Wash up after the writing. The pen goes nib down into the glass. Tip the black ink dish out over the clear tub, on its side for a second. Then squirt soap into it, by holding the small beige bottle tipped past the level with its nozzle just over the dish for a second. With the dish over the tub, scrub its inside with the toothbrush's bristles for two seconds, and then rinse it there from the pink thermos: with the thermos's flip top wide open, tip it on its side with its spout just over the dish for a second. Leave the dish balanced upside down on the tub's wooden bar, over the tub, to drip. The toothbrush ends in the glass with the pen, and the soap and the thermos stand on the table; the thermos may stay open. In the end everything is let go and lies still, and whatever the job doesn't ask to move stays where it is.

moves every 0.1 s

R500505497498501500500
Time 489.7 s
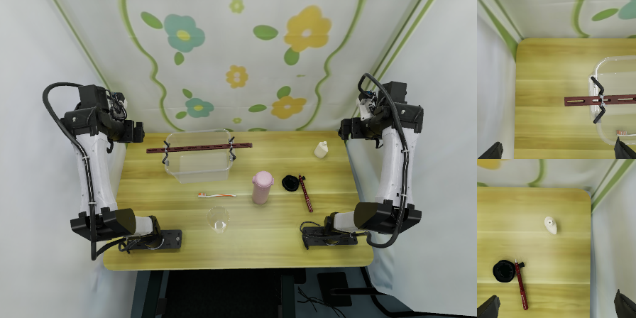C561 R599677372500590544600499502092 L412675369498588547600501502092

R499510494497502500500
R494524484494503499500
R490534475492503499500
R481546465492502498500
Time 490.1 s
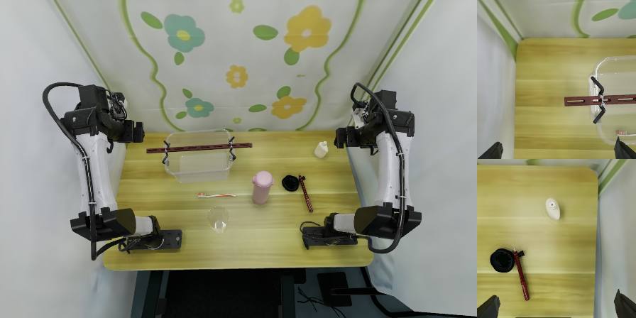C561 R596687366500594535600499502092 L412675369498588547600501502092

R477554459493502497500
R475560456494502497483
R476560458495502497483
R478560459496501498477
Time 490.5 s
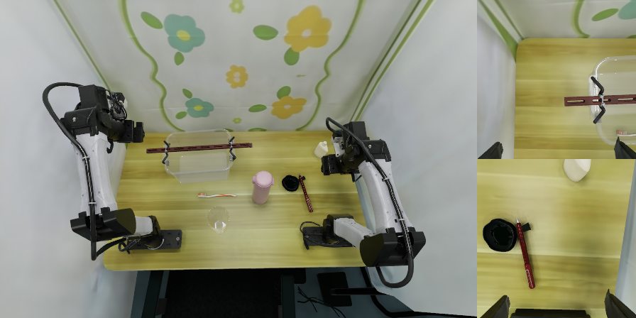C561 R587708350501596527600497507072 L412675369498588547600501502092

R479561460497501499484
R479561461498499500477
R479560462498497501484
R483549470499497502482
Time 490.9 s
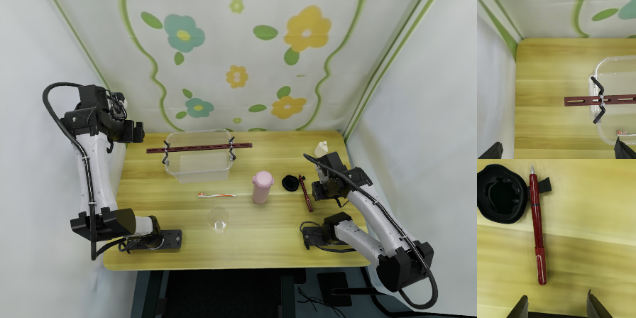C561 R579729336499597523599497516042 L412675369498588547600501502092

R486538478500497503489
R490522490502499503494
R492512496503499502500
R495504500503501502500
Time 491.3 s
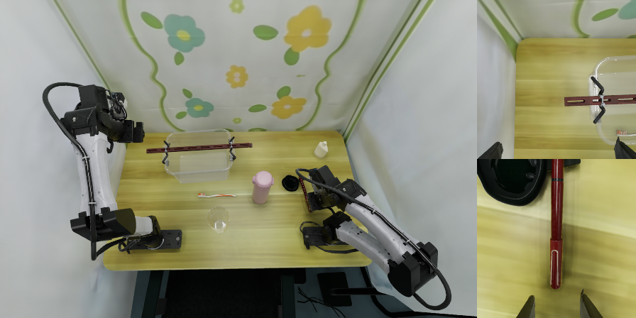C561 R575737332495597524598500521034 L412675369498588547600501502092

R498502501
R500501502
R500501502
R500501502
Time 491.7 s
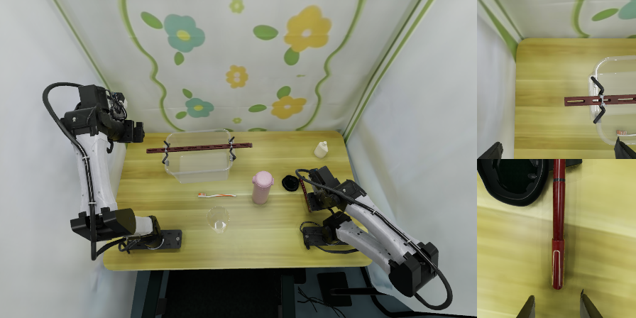C561 R575737332495597524598500520034 L412675369498588547600501502092

R500501502
hold
hold
hold
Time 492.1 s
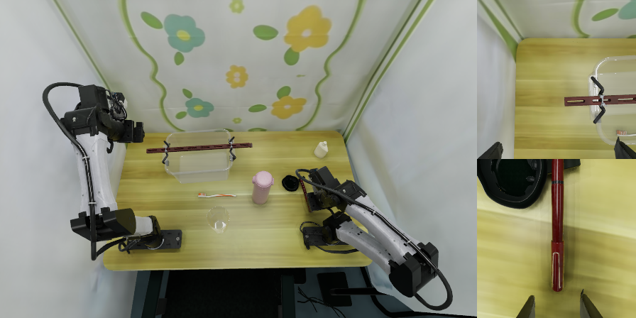C561 R575737332495597525598500519034 L412675369498588547600501502092

hold
R502505498499499499500
R503509495498499498500
R505522494497499498500
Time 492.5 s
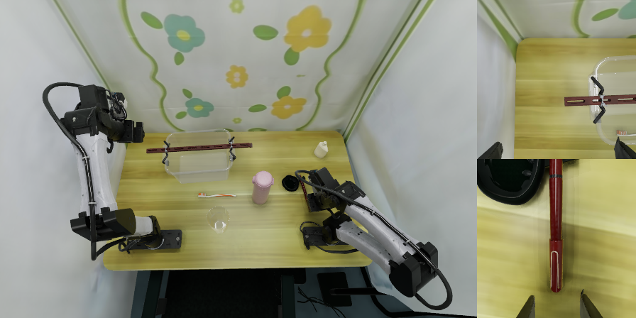C561 R576739331496597525598500519034 L412675369498588547600501502092

R504531496497499498500
R503532499498499499500
R501528503499499499500
R499518505500500500500
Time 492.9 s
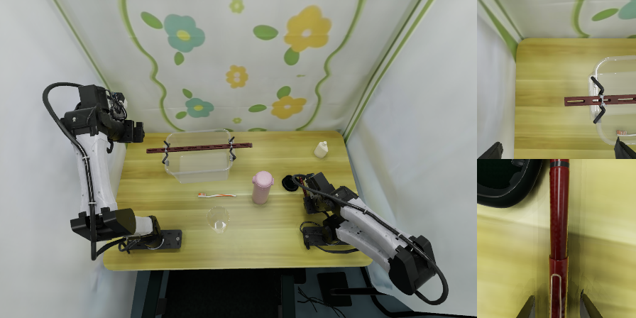C561 R575749333495596526598500520034 L412675369498588547600501502092

R500510505500500500500
R501504503
R502502500
R502502499
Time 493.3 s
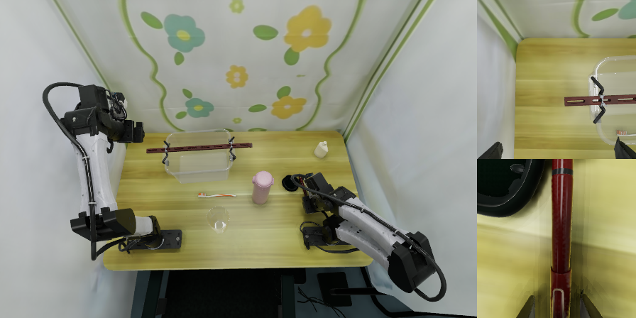C561 R574750334494596527598500520034 L412675369498588547600501502092

R502502499
R502502499
R502501499
R502501499
hold
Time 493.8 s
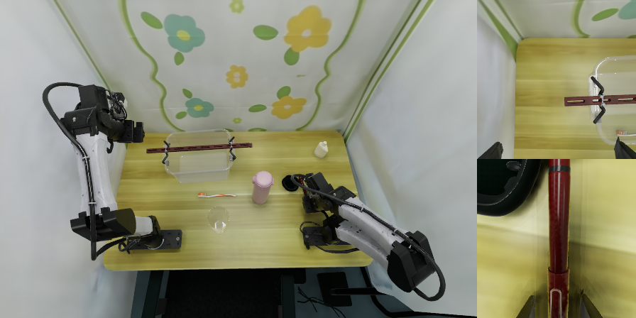C561 R575751334495596527598500520034 L412675369498588547600501502092

hold
hold
R500500499499500500474
R500500499499500500474
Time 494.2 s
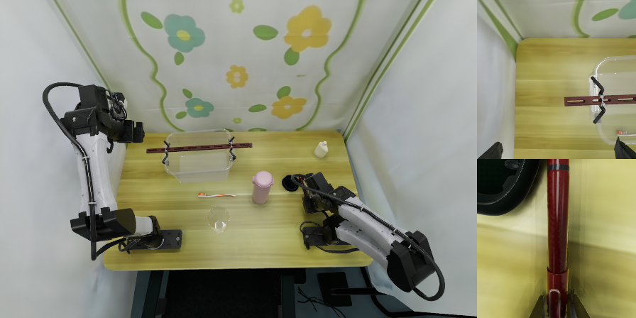C561 R575751334495596526598499520017 L412675369498588547600501502092

R499500500500500500489
R499499500500500501494
R499500500500500501494
R499499500500500501494
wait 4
R497493504502500501486
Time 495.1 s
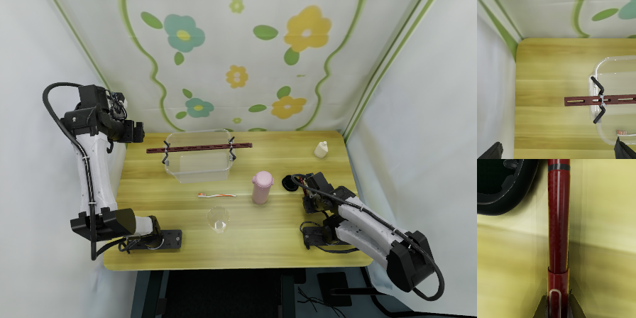C561 R575751334495596526598500520015 L412675369498588547600501502092

R495487509504500502490
R492472510504500504490
R488458512504499505490
R477441515502500511490
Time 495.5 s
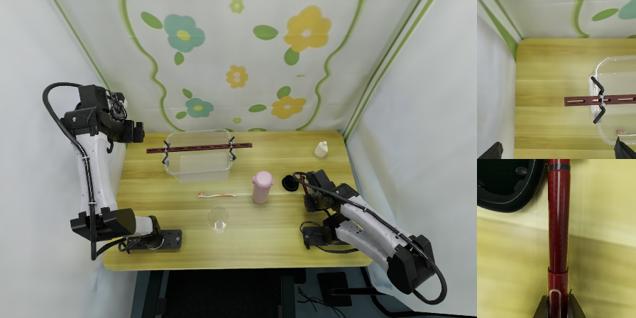C561 R574744334494597525598501520015 L412675369498588547600501502092

R469433514500500516490
R462431510497501520490
R458432504494502523490
R452431499492502525490
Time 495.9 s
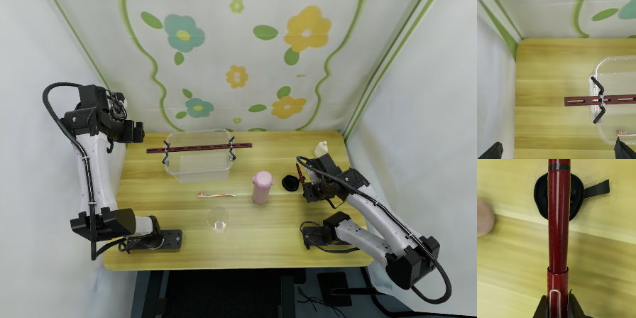C561 R565723335477595520596519519015 L412675368498588547600501502092

R447428496491502527490
R442427492488502528490
R439429488485502527490
R434433483479502525490
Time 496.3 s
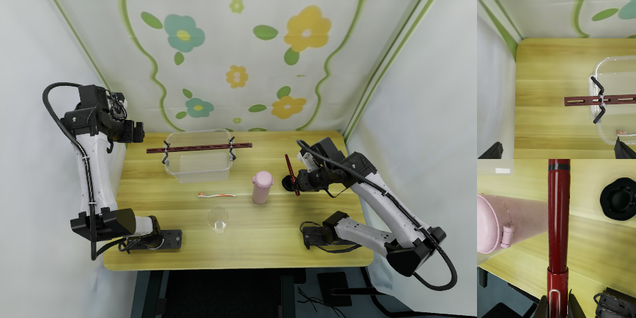C561 R548701333454588509588544515015 L412675368498588547600501502092

R432437478474502524490
R428445471465502520490
R426451465457501517490
R425459461450500511490
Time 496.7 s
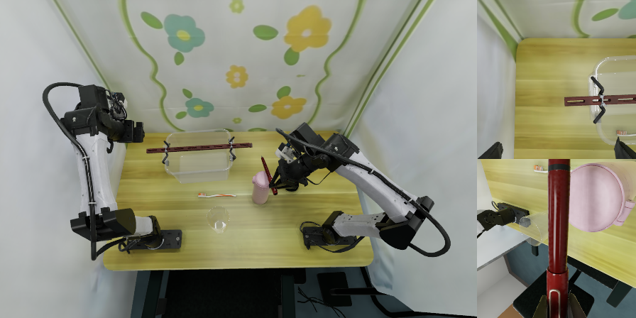C561 R526687326440578479580560497015 L412675368498588547600501502092

R426463458445500506490
R432467458445499501490
R437470458445499497490
R442474461448497493490
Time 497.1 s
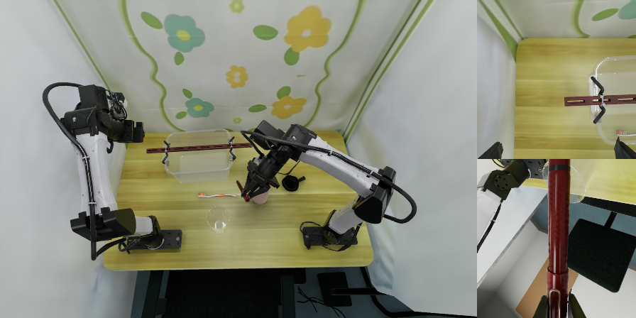C561 R504682315443558442582547467015 L412675368498588547600501502092

R445477463450496491490
R454483468458495491490
R463486473465495492490
R475486480477496496490
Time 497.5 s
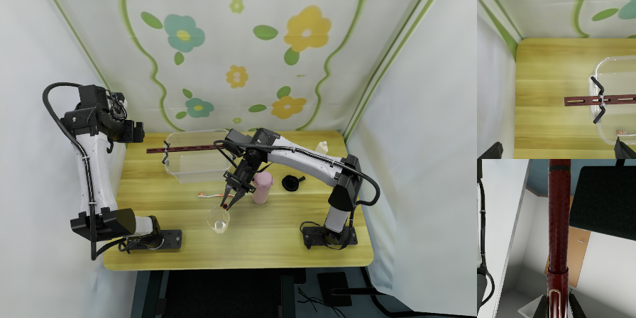C561 R491682307451537421587521455015 L412675368498588547600501502092

R483487486485497499490
R490487490492498501490
R492488492495498502490
R493491493497498502490
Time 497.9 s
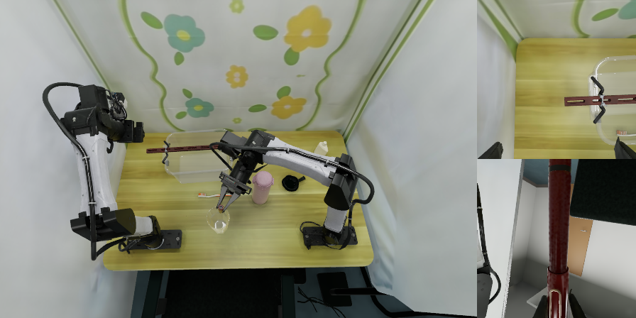C561 R489681306451532419587515454015 L412675368498588547600501502092

R494491493497497502490
R494492493498497502490
R494493493498497502490
R496495494
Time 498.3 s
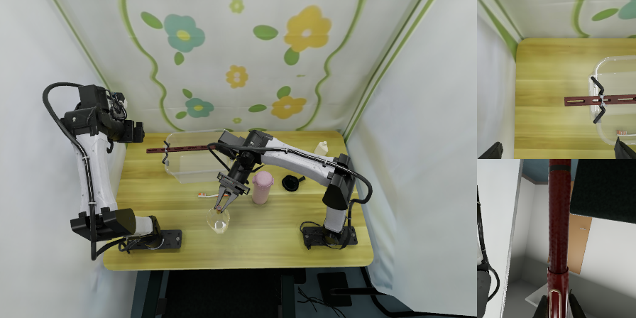C561 R487679305452530417588516455015 L412675368498588547600501502092

R498497497
R499498499
hold
hold
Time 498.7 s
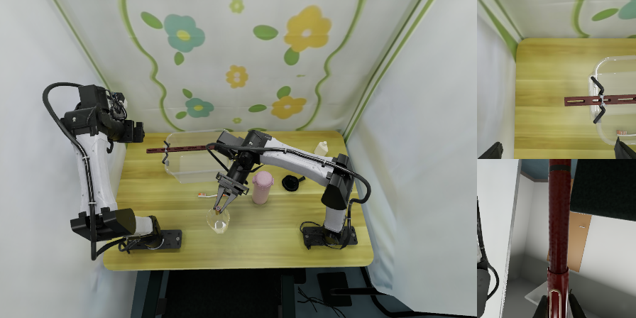C561 R487678305453529417588516456015 L412675368498588547600501502092

hold
hold
R500506500500501499490
R500511501500501497490
R501527501498501493490
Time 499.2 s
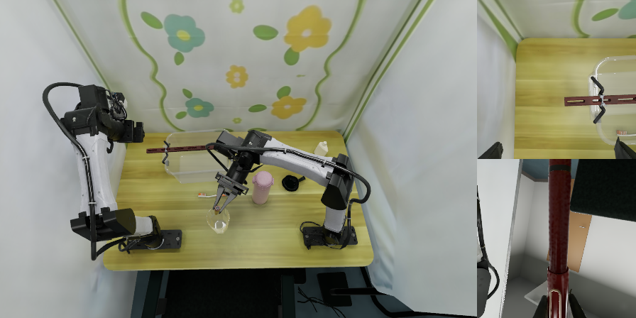C561 R486679305452529417588517456015 L412675368498588547600501502092

R500542502497501490490
R499554503497501489490
R498558504497501489490
R499559504497501489490
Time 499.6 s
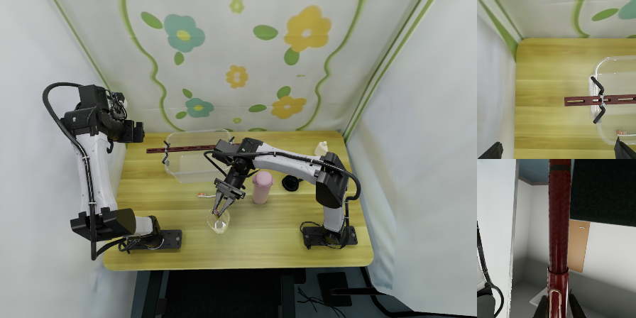C561 R485690305454529416589510455015 L412675368498588547600501502092

R499559505498501490490
R500556505499501491490
R500552505499501493490
R501538504500501495490
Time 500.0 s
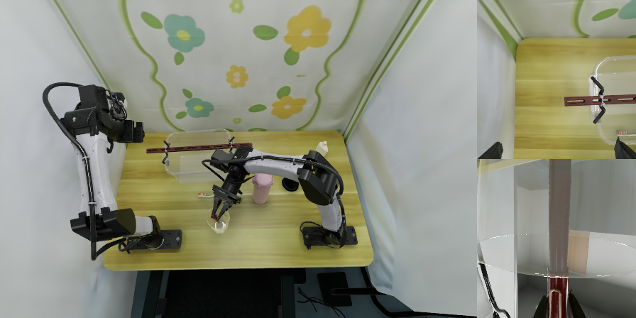C561 R483707307456530415589503455015 L412675368498588547600501502092

R503527504501501496490
R504517503501501497490
R505513502501501497490
R505513502501501497490
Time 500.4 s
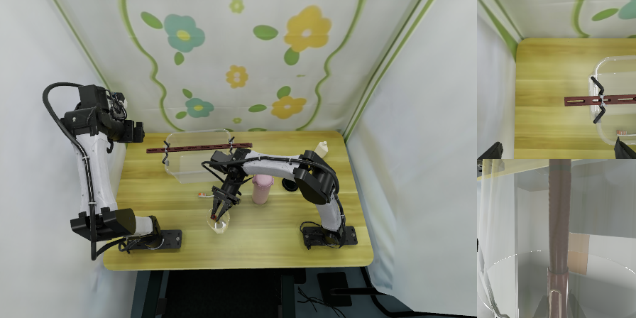C561 R482710307456530415589502455015 L412675368498588547600501502092

R505513502501501497490
R506513501501501497490
R506513501501501497490
R505509501501501497490
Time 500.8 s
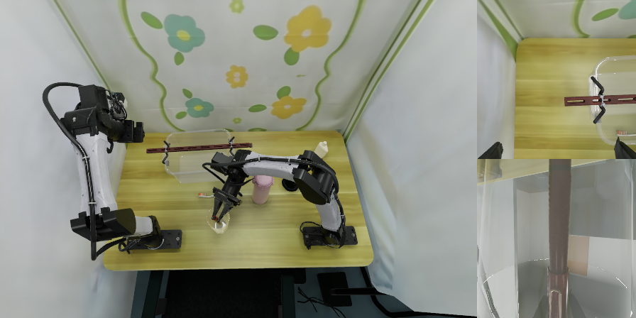C561 R483712307457531415589501455015 L412675368498588547600501502092

R502504501
R501502501
hold
hold
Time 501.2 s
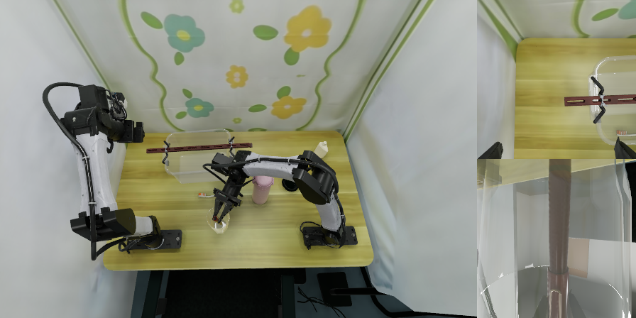C561 R483713307457532416589501455015 L412675368498588547600501502092

R500498501
R500497501
R500498501
R500498501
R500498501
R500498501
R500498501
R500498501
R500498501
R500498501
R500498501
R500498500
R500498500
hold
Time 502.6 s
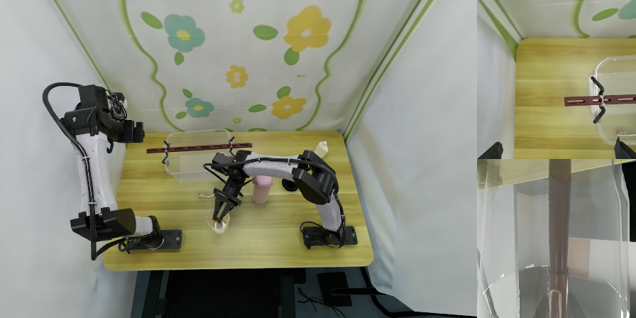C561 R483714307457532416589500454015 L412675368498588547600501502092

R500498500500500501520
R500498500500500501520
R500498500500500500515
hold
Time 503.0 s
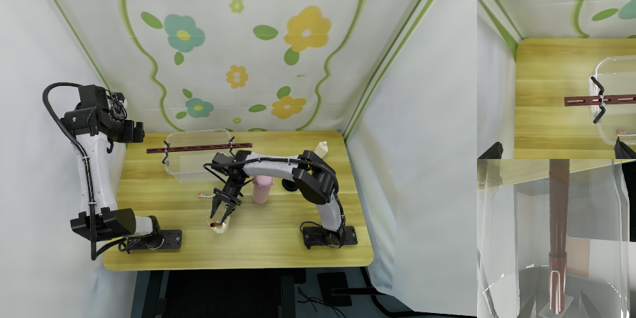C561 R483714307457532416589500454033 L412675368498588547600501502092

hold
hold
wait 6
R498497503502499504500
R497494505503499507500
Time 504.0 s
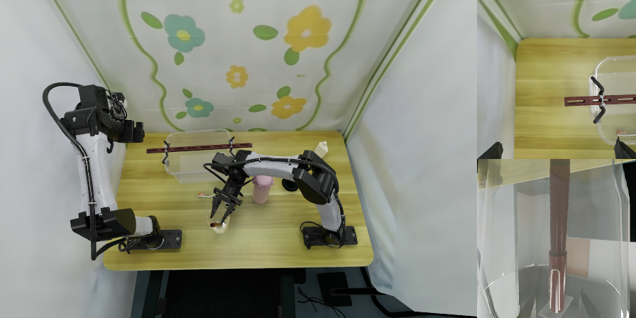C561 R483713307456532416589501454033 L412675368498588547600501502092

R498489510504499508500
R500484515504499507500
R505482516506498505500
R509484516508498504500
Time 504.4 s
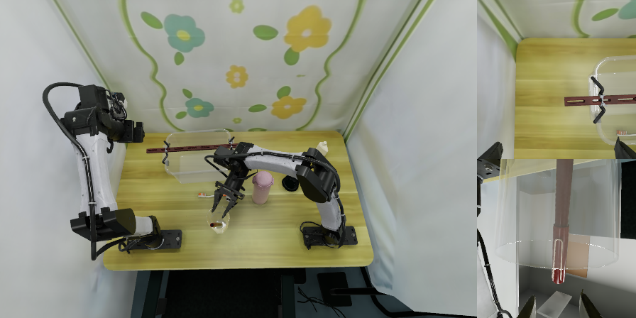C561 R485708311456532416589503454033 L412675368498588547600501502092

R514483511520494511500
R518479507530490518500
R525473502539486526510
R529472501544483531510
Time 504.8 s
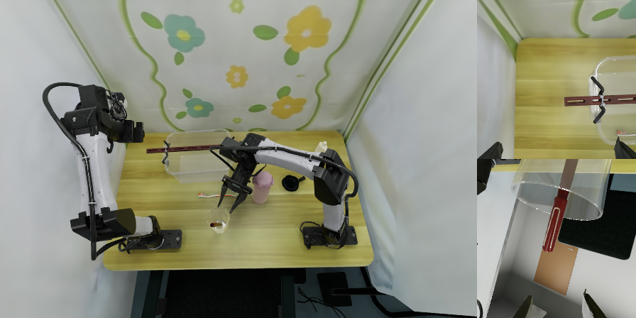C561 R492697312455546423589532466040 L412675368498588547600501502092

R536483502544481529512
R542498504543481524507
R552514510542481520510
R560521515542481519507
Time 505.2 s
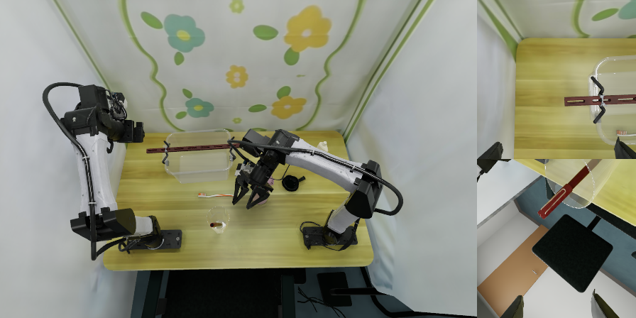C561 R507691313449561439576565501054 L412675368498588547600501502092

R571530521542482516511
R577538524543481514508
R573548528542480510510
R566554529541479508507
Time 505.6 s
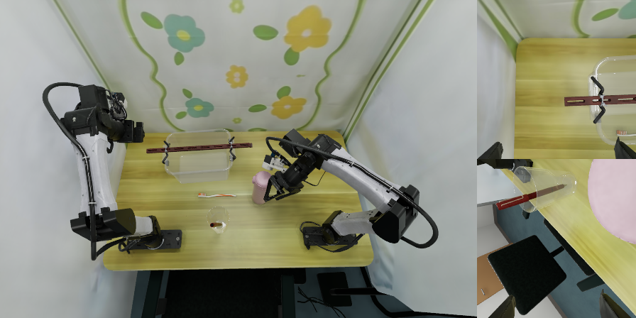C561 R531699322443573461563569536068 L412675368498588547600501502092

R557559532539476505510
R551560533539474504507
R545561535540472503510
R543562534540471502507
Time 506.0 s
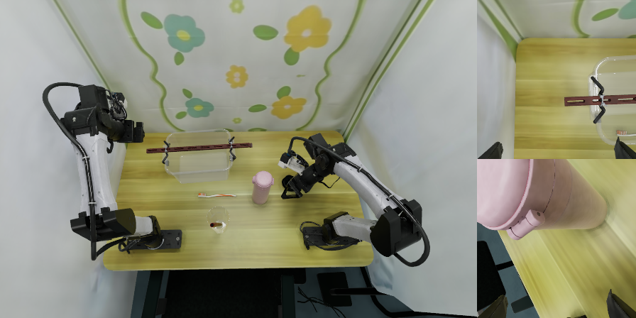C561 R547717335442580484550551570081 L412675368498588547600501502092

R541560534539473501510
R539558534538475499507
R533550531533479497506
R528544527527483495500
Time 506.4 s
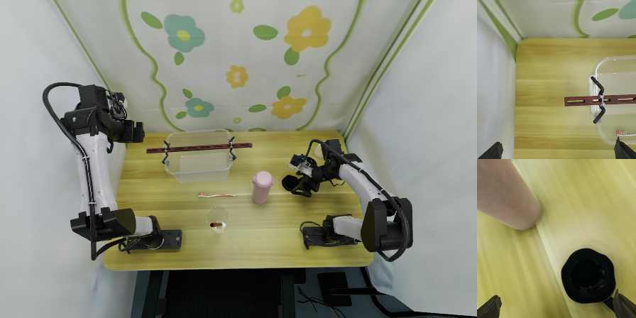C561 R559732351441580511536514592090 L412675368498588547600501502092

R519531518518488496500
R513522511510493496500
R506516502504495497500
R503514496499497498500
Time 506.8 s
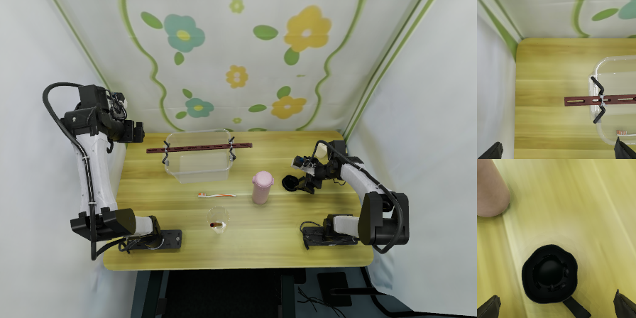C561 R562735357442578521530497595091 L412675368498588547600501502092

R502514492496498499500
R501513493496499499500
R501513493495499499500
R500514492495499499500
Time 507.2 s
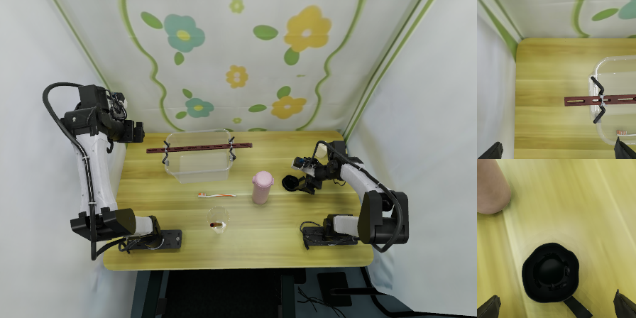C561 R563736357442579519529498596091 L412675368498588547600501502092

R500511494496499499500
R501506497
R500502499
hold
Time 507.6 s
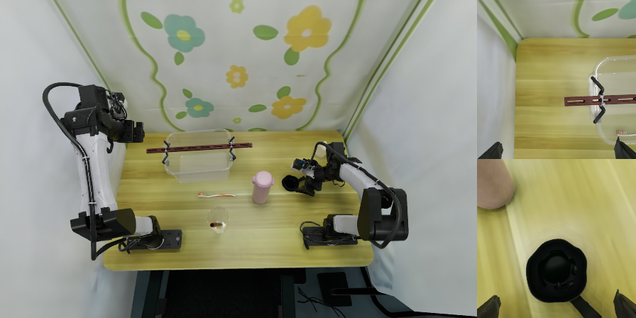C561 R563738356442580517528500596091 L412675368498588547600501502092

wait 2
R499504497497501500500
R498508494495502500500
R493520494494503500500
R489529495494503500500
R485530498495501500500
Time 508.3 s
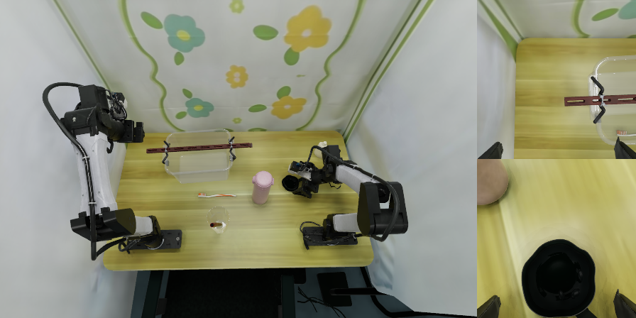C561 R561745355443580516529501596091 L412675368498588547600501502092

R485526502498501500500
R488514506501501500500
R492507504500501501500
R496502503
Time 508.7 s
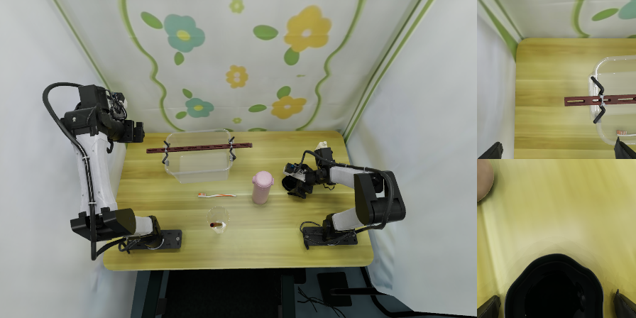C561 R558750358443580518528499596091 L412675368498588547600501502092

R497501500
R497500500
R497499500
R497500499
R497499499
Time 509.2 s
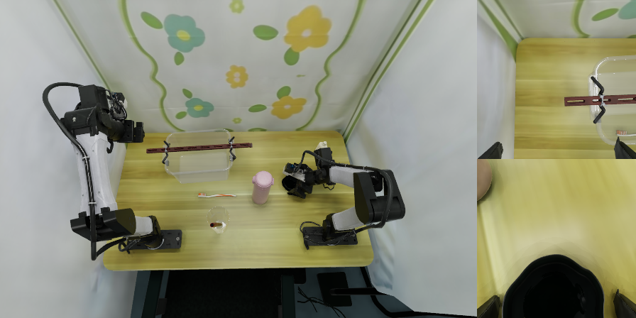C561 R558751358443580518529500596091 L412675368498588547600501502092

R498499500
hold
R499499500500500500460
R499499500500500500460
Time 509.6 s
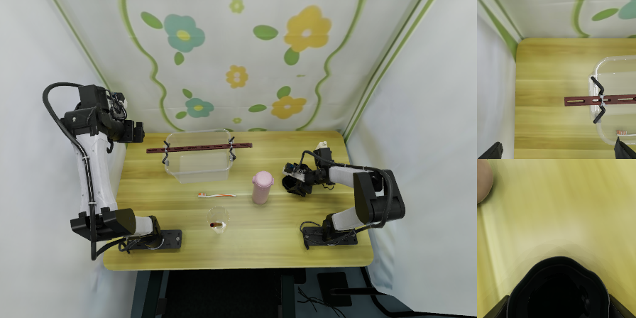C561 R557751358442580517529500596072 L412675368498588547600501502092

R499499501500500500460
R500499501501500500460
R500499501501500500460
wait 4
R499494505502500500490 L506501501500501496500
R499489509504500500490 L512501502500502493500
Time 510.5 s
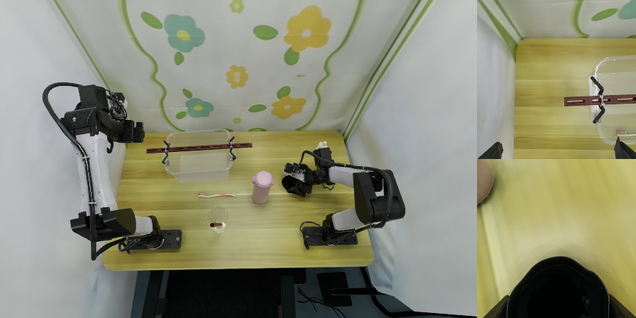C561 R557751358443580517529500596072 L412675369499588547600501501092

R498476512505500501490 L528505502498505484500
R498463515506501501490 L542508502496508477500
R492448523506500501490 L562514501490512466500
R486439528506499502490 L576517499486515458500
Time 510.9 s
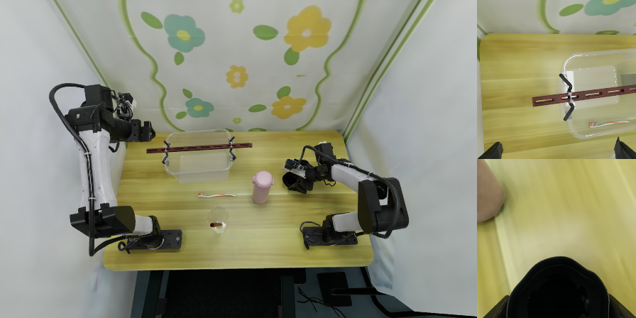C561 R556741359443580517529501596072 L424678369522588542597479494092

R475435528505497502490 L586518497481517452494
R468435526504496503490 L589515495477517449494
R463434526504496503490 L585511494476516451475
R461435526504497503490 L580508494476514454477
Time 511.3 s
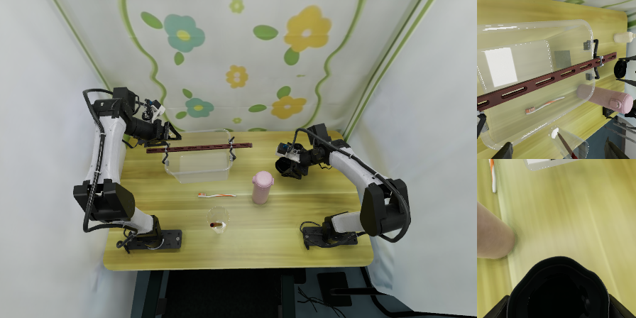C561 R545721365440579515522498598072 L449686369565575514576436490070

R459439524503498502490 L565503495480511462476
R458442522502498501490 L552500497484509469486
R455448518501498501490 L535498499491506479494
R452454516501498501490 L524498500495504486500
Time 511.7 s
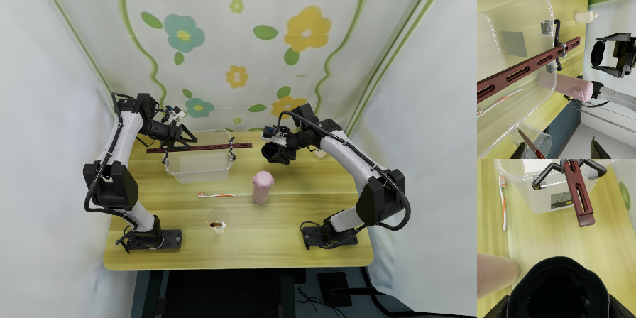C561 R530704370439578512516497599072 L463689368583556496556417495051

R446464510499498500490 L514496500497502491500
R441469508498497499490 L508497500498501494500
R437477505498497499490 L506498500498500495500
R435482504499498499490 L505499500498500496500
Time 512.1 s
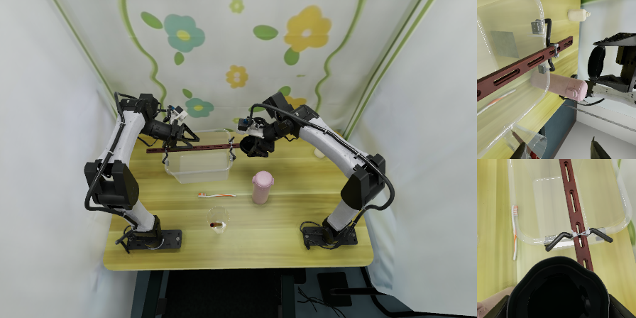C561 R509696370439579505508500600072 L465688368585553495553415495051

R437488501500499499490 L505499500498500496500
R438492500500499500490 L504499499498501497500
R448495500501500500490 L504500499499501497500
R457496501501500500490 L502500500
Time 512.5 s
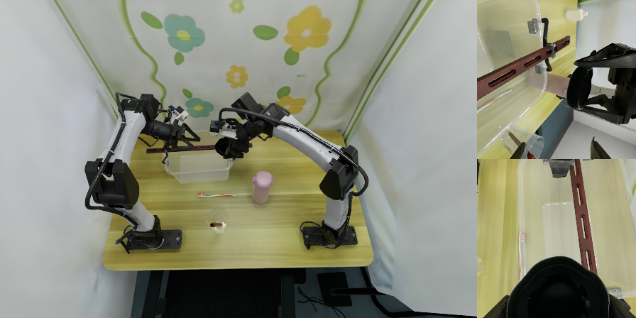C561 R488696367440580501503501600072 L466688368586551494550414496051

R473496502 L501500499
R484495503502501501490
R493494505
R495492506
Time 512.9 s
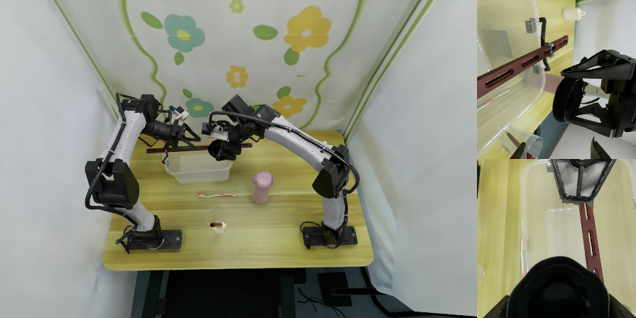C561 R484696366440580501503501600072 L466688368587550494549413496051

R496492507
R496493506
R496494506
R496494506
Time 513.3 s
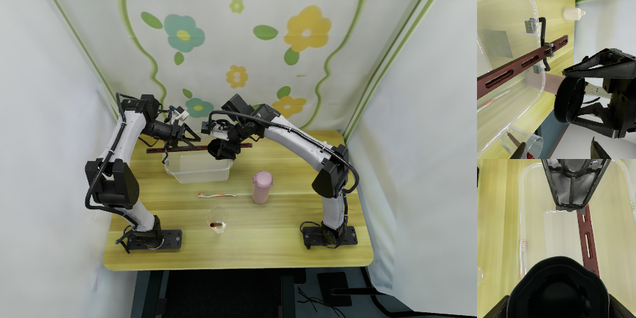C561 R483695367440580502503500600072 L466688368587550494549413495051

R498495504
R499497502
hold
hold
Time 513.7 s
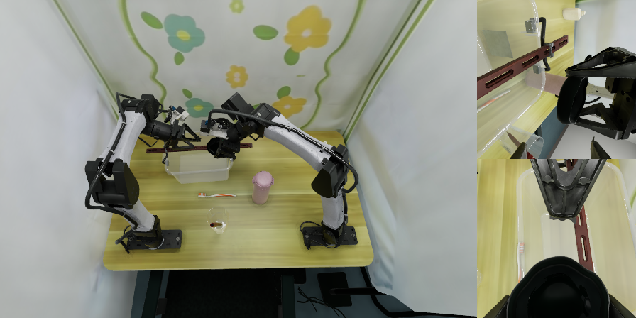C561 R482694368439579503503499600072 L466688368587550494549413495051

hold
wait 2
L502502498496498502500
L503504496492496503500
L513508494491497504500
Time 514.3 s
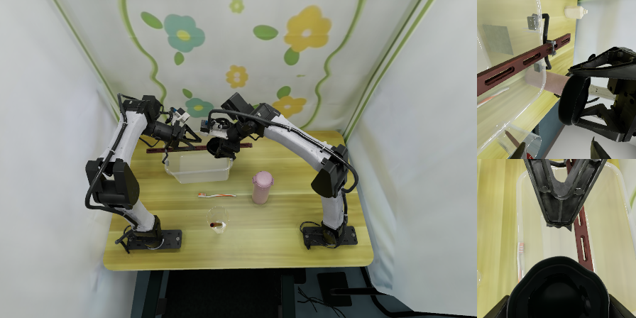C561 R482695368439579503503499600072 L467689368586550493550413500051

L521510494494497505500
L526509495499499504500
L526506496503499503500
L517499499505498501500
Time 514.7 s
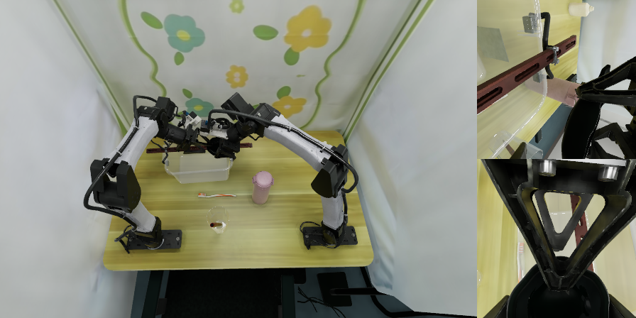C561 R482695368439579503503499600072 L477695368585552491552415497051

L510495500504498501500
L503493500503498501500
L501492500503498501500
L499492500503498500500
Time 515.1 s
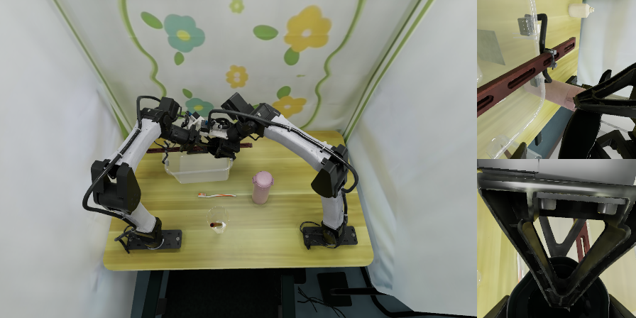C561 R482695368439579503503499600072 L478695368585552492552415497051

L499492499503499500500
L499492499503499500500
L499491499504499500500
L499492499503499500500
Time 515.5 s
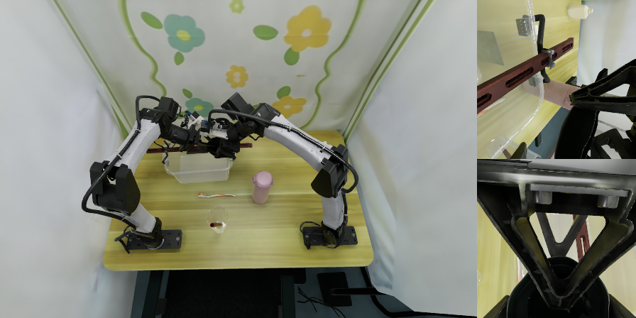C561 R482695368439579503503499600072 L478694368585552494552415496051

L499495500
L500499501501500501460
L500501501500500501460
L500500501500500500471
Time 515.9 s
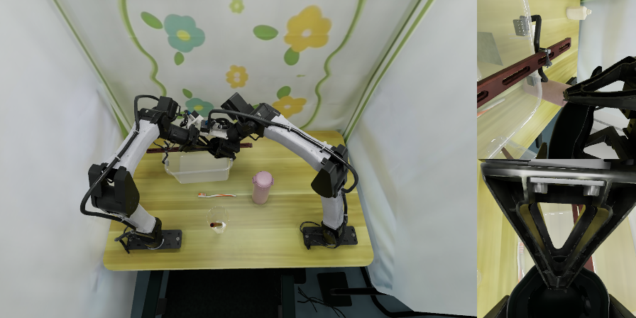C561 R482695368439579503503499600072 L478693368585553494552415495017

L500500501500500500484
L500500501500500500484
L500500501500500500484
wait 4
R500500501500500500520
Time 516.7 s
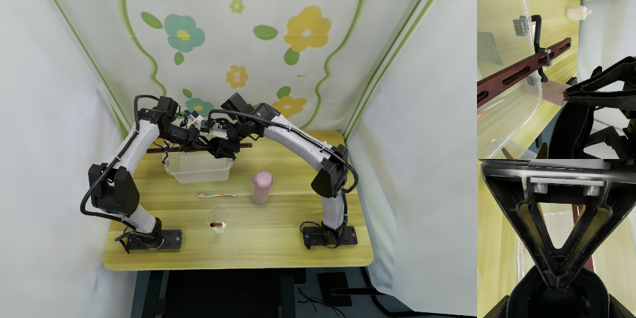C561 R482695368439579503503499600073 L478693368585553494553415495017

R500500501500500500520
R501496501500499501517
R502494501501499501500 L501498500
R507485500 L501498500
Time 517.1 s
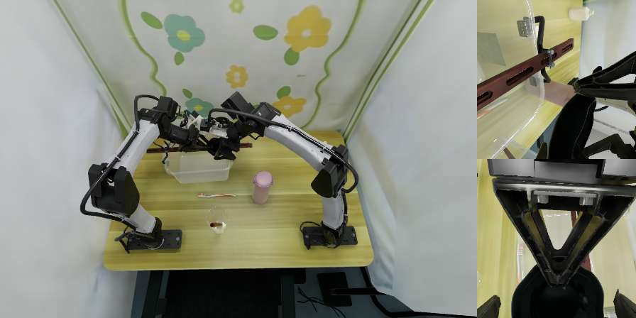C561 R482693368438579503503498600091 L478694368584554495554416495017

R513477500501498501500 L501498500
R520476498500499501500 L499500502502500503490
R526479497498500501500 L497502504505499507490
R533484495498502503500 L493502507515499519490
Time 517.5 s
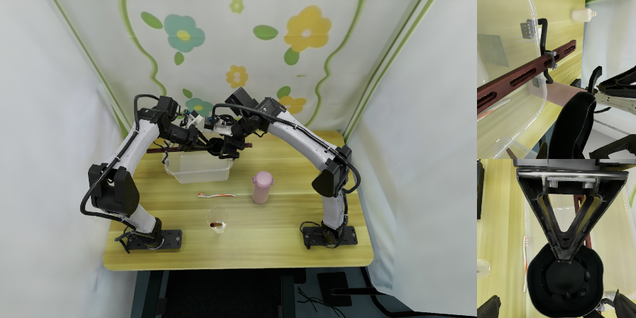C561 R487690367441581501503501600091 L477694368583555496555417495017

R536483494499503506500 L491501508525499529490
R546494495498505509500 L491494508536499539490
R553507499497507509500 L489486508544499544490
R561521504495510509494 L488483510546498545490
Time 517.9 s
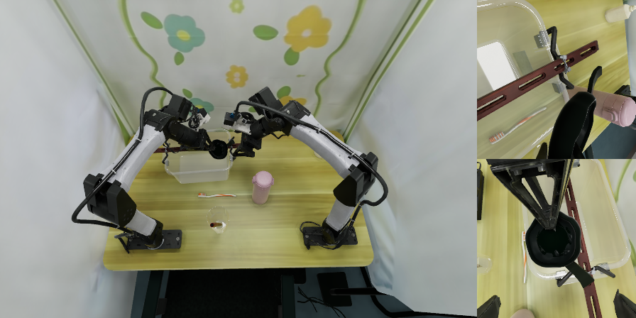C561 R502687368434574506512502599090 L479694367557581514580449468017

R563527506496511509494 L485484512545496545490
R567532507497513511494 L484487514543494545490
R569533506498514512500 L484485515544494544490
R570536505499515513495 L486482514546494543490
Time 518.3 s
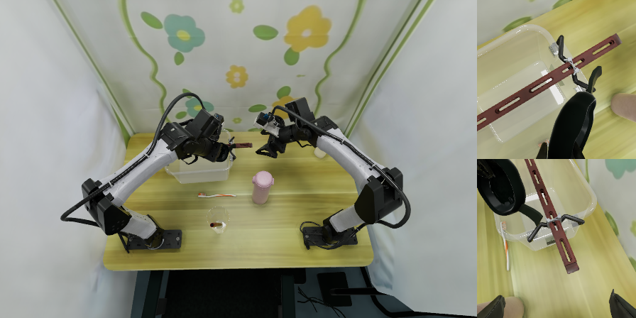C561 R521696374428567518528504596083 L482694365526588540588495453017

R568537504501515514500 L489482512547494543490
R567538502502516514495 L490489508541495539490
R566539500503517514500 L492498506535495536490
R564538498504517513495 L491499506526495526490
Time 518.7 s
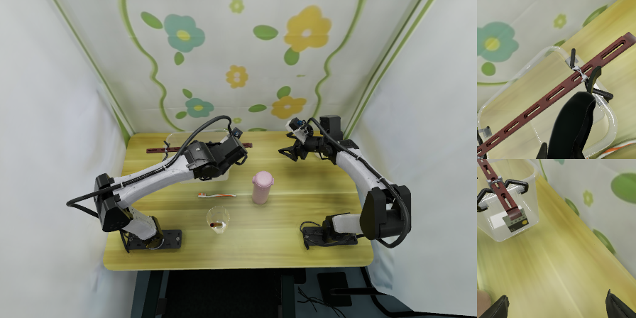C561 R545707381426554540549503587077 L485692363500572569579543456017

R561538496503517512500 L492496506520496518490
R562538495503518512495 L490493507514495510490
R564539495503520511500 L490493507511496507490
R564539495502520510495 L490495506509496505490
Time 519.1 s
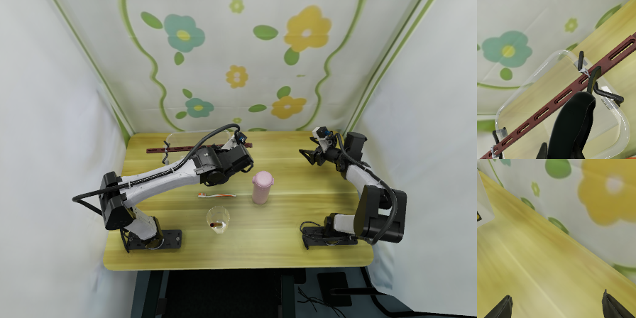C561 R572718386436539566571499570070 L485692363492564576573556461017

R561541495500520509500 L491496505507496505490
R552540492499517509495 L492497504507497504490
R544540489497515509500 L493497504507497504490
R534536487497512508500 L493498503506497504490
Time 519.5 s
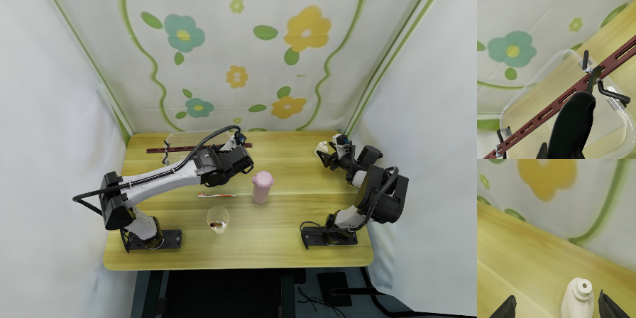C561 R593727388450532581585499553065 L484692364489561578572559463017

R527530488499510507500 L495496503505498502490
R517520490501507504500 L497497502503498501490
R509514490500504503500 L498499501
R501509489499502503500
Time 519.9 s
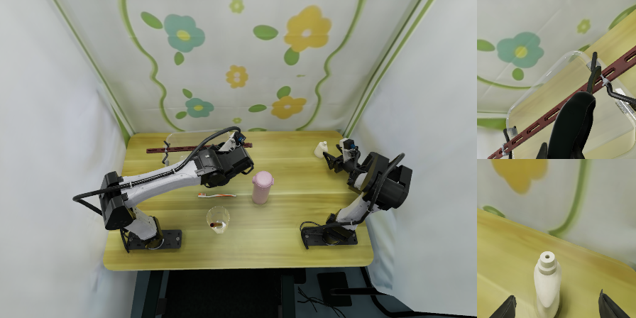C561 R600731389456527586589496546065 L483691364487558580572562467017

R498508489498501503500
R496509489497501504500
R496510489496501504500
R496510488496501504500
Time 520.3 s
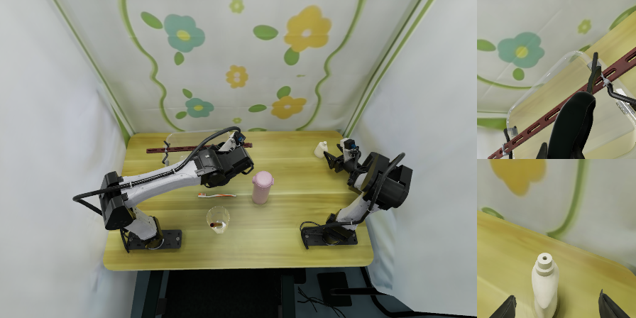C561 R600731389457527586589496546065 L483691364487558580572562467017

R496510488496501503500
R497507491497500503500
R499503495
R499502497
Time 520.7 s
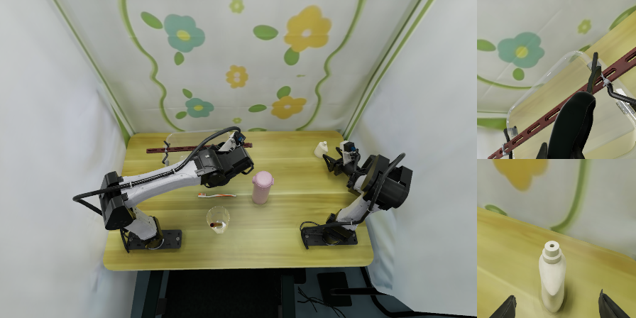C561 R600733387456528585589500546065 L483691364487558580572562467017

R499502498
hold
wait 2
R501505502498502501500
R501509504496504502500
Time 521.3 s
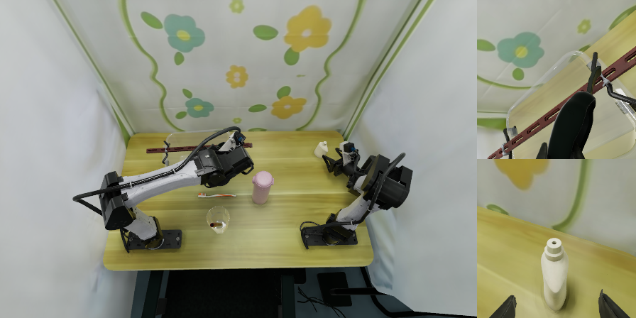C561 R600734386456529585589502545065 L483691364487558580572561467017

R496514514496504502500
R491517523497503501500
R486517528499501500500 L503502498496502497490
R488510531502501498500 L506505495491504494490
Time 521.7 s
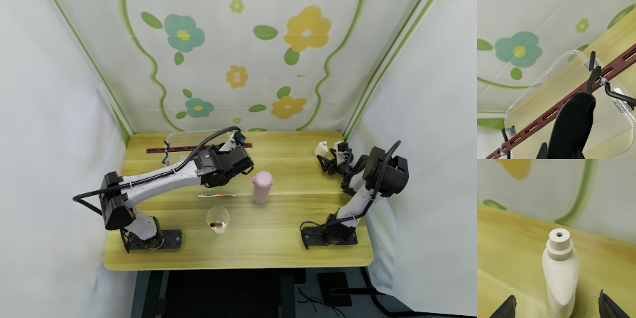C561 R595740391456530584589504545065 L484692364488560579572560465017

R494501528504501497500 L508503494482505483490
R497496521504501497500 L509499493474506474490
R500494515503501497500 L507490495468505463490
R501493513503501497500 L509480495465505455490
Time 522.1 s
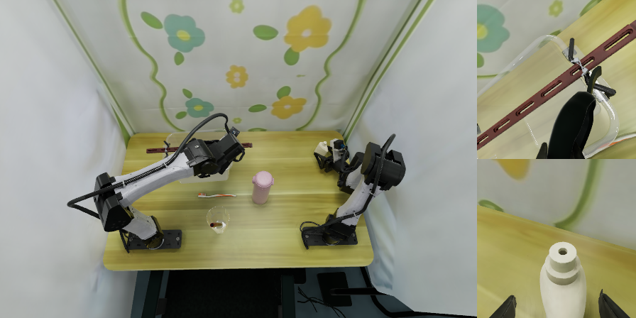C561 R594741394456530585589503545065 L483696364504580560583531454017

R502494512503501498500 L509477494464505452490
R501494511503501498500 L512479492464506452490
R501494511503501498500 L513481490463507452490
R501494511503500497500 L514479489463507451490
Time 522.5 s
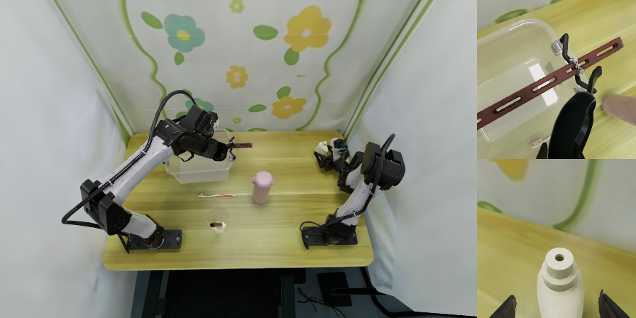C561 R594741395456529585589502545065 L480695366538588530588476459017

R501495509503500498500 L512479492463505450490
R501497505 L510482496461503449490
R500500502 L507488498464501454490
L505491497469500460490
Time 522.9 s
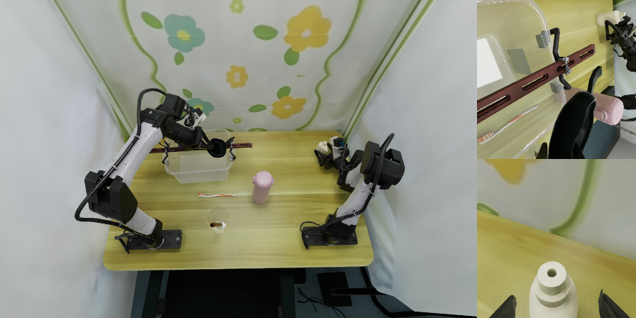C561 R594740397457528586589500545065 L477695369570571504570431483017

L506491495479501470490
L505489495487501478490
R500499500500500500460 L506486496493501485490
R499500500500500500460 L505487496496501489490
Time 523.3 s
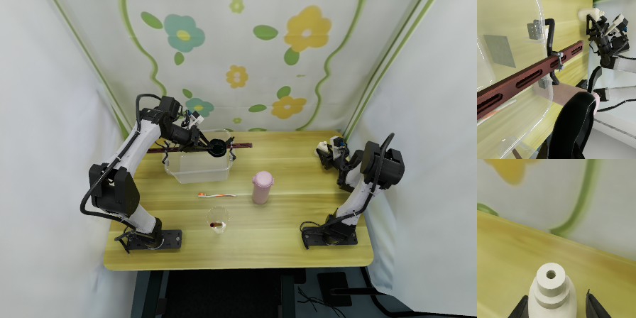C561 R594740397457528586589500545037 L478696368580559496559419494017

R500499500500500500460 L504489497498501491490
R500500500500500500471 L503491498498501492490
R500499500500500500471 L502491498499501492490
R500500500500500500471 L502492498499501492490
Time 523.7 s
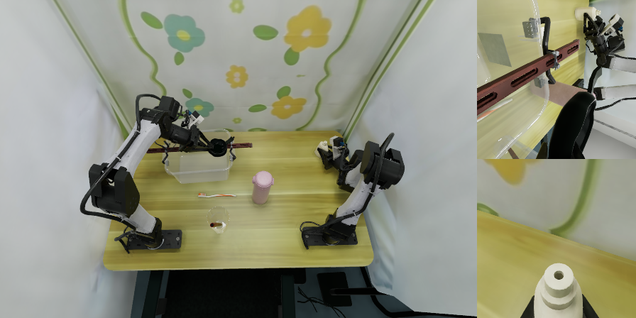C561 R594740397457528586589500545029 L478695368582557495557418495017

L502493498499501493490
L502494499500501495490
L502495500501501497490
L501497500
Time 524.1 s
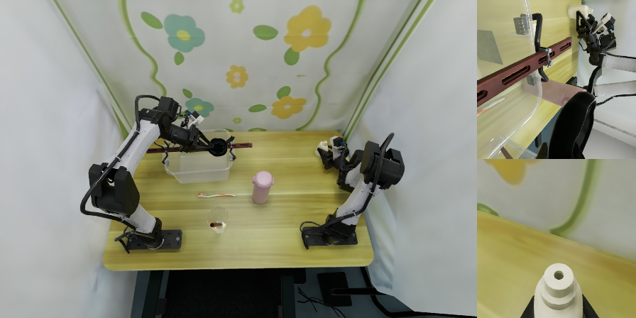C561 R594740397457528586589500545029 L479693367585553494553415496017

hold
hold
hold
hold
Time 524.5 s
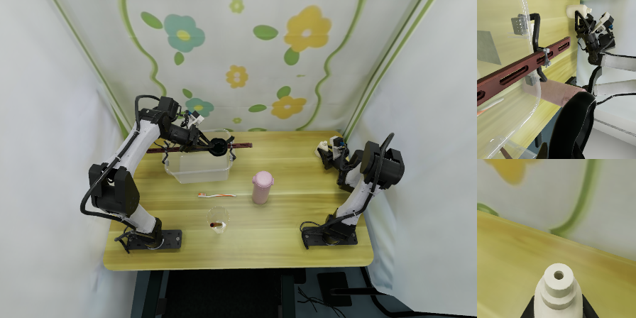C561 R594740397457528586589500545029 L479693367585552494552415495017

R500493501501500499490
R501487502503500499490
R500473502505499497490
R499461502507498495490
R493450503510494491490
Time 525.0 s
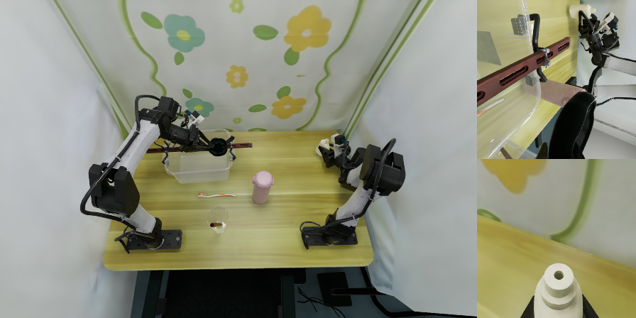C561 R594734397457528586589499545029 L479693367585552494552415495017

R487449505512490487490
R471450505511483485490
R457451505510478484490
R441449504510474484490
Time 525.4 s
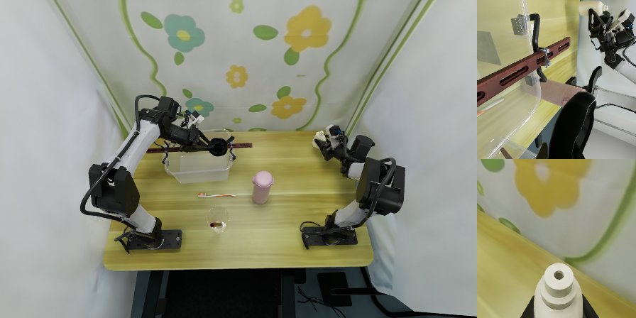C561 R583721398446531578580489560029 L479693367585553494552415495017

R433449503511472484490
R432451501510472484490
R435452501510474484490
R438452500511476484490
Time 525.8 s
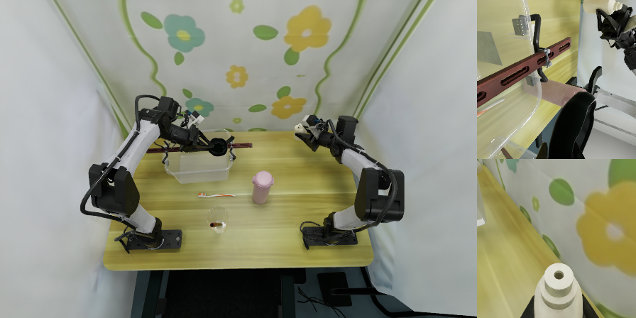C561 R559709398428539557554481582029 L479693367585553494553415495017

R439452499512478483490
R440454497512479483490
R440456497512479482490
R438460497513479481490
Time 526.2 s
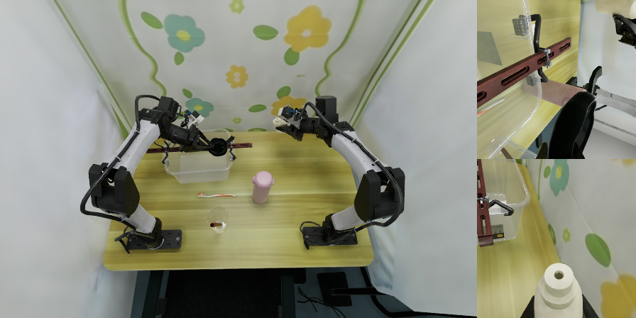C561 R536694394422549540527469591029 L479693367585553494553415495017

R436465496514478480490
R437467495516479479490
R439467495518480480490
R441474492518481481490
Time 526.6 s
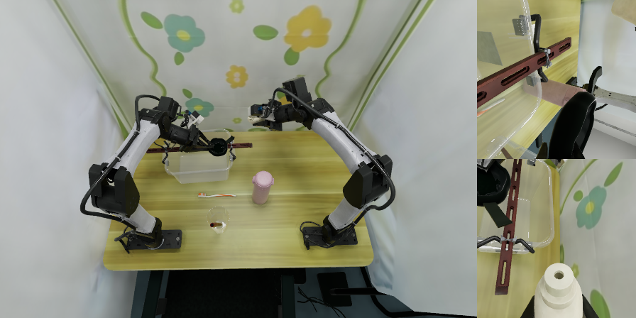C561 R513682390425561525495456590029 L479693367585553494553415495017

R442481489517481481490
R450496486512483482490
R457507485509485483490
R474512489505490487490
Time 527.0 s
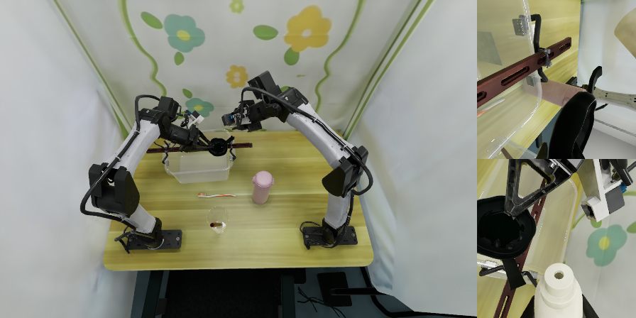C561 R496680383432571517471452583029 L479693367585553494553415495017

R486512493503493491490
R497506498502497496490
R501501502
hold
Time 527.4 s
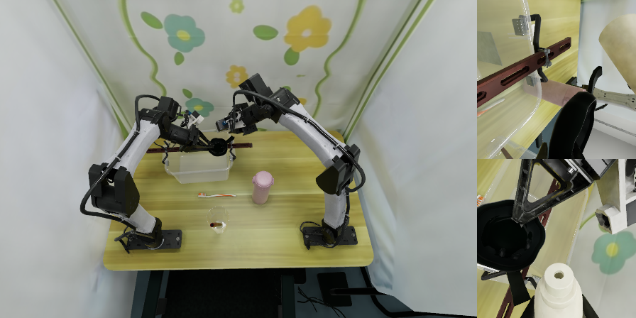C561 R493683381436575515464453580029 L479693367585553494553415495017

hold
hold
R503500504505500496490
R505500509508501494490
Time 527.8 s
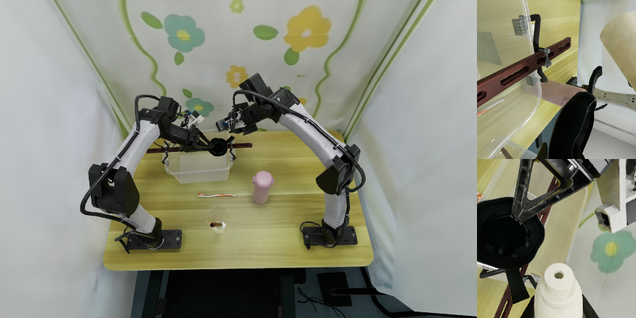C561 R493682382437576517463451579029 L479693367585553494553415495017

R507500511516503487490
R508501511522503481490
R507501507528503475490
R509498507532503471490
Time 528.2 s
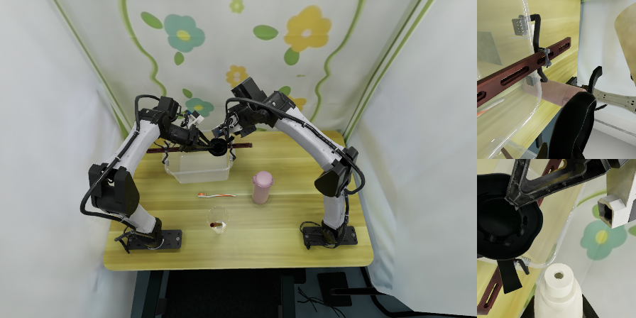C561 R493682382451580534454442567029 L479693367585553494553415495017

R510495506535504469490
R512491507537505468490
R511489506536504469490
R510489504535504469490
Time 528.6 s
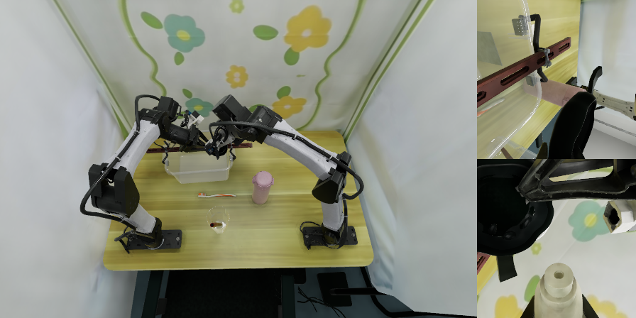C561 R492679380471573562437437545029 L479693367585553494553415495017

R508494502529504473490
R506498501525503477490
R504501502517503484490
R505503502511502488490
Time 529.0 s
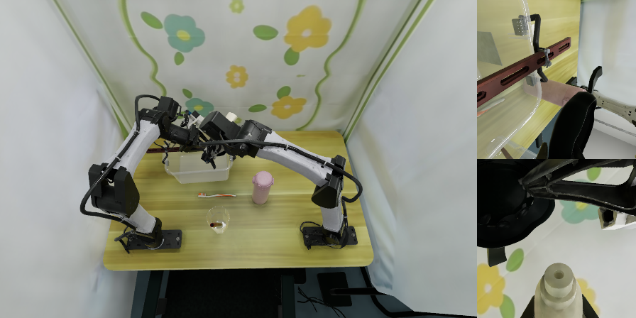C561 R490676378482561577426439530029 L479693367585553494553415495017

R505503503506502493490
R505507503504502494490
R505508502502502495490
R504508501501502495490
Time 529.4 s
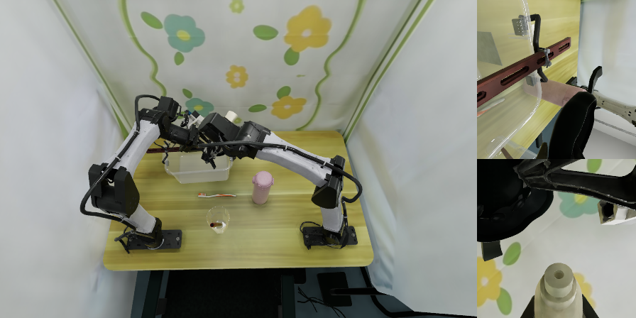C561 R490675379484558580425440528029 L479693367585553494553415495017

R504507500501501496490
R503507500501501496490
R503508500500501496490
R502504500
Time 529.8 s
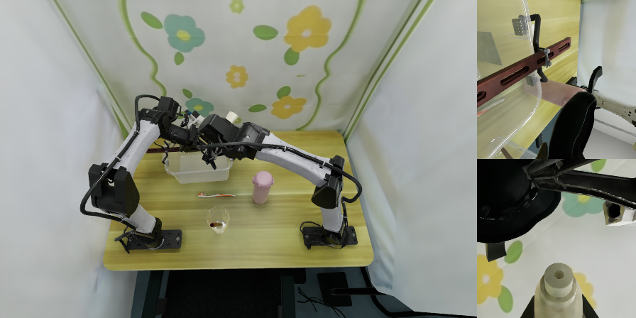C561 R491676379486558580424441529029 L479693367585553494553415495017

R501503500
R501503500
R500503500
hold
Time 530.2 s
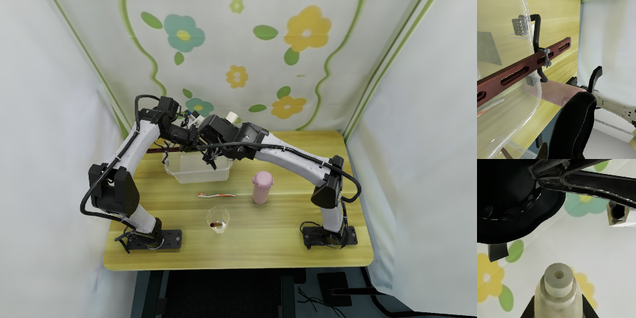C561 R491677379487558580423442529029 L479693367585553494553415495017

hold
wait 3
R496501498497499504490
R493502496494498507490
R491505495485496514490
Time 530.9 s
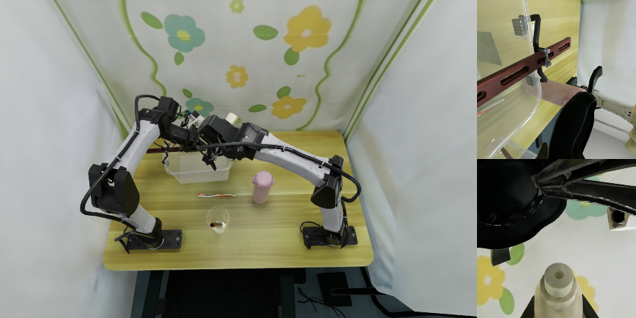C561 R491678378485561578424443530029 L479693367585553494553415495017

R490506495478496520490
R491504496470496527490
R494500500465498532490
R496498499461498534490
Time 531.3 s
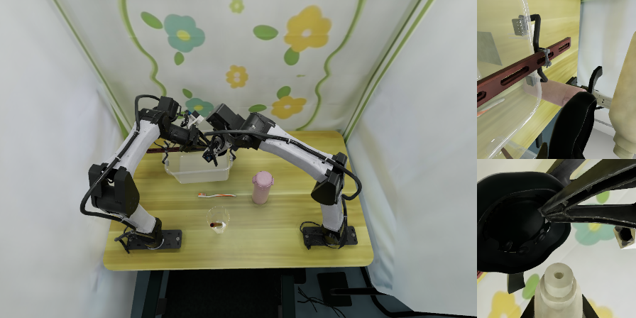C561 R491684378471576558434441546029 L479693367585553494553415495017

R495495495458498535490
R494491492459498536490
R492488492460498536490
R497488496467498531490
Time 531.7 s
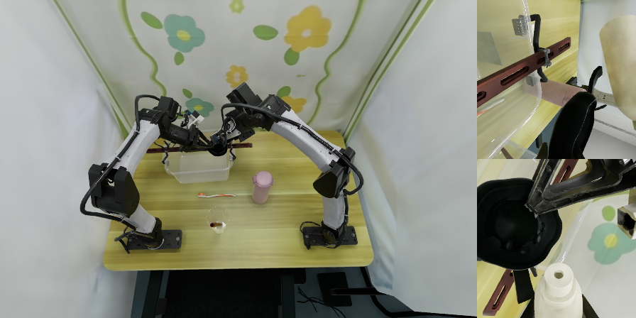C561 R493685380450582528453447570029 L479693367585553494553415495017

R501488500474498526490
R509493504480499520490
R515495505484499516490
R523505507483500515490
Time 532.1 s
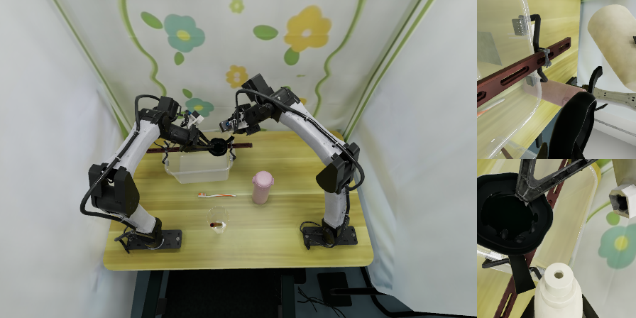C561 R497688384438578513462456581029 L479693367585553494553415495017

R528512508481500516490
R535521509479501517490
R537523510480502520490
R536526507482502522490
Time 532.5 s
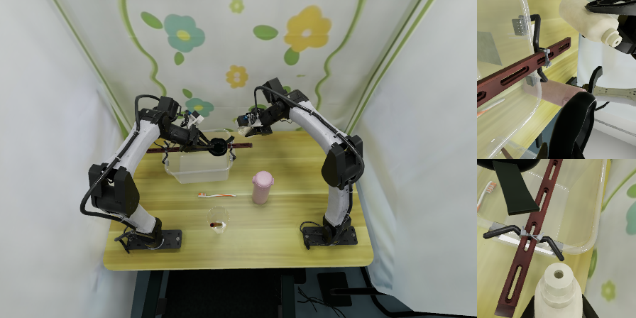C561 R509703390431573500472473592029 L479693367585553494553415495017

R534526504484501523490
R529524496486499524490
R524523492487498525490
R519528484484497527490
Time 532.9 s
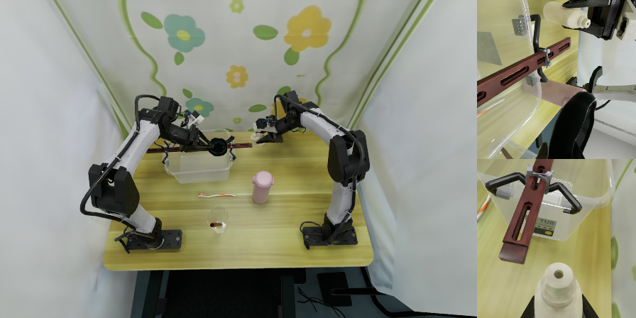C561 R520716391421561493479483596029 L479693367585553494553415495017

R516533480482496529490
R513537482481497528490
R511535488484499527490
R507525496491500521490
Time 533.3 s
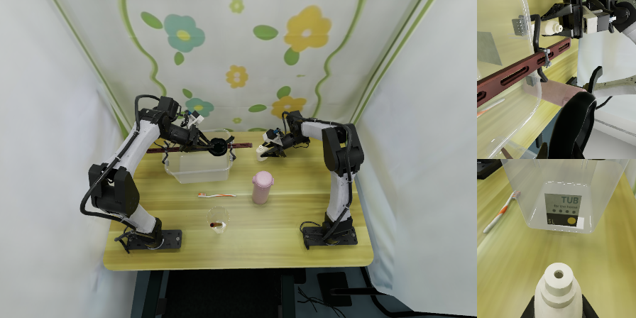C561 R525736385410540481480502598029 L479693367585553494553415495017

R504517500496501516490
R502504504501501512490
R502497504501501510490
R503496504501501507490
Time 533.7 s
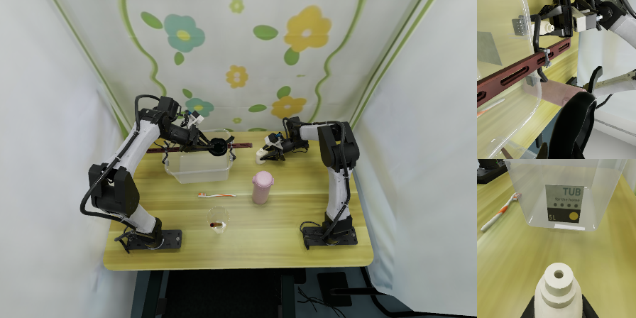C561 R525740385408533480479501598029 L479693367585553494553415495017

R504496504500501506490
R504496504500501505490
R504496504500502505490
R504496505501502504490
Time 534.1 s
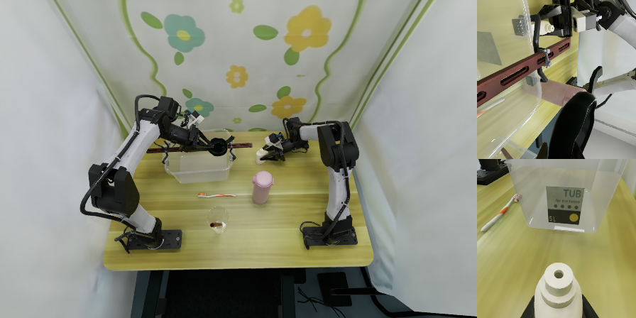C561 R525740385407532480479500598029 L479693367585553494553415495017

R504496504500502504490
R504496502499501504490
R502496500499501503490
R500496500
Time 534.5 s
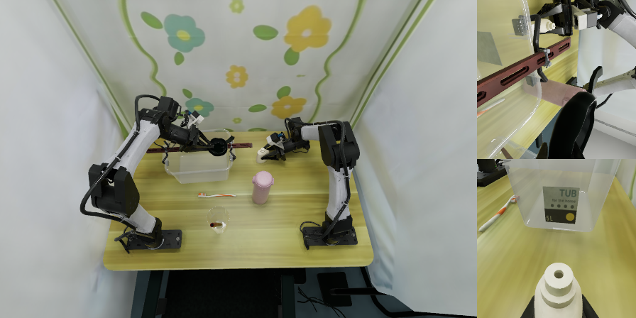C561 R526740386406530481480500598029 L479693367585553494553415495017

R499496499
R499496501
R500497501
R500497501
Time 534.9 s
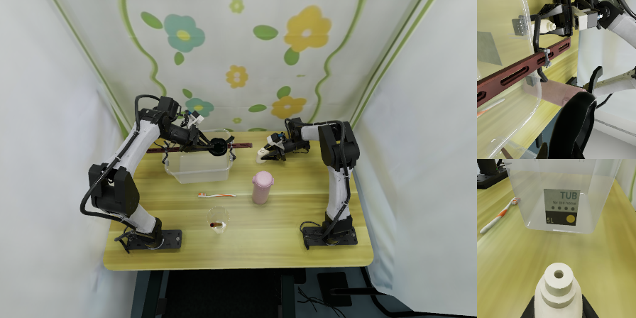C561 R526739386406528481480500598029 L479693367585553494553415495017

R500498501
R500498501
R500498501
R500498501
R500498500
R500498500
R500498501
R500498500
R500498500
R500498500
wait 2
R500498501500500500535
R500499501500500500535
R500500501500500500527
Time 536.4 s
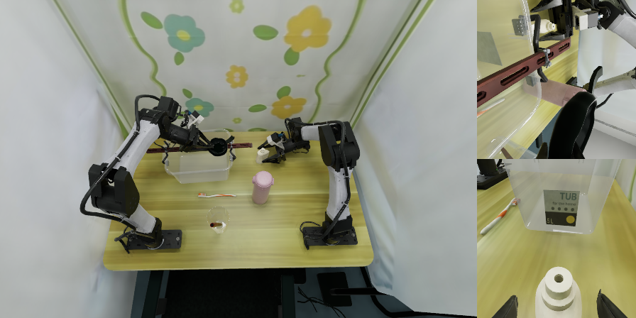C561 R526739386406528481480500598063 L479693367585553494553415495017

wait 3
R501498503504499501500
R502497505507499502500
R507494509509499502500
R512490511509499501500
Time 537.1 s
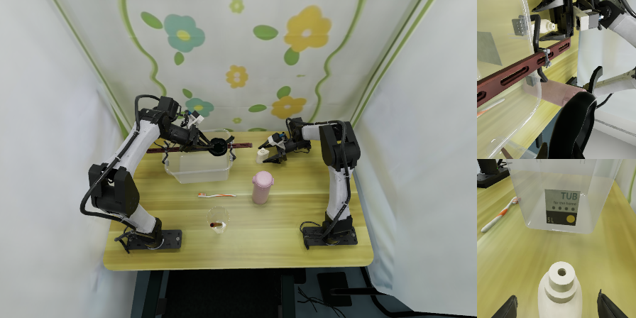C561 R527738386406528481480499598063 L479693367585553494553415495017

R516488511508499501500
R518489511508499501500
R518493507504499499500
R517498505501499497500
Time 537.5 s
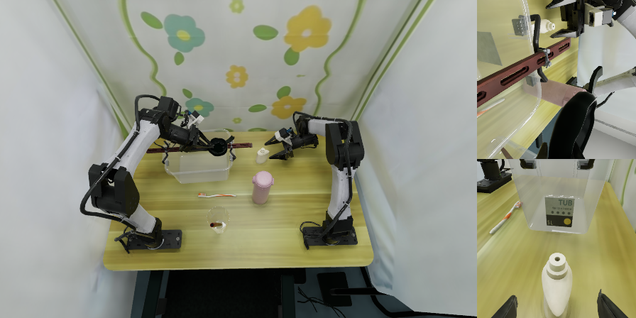C561 R534733387406528482481500598063 L479693367585553494553415495017

R517497503500501491500
R518495502499503486500
R513485499499503481494
R508474496499503478494
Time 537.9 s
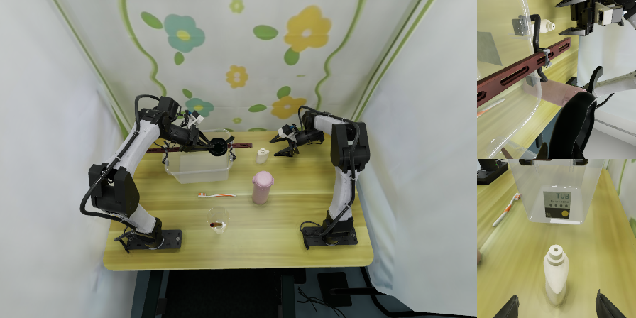C561 R538728388409540485484501599059 L479693367585553494553415495017

R497467490499504473493
R489463486498505469500
R475456477498506467494
R467451474500508466500
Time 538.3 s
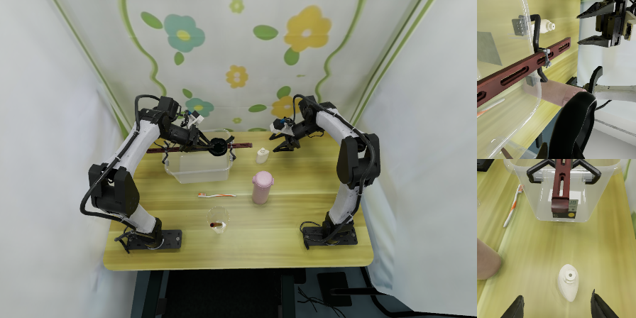C561 R534712382424563488486502599051 L479693367585553494553415495017

R462456470501510468494
R459463468502512471500
R459481466501513473495
R459493466502513475500
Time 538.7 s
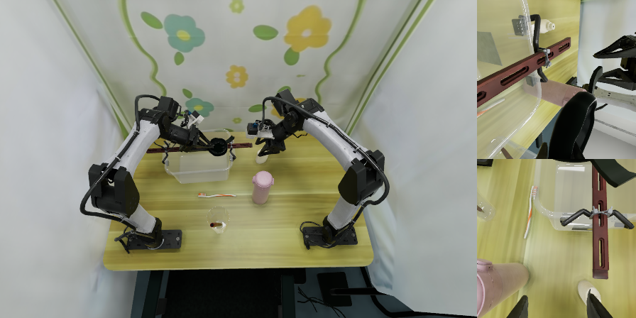C561 R518699366443582492490503599045 L479693367585553494553415495017

R461507463503513475495
R461515462504512476500
R465527464506511477494
R467538469507510477500
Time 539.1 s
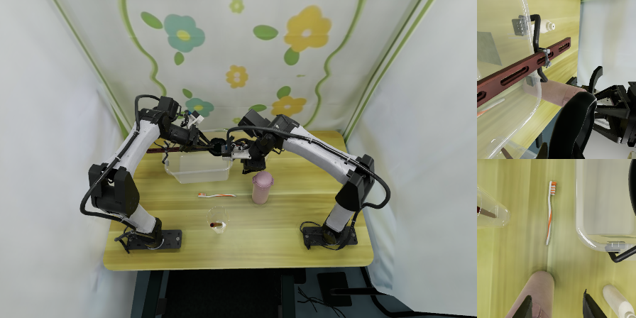C561 R505702349462592497493501600038 L479693367585553494553415495017

R475554477508509477495
R480563482509509478500
R492569489508508481494
R501575491507508482495
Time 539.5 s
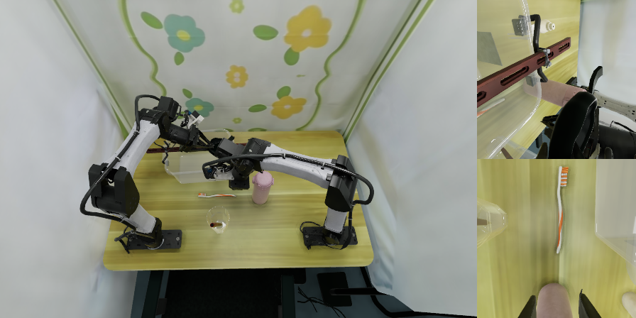C561 R498718341477597504498495600031 L479693367585553494553415495017

R505570499505507487500
R506562503505506492500
R502543507504504496500
R500529507504503498500
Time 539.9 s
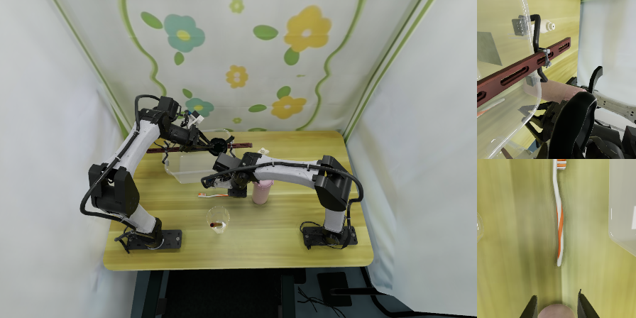C561 R497732342480597509503492600030 L479693367585553494553415495017

R499519505503502498500
R502517502502501496500
R504516501501501495500
R503515501502500495500
R503515501502500495500
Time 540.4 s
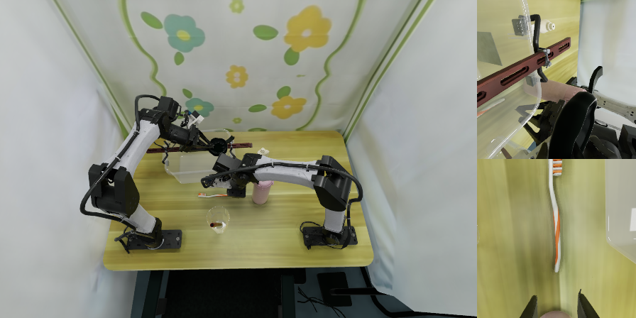C561 R496733342478597510504491599030 L479693367585553494553415495017

R503515501502500495500
R503514501501500495500
R503510500500500497500
R501504500
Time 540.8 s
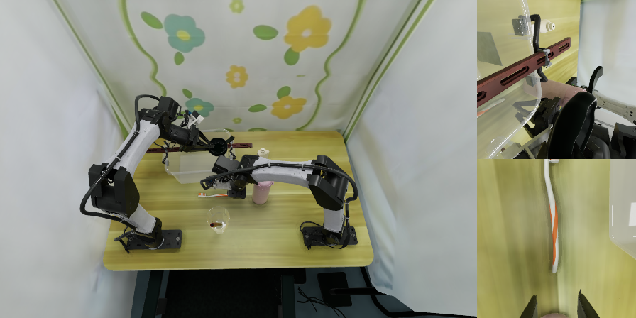C561 R497736343482598511504489599030 L479693367585553494553415495017

hold
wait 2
R500503499500500499500
R501507498
R498519499499500498500
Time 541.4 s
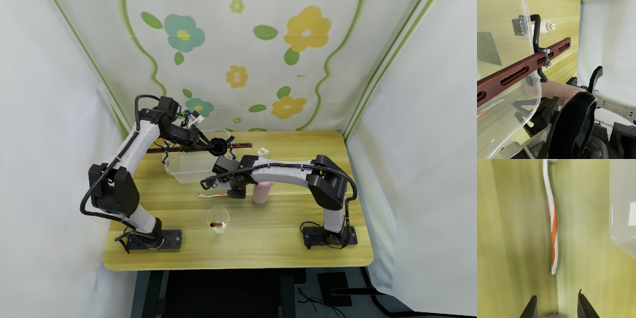C561 R497738343482598512505489599030 L479693367585553494553415495017

R496530499
R494534500
R493532500499499499500
R492519501
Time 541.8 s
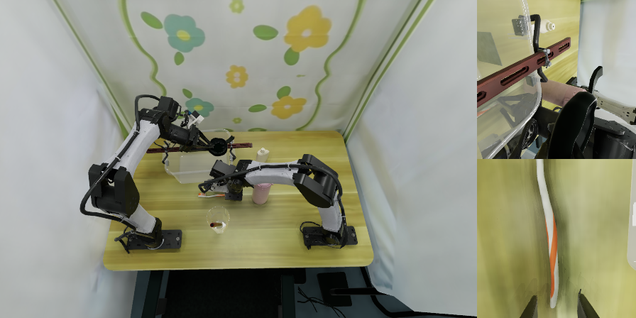C561 R494748345483598511505489599030 L479693367585553494553415495017

R495510500500499501500
R497504499
R498501498
R500501497
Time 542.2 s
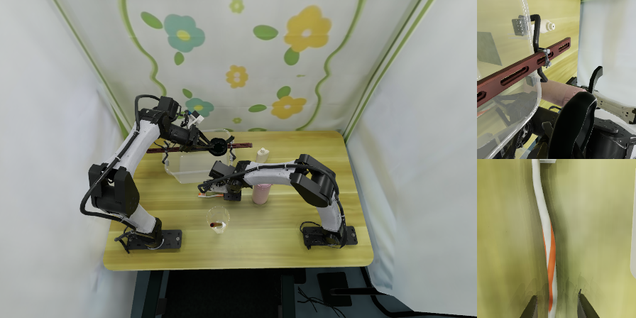C561 R493749345482598512505489599030 L479693367585553494553415495017

R500501497
R500501497
R500501497
R500501497
R501501498
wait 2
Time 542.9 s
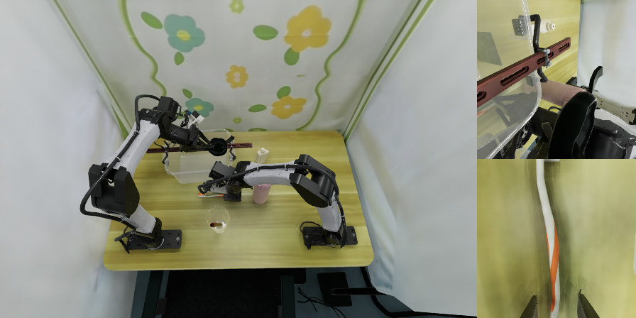C561 R493750344482598512504489599030 L479693367585553494553415495017

R500500500500500499476
R500500500500500499476
R500500500500500500491
hold
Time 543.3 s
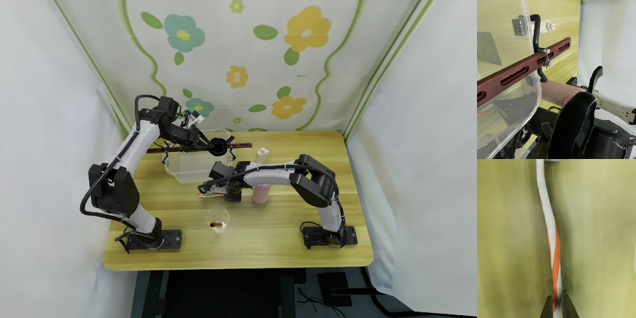C561 R493750344482598512504489599007 L479693367585553494553415495017

hold
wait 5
R497495501501500501494
R494490501501501502494
R492476497501501503494
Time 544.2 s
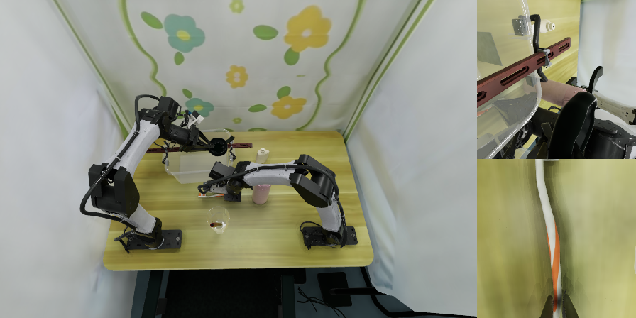C561 R494749344483598511504489599006 L479693367585553494553415495017

R490462494501500504494
R487446492500502509494
R483432492500505514494
R480417490498512521494
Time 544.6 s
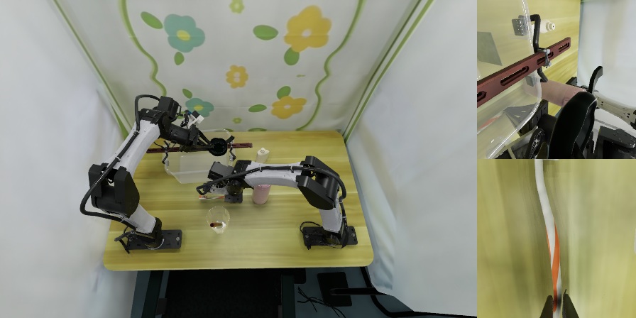C561 R495740340484598510505491599006 L479693367585553494553415495017

R480411484495517525494
R485410478488524530494
R489412475482530533494
R497419475475534535494
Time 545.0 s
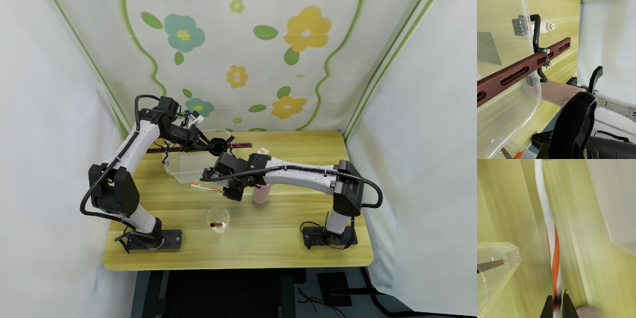C561 R491715334459591508528505596006 L479693367585553494553415495017

R504430475470535534494
R509443479465535531494
R510449485461535530494
R508453495458535528494
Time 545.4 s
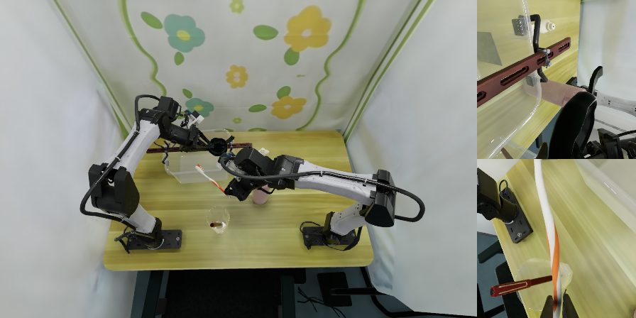C561 R492698328432573501549544575006 L479693367585553494553415495017

R506455500456534526494
R501458505453532525494
R499461507451530524494
R499465511450527522494
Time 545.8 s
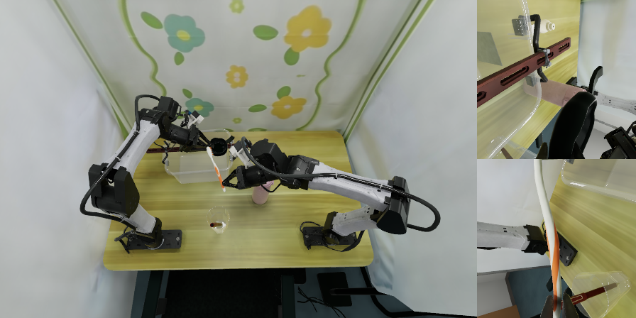C561 R490686331415552500550581531006 L479693367585553494553415495017

R499467512450524520494
R499467516452521520494
R499466518454518520494
R501468517462514519494
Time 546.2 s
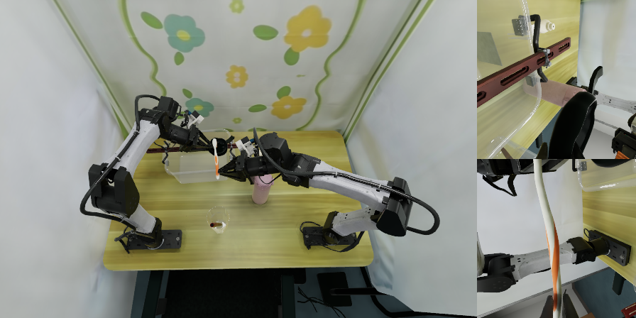C561 R487677337405532501532593483006 L479693367585553494553415495017

R502472515469510517494
R503479511479506512494
R504484509487504508494
R504489506493502505494
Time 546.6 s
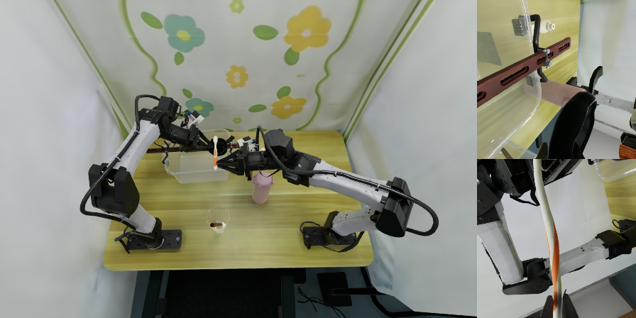C561 R486671339402521502519591462006 L479693367585553494553415495017

R504493505497502503494
R504494505498501502494
R504494505
R504494504
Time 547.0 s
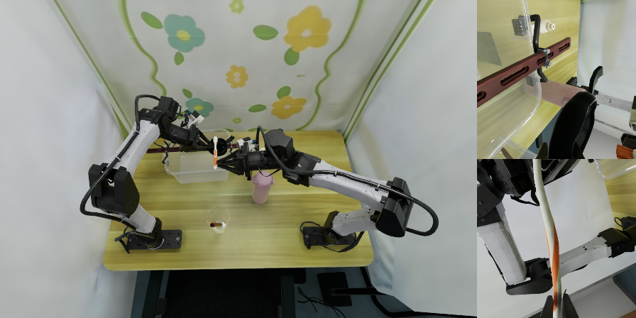C561 R486671339402521502518590460006 L479693367585553494553415495017

R504494505
R504494503
R503495501
R502495500
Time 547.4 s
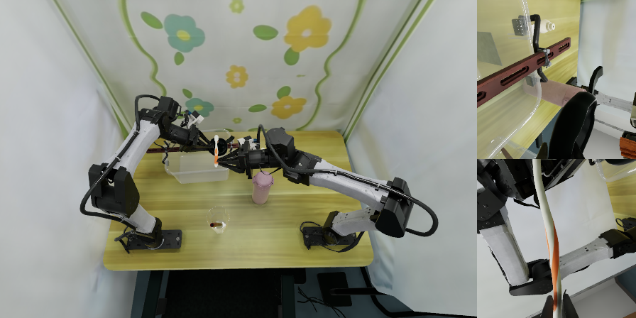C561 R486670341402520503517590459006 L479693367585553494553415495017

R502496499
R502496499
R501497499
R501497499
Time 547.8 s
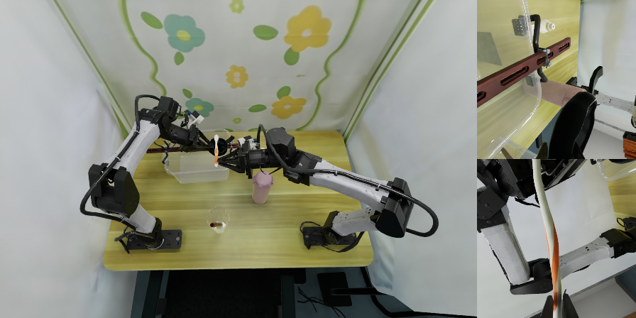C561 R487670341402520503517590459006 L479693367585553494553415495017

R501498500
hold
hold
hold
R500504500
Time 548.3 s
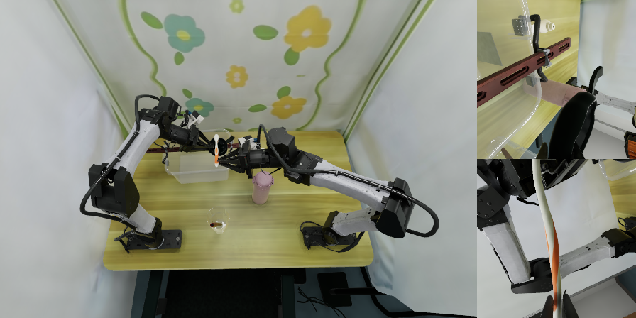C561 R487669341402519503516590460006 L479693367585553494553415495017

R501508500500501499494
R501518500499501498494
R501525500499501498494
R501531500498502497494
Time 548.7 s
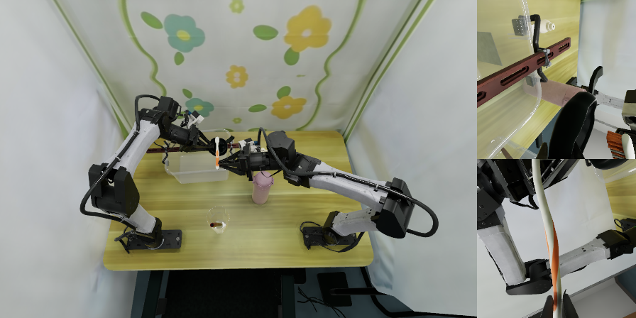C561 R487674340402520503517590459006 L479693367585553494553415495017

R501533500498502497494
R500528500499502498494
R499524500
R498518500500502499494
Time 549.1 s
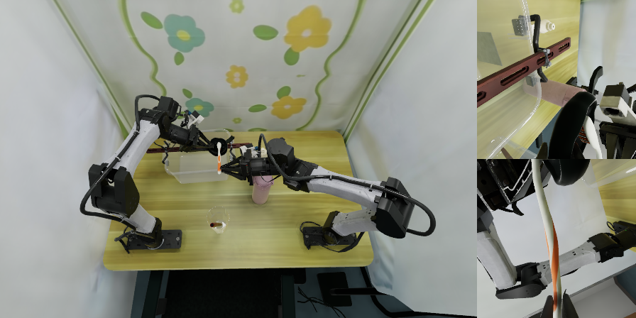C561 R488681340402519503516590459006 L479693368585553494553415495017

R497515500500502499494
R489514500
R482513500
R486515505498501497494
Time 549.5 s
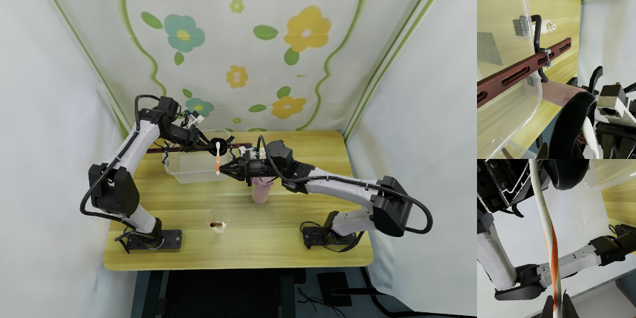C561 R487682340402518505514591460006 L478693368584553494553415495017

R494512511498501497494
R504508510
R512508509 L501498499
R514509502 L501498499
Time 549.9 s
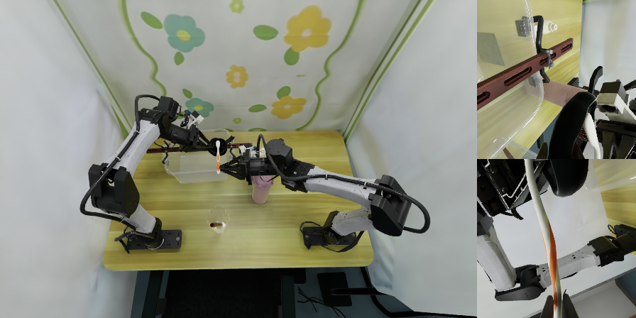C561 R488683342402517504514591460006 L478694368584554495554416495017

R514510494499501497495
R505513488499501497495
R497513487498501497495
R487514491498502497495
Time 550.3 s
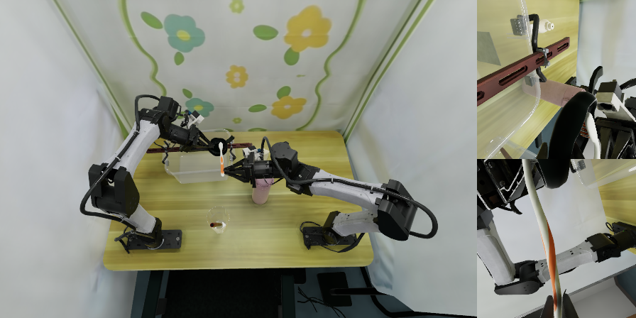C561 R490683339402517504514591461006 L479693367585552494552415495017

R481512495498502497495
R479513503498502497495
R480511510498501497495
R487508513498500497495
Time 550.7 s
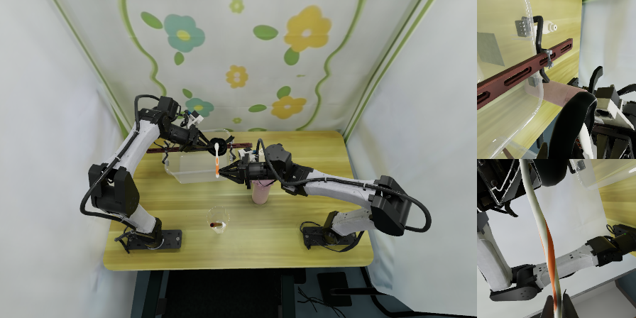C561 R487685339402518505514591461006 L478694368584554495554416495017

R496507515498500497495
R506506512 L502498499
R512507509 L502499499
R513507502499501497495 L502499499
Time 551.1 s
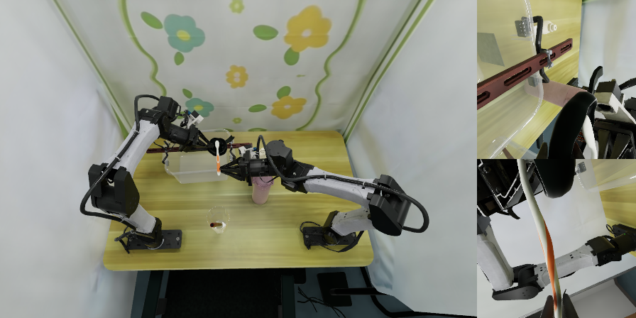C561 R488684341402517503515591461006 L478693368585553495553415495017

R514509495498502497495
R505511489498502497495
R497512487498501497495
R487513492498502497495 L499502501
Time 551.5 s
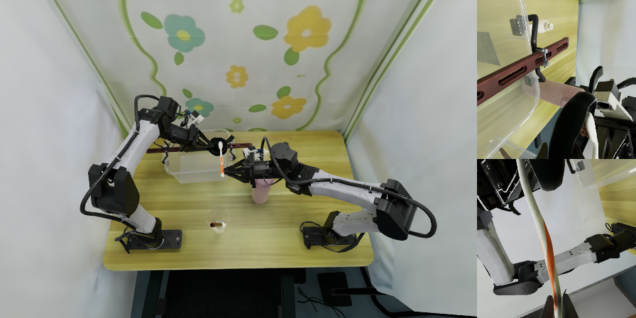C561 R490684339402517504514591461006 L479693367585552494552415495017

R481512494498502497495 L499502501
R479513503498502497495 L499502501
R480511509498501497495 L499502501
R488508513498501497495
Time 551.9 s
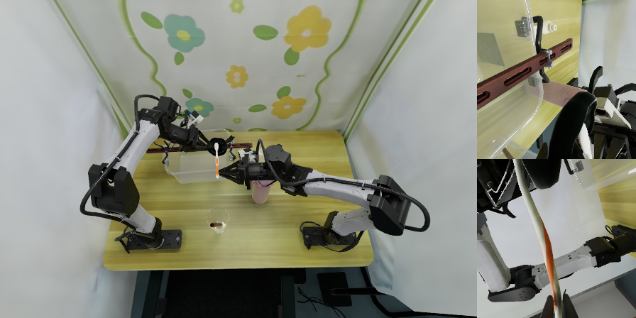C561 R486686339402518505515591461006 L478694368584554495554416495017

R496506515498500497495
R505507512
R511508510
R509508507498501497495
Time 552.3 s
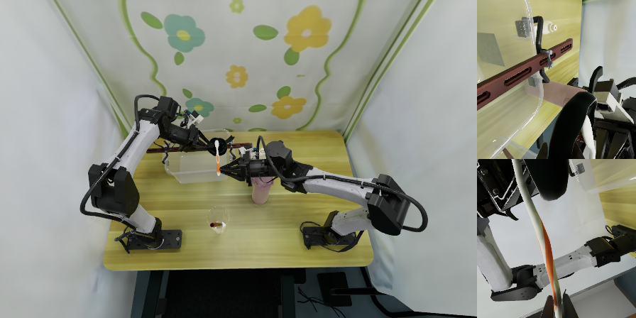C561 R488685341402517503515591461006 L478693368584553495553415495017

R509510500498502497495
R509513496498502497495
R509515495498502497495
R502514498498502497495
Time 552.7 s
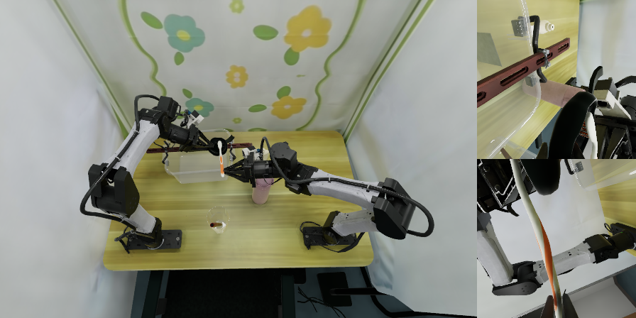C561 R491685340401517503514591461006 L478693368585552495552415495017

R495514500498502496495
R491513501498502496495
R489513502498502496495
R487513503498503497495
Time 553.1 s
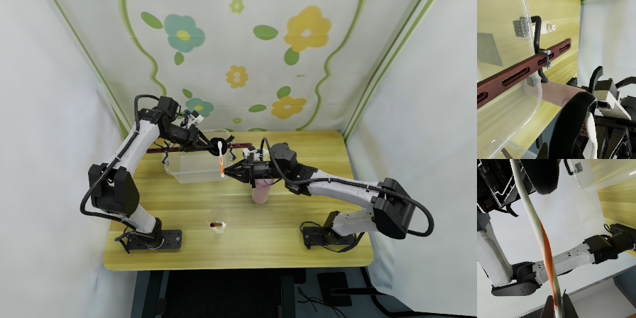C561 R490686340402517504514591461006 L478693368585553495553415495017

R488512502498502497495
R490511502497502497495
R492510502497502497495
R492510502497502497495
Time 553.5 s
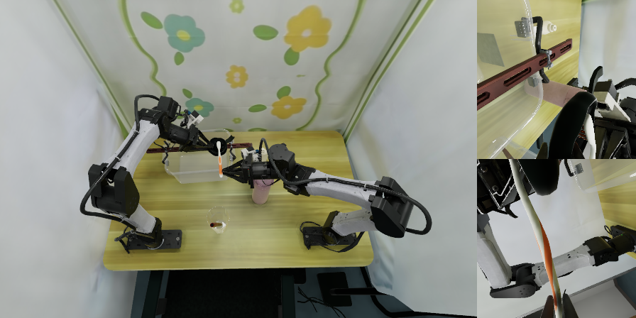C561 R489686340402517504514591462006 L478693368584554495553416495017

R500500500500500500495
hold
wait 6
R499494500501500501495
R499488501
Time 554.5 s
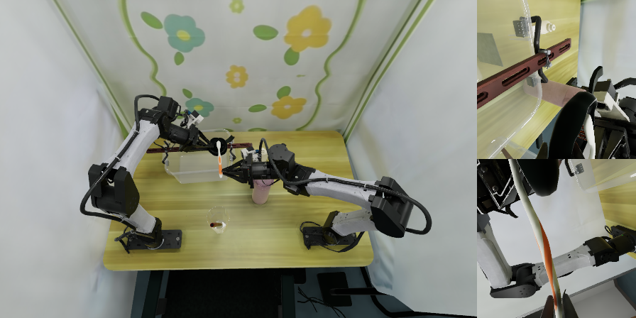C561 R489686340401517504514591462006 L478693368585553495553415495017

R499483501
R499477501
R499474500
R499471501502500503495 L499502501
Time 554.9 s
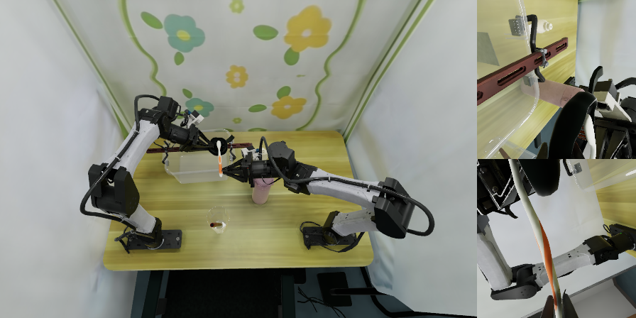C561 R489684340402520504516590460006 L479693368586551494551414495017

R499468501503500504495 L498502502
R499466501504500505495 L497501503
R499468501503501504495 L492497506501497501490
R499472501502501503495 L488493509501495501490
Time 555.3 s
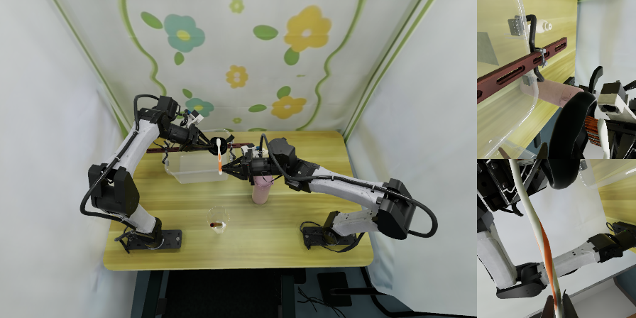C561 R489680340402520504517590459006 L478692368586551495551414496017

R500475500501501501495 L480489513501492501490
R500476500501501501495 L476485515501490501490
R500471497500499501495 L478486513501490501490
R501470493498498500495 L480487511501491501490
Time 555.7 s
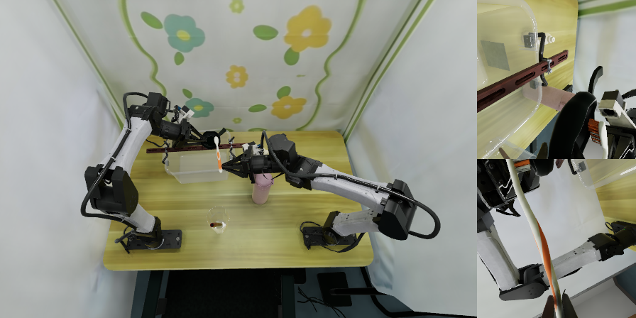C561 R490678340403525505520587456003 L472689372586552502552414501017

R502470482493492497496 L486490506500494501490
R501466473489486496500 L490493503500496501490
R497470461482477494500 L494495501
R493479453475471491500 L496496500
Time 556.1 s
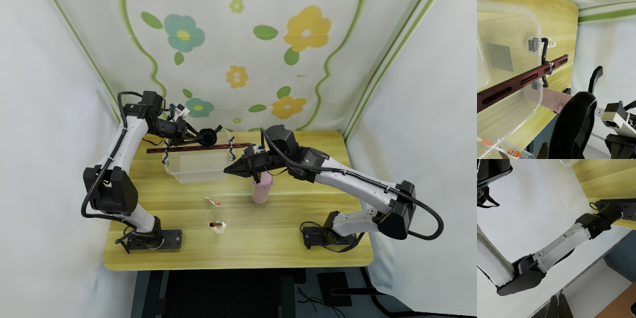C561 R491673333408537488537575445000 L469688373586552504552414504017

R500500500500500500500 L500500500500500500490
R500500500500500500500
R505500501500502498500
R502496497
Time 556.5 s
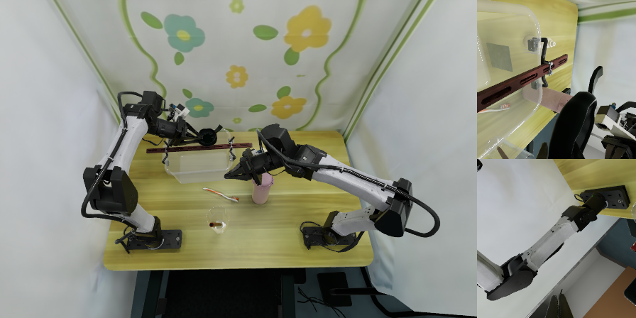C561 R492676331410541483542569442000 L469688373586551504551414504017

R497488500502499503500
R497489499502499503500
R497489500502499503500
R498489501502499502500
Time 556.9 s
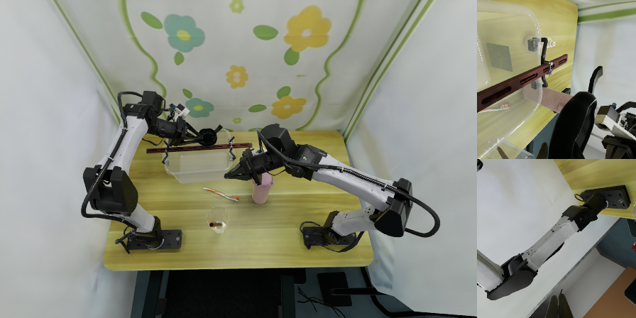C561 R492676331410541483542569442000 L469688373586551504551414504017

R498489501
R498494500
hold
R499503499
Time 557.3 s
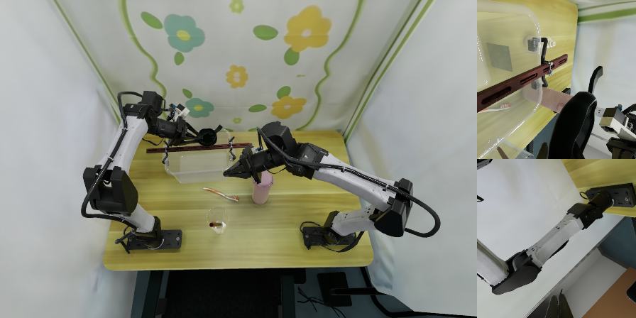C561 R491673331409539484541571443000 L469688373586551504551414504017

R500502499
hold
hold
hold
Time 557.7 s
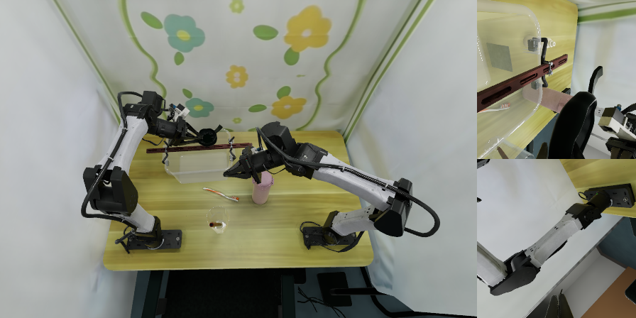C561 R491673331410539483541571443000 L469688373586551504551414504017

R499501502504499501500
R498502505509499500500
R494511508521496497500
R491518511532494494500
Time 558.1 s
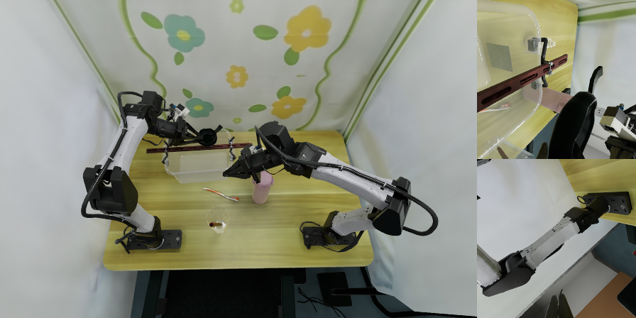C561 R490675332411542484544576452000 L469688373586551504551414504017

R488530511544489490500
R487538512551485486500
R489541513554482483514
R490541515554480481507
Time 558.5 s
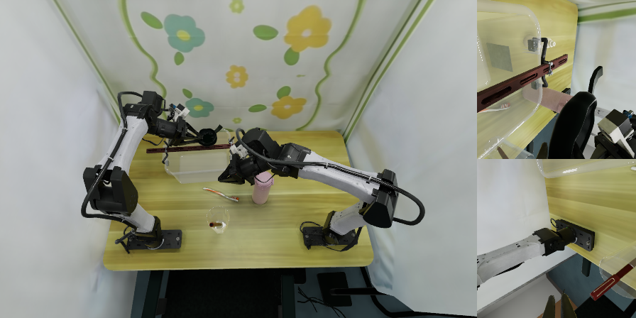C561 R487688333421561491561579497006 L469688373586551504551414504017

R491539516553477481505
R492537517552476480500
R493539519552472477507
R493541520551470475506
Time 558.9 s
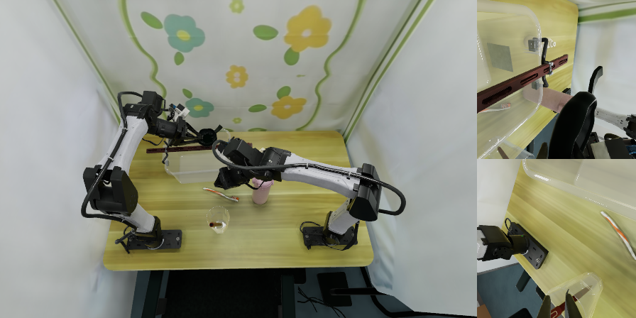C561 R483701335436577504568554549011 L469688373586552504551414504017

R497546521547467473508
R503552519543465472506
R513556516535467472507
R522559512528470473505
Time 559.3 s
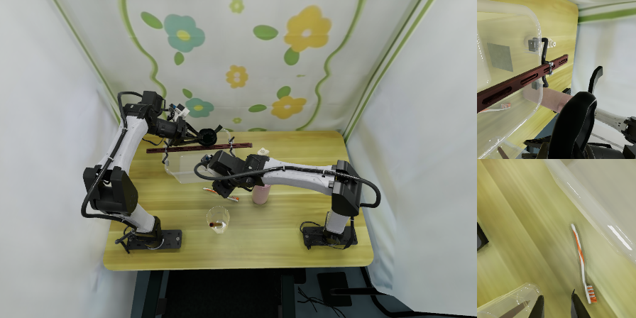C561 R483716339454587516553512584021 L469688373586552504551414504017

R528558508519479478506
R529558505513488482500
R522542503508494488500
R515528502505498493500
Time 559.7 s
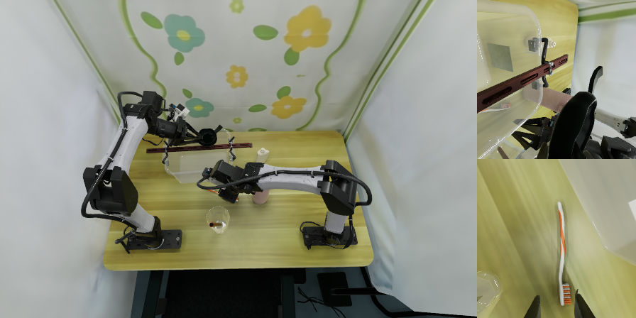C561 R488729340464591521540495591025 L469688373586552504551414504017

R510517501503500496500
R509514500502501496500
R510513500502501496500
R509513499502501496500
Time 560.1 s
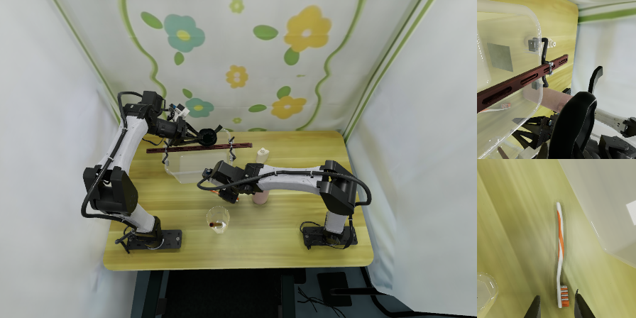C561 R488730341464591522539494592025 L469688373586552504551414504017

R509513499501501496500
R509513499501501496500
R508510499501501497500
R505507500
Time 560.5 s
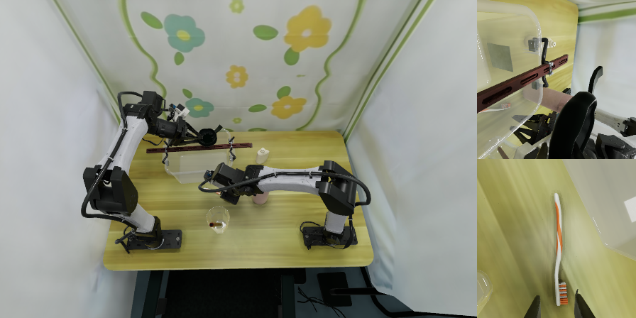C561 R490733340466591523539491592025 L469688373586552504551414504017

R502503500
hold
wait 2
R500503498498500500500
R501506497497499499500
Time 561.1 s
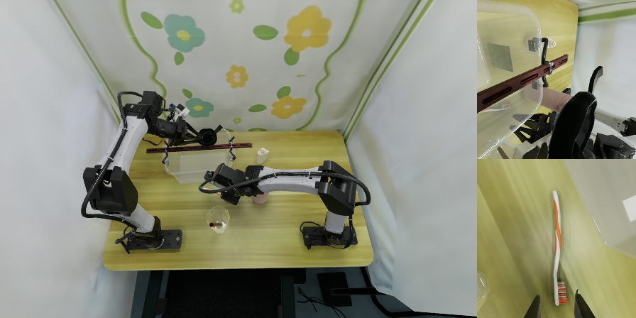C561 R491733341467591524539491591025 L469688373586552504551414504017

R502515497495498497500
R504523497492497495500
R508533498491497492500
R511538500491498491500
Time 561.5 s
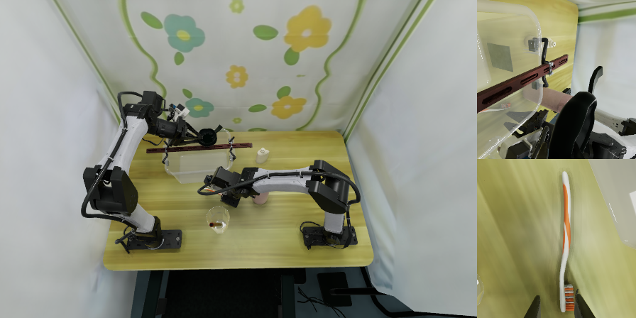C561 R492742339473595518537493593025 L469688373586552504551414504017

R506532504493499494500
R500525506496500498500
R496514506
R497507506498500502500
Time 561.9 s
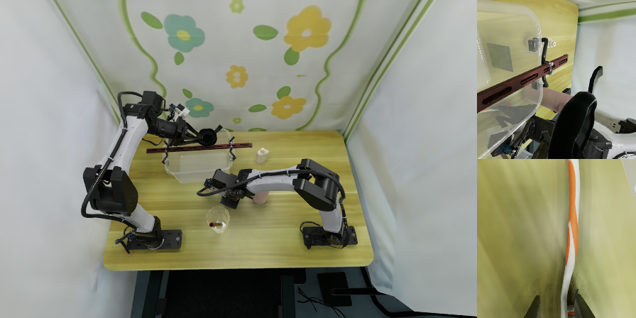C561 R491750340477596516536493593025 L469688373586552504551414504017

R499503505
R500501504
R502502503
R502502503
R502502503
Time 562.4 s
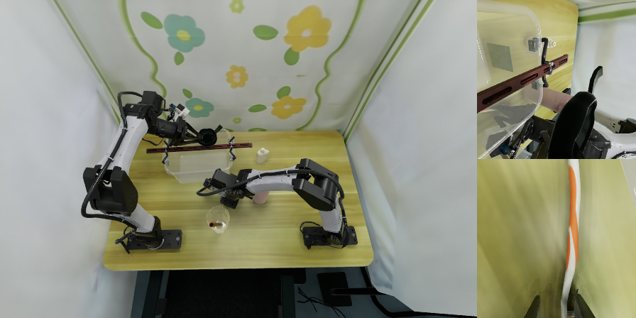C561 R491750340476596516536494593025 L469688373586552504551414504017

R502502503
R502501503
R501501502
hold
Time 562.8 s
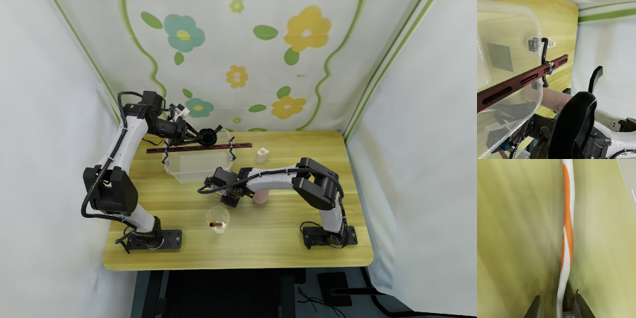C561 R491750341475596514536496593025 L469688373586552504551414504017

hold
R500500500500500500481
R500500500500501500481
R500500500500501500492
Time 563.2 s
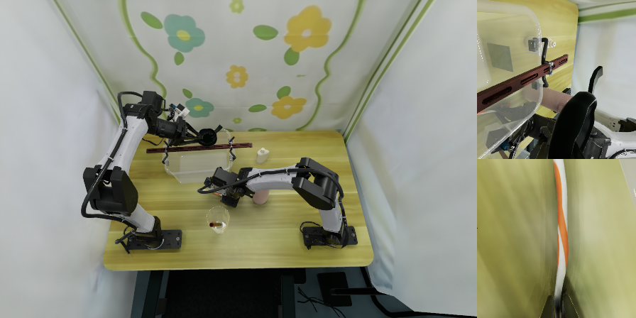C561 R491750341475596514536496593006 L469688373586552504551414504017

R501500500
hold
hold
R501500500500500500507
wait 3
R500496500501501500490
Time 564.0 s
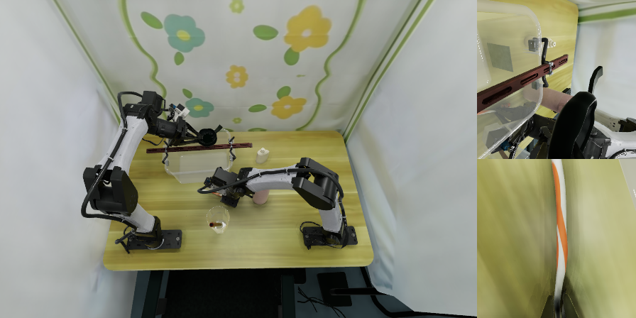C561 R491750341475596514536496593006 L469688373586552504551414504017

R500493500501501501494
R499484495500499502495
R498475491500497503495
R494466491498491502495
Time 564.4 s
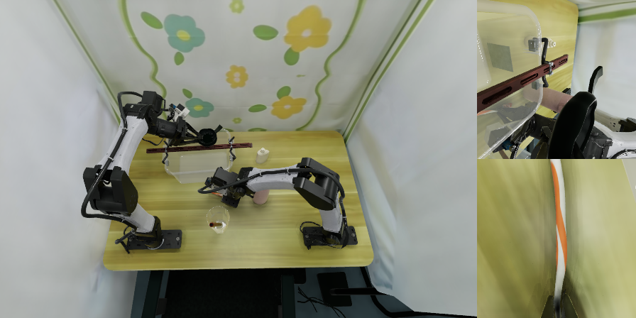C561 R493750340478597512536496593006 L469688373586552504551414504017

R486458492496485503495
R478447495496487505495
R475439498497491506495
R477430492495503508495
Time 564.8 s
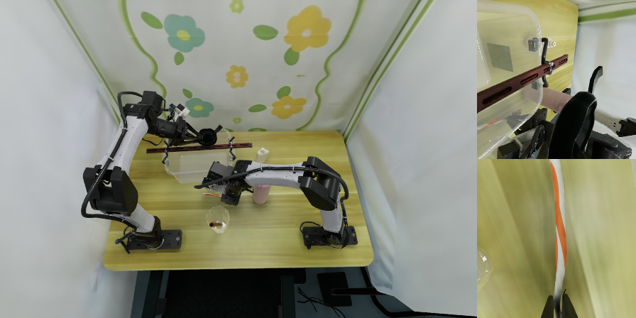C561 R493741337482598504527501596005 L469688373586552504551414504017

R477422486493513511495
R482423479487522512495
R487425474482528513495
R491431470475534512495
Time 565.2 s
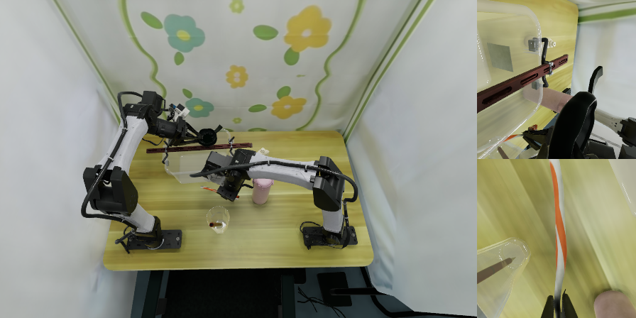C561 R492724333480598496544512589005 L469688373586552504551414504017

R493436469470539511495
R492438469465541509495
R492438470462542508495
R490437472461541506495
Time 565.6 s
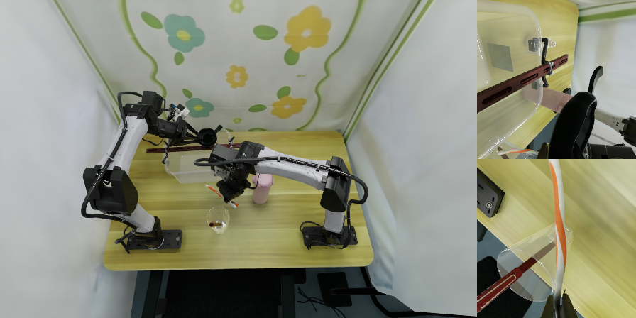C561 R492711324471592472577539551005 L469688373586552504551414504017

R490436470460538505495
R489434467457535503495
R490433465454533501495
R491433466451529498495
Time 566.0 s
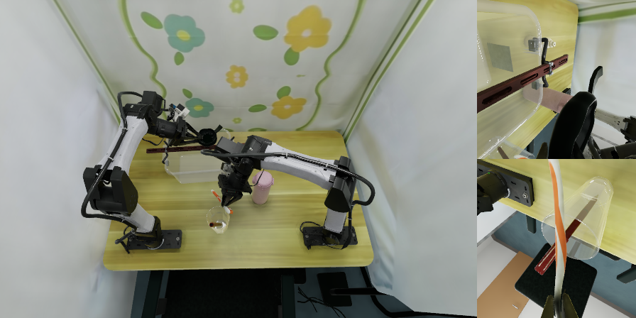C561 R490701316461579453588547507005 L469688373586552504551414504017

R492435467450526495495
R493443472453521493495
R494450476456517491495
R495460482464512492495
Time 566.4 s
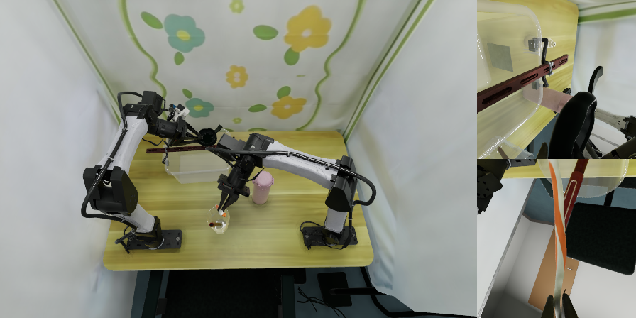C561 R488690309454558432589530465005 L469688373586552504551414504017

R496470486471508493495
R497479491480504496495
R498486494487502498495
R498490497492501499495
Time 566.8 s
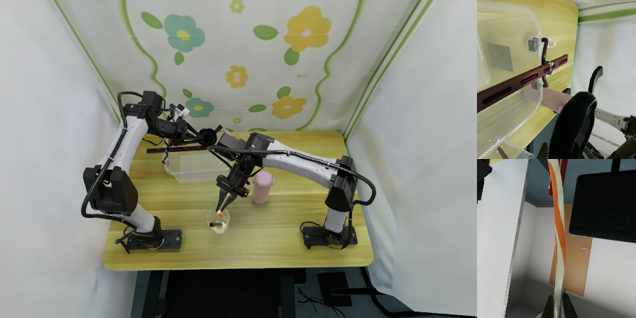C561 R487685306452545424587514453005 L469688373586552504551414504017

R498493498495501500495
R499494498497500501495
R499494498
R500495498
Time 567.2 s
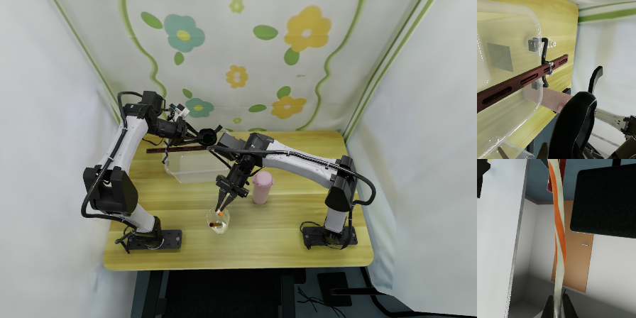C561 R487684305452543423587513453005 L469688373586552504551414504017

R500496499
R500497499
R500498500
hold
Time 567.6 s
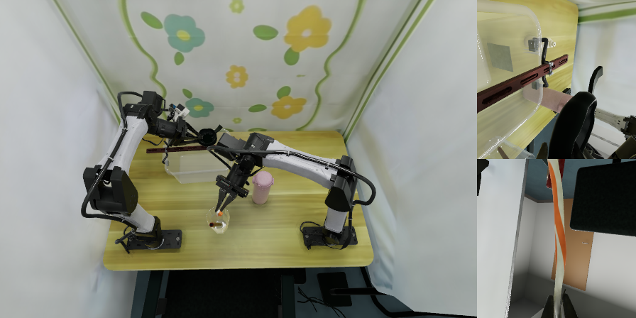C561 R487684305452542423587512453005 L469688373586552504551414504017

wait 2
R500503500500500499495
R501507500500500498495
R501522502499501495495
R501537504498501492495
R499550505498501490495
R497554507499501491495
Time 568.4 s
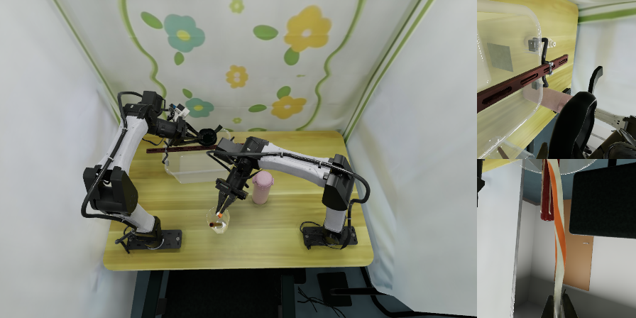C561 R486693306454543422587506452005 L469688373586552504551414504017

R497554507500501492495
R497553507500501492495
R497548506501501493495
R497545506501501494495
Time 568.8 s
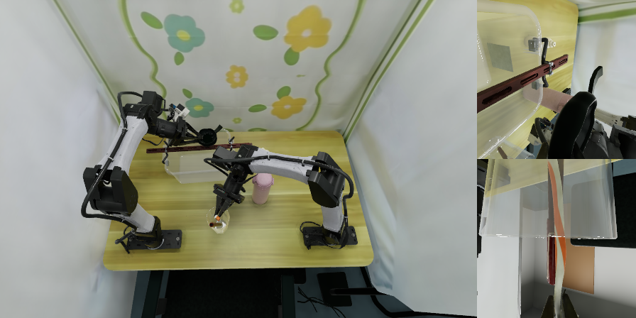C561 R484708308456544422587500451005 L469688373586552504551414504017

R499533505501501496495
R500523504501500497495
R501514502
R501510501
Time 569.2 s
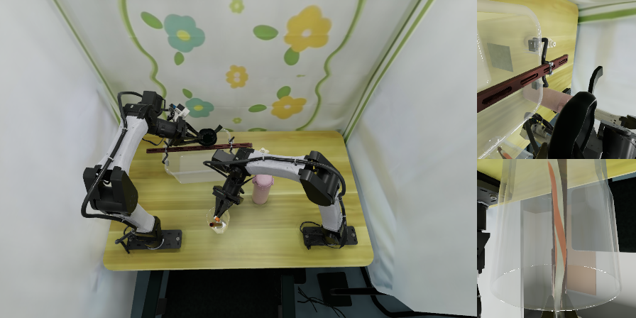C561 R483713309457545422587498451005 L469688373586552504551414504017

R501507501
R502507501
R501507501
R501507501
R501506501
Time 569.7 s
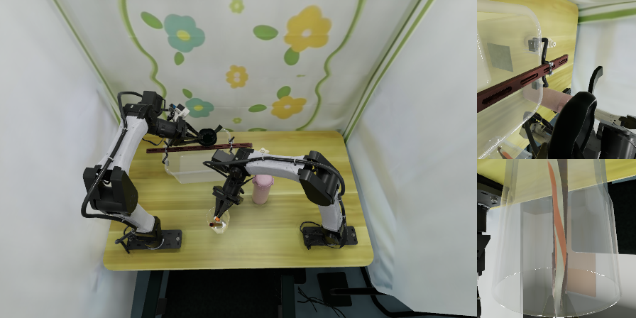C561 R483714309457546422587498451005 L469688373586552504551414504017

R501504500
R501502500
hold
hold
hold
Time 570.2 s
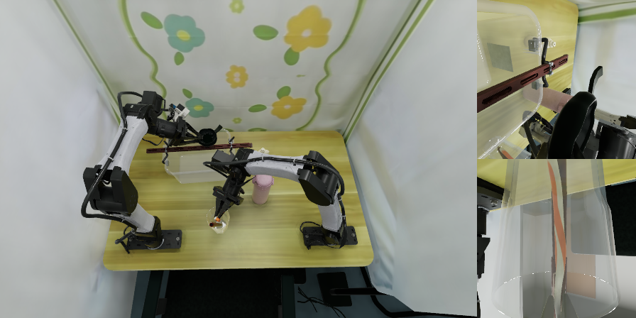C561 R484715309457546422587498451005 L469688373586552504551414504017

R501500500500501500534
R501500500500501500534
R501498500500500500521
R500496500
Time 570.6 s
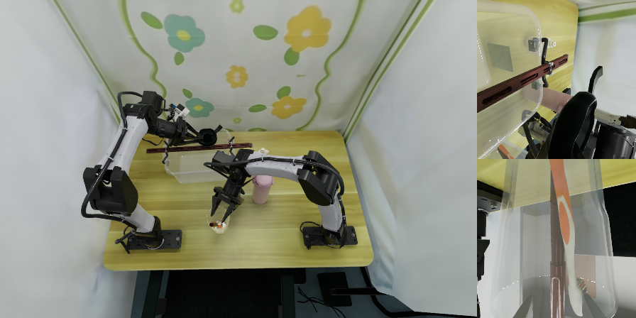C561 R484716309457546422587498451038 L469688373586552504551414504017

R499496500
R499496501
R499496500
R499496501
R499496501
R498496501
R498496501
R498496501
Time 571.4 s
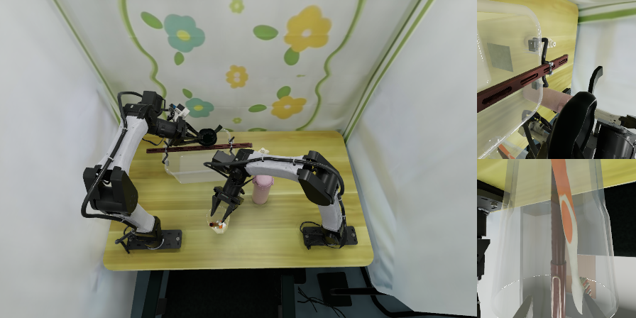C561 R484716309457546422587498451038 L469688373586552504551414504017

R499497500
R499498500
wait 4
R499496502501500502500
R498493504503499504500
R500488508503499504500
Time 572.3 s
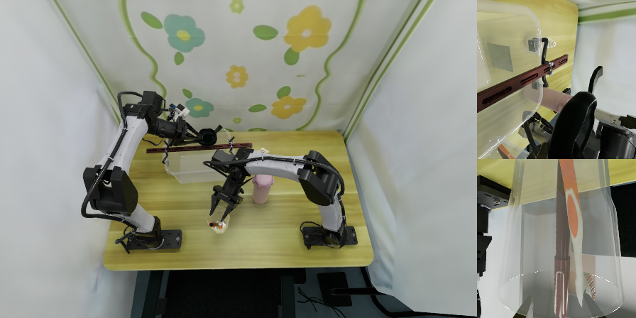C561 R483714310457546423587500451038 L469688373586552504551414504017

R503485511502500503500
R505486512502500503500
R506487511502500502500
R508488509504499501500
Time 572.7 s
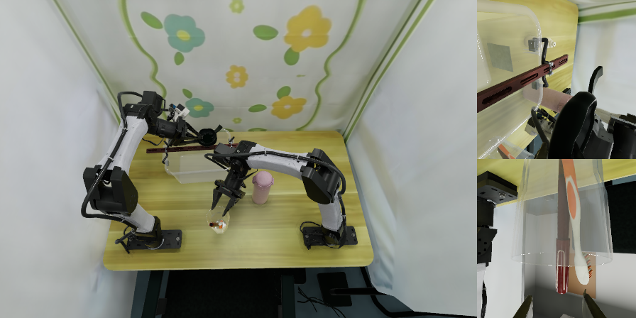C561 R485710313456547423587499450038 L469688373586552504551414504017

R509490509507499501500
R508492507510498502508
R508491505512497503508
R509491504514496503510
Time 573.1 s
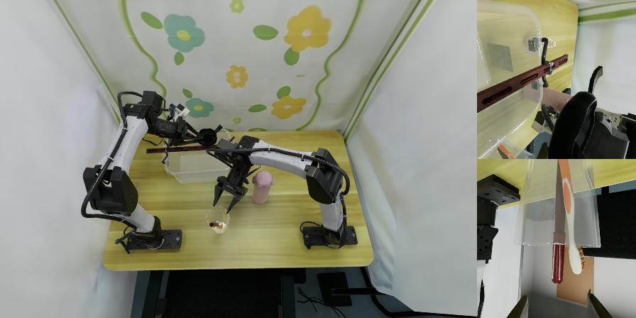C561 R488707315458553426588503452047 L469688373586552504551414504017

R510492503515495503507
R511493503516494503509
R512493502517493504506
R514494503519492504508
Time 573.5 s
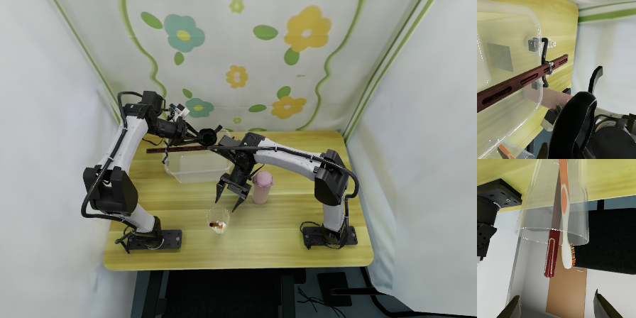C561 R491705317460562433590512457058 L469688373586552504551414504017

R515494504521490505506
R519494508527486506508
R522494512532483506506
R529491519539477506509
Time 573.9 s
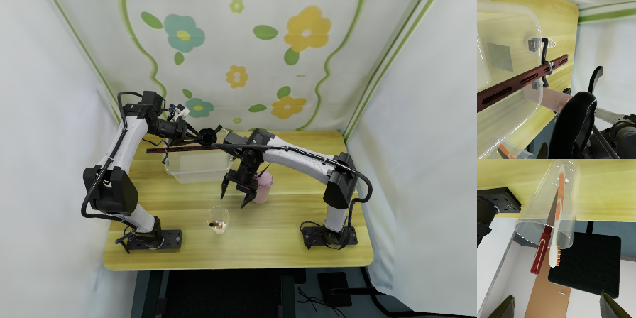C561 R498702319464575445593525473069 L469688373586552504551414504017

R534490524544473506507
R539489527545470504509
R543489528545469500506
R543492529543468497509
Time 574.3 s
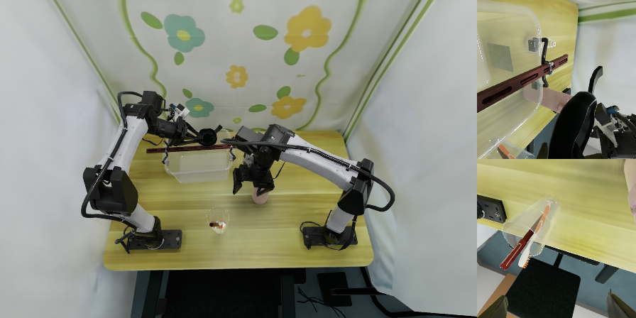C561 R510697326471591471594533511080 L469688373586552504551414504017

R541495531542468494506
R539498532540468491509
R538500532538468488506
R534504527531473486500
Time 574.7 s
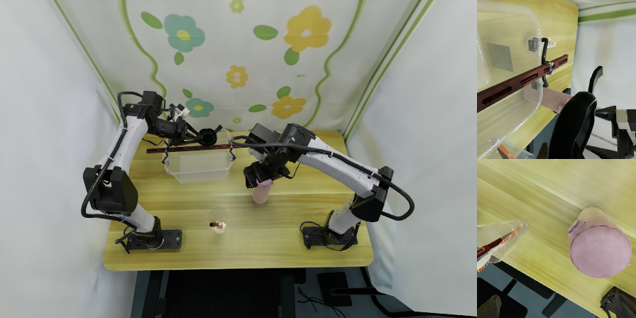C561 R521692335477597501586520547090 L469688373586552504551414504017

R529506522526477486500
R520508514517484489500
R513508509511489492500
R506508505506494494500
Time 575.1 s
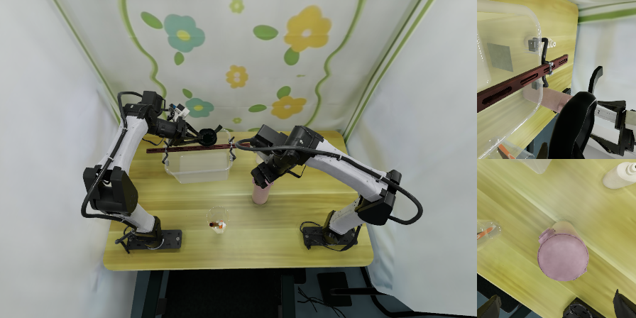C561 R526691339482597515579505562090 L469688373586552504551414504017

R504509502504496495500
R503509501502498496500
R503509500501498496500
R502509499501498496500
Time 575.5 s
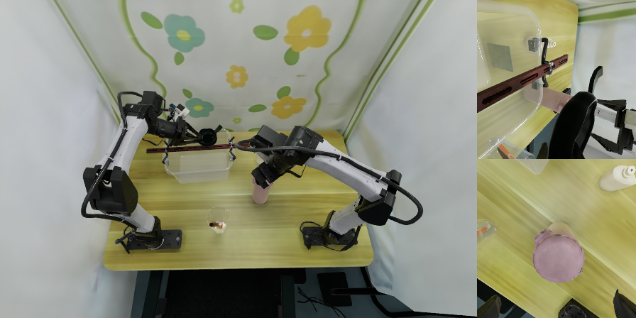C561 R527692340484597516578502563090 L469688373586552504551414504017

R501508499501499497500
R500505499
R500503499
hold
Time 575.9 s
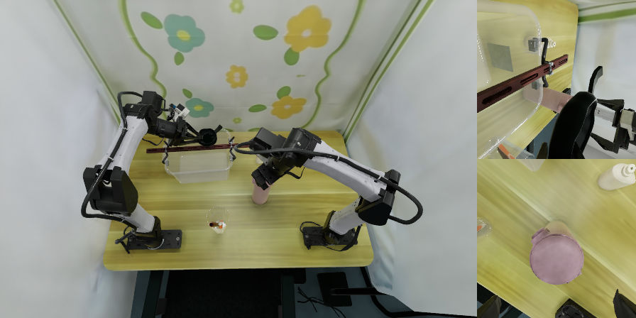C561 R527694340486598517577500564090 L469688373586552504551414504017

hold
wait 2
R502506499499499499500
R504511498498499497500
R503522500498499497500
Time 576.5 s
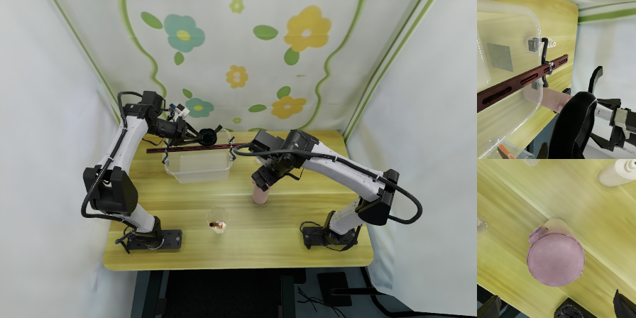C561 R527697340488598516577499564090 L469688373586552504551414504017

R500529503
R498530505
R496524506500499501500
R495513507
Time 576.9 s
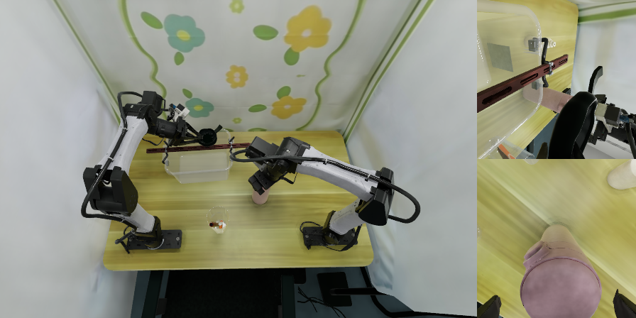C561 R525706341487598516576499565090 L469688373586552504551414504017

R497508506500500502500
R498503505
R501502503
R502501503
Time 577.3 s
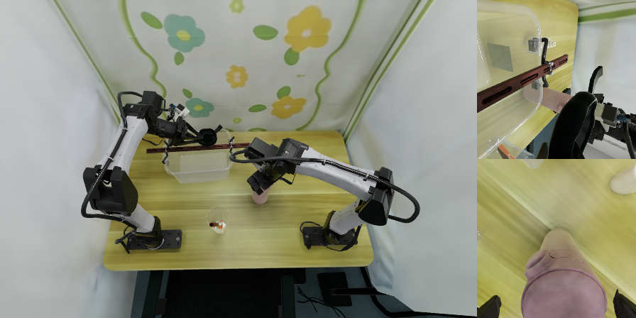C561 R524707341486598517575500566090 L469688373586552504551414504017

R502501503
R502501503
R502501503
R501501502
hold
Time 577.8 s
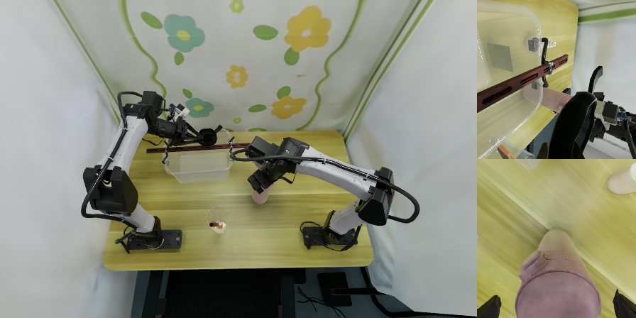C561 R525707342486598517576499565090 L469688373586552504551414504017

R500501500500500500460
R500501500500500500460
R500501500500500500460
R500500499500500500460
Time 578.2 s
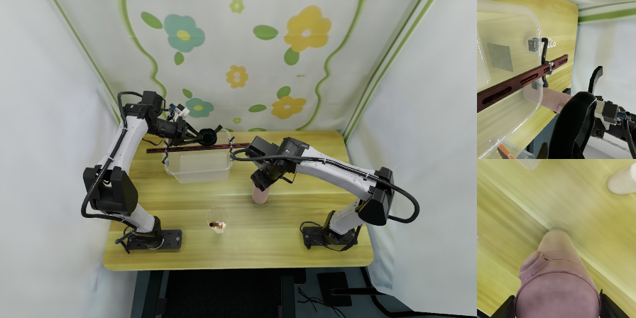C561 R525707342486598517576500565065 L469688373586552504551414504017

R500500499500500500460
R500500500500500500460
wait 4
R500501499500496500490
R499501498500492499490
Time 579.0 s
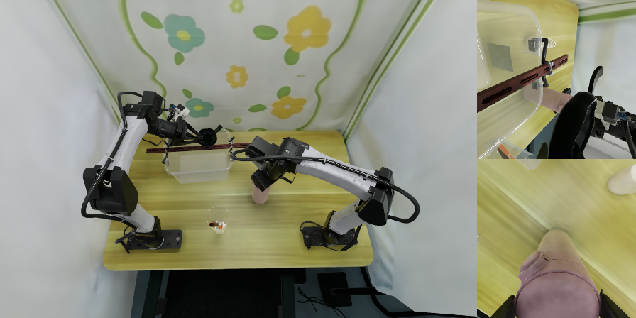C561 R524707342486597517575500566065 L469688373586552504551414504017

R499501497500485499490
R499501497499479499490
R499501497500472499490
R499500496500467500490
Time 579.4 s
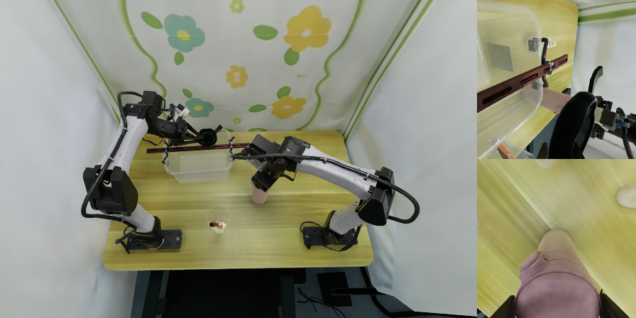C561 R524707342483597515564500577065 L469688373586552504551414504017

R500500496500464500490
R501500497501464500490
R501500498501469499490
R501500499501474499490
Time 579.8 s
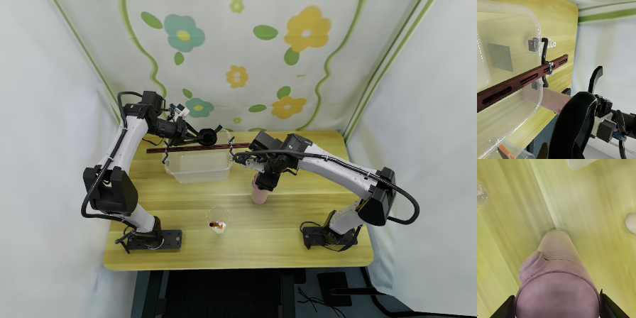C561 R524707342479597509536500593065 L469688373586552504551414504017

R501500499500483499490
R502501500499489499490
R501501495497493501490
R500502491494494502490
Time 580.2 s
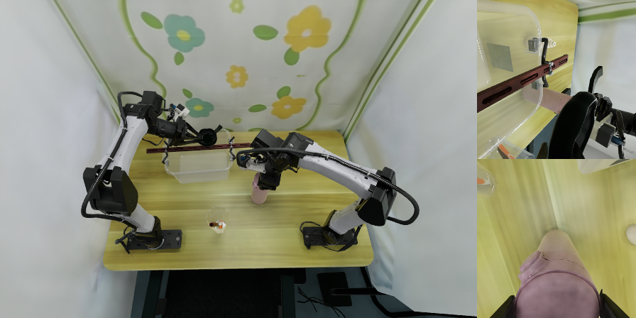C561 R524707342477597505522500598065 L469688373586552504551414504017

R499501487489494510490
R499499483484494518490
R498495483480494527490
R496492483477493533490
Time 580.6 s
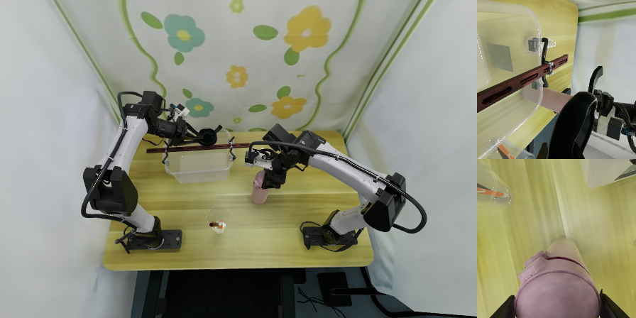C561 R525705342458591496520513597065 L469688373586552504551414504017

R496490485477493537490
R496488487477492539490
R498488490479492538490
R500487493481493538490
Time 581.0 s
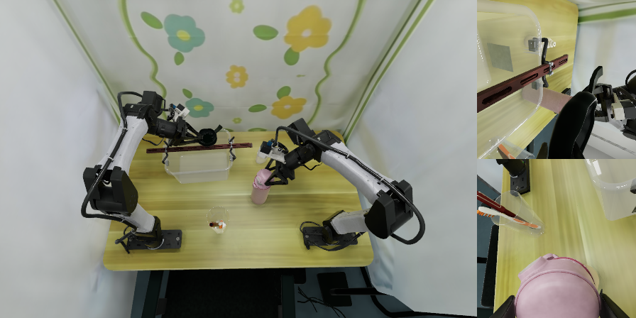C561 R526702343427565480508538592065 L469688373586552504551414504017

R503489498485494537490
R504490503487496536490
R504494505489497530490
R505497506492498524490
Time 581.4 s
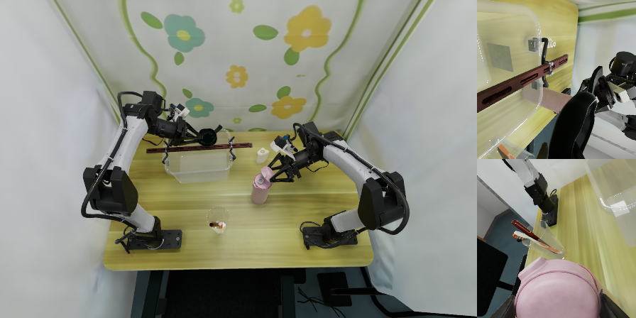C561 R528700344410533471493554584065 L469688373586552504551414504017

R504500503494499515490
R503502501496500508490
R502502500498500504490
R501503501
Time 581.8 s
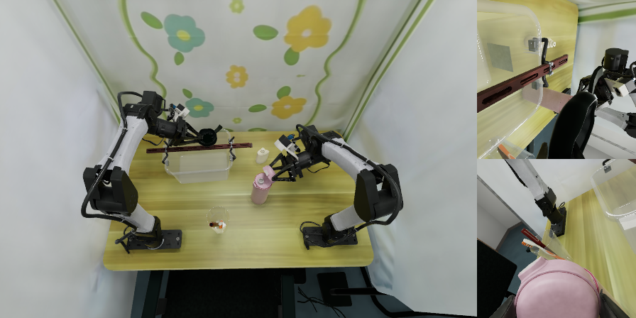C561 R529700345408523470488557581065 L469688373586552504551414504017

R500503501
R500503501
R500503500
R500503501
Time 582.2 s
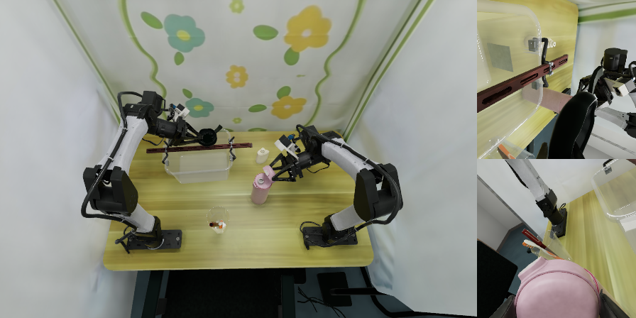C561 R529700345407522470487557581065 L469688373586552504551414504017

R500503501
R501503501
R501503500
R501503501
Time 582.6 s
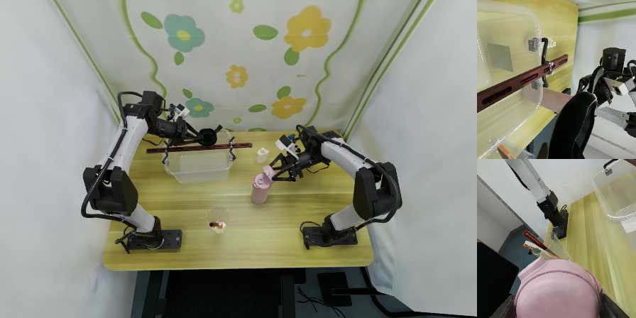C561 R529700345407521469486558581065 L469688373586552504551414504017

R500503500
R500503500
R500503500
R501503500
R500502500
hold
R500502500500500498524
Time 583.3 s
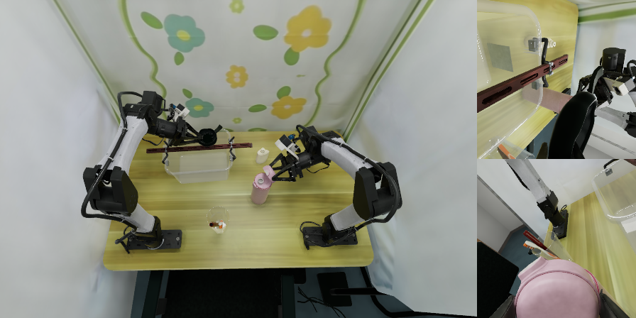C561 R529700345407521469486558581066 L469688373586552504551414504017

R501502500500500498524
R500502503507497498520
R498496506514495501500
R498494509521488495500
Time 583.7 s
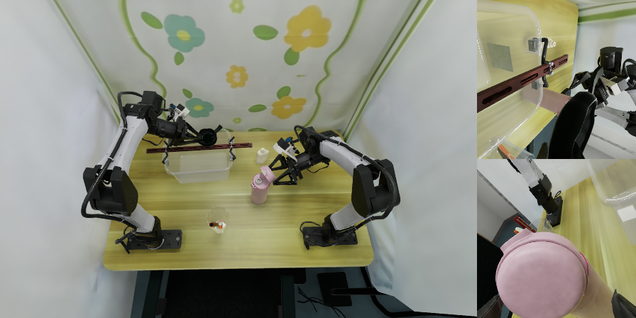C561 R531705345411532467489554583087 L469688373586552504551414504017

R498491509526482489500
R498491507530476482500
R499493501531473477500
R501494501535474473500
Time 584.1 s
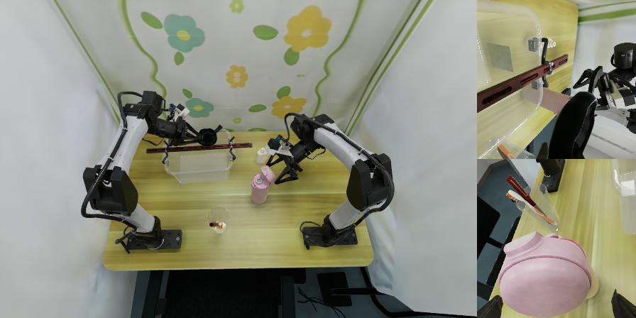C561 R531704346431560460477535591087 L469688373586552504551414504017

R503496503538476470500
R505496504540481468500
R506493506542484469500
R508487510546490470500
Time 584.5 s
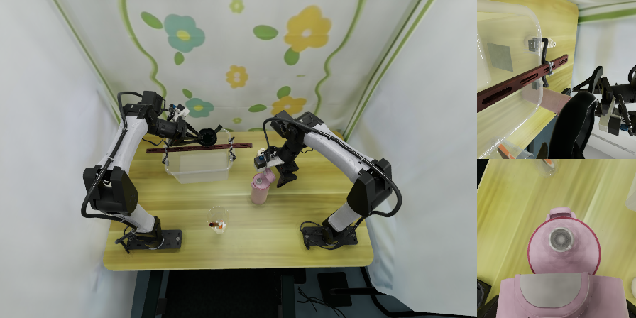C561 R532707345468592477459509591087 L469688373586552504551414504017

R507484514550494471500
R504481514551498475500
R501479513550501480500
R500483508543503486500
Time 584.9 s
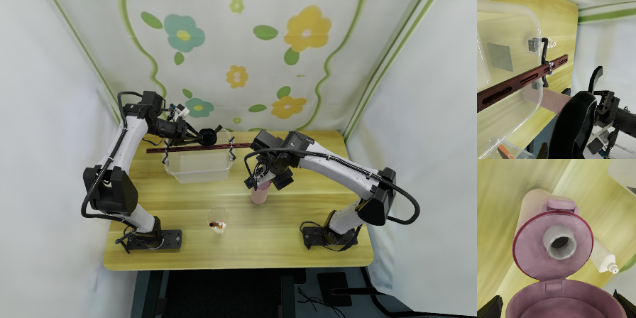C561 R531705347493597524446476580087 L469688373586552504551414504017

R499487503537504490500
R498489500525503495500
R497489497516502500500
R497490498508503503500
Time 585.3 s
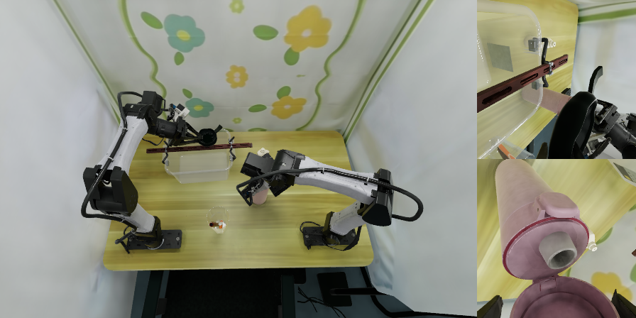C561 R530703347502587549441462571087 L469688373586552504551414504017

R498493497503502504500
R498494496501502505500
R497495494500501505500
R497496494499501505500
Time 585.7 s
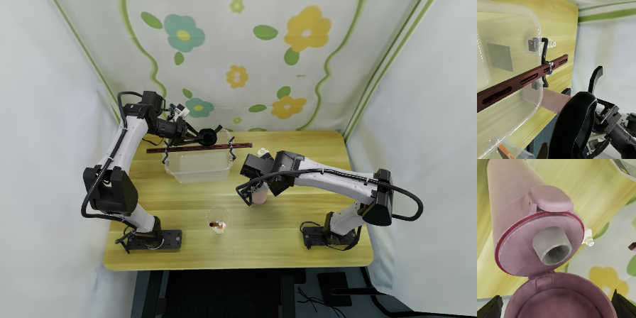C561 R530703348503586551442460571087 L469688373586552504551414504017

R496496493499500505500
R497496494498500505500
R498497495498500504500
R498498496498500503460
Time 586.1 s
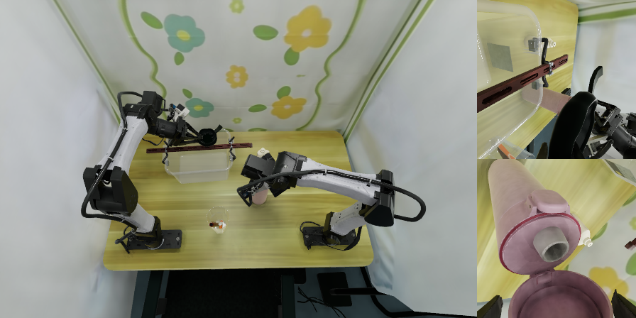C561 R530702347501586551444458571077 L469688373586552504551414504017

R498500497499500501460
R499501498499499501460
R499501499499499500460
R500501499499499500460
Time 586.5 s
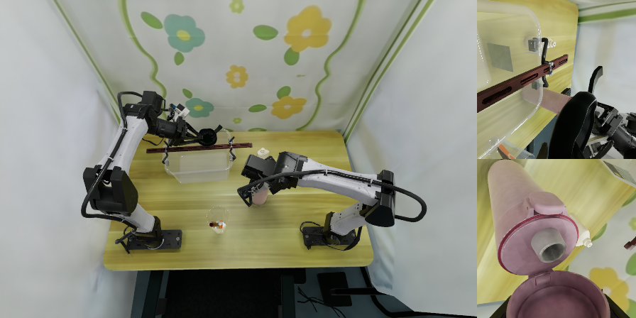C561 R529702346500586551444458571065 L469688373586552504551414504017

R500500499500500500460
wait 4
R501503497497499501490
R502505494495498501490
R504508492490496507490
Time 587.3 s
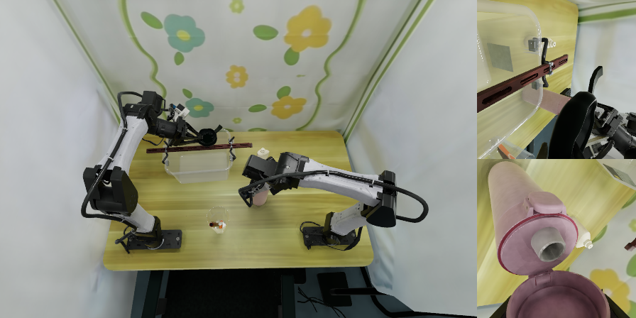C561 R529702345497587550445457571065 L469688373586552504551414504017

R505511490485496513490
R504512490480495521490
R502512490477495526490
R501512489477494528490
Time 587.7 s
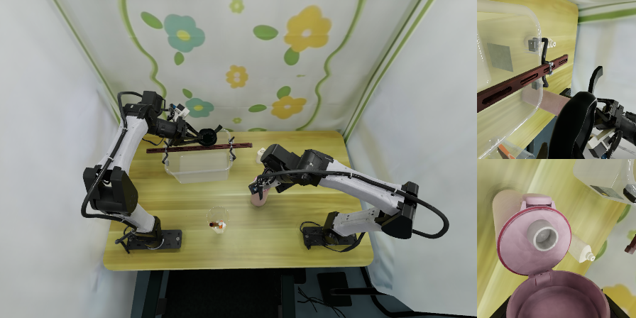C561 R531702346473588538457453577065 L469688373586552504551414504017

R499511489477493529490
R499511489477493530490
R498510490477492530490
R498509490478492532490
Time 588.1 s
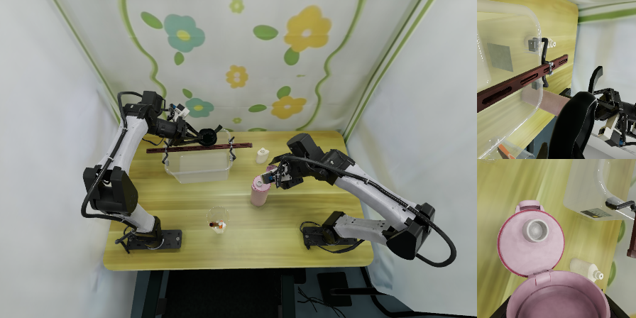C561 R533703346447581525471455585065 L469688373586552504551414504017

R499508490478493533490
R501508490477494534490
R502508491477495534490
R503509493478496532490
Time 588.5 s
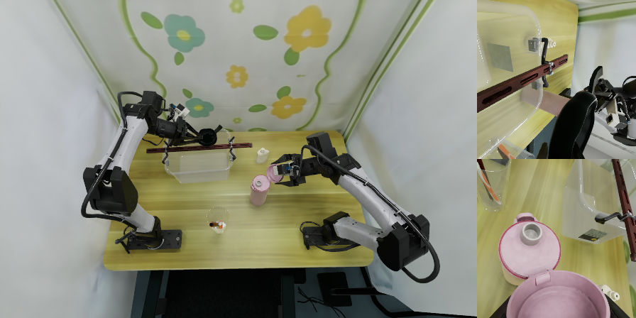C561 R534705347418556509487466593065 L469688373586552504551414504017

R505509494478497530490
R505508498482499525490
R504506500485500521490
R504506503491500513490
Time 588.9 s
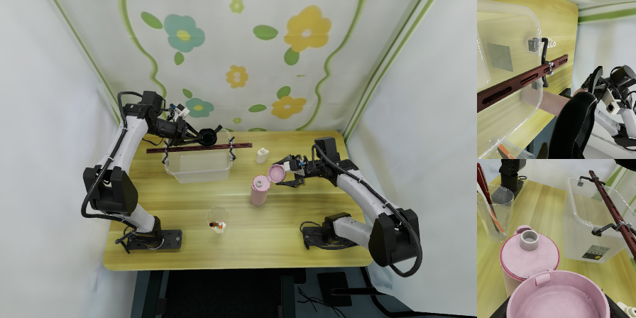C561 R535706347406534502493476597065 L469688373586552504551414504017

R504505507496501508490
R504504507498502504490
R504504505498502502490
R504504504497502501490
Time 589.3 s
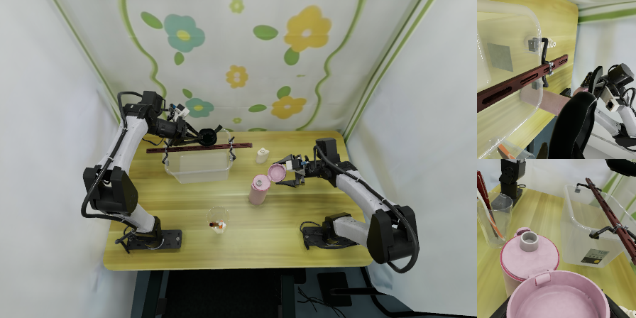C561 R535706348404529501494476597065 L469688373586552504551414504017

R503504504498502500490
R503504504498502500490
R503504504
R503503504
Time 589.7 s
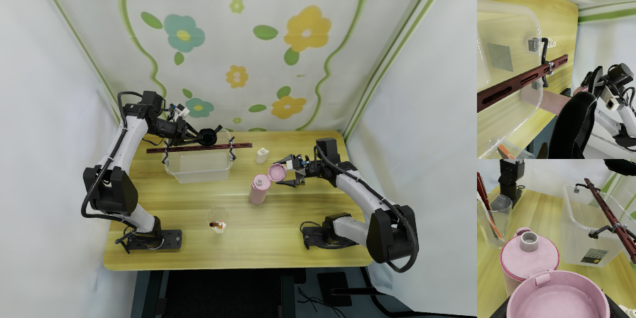C561 R535707349404528502495477597065 L469688373586552504551414504017

R502503503
R502503502
R501502501
R501502501
R501502501
R501502501
R501502501
R500502501
R500502501
R500502501
R500502501
R500502501
hold
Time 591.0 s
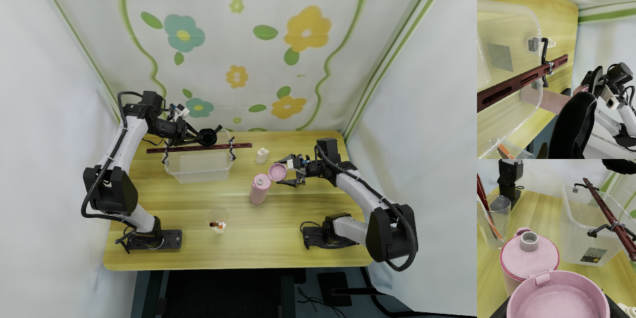C561 R536707349404528502496478598065 L469688373586552504551414504017

R500501500500500499528
R500501500500500499528
R500500500500500500522
R499494498500498503500
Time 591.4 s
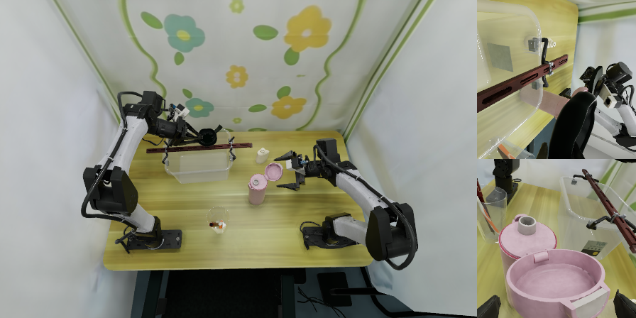C561 R536709350405531504497478598091 L469688373586552504551414504017

R499493497500498503500
R499493497500498503500
R499494497500498503500
R499494498
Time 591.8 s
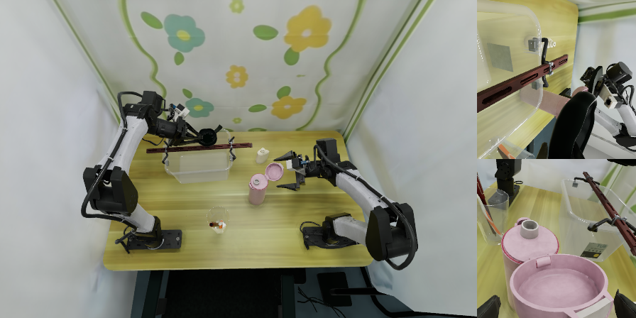C561 R536708349405530503496479598091 L469688373586552504551414504017

R499495499
R500497500
R500498501
R500498501
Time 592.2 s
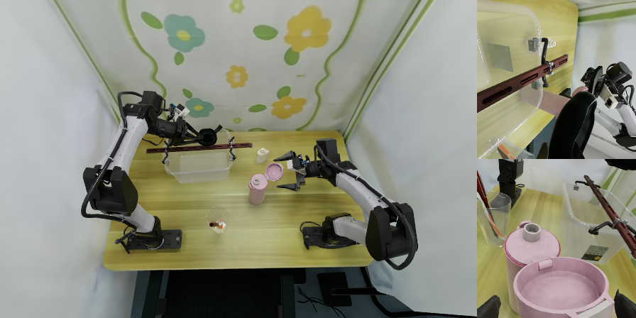C561 R536708349404529502496479598091 L469688373586552504551414504017

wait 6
R501496502504499500500
R501494503508498501500
R506491505510498501500
R510490505510498501500
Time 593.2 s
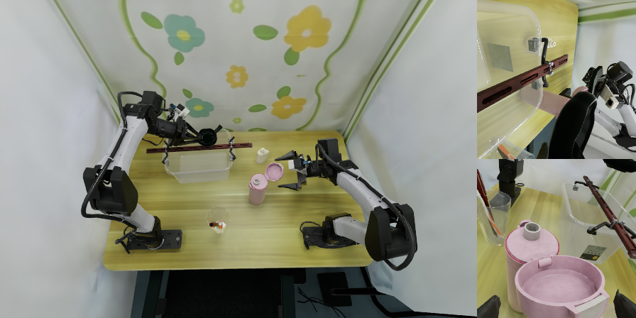C561 R537707349404529503496477597091 L469688373586552504551414504017

R512490505509498501500
R512493504509498501500
R512495504508498501500
R513495503508498501500
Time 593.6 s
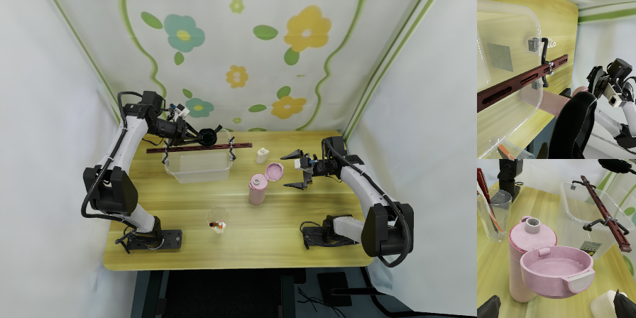C561 R542705350404529504496476597091 L469688373586552504551414504017

R513500503499501495500
R514505502491505489500
R508505503491508482500
R504505504492510477500
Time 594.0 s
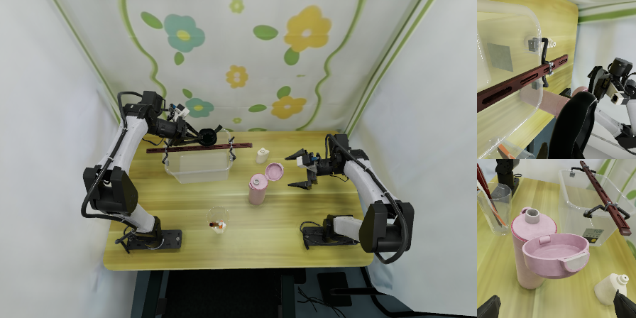C561 R546705349408539506499483599091 L469688373586552504551414504017

R495500503494512477500
R488498504494513478500
R484499506494515482500
R483500508495518484500
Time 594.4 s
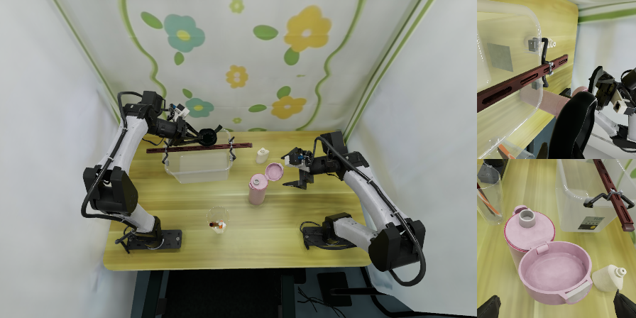C561 R540703349418556512503483598091 L469688373586552504551414504017

R482501507495522487500
R481500508497526489500
R480500507498530492500
R480503507499532494500
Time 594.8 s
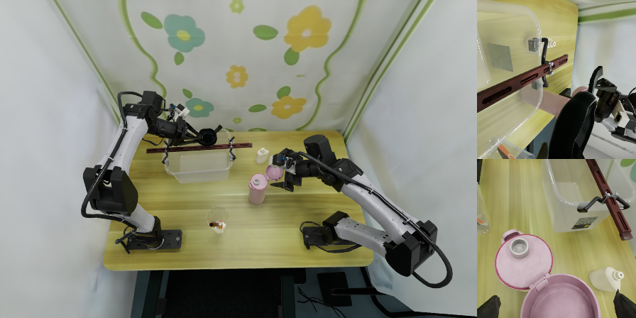C561 R532701348425562524515481597091 L469688373586552504551414504017

R483506506499533498500
R487509505500534500500
R492512503501534501500
R495512503503534502500
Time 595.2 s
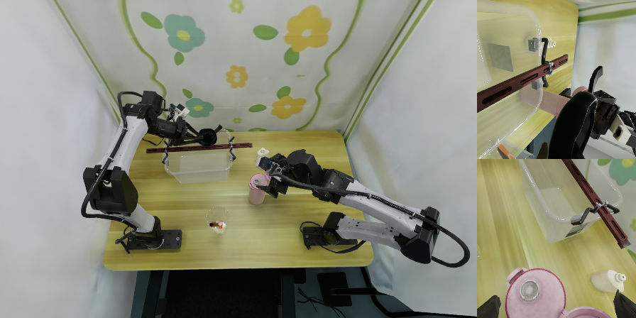C561 R522699344432559543539480590091 L469688373586552504551414504017

R499511505506533503500
R502511506508532504500
R506513504511533504500
R510513502514534505500
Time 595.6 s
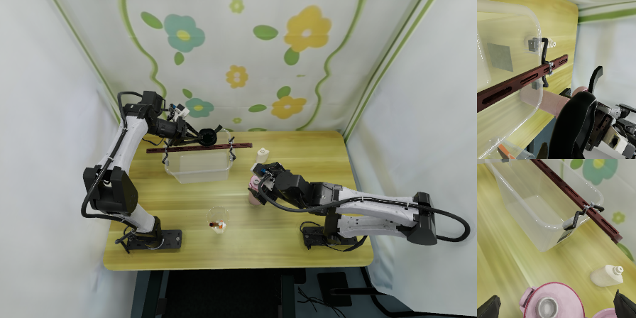C561 R517700341440551562560477577091 L469688373586552504551414504017

R514515497518533507500
R517515493522532509500
R521518489522528511500
R523520486521524513500
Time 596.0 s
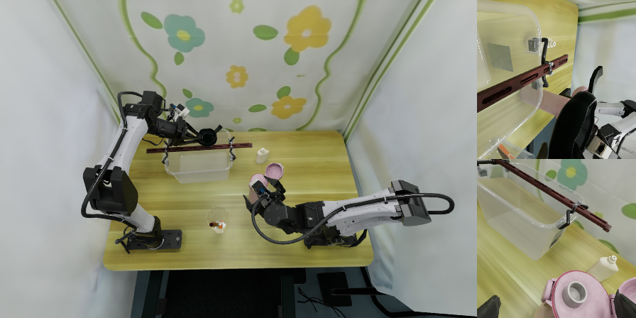C561 R516706334449532580577475558091 L469688373586552504551414504017

R526522489516519514500
R527524492511515513500
R527529498506510510500
R524533500502506508500
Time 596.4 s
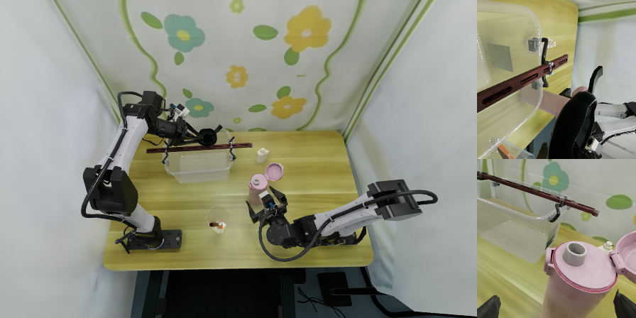C561 R521713331454518587586486549091 L469688373586552504551414504017

R521533503499503507500
R518530505497500508500
R514519505497500507500
R511513505499501504500
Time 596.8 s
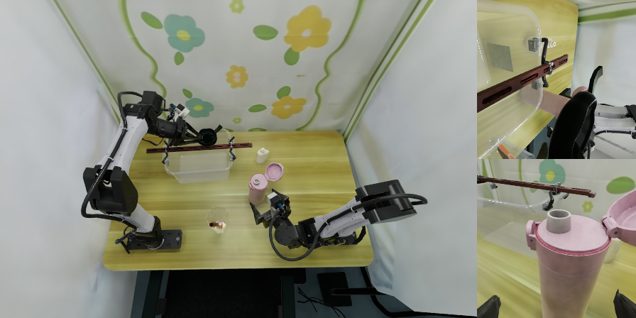C561 R523719332450515585587501550091 L469688373586552504551414504017

R508508504
R508509504501502498500
R510509503501502496500
R509507503501502496500
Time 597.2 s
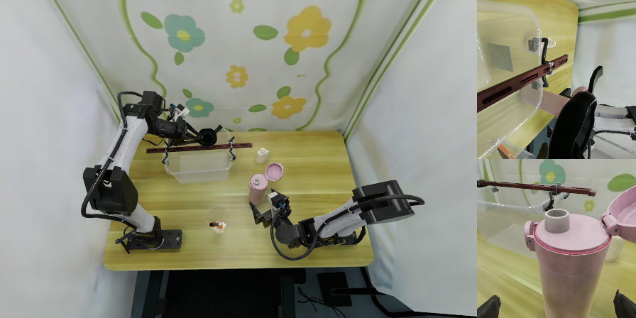C561 R523720332450515585586504550091 L469688373586552504551414504017

R509506503501502497500
R508504503501503499500
R508503503501503499500
R506501503
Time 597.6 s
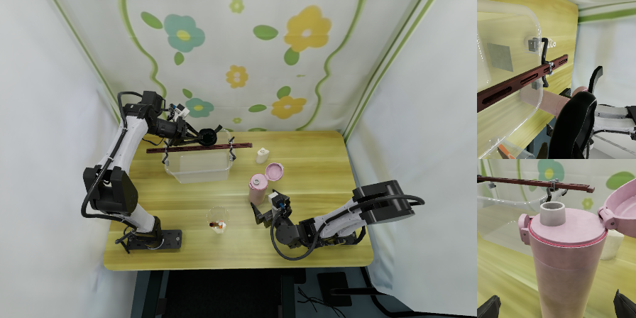C561 R524721332451516585587502550091 L469688373586552504551414504017

R505501502
R503501502
R502501501
hold
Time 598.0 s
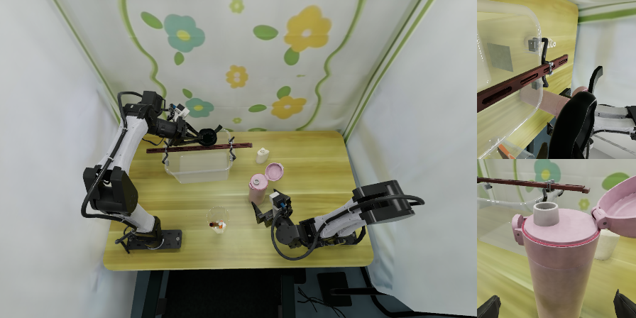C561 R525721333452515586588502548091 L469688373586552504551414504017

hold
hold
hold
R498506500501497494500
R496512500502495490500
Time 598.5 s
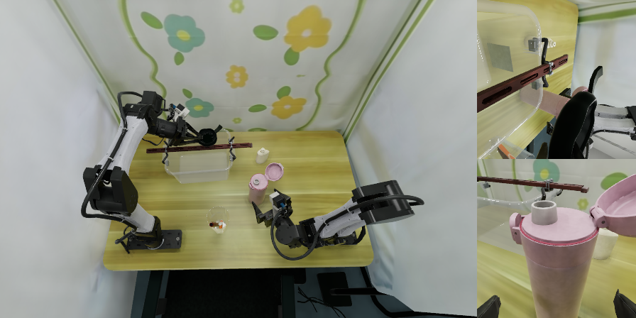C561 R526721333453515587588501548091 L469688373586552504551414504017

R489516510501494490500
R483517519500494493500
R482513524500496496500
R482509524500496498500
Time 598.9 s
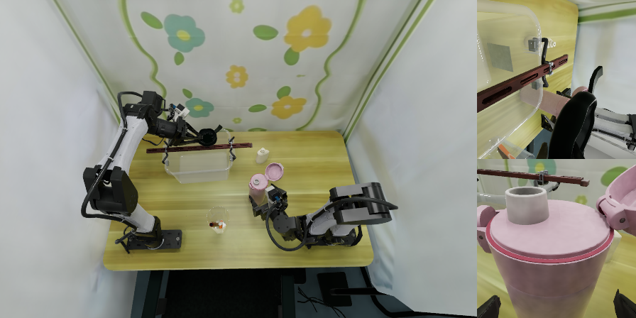C561 R523726341455516588589499546091 L469688373586552504551414504017

R484503516500496501500
R485498508501496502500
R485495501501495502500
R487495499501496501500
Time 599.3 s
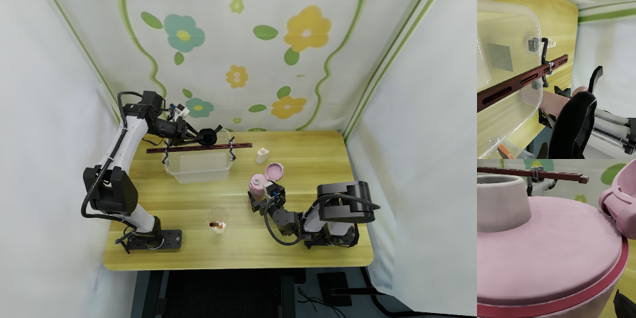C561 R522727345455516588589499546091 L469688373586552504551414504017

R488494499500496502500
R489494499500497502500
R489493499500497502500
R489493499500497502500
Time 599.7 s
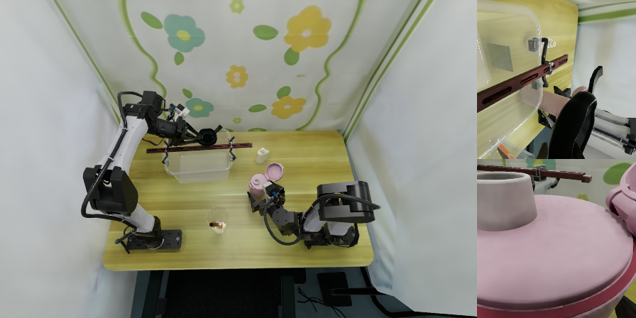C561 R522727345454517587588499547091 L469688373586552504551414504017

R490493499501497503500
R493494499501498503500
R496497500500499501460
R499501500500500499460
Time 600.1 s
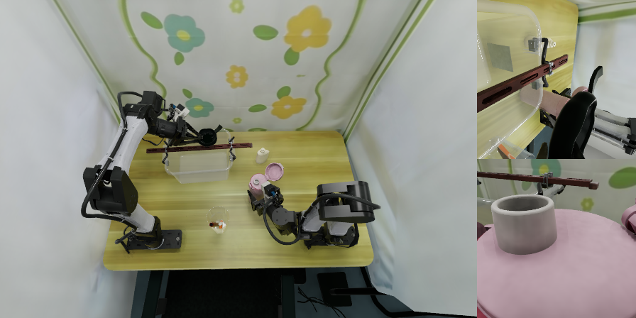C561 R520726344452515586587500549068 L469688373586552504551414504017

R500500500500500500460
R500499500500500501460
R500499500500500500460
R500500500500500500460
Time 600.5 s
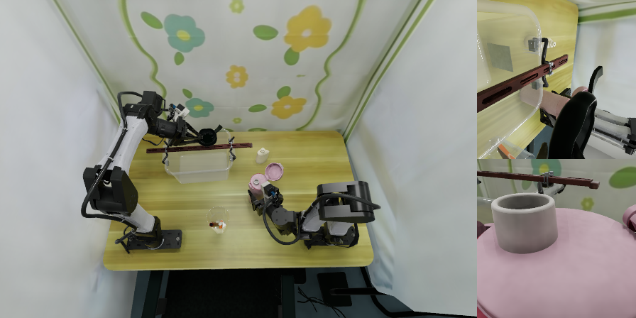C561 R519726344452516586587500549065 L469688373586552504551414504017

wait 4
R499494500500500502490
R498489500500500504490
R498480500500500506490
R498473501501501507490
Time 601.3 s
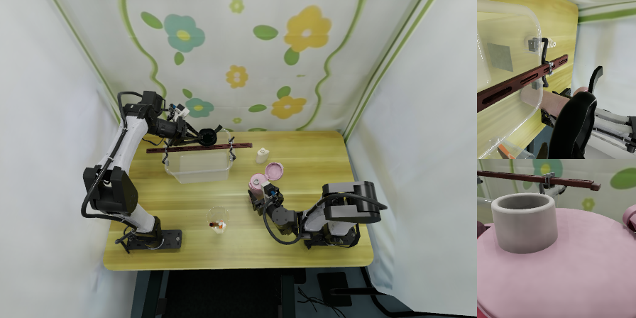C561 R520724344451516586587500550065 L469688373586552504551414504017

R497463503504503504490
R497458505506506500490
R491448510509509496490
R485439514511511494490
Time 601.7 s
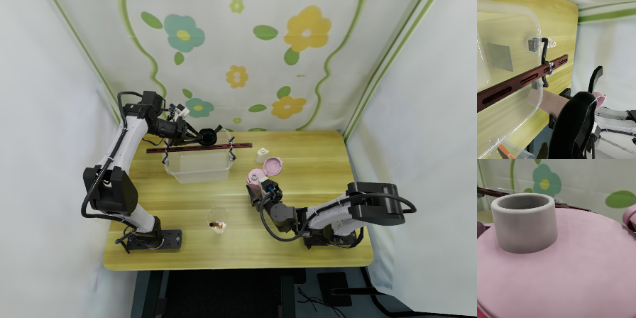C561 R517713345454514588588494547065 L469688373586552504551414504017

R479432523512512489490
R478429530513514484490
R479427535512514480490
R479429535511513476490
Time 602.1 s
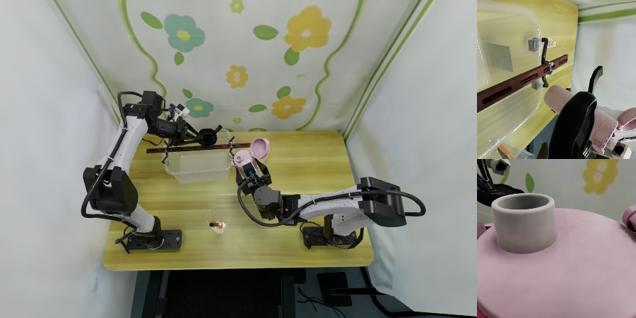C561 R507692355467510594589472535065 L469688373586552504551414504017

R480442535508511475490
R480451534506509476490
R481463539503508478490
R480471544502508480490
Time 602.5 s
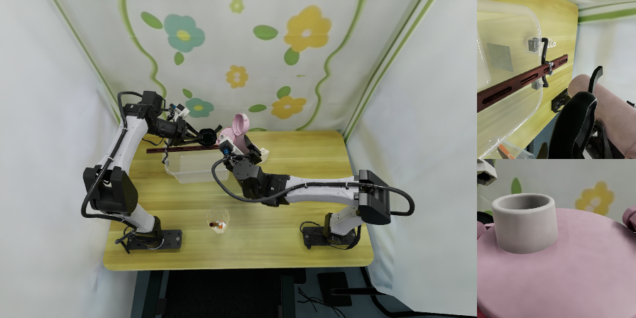C561 R500678367479514597581446525065 L469688373586552504551414504017

R484482542501507484490
R487491536500505487490
R494496524499503491490
R497496516500502495490
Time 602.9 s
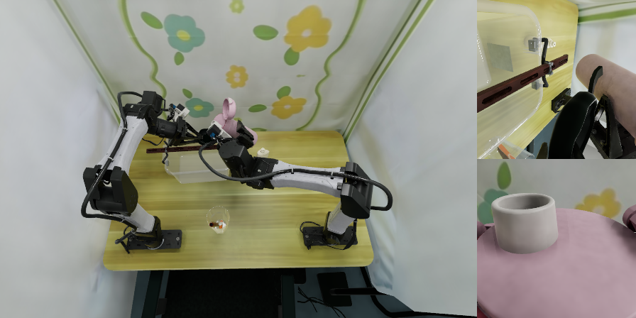C561 R497678379486518597572434522065 L469688373586552504551414504017

R498494507
R498492503
R498492502
R498492502
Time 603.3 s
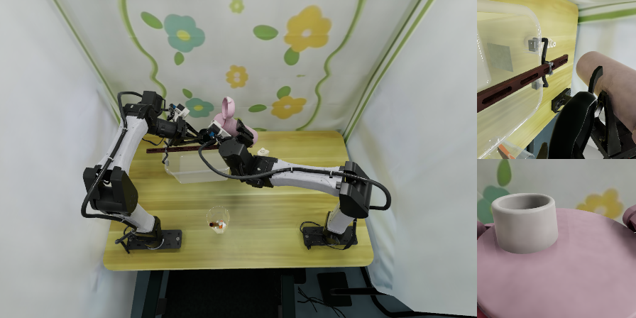C561 R497678379486518597571433523065 L469688373586552504551414504017

R498491502501502502490
R498492502501502502490
R500493502501502502490
R501497501
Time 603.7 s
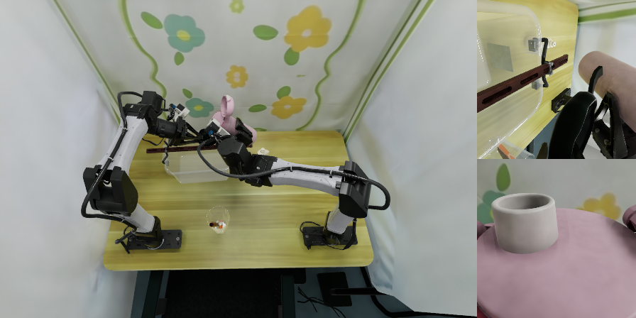C561 R496676380486518597571433522065 L469688373586552504551414504017

R501498501
R501499500
hold
hold
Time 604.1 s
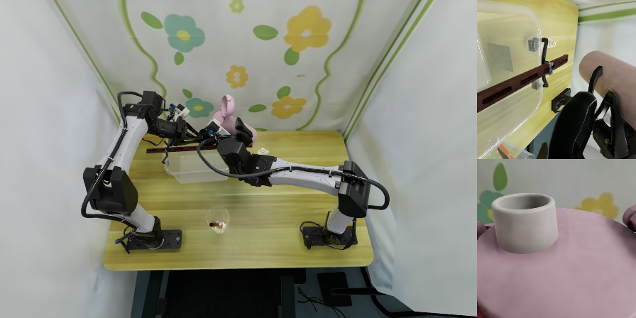C561 R496676380488517598572434521065 L469688373586552504551414504017

hold
hold
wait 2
R501499500501500495490
R502498500502500491490
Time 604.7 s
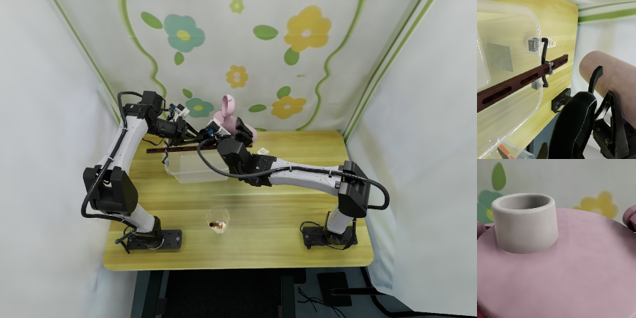C561 R497676380488517598571433520065 L469688373586552504551414504017

R503497500503500481490
R503496501504500473490
R502494500504500463490
R502494499505500455490
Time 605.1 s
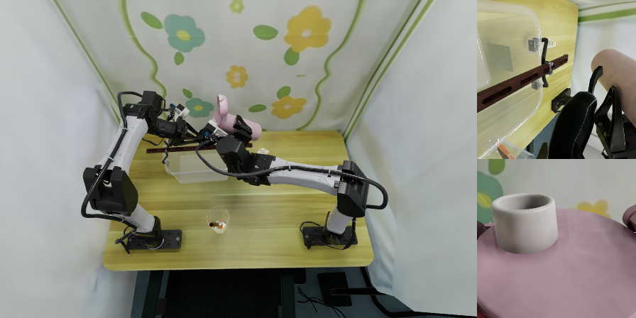C561 R498674381493515599553417517065 L469688373586552504551414504017

R500493498505500452490
R499492498505500451490
R495490496505500453490
R492489494504499454490
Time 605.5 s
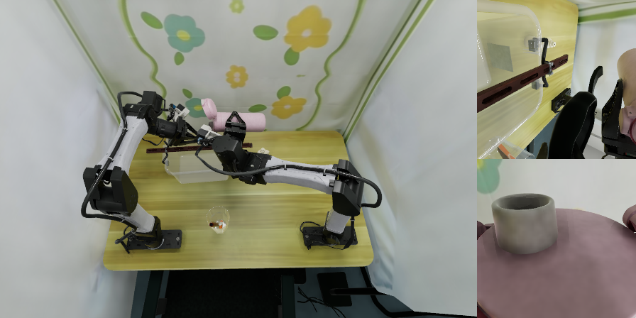C561 R498671382500511599512401511065 L469688373586552504551414504017

R491490494503499461490
R491491495503499469490
R492493495503499480490
R493495495502499487490
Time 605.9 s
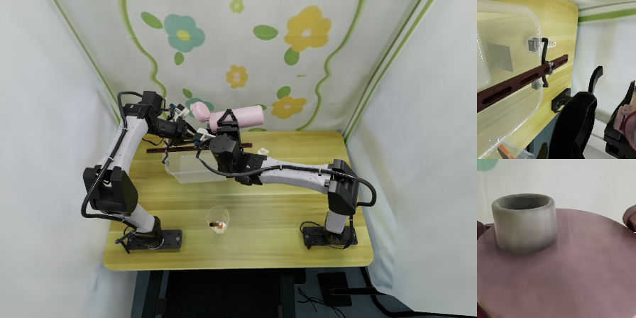C561 R496668381503506600487401507065 L469688373586552504551414504017

R494498495500498491490
R494500495500498494490
R494501495500498496490
R494502495500498497490
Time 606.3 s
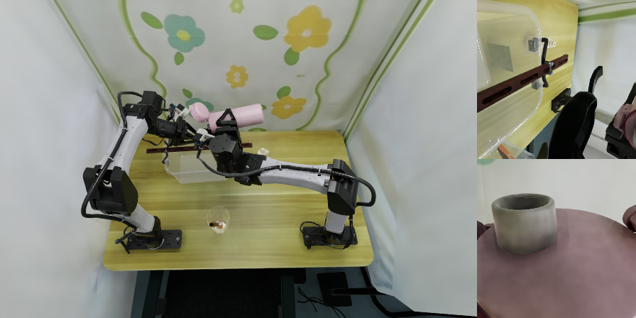C561 R496667381504506600483402506065 L469688373586552504551414504017

R494502495500498498490
R494502495500497498490
R495502496
R497502498
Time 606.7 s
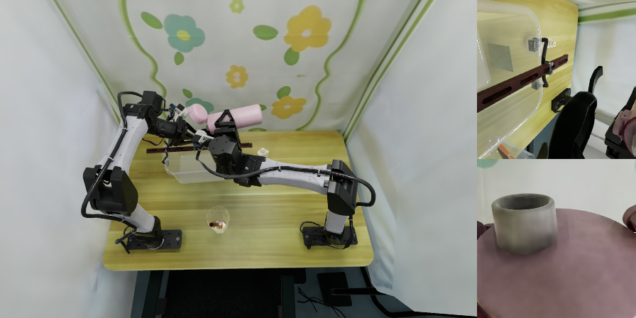C561 R495667380503505600482402506065 L469688373586552504551414504017

R498503500
R499503500
R499503500
R499503500
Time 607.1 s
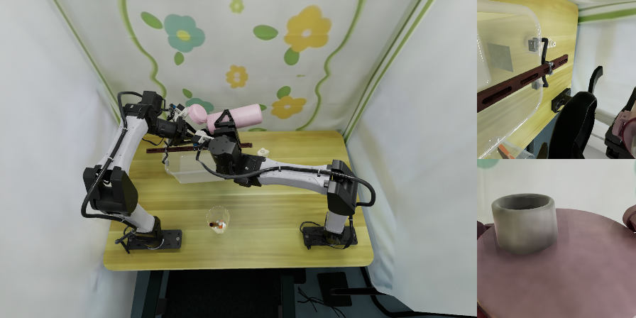C561 R494667380502505600481402506065 L469688373586552504551414504017

R499503500
R500503500
R501503500
R501503500
R501503500
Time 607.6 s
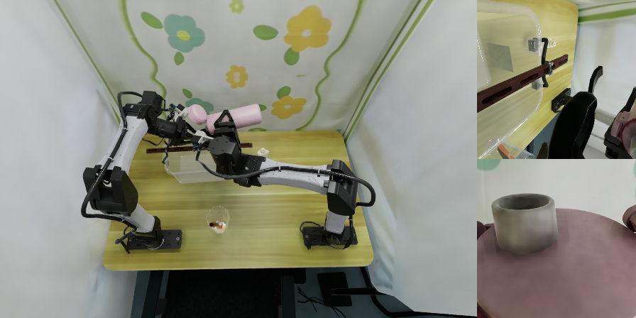C561 R494667380501505600481402506065 L469688373586552504551414504017

R501502500
hold
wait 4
R501500500500500505490
R500501500500500511490
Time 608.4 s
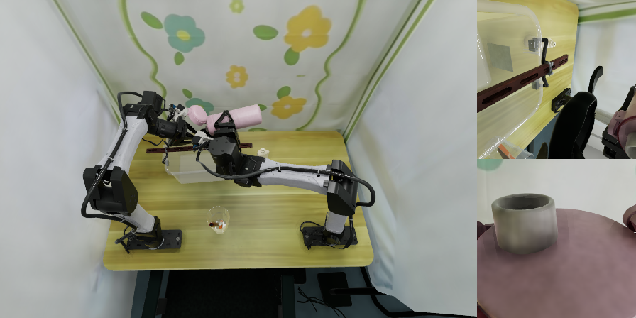C561 R494668380501506600482402506065 L469688373586552504551414504017

R501504500499500520490
R502506500498499528490
R505510501496499537490
R507510501494499544490
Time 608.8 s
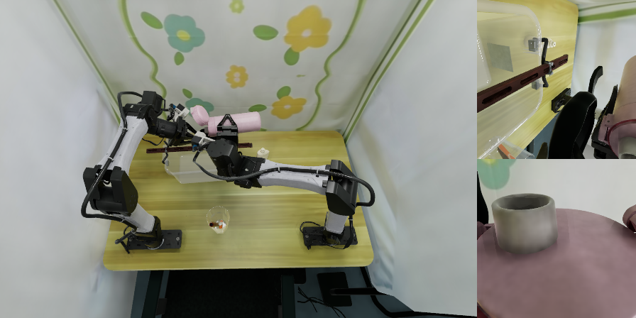C561 R493674380498510599503401510065 L469688373586552504551414504017

R508505500494499551490
R510498501494501555490
R511493503494502555490
R511492504494503553490
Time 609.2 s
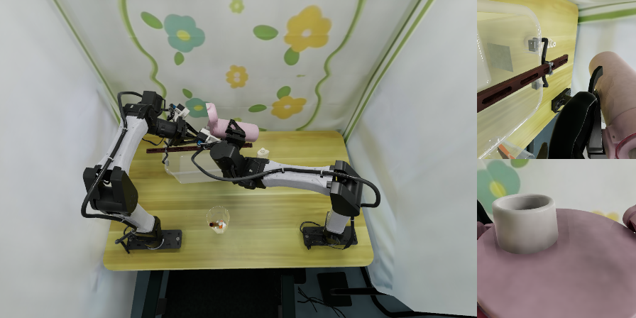C561 R494678379491517598546413519065 L469688373586552504551414504017

R516495500496505544490
R521498496497508536490
R527502482498507529490
R529505470500506525490
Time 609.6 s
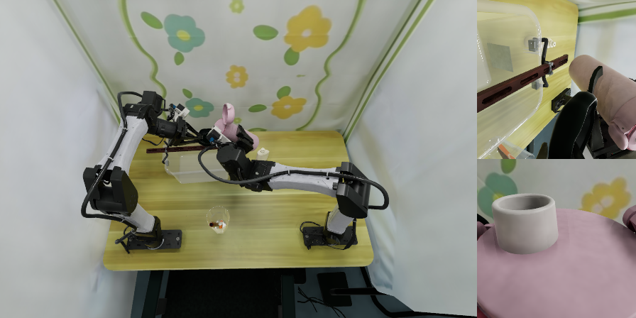C561 R499684376489520597571433522065 L469688373586552504551414504017

R530510467500505523490
R527512470501505522490
R529522481500506521490
R530530488499507521490
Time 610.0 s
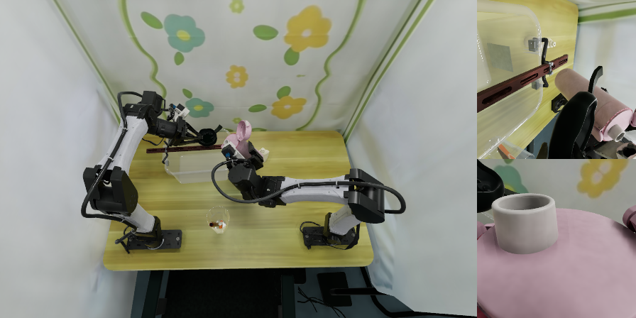C561 R505692367486520597581445523065 L469688373586552504551414504017

R532539495499507524490
R532545499499507527490
R532549502497507527490
R529552504496506526490
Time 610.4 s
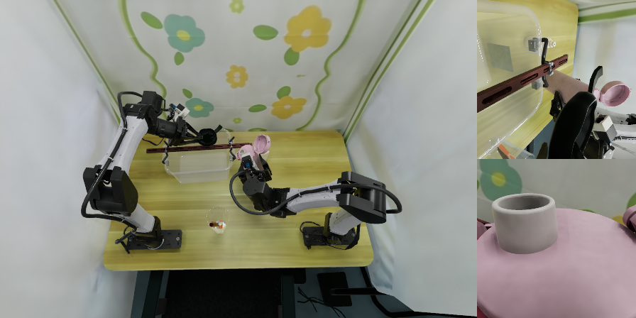C561 R515709365485517597594473520065 L469688373586552504551414504017

R522549507496505525490
R517546508496503522490
R510535507498502515490
R506527506499502509490
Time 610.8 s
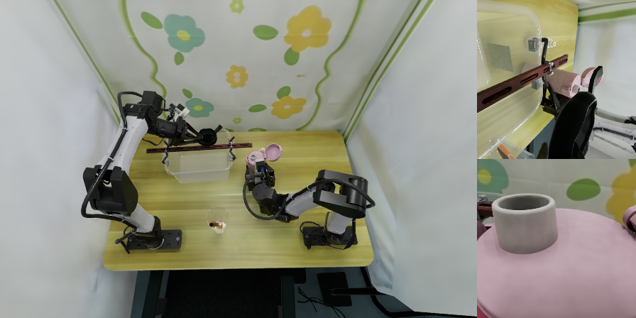C561 R519722366483516597598496518065 L469688373586552504551414504017

R503517505500501505490
R503509505500502504490
R504504505500502503490
R504502505
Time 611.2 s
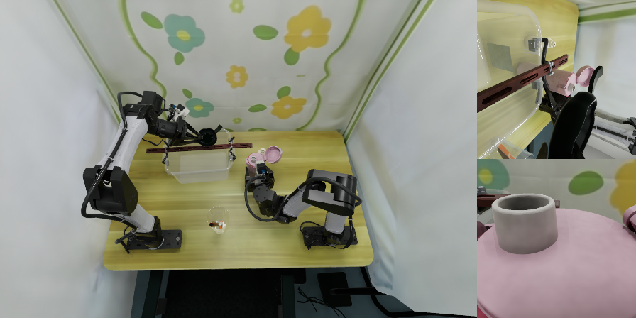C561 R519724366481515597598501519065 L469688373586552504551414504017

R505502505
R505503504
R505503504
R505503504
R504503504
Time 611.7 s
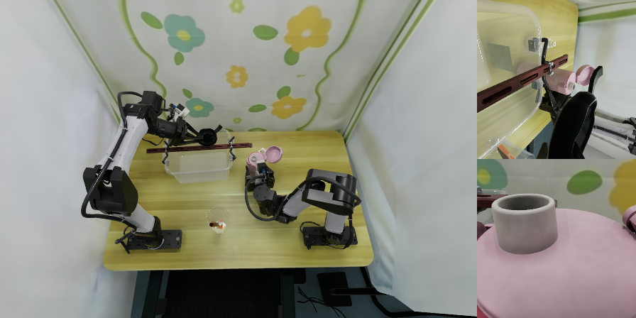C561 R519725367482515597598501518065 L469688373586552504551414504017

R503501502
R502501501
hold
hold
R501500500500501499527
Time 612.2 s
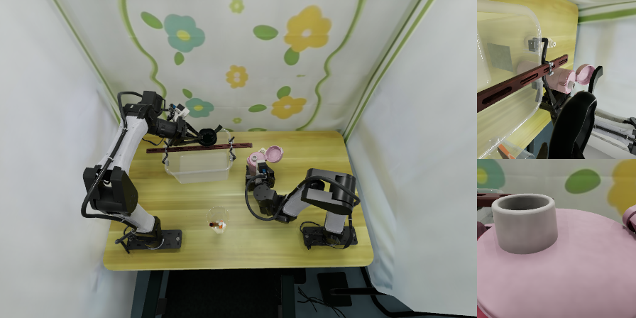C561 R520725367483515597598501517067 L469688373586552504551414504017

R501500500500501499527
R501500500500500499522
hold
hold
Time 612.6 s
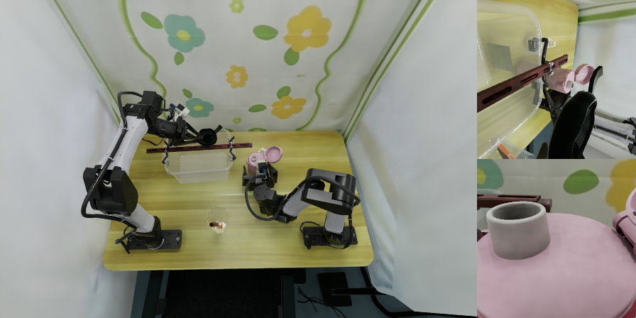C561 R520725367484515598599501516091 L469688373586552504551414504017

hold
R502498498500501501500 L499502498502501501490
R505495496501503503500 L499503497504502501490
R506488485501503505500 L498506495513504502490
R506482473501503507500 L497508494522507504490
R502476463501498508500 L495507493533509505490
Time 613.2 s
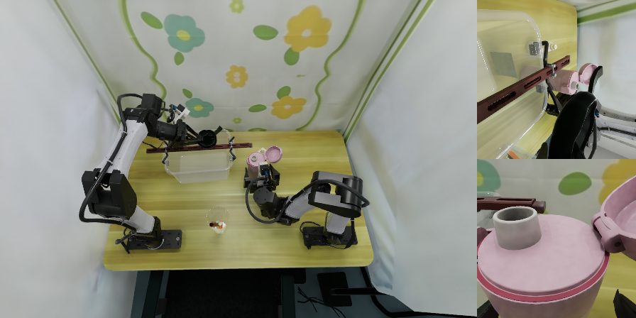C561 R522723363485515598599502515091 L469689373585552509552416489017

R499476459500496508500 L495506494541510506490
R491471457499490505500 L495507496548511508490
R482463456499485505500 L495507499552511509490
R472454463498481504500 L495508500554511511490
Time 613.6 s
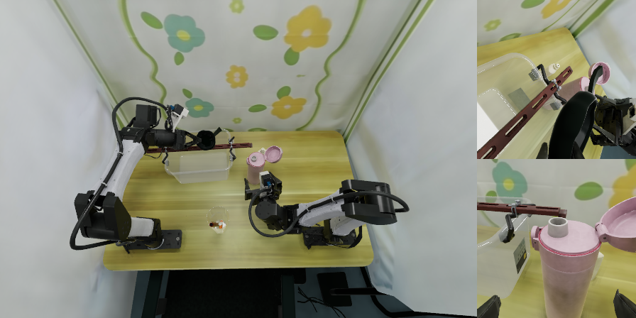C561 R520715349474517595596501527091 L468689373584546528553439441017

R465450470496479502500 L495509500554511512490
R454446482493475501500 L495509501552509513490
R448445489490471499500 L496509502551508514490
R445447503488467497500 L495508502552506515490
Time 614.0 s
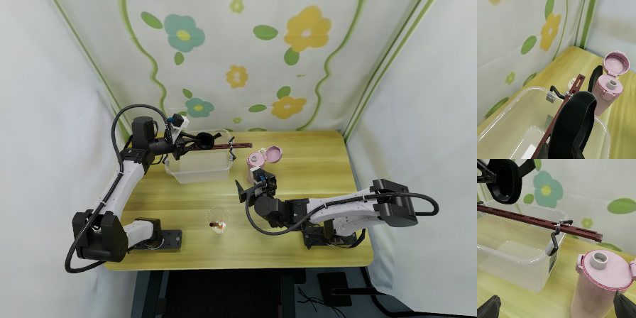C561 R509700346456526586589499546091 L467690374584532544549490414017

R446449515486466497500 L495508502553505516490
R446453521485463498500 L494508501554503517490
R445458521484460499500 L494508501554501518490
R444465522483457501500 L494508500553498519490
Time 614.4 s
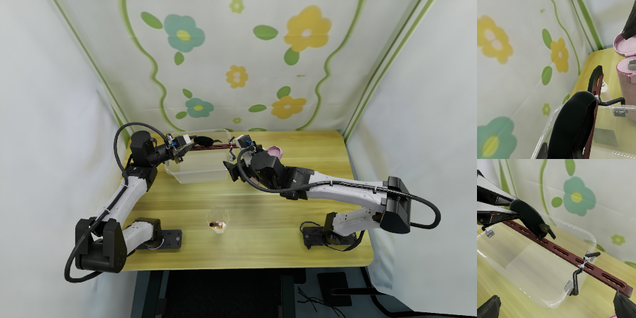C561 R498687359438542566575505566091 L466689373583512554541551425017

R443467521483454503500 L493507500553496520490
R447470518483454507500 L492503500551493519490
R451473514483456509500 L492500500550492518490
R460483506485462509500 L492501501540491514490
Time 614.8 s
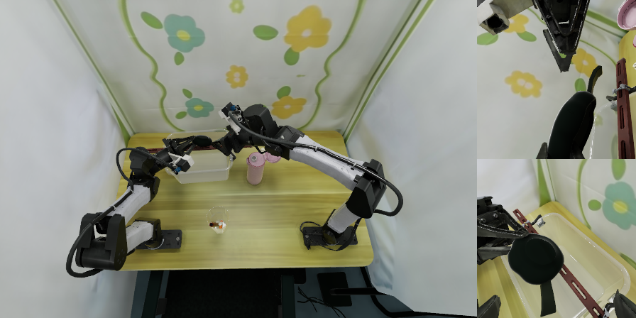C561 R485681373421551533550523584091 L466686371582491556529591471017

R466490502486468509500 L493501501531490510490
R477494495490477507500 L493499503521491506490
R485496494493484505500 L493496504514492502490
R491493492497489504500 L494499505506493500490
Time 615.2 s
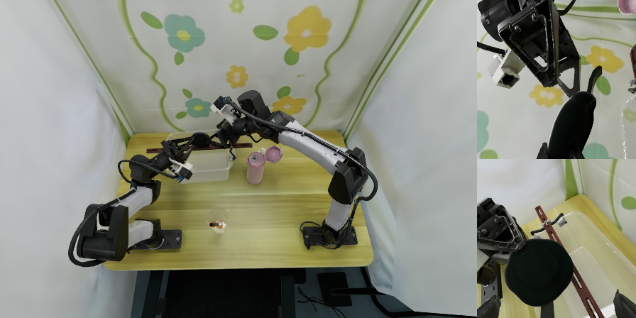C561 R479683375415551512533535588091 L465683369582482554523597498017

R492489494500492504500 L494503507501493499490
R494490495501494503500 L494505507499493499490
R495492497501496502500 L494504507499494499490
R495493497500496502500 L494504507498494498490
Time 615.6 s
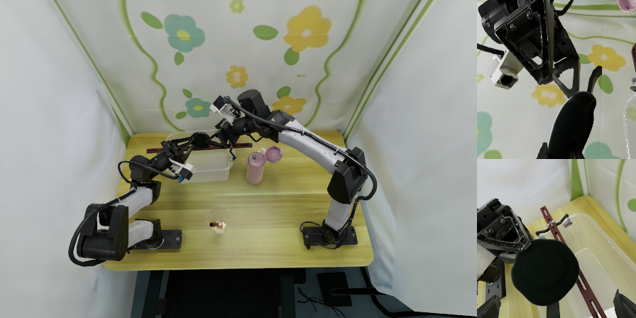C561 R479682374414550509530536588091 L465683369581481555522598500017

R495493498500496502500 L494504507498494498490
R496494498500497502500 L495503506498495498490
R497498498 L497502505499497499490
L498500503
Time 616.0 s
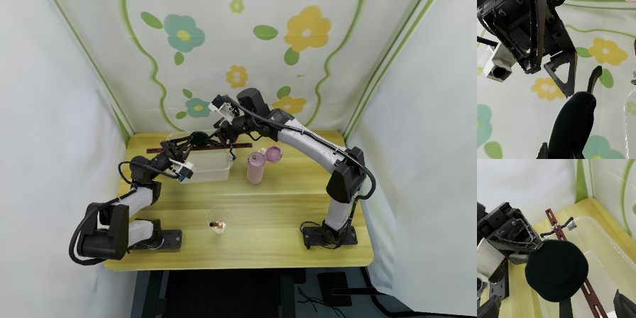C561 R478681373413549507528536589091 L464684371579481558523597500017

hold
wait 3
R498502500
R497505501498501499500
R487511502
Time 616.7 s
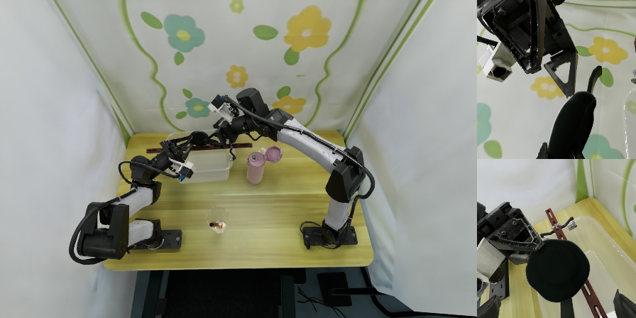C561 R477681374413549507527536589091 L464684371578481559523597500017

R478515503498501501500
R472517502499501501500
R470516498500501501500
R477509496
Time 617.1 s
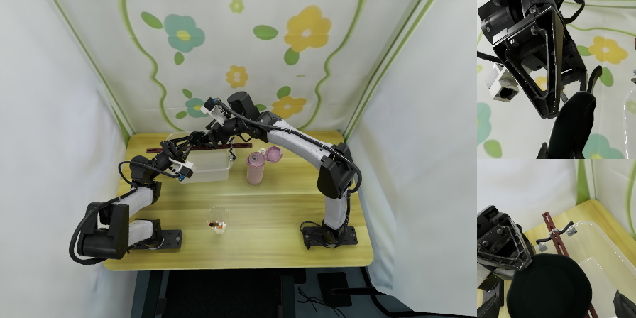C561 R469687375412548506526537589091 L464684371578481559523597500017

R485503497
R492499499
R495498499
R495500498
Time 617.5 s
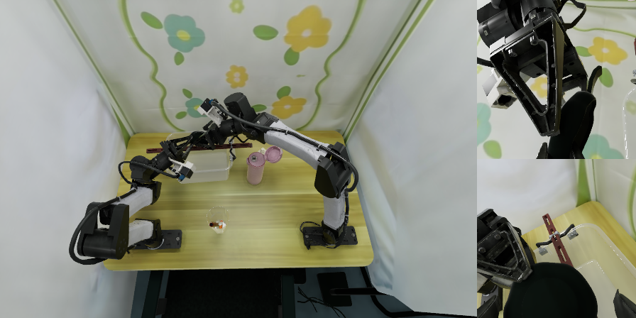C561 R468687376412547507526537589091 L464685371579481559523597500017

R496501497
R496501497
R496500497
R497501497
R498501498
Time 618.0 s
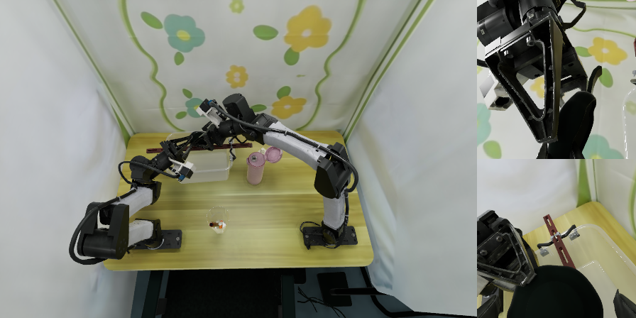C561 R467687375412547507527537589091 L464685371579481559523597500017

R499501500500500500460
R500501500500500500460
R500501500500500500460
R500501500500500500460
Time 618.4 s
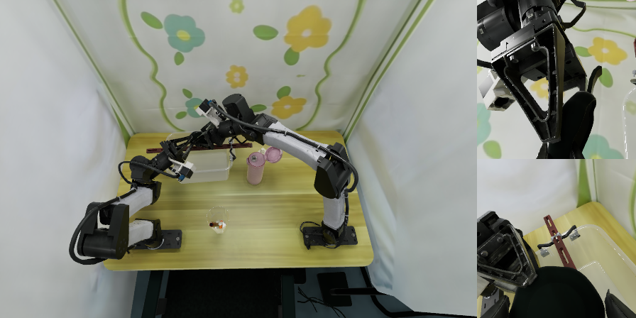C561 R466687375412547507527537589076 L464685371579481559523597499017

R501501500500500500460
hold
hold
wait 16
L500500500500500500535
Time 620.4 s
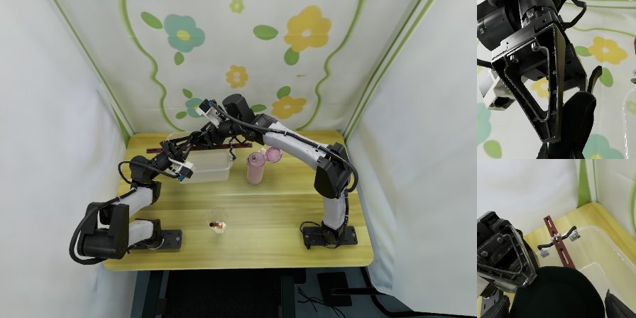C561 R466687375412547507527537589076 L463684371579481559523597500022

R500500500 L500500500500500500535
L500503496499501500524
R499493500 L501506492497503500500
R499494500 L494510487497504500500
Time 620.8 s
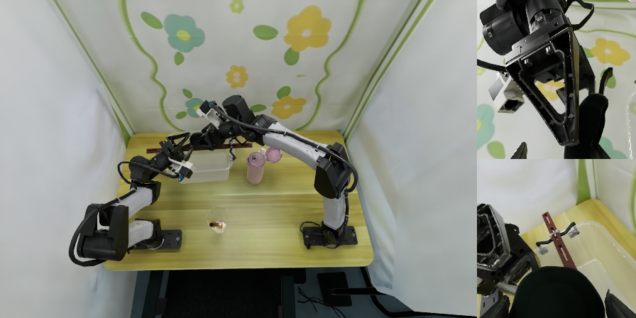C561 R467689374413548507528537589076 L463683370579480558524597501050

R499494501 L487515483495504501500
R498493501505497501490 L482520479493504501500
R496492501509495501490 L482518475493506501500
R493496504517489499490 L479514482494504501500
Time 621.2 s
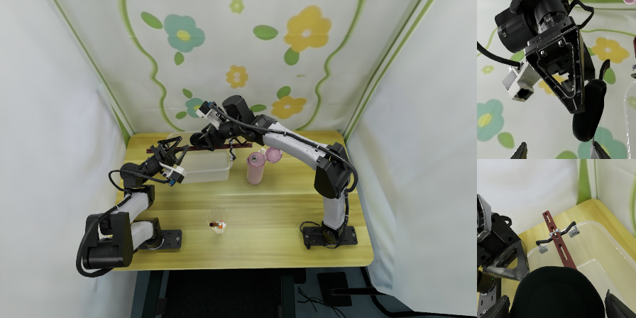C561 R467689374413549507526534591076 L456682366579479558523597502051

R491501508523484497490 L476511488494501502500
R489513511527479494490 L482512492494500501500
R489524511528476491490 L490511494496501501500
R493526510524478492490 L497514496495502500500
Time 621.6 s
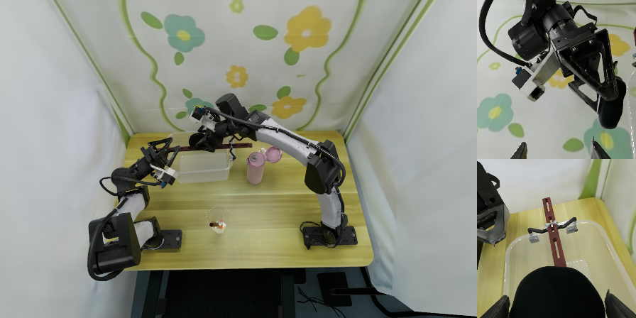C561 R464695376417556502510512599076 L450681364578480559522598504051

R496523509519482494490 L498516498493501500500
R499512506512487497490 L499515498494501499500
R500504505507492499490 L499513498495500499500
R500498505504495501490 L500514499495500499500
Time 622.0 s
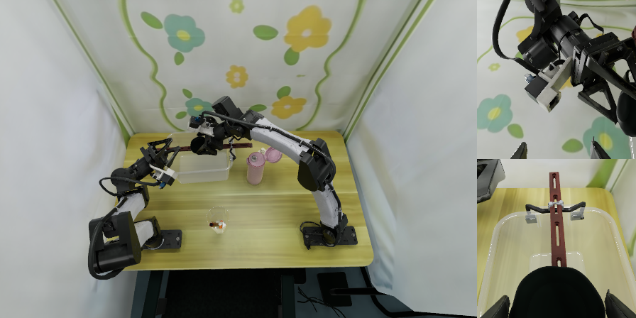C561 R464702376422562498499502600076 L450681363579480558521598504051

R499495506502497502490 L499515499494500499500
R499495506501498502490 L499512500495500499500
R499497506 L499508500496500500500
R499497505 L500505500
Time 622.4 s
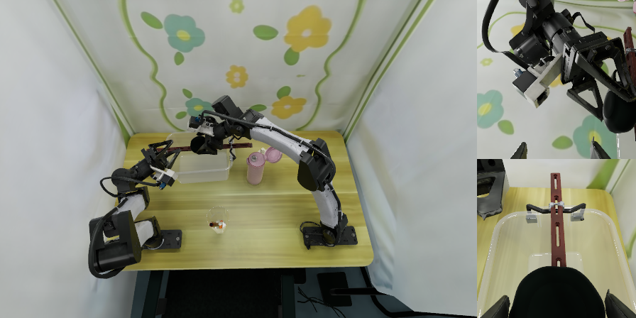C561 R464702376422562498497500600076 L450685364579483559523597498051

R499497505
R500498504 L501499499
R500498502
hold
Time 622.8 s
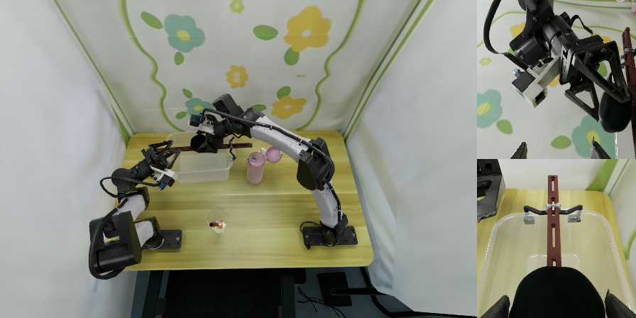C561 R464701378421561497496500600076 L450685363579483559522597498051

hold
hold
hold
hold
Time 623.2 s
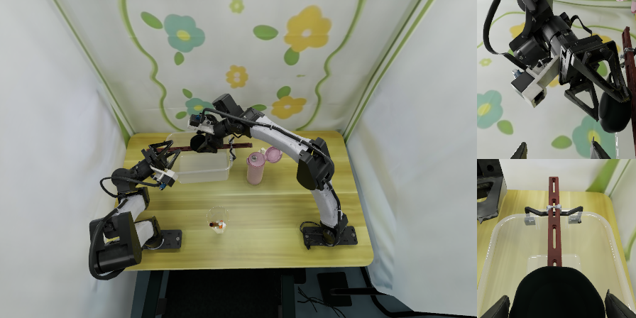C561 R464701378421561497496500600076 L450685363579483559522598498051

R501505499
R503510497498500498490
R503517498499500499490
R504523500
R504522500499500499490
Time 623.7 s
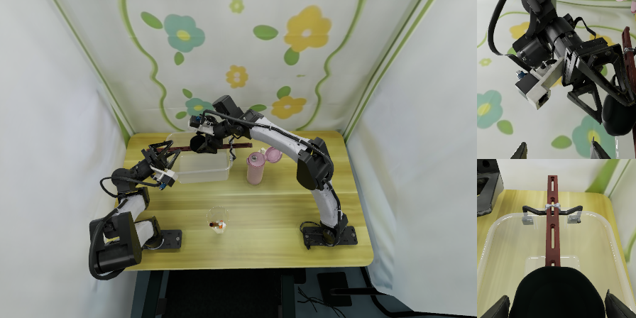C561 R463703378420560497496499600076 L450685363579483559522598498051

R504516500
R503511499
R503511497
R503511497
R503511497
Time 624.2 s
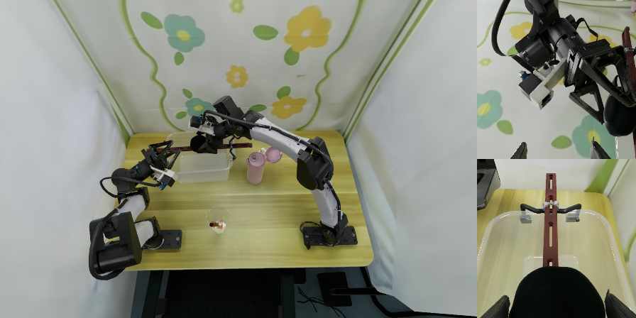C561 R463704379420560497496499600076 L450685363579483559522598498051

R503511498
R503509498
R502505498
R501503499
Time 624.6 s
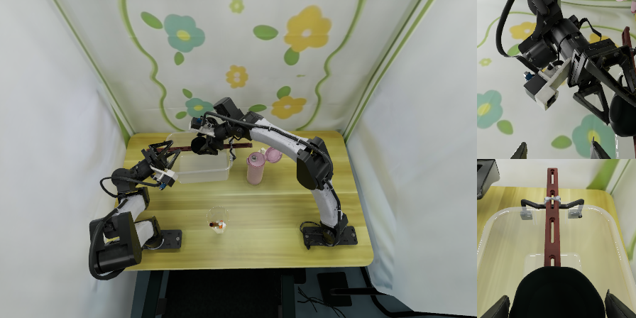C561 R464705378420560496495500600076 L450685363579483559522598498051

R502503499
R502503499
R502503499
R502503499
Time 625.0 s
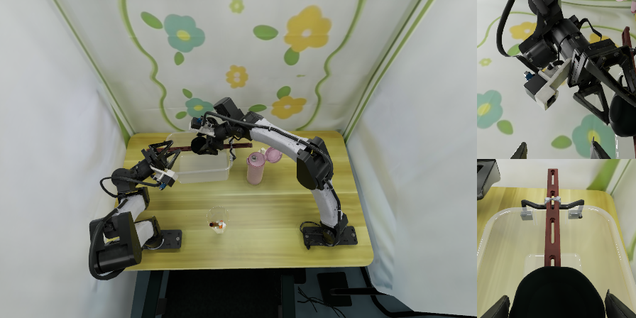C561 R464705378420559496495500600076 L450685363579483559522598498051

R502503499
R502503500
R502503500
R501503500
R501503500
R501503500
R501502500
R501502500
hold
R501502500501500500517
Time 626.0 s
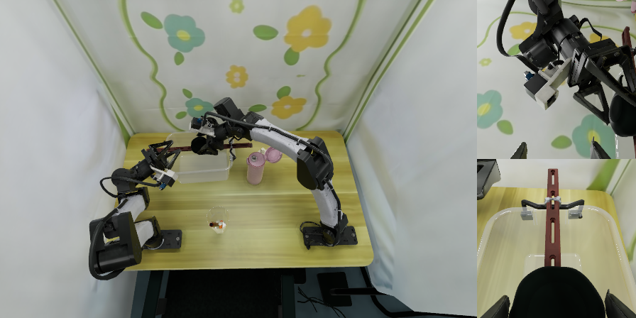C561 R464706378420560496495500600076 L450685363579483559522598498051

R501502500500500500517
R500502500500500500515
R495489502502499504500
R495486502503499504500
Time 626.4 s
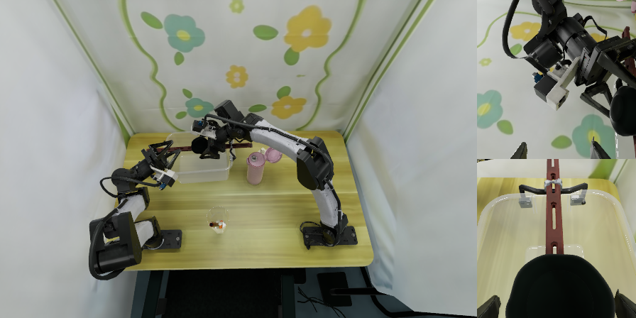C561 R466709378422563497497501600091 L450685363579483559522598498051

R496484502503498505500
R502476502503498505500
R506467502503498505500
R513456502503498506500
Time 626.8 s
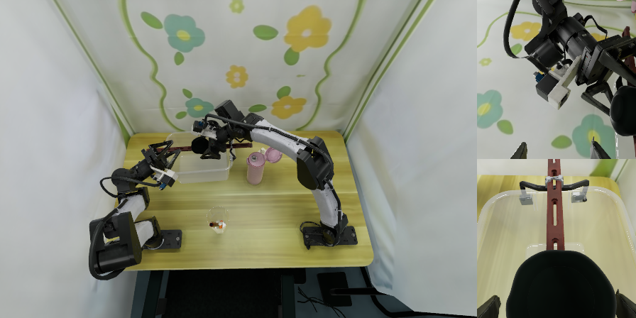C561 R467710378424564496496502600091 L450685363579483559522598498051

R518442503504499507500
R518434504505499508500
R517434503506499508500
R512448501505498508500
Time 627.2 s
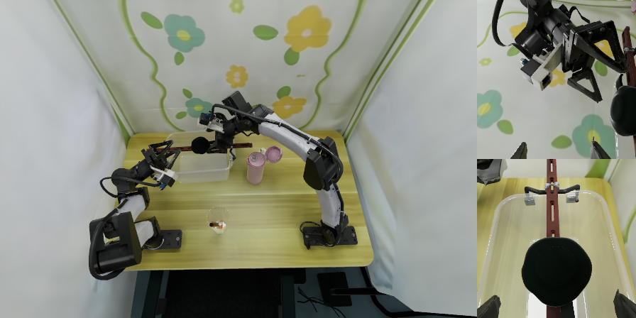C561 R474700379423564497497502600091 L450685363579483559522598498051

R509462499503498506500
R504472499502498505500
R501473499502498506500
R499472500503499506500
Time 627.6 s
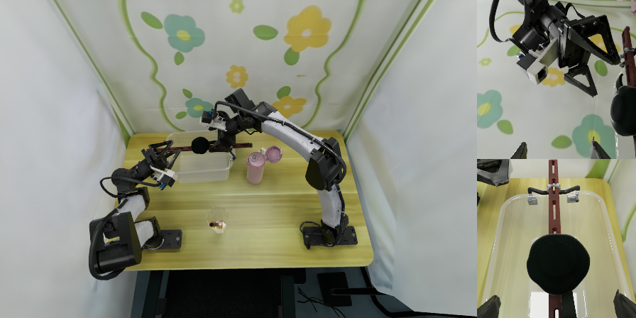C561 R476698378424565496497502600091 L450685363579483559522598498051

R499473500503499506500
R499473501503499506500
R499473500503499506500
R500477500503499505500
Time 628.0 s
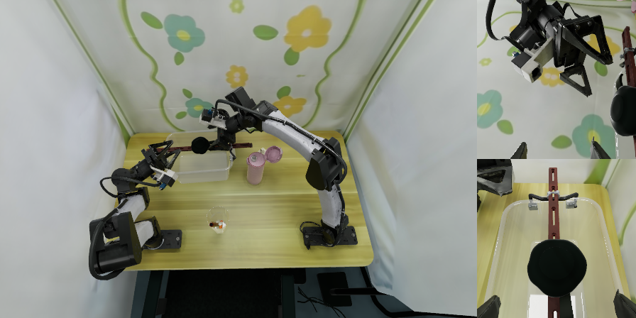C561 R475695379422563496496501600091 L450685363579483559522598498051

R501483499502499504500
R500490499
R500497500
hold
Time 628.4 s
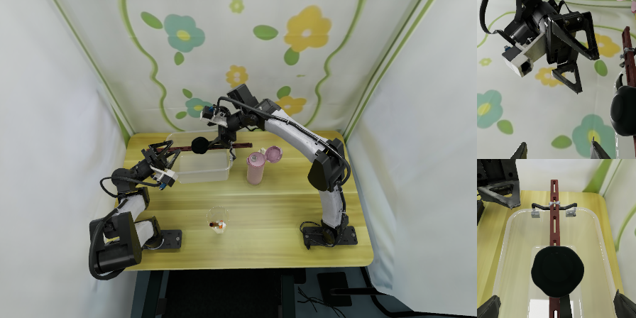C561 R475691378420560497495500600091 L450685363579483559522598498051

R499502501
R500502501
R500502501
R500502501
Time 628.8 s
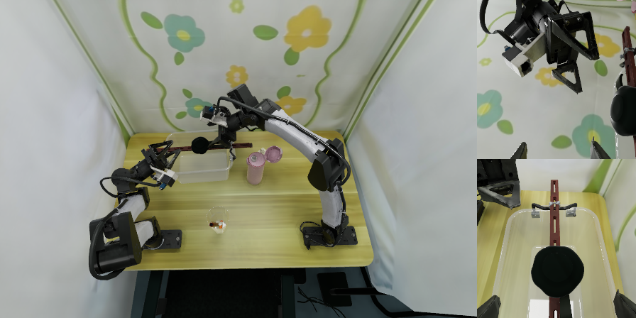C561 R475691378420560497495500600091 L450685363579483559522598498051

R500502501
R500502501
R499502501
R499502500
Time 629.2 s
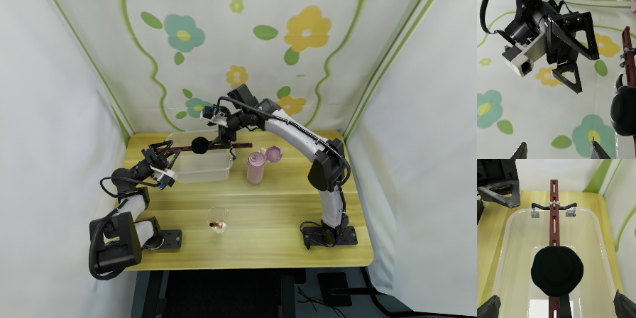C561 R475691378420560497495499600091 L450685363579483559522598498051

R499502500
R500502500
R500502500
R500502500
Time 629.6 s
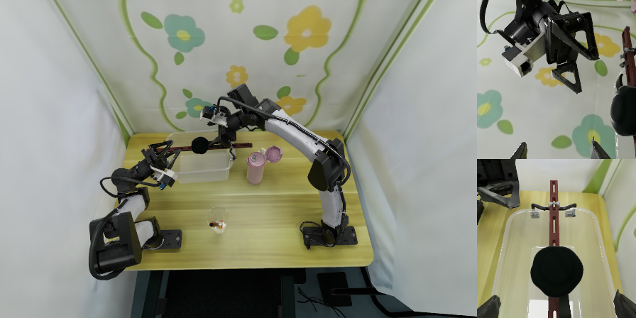C561 R475691378420560497495499600091 L450685363579483559522598498051

R500502500
R500502500
R500502500
R500502500
R500502500
R500502500
R500502500
R500502500
R500502500
done
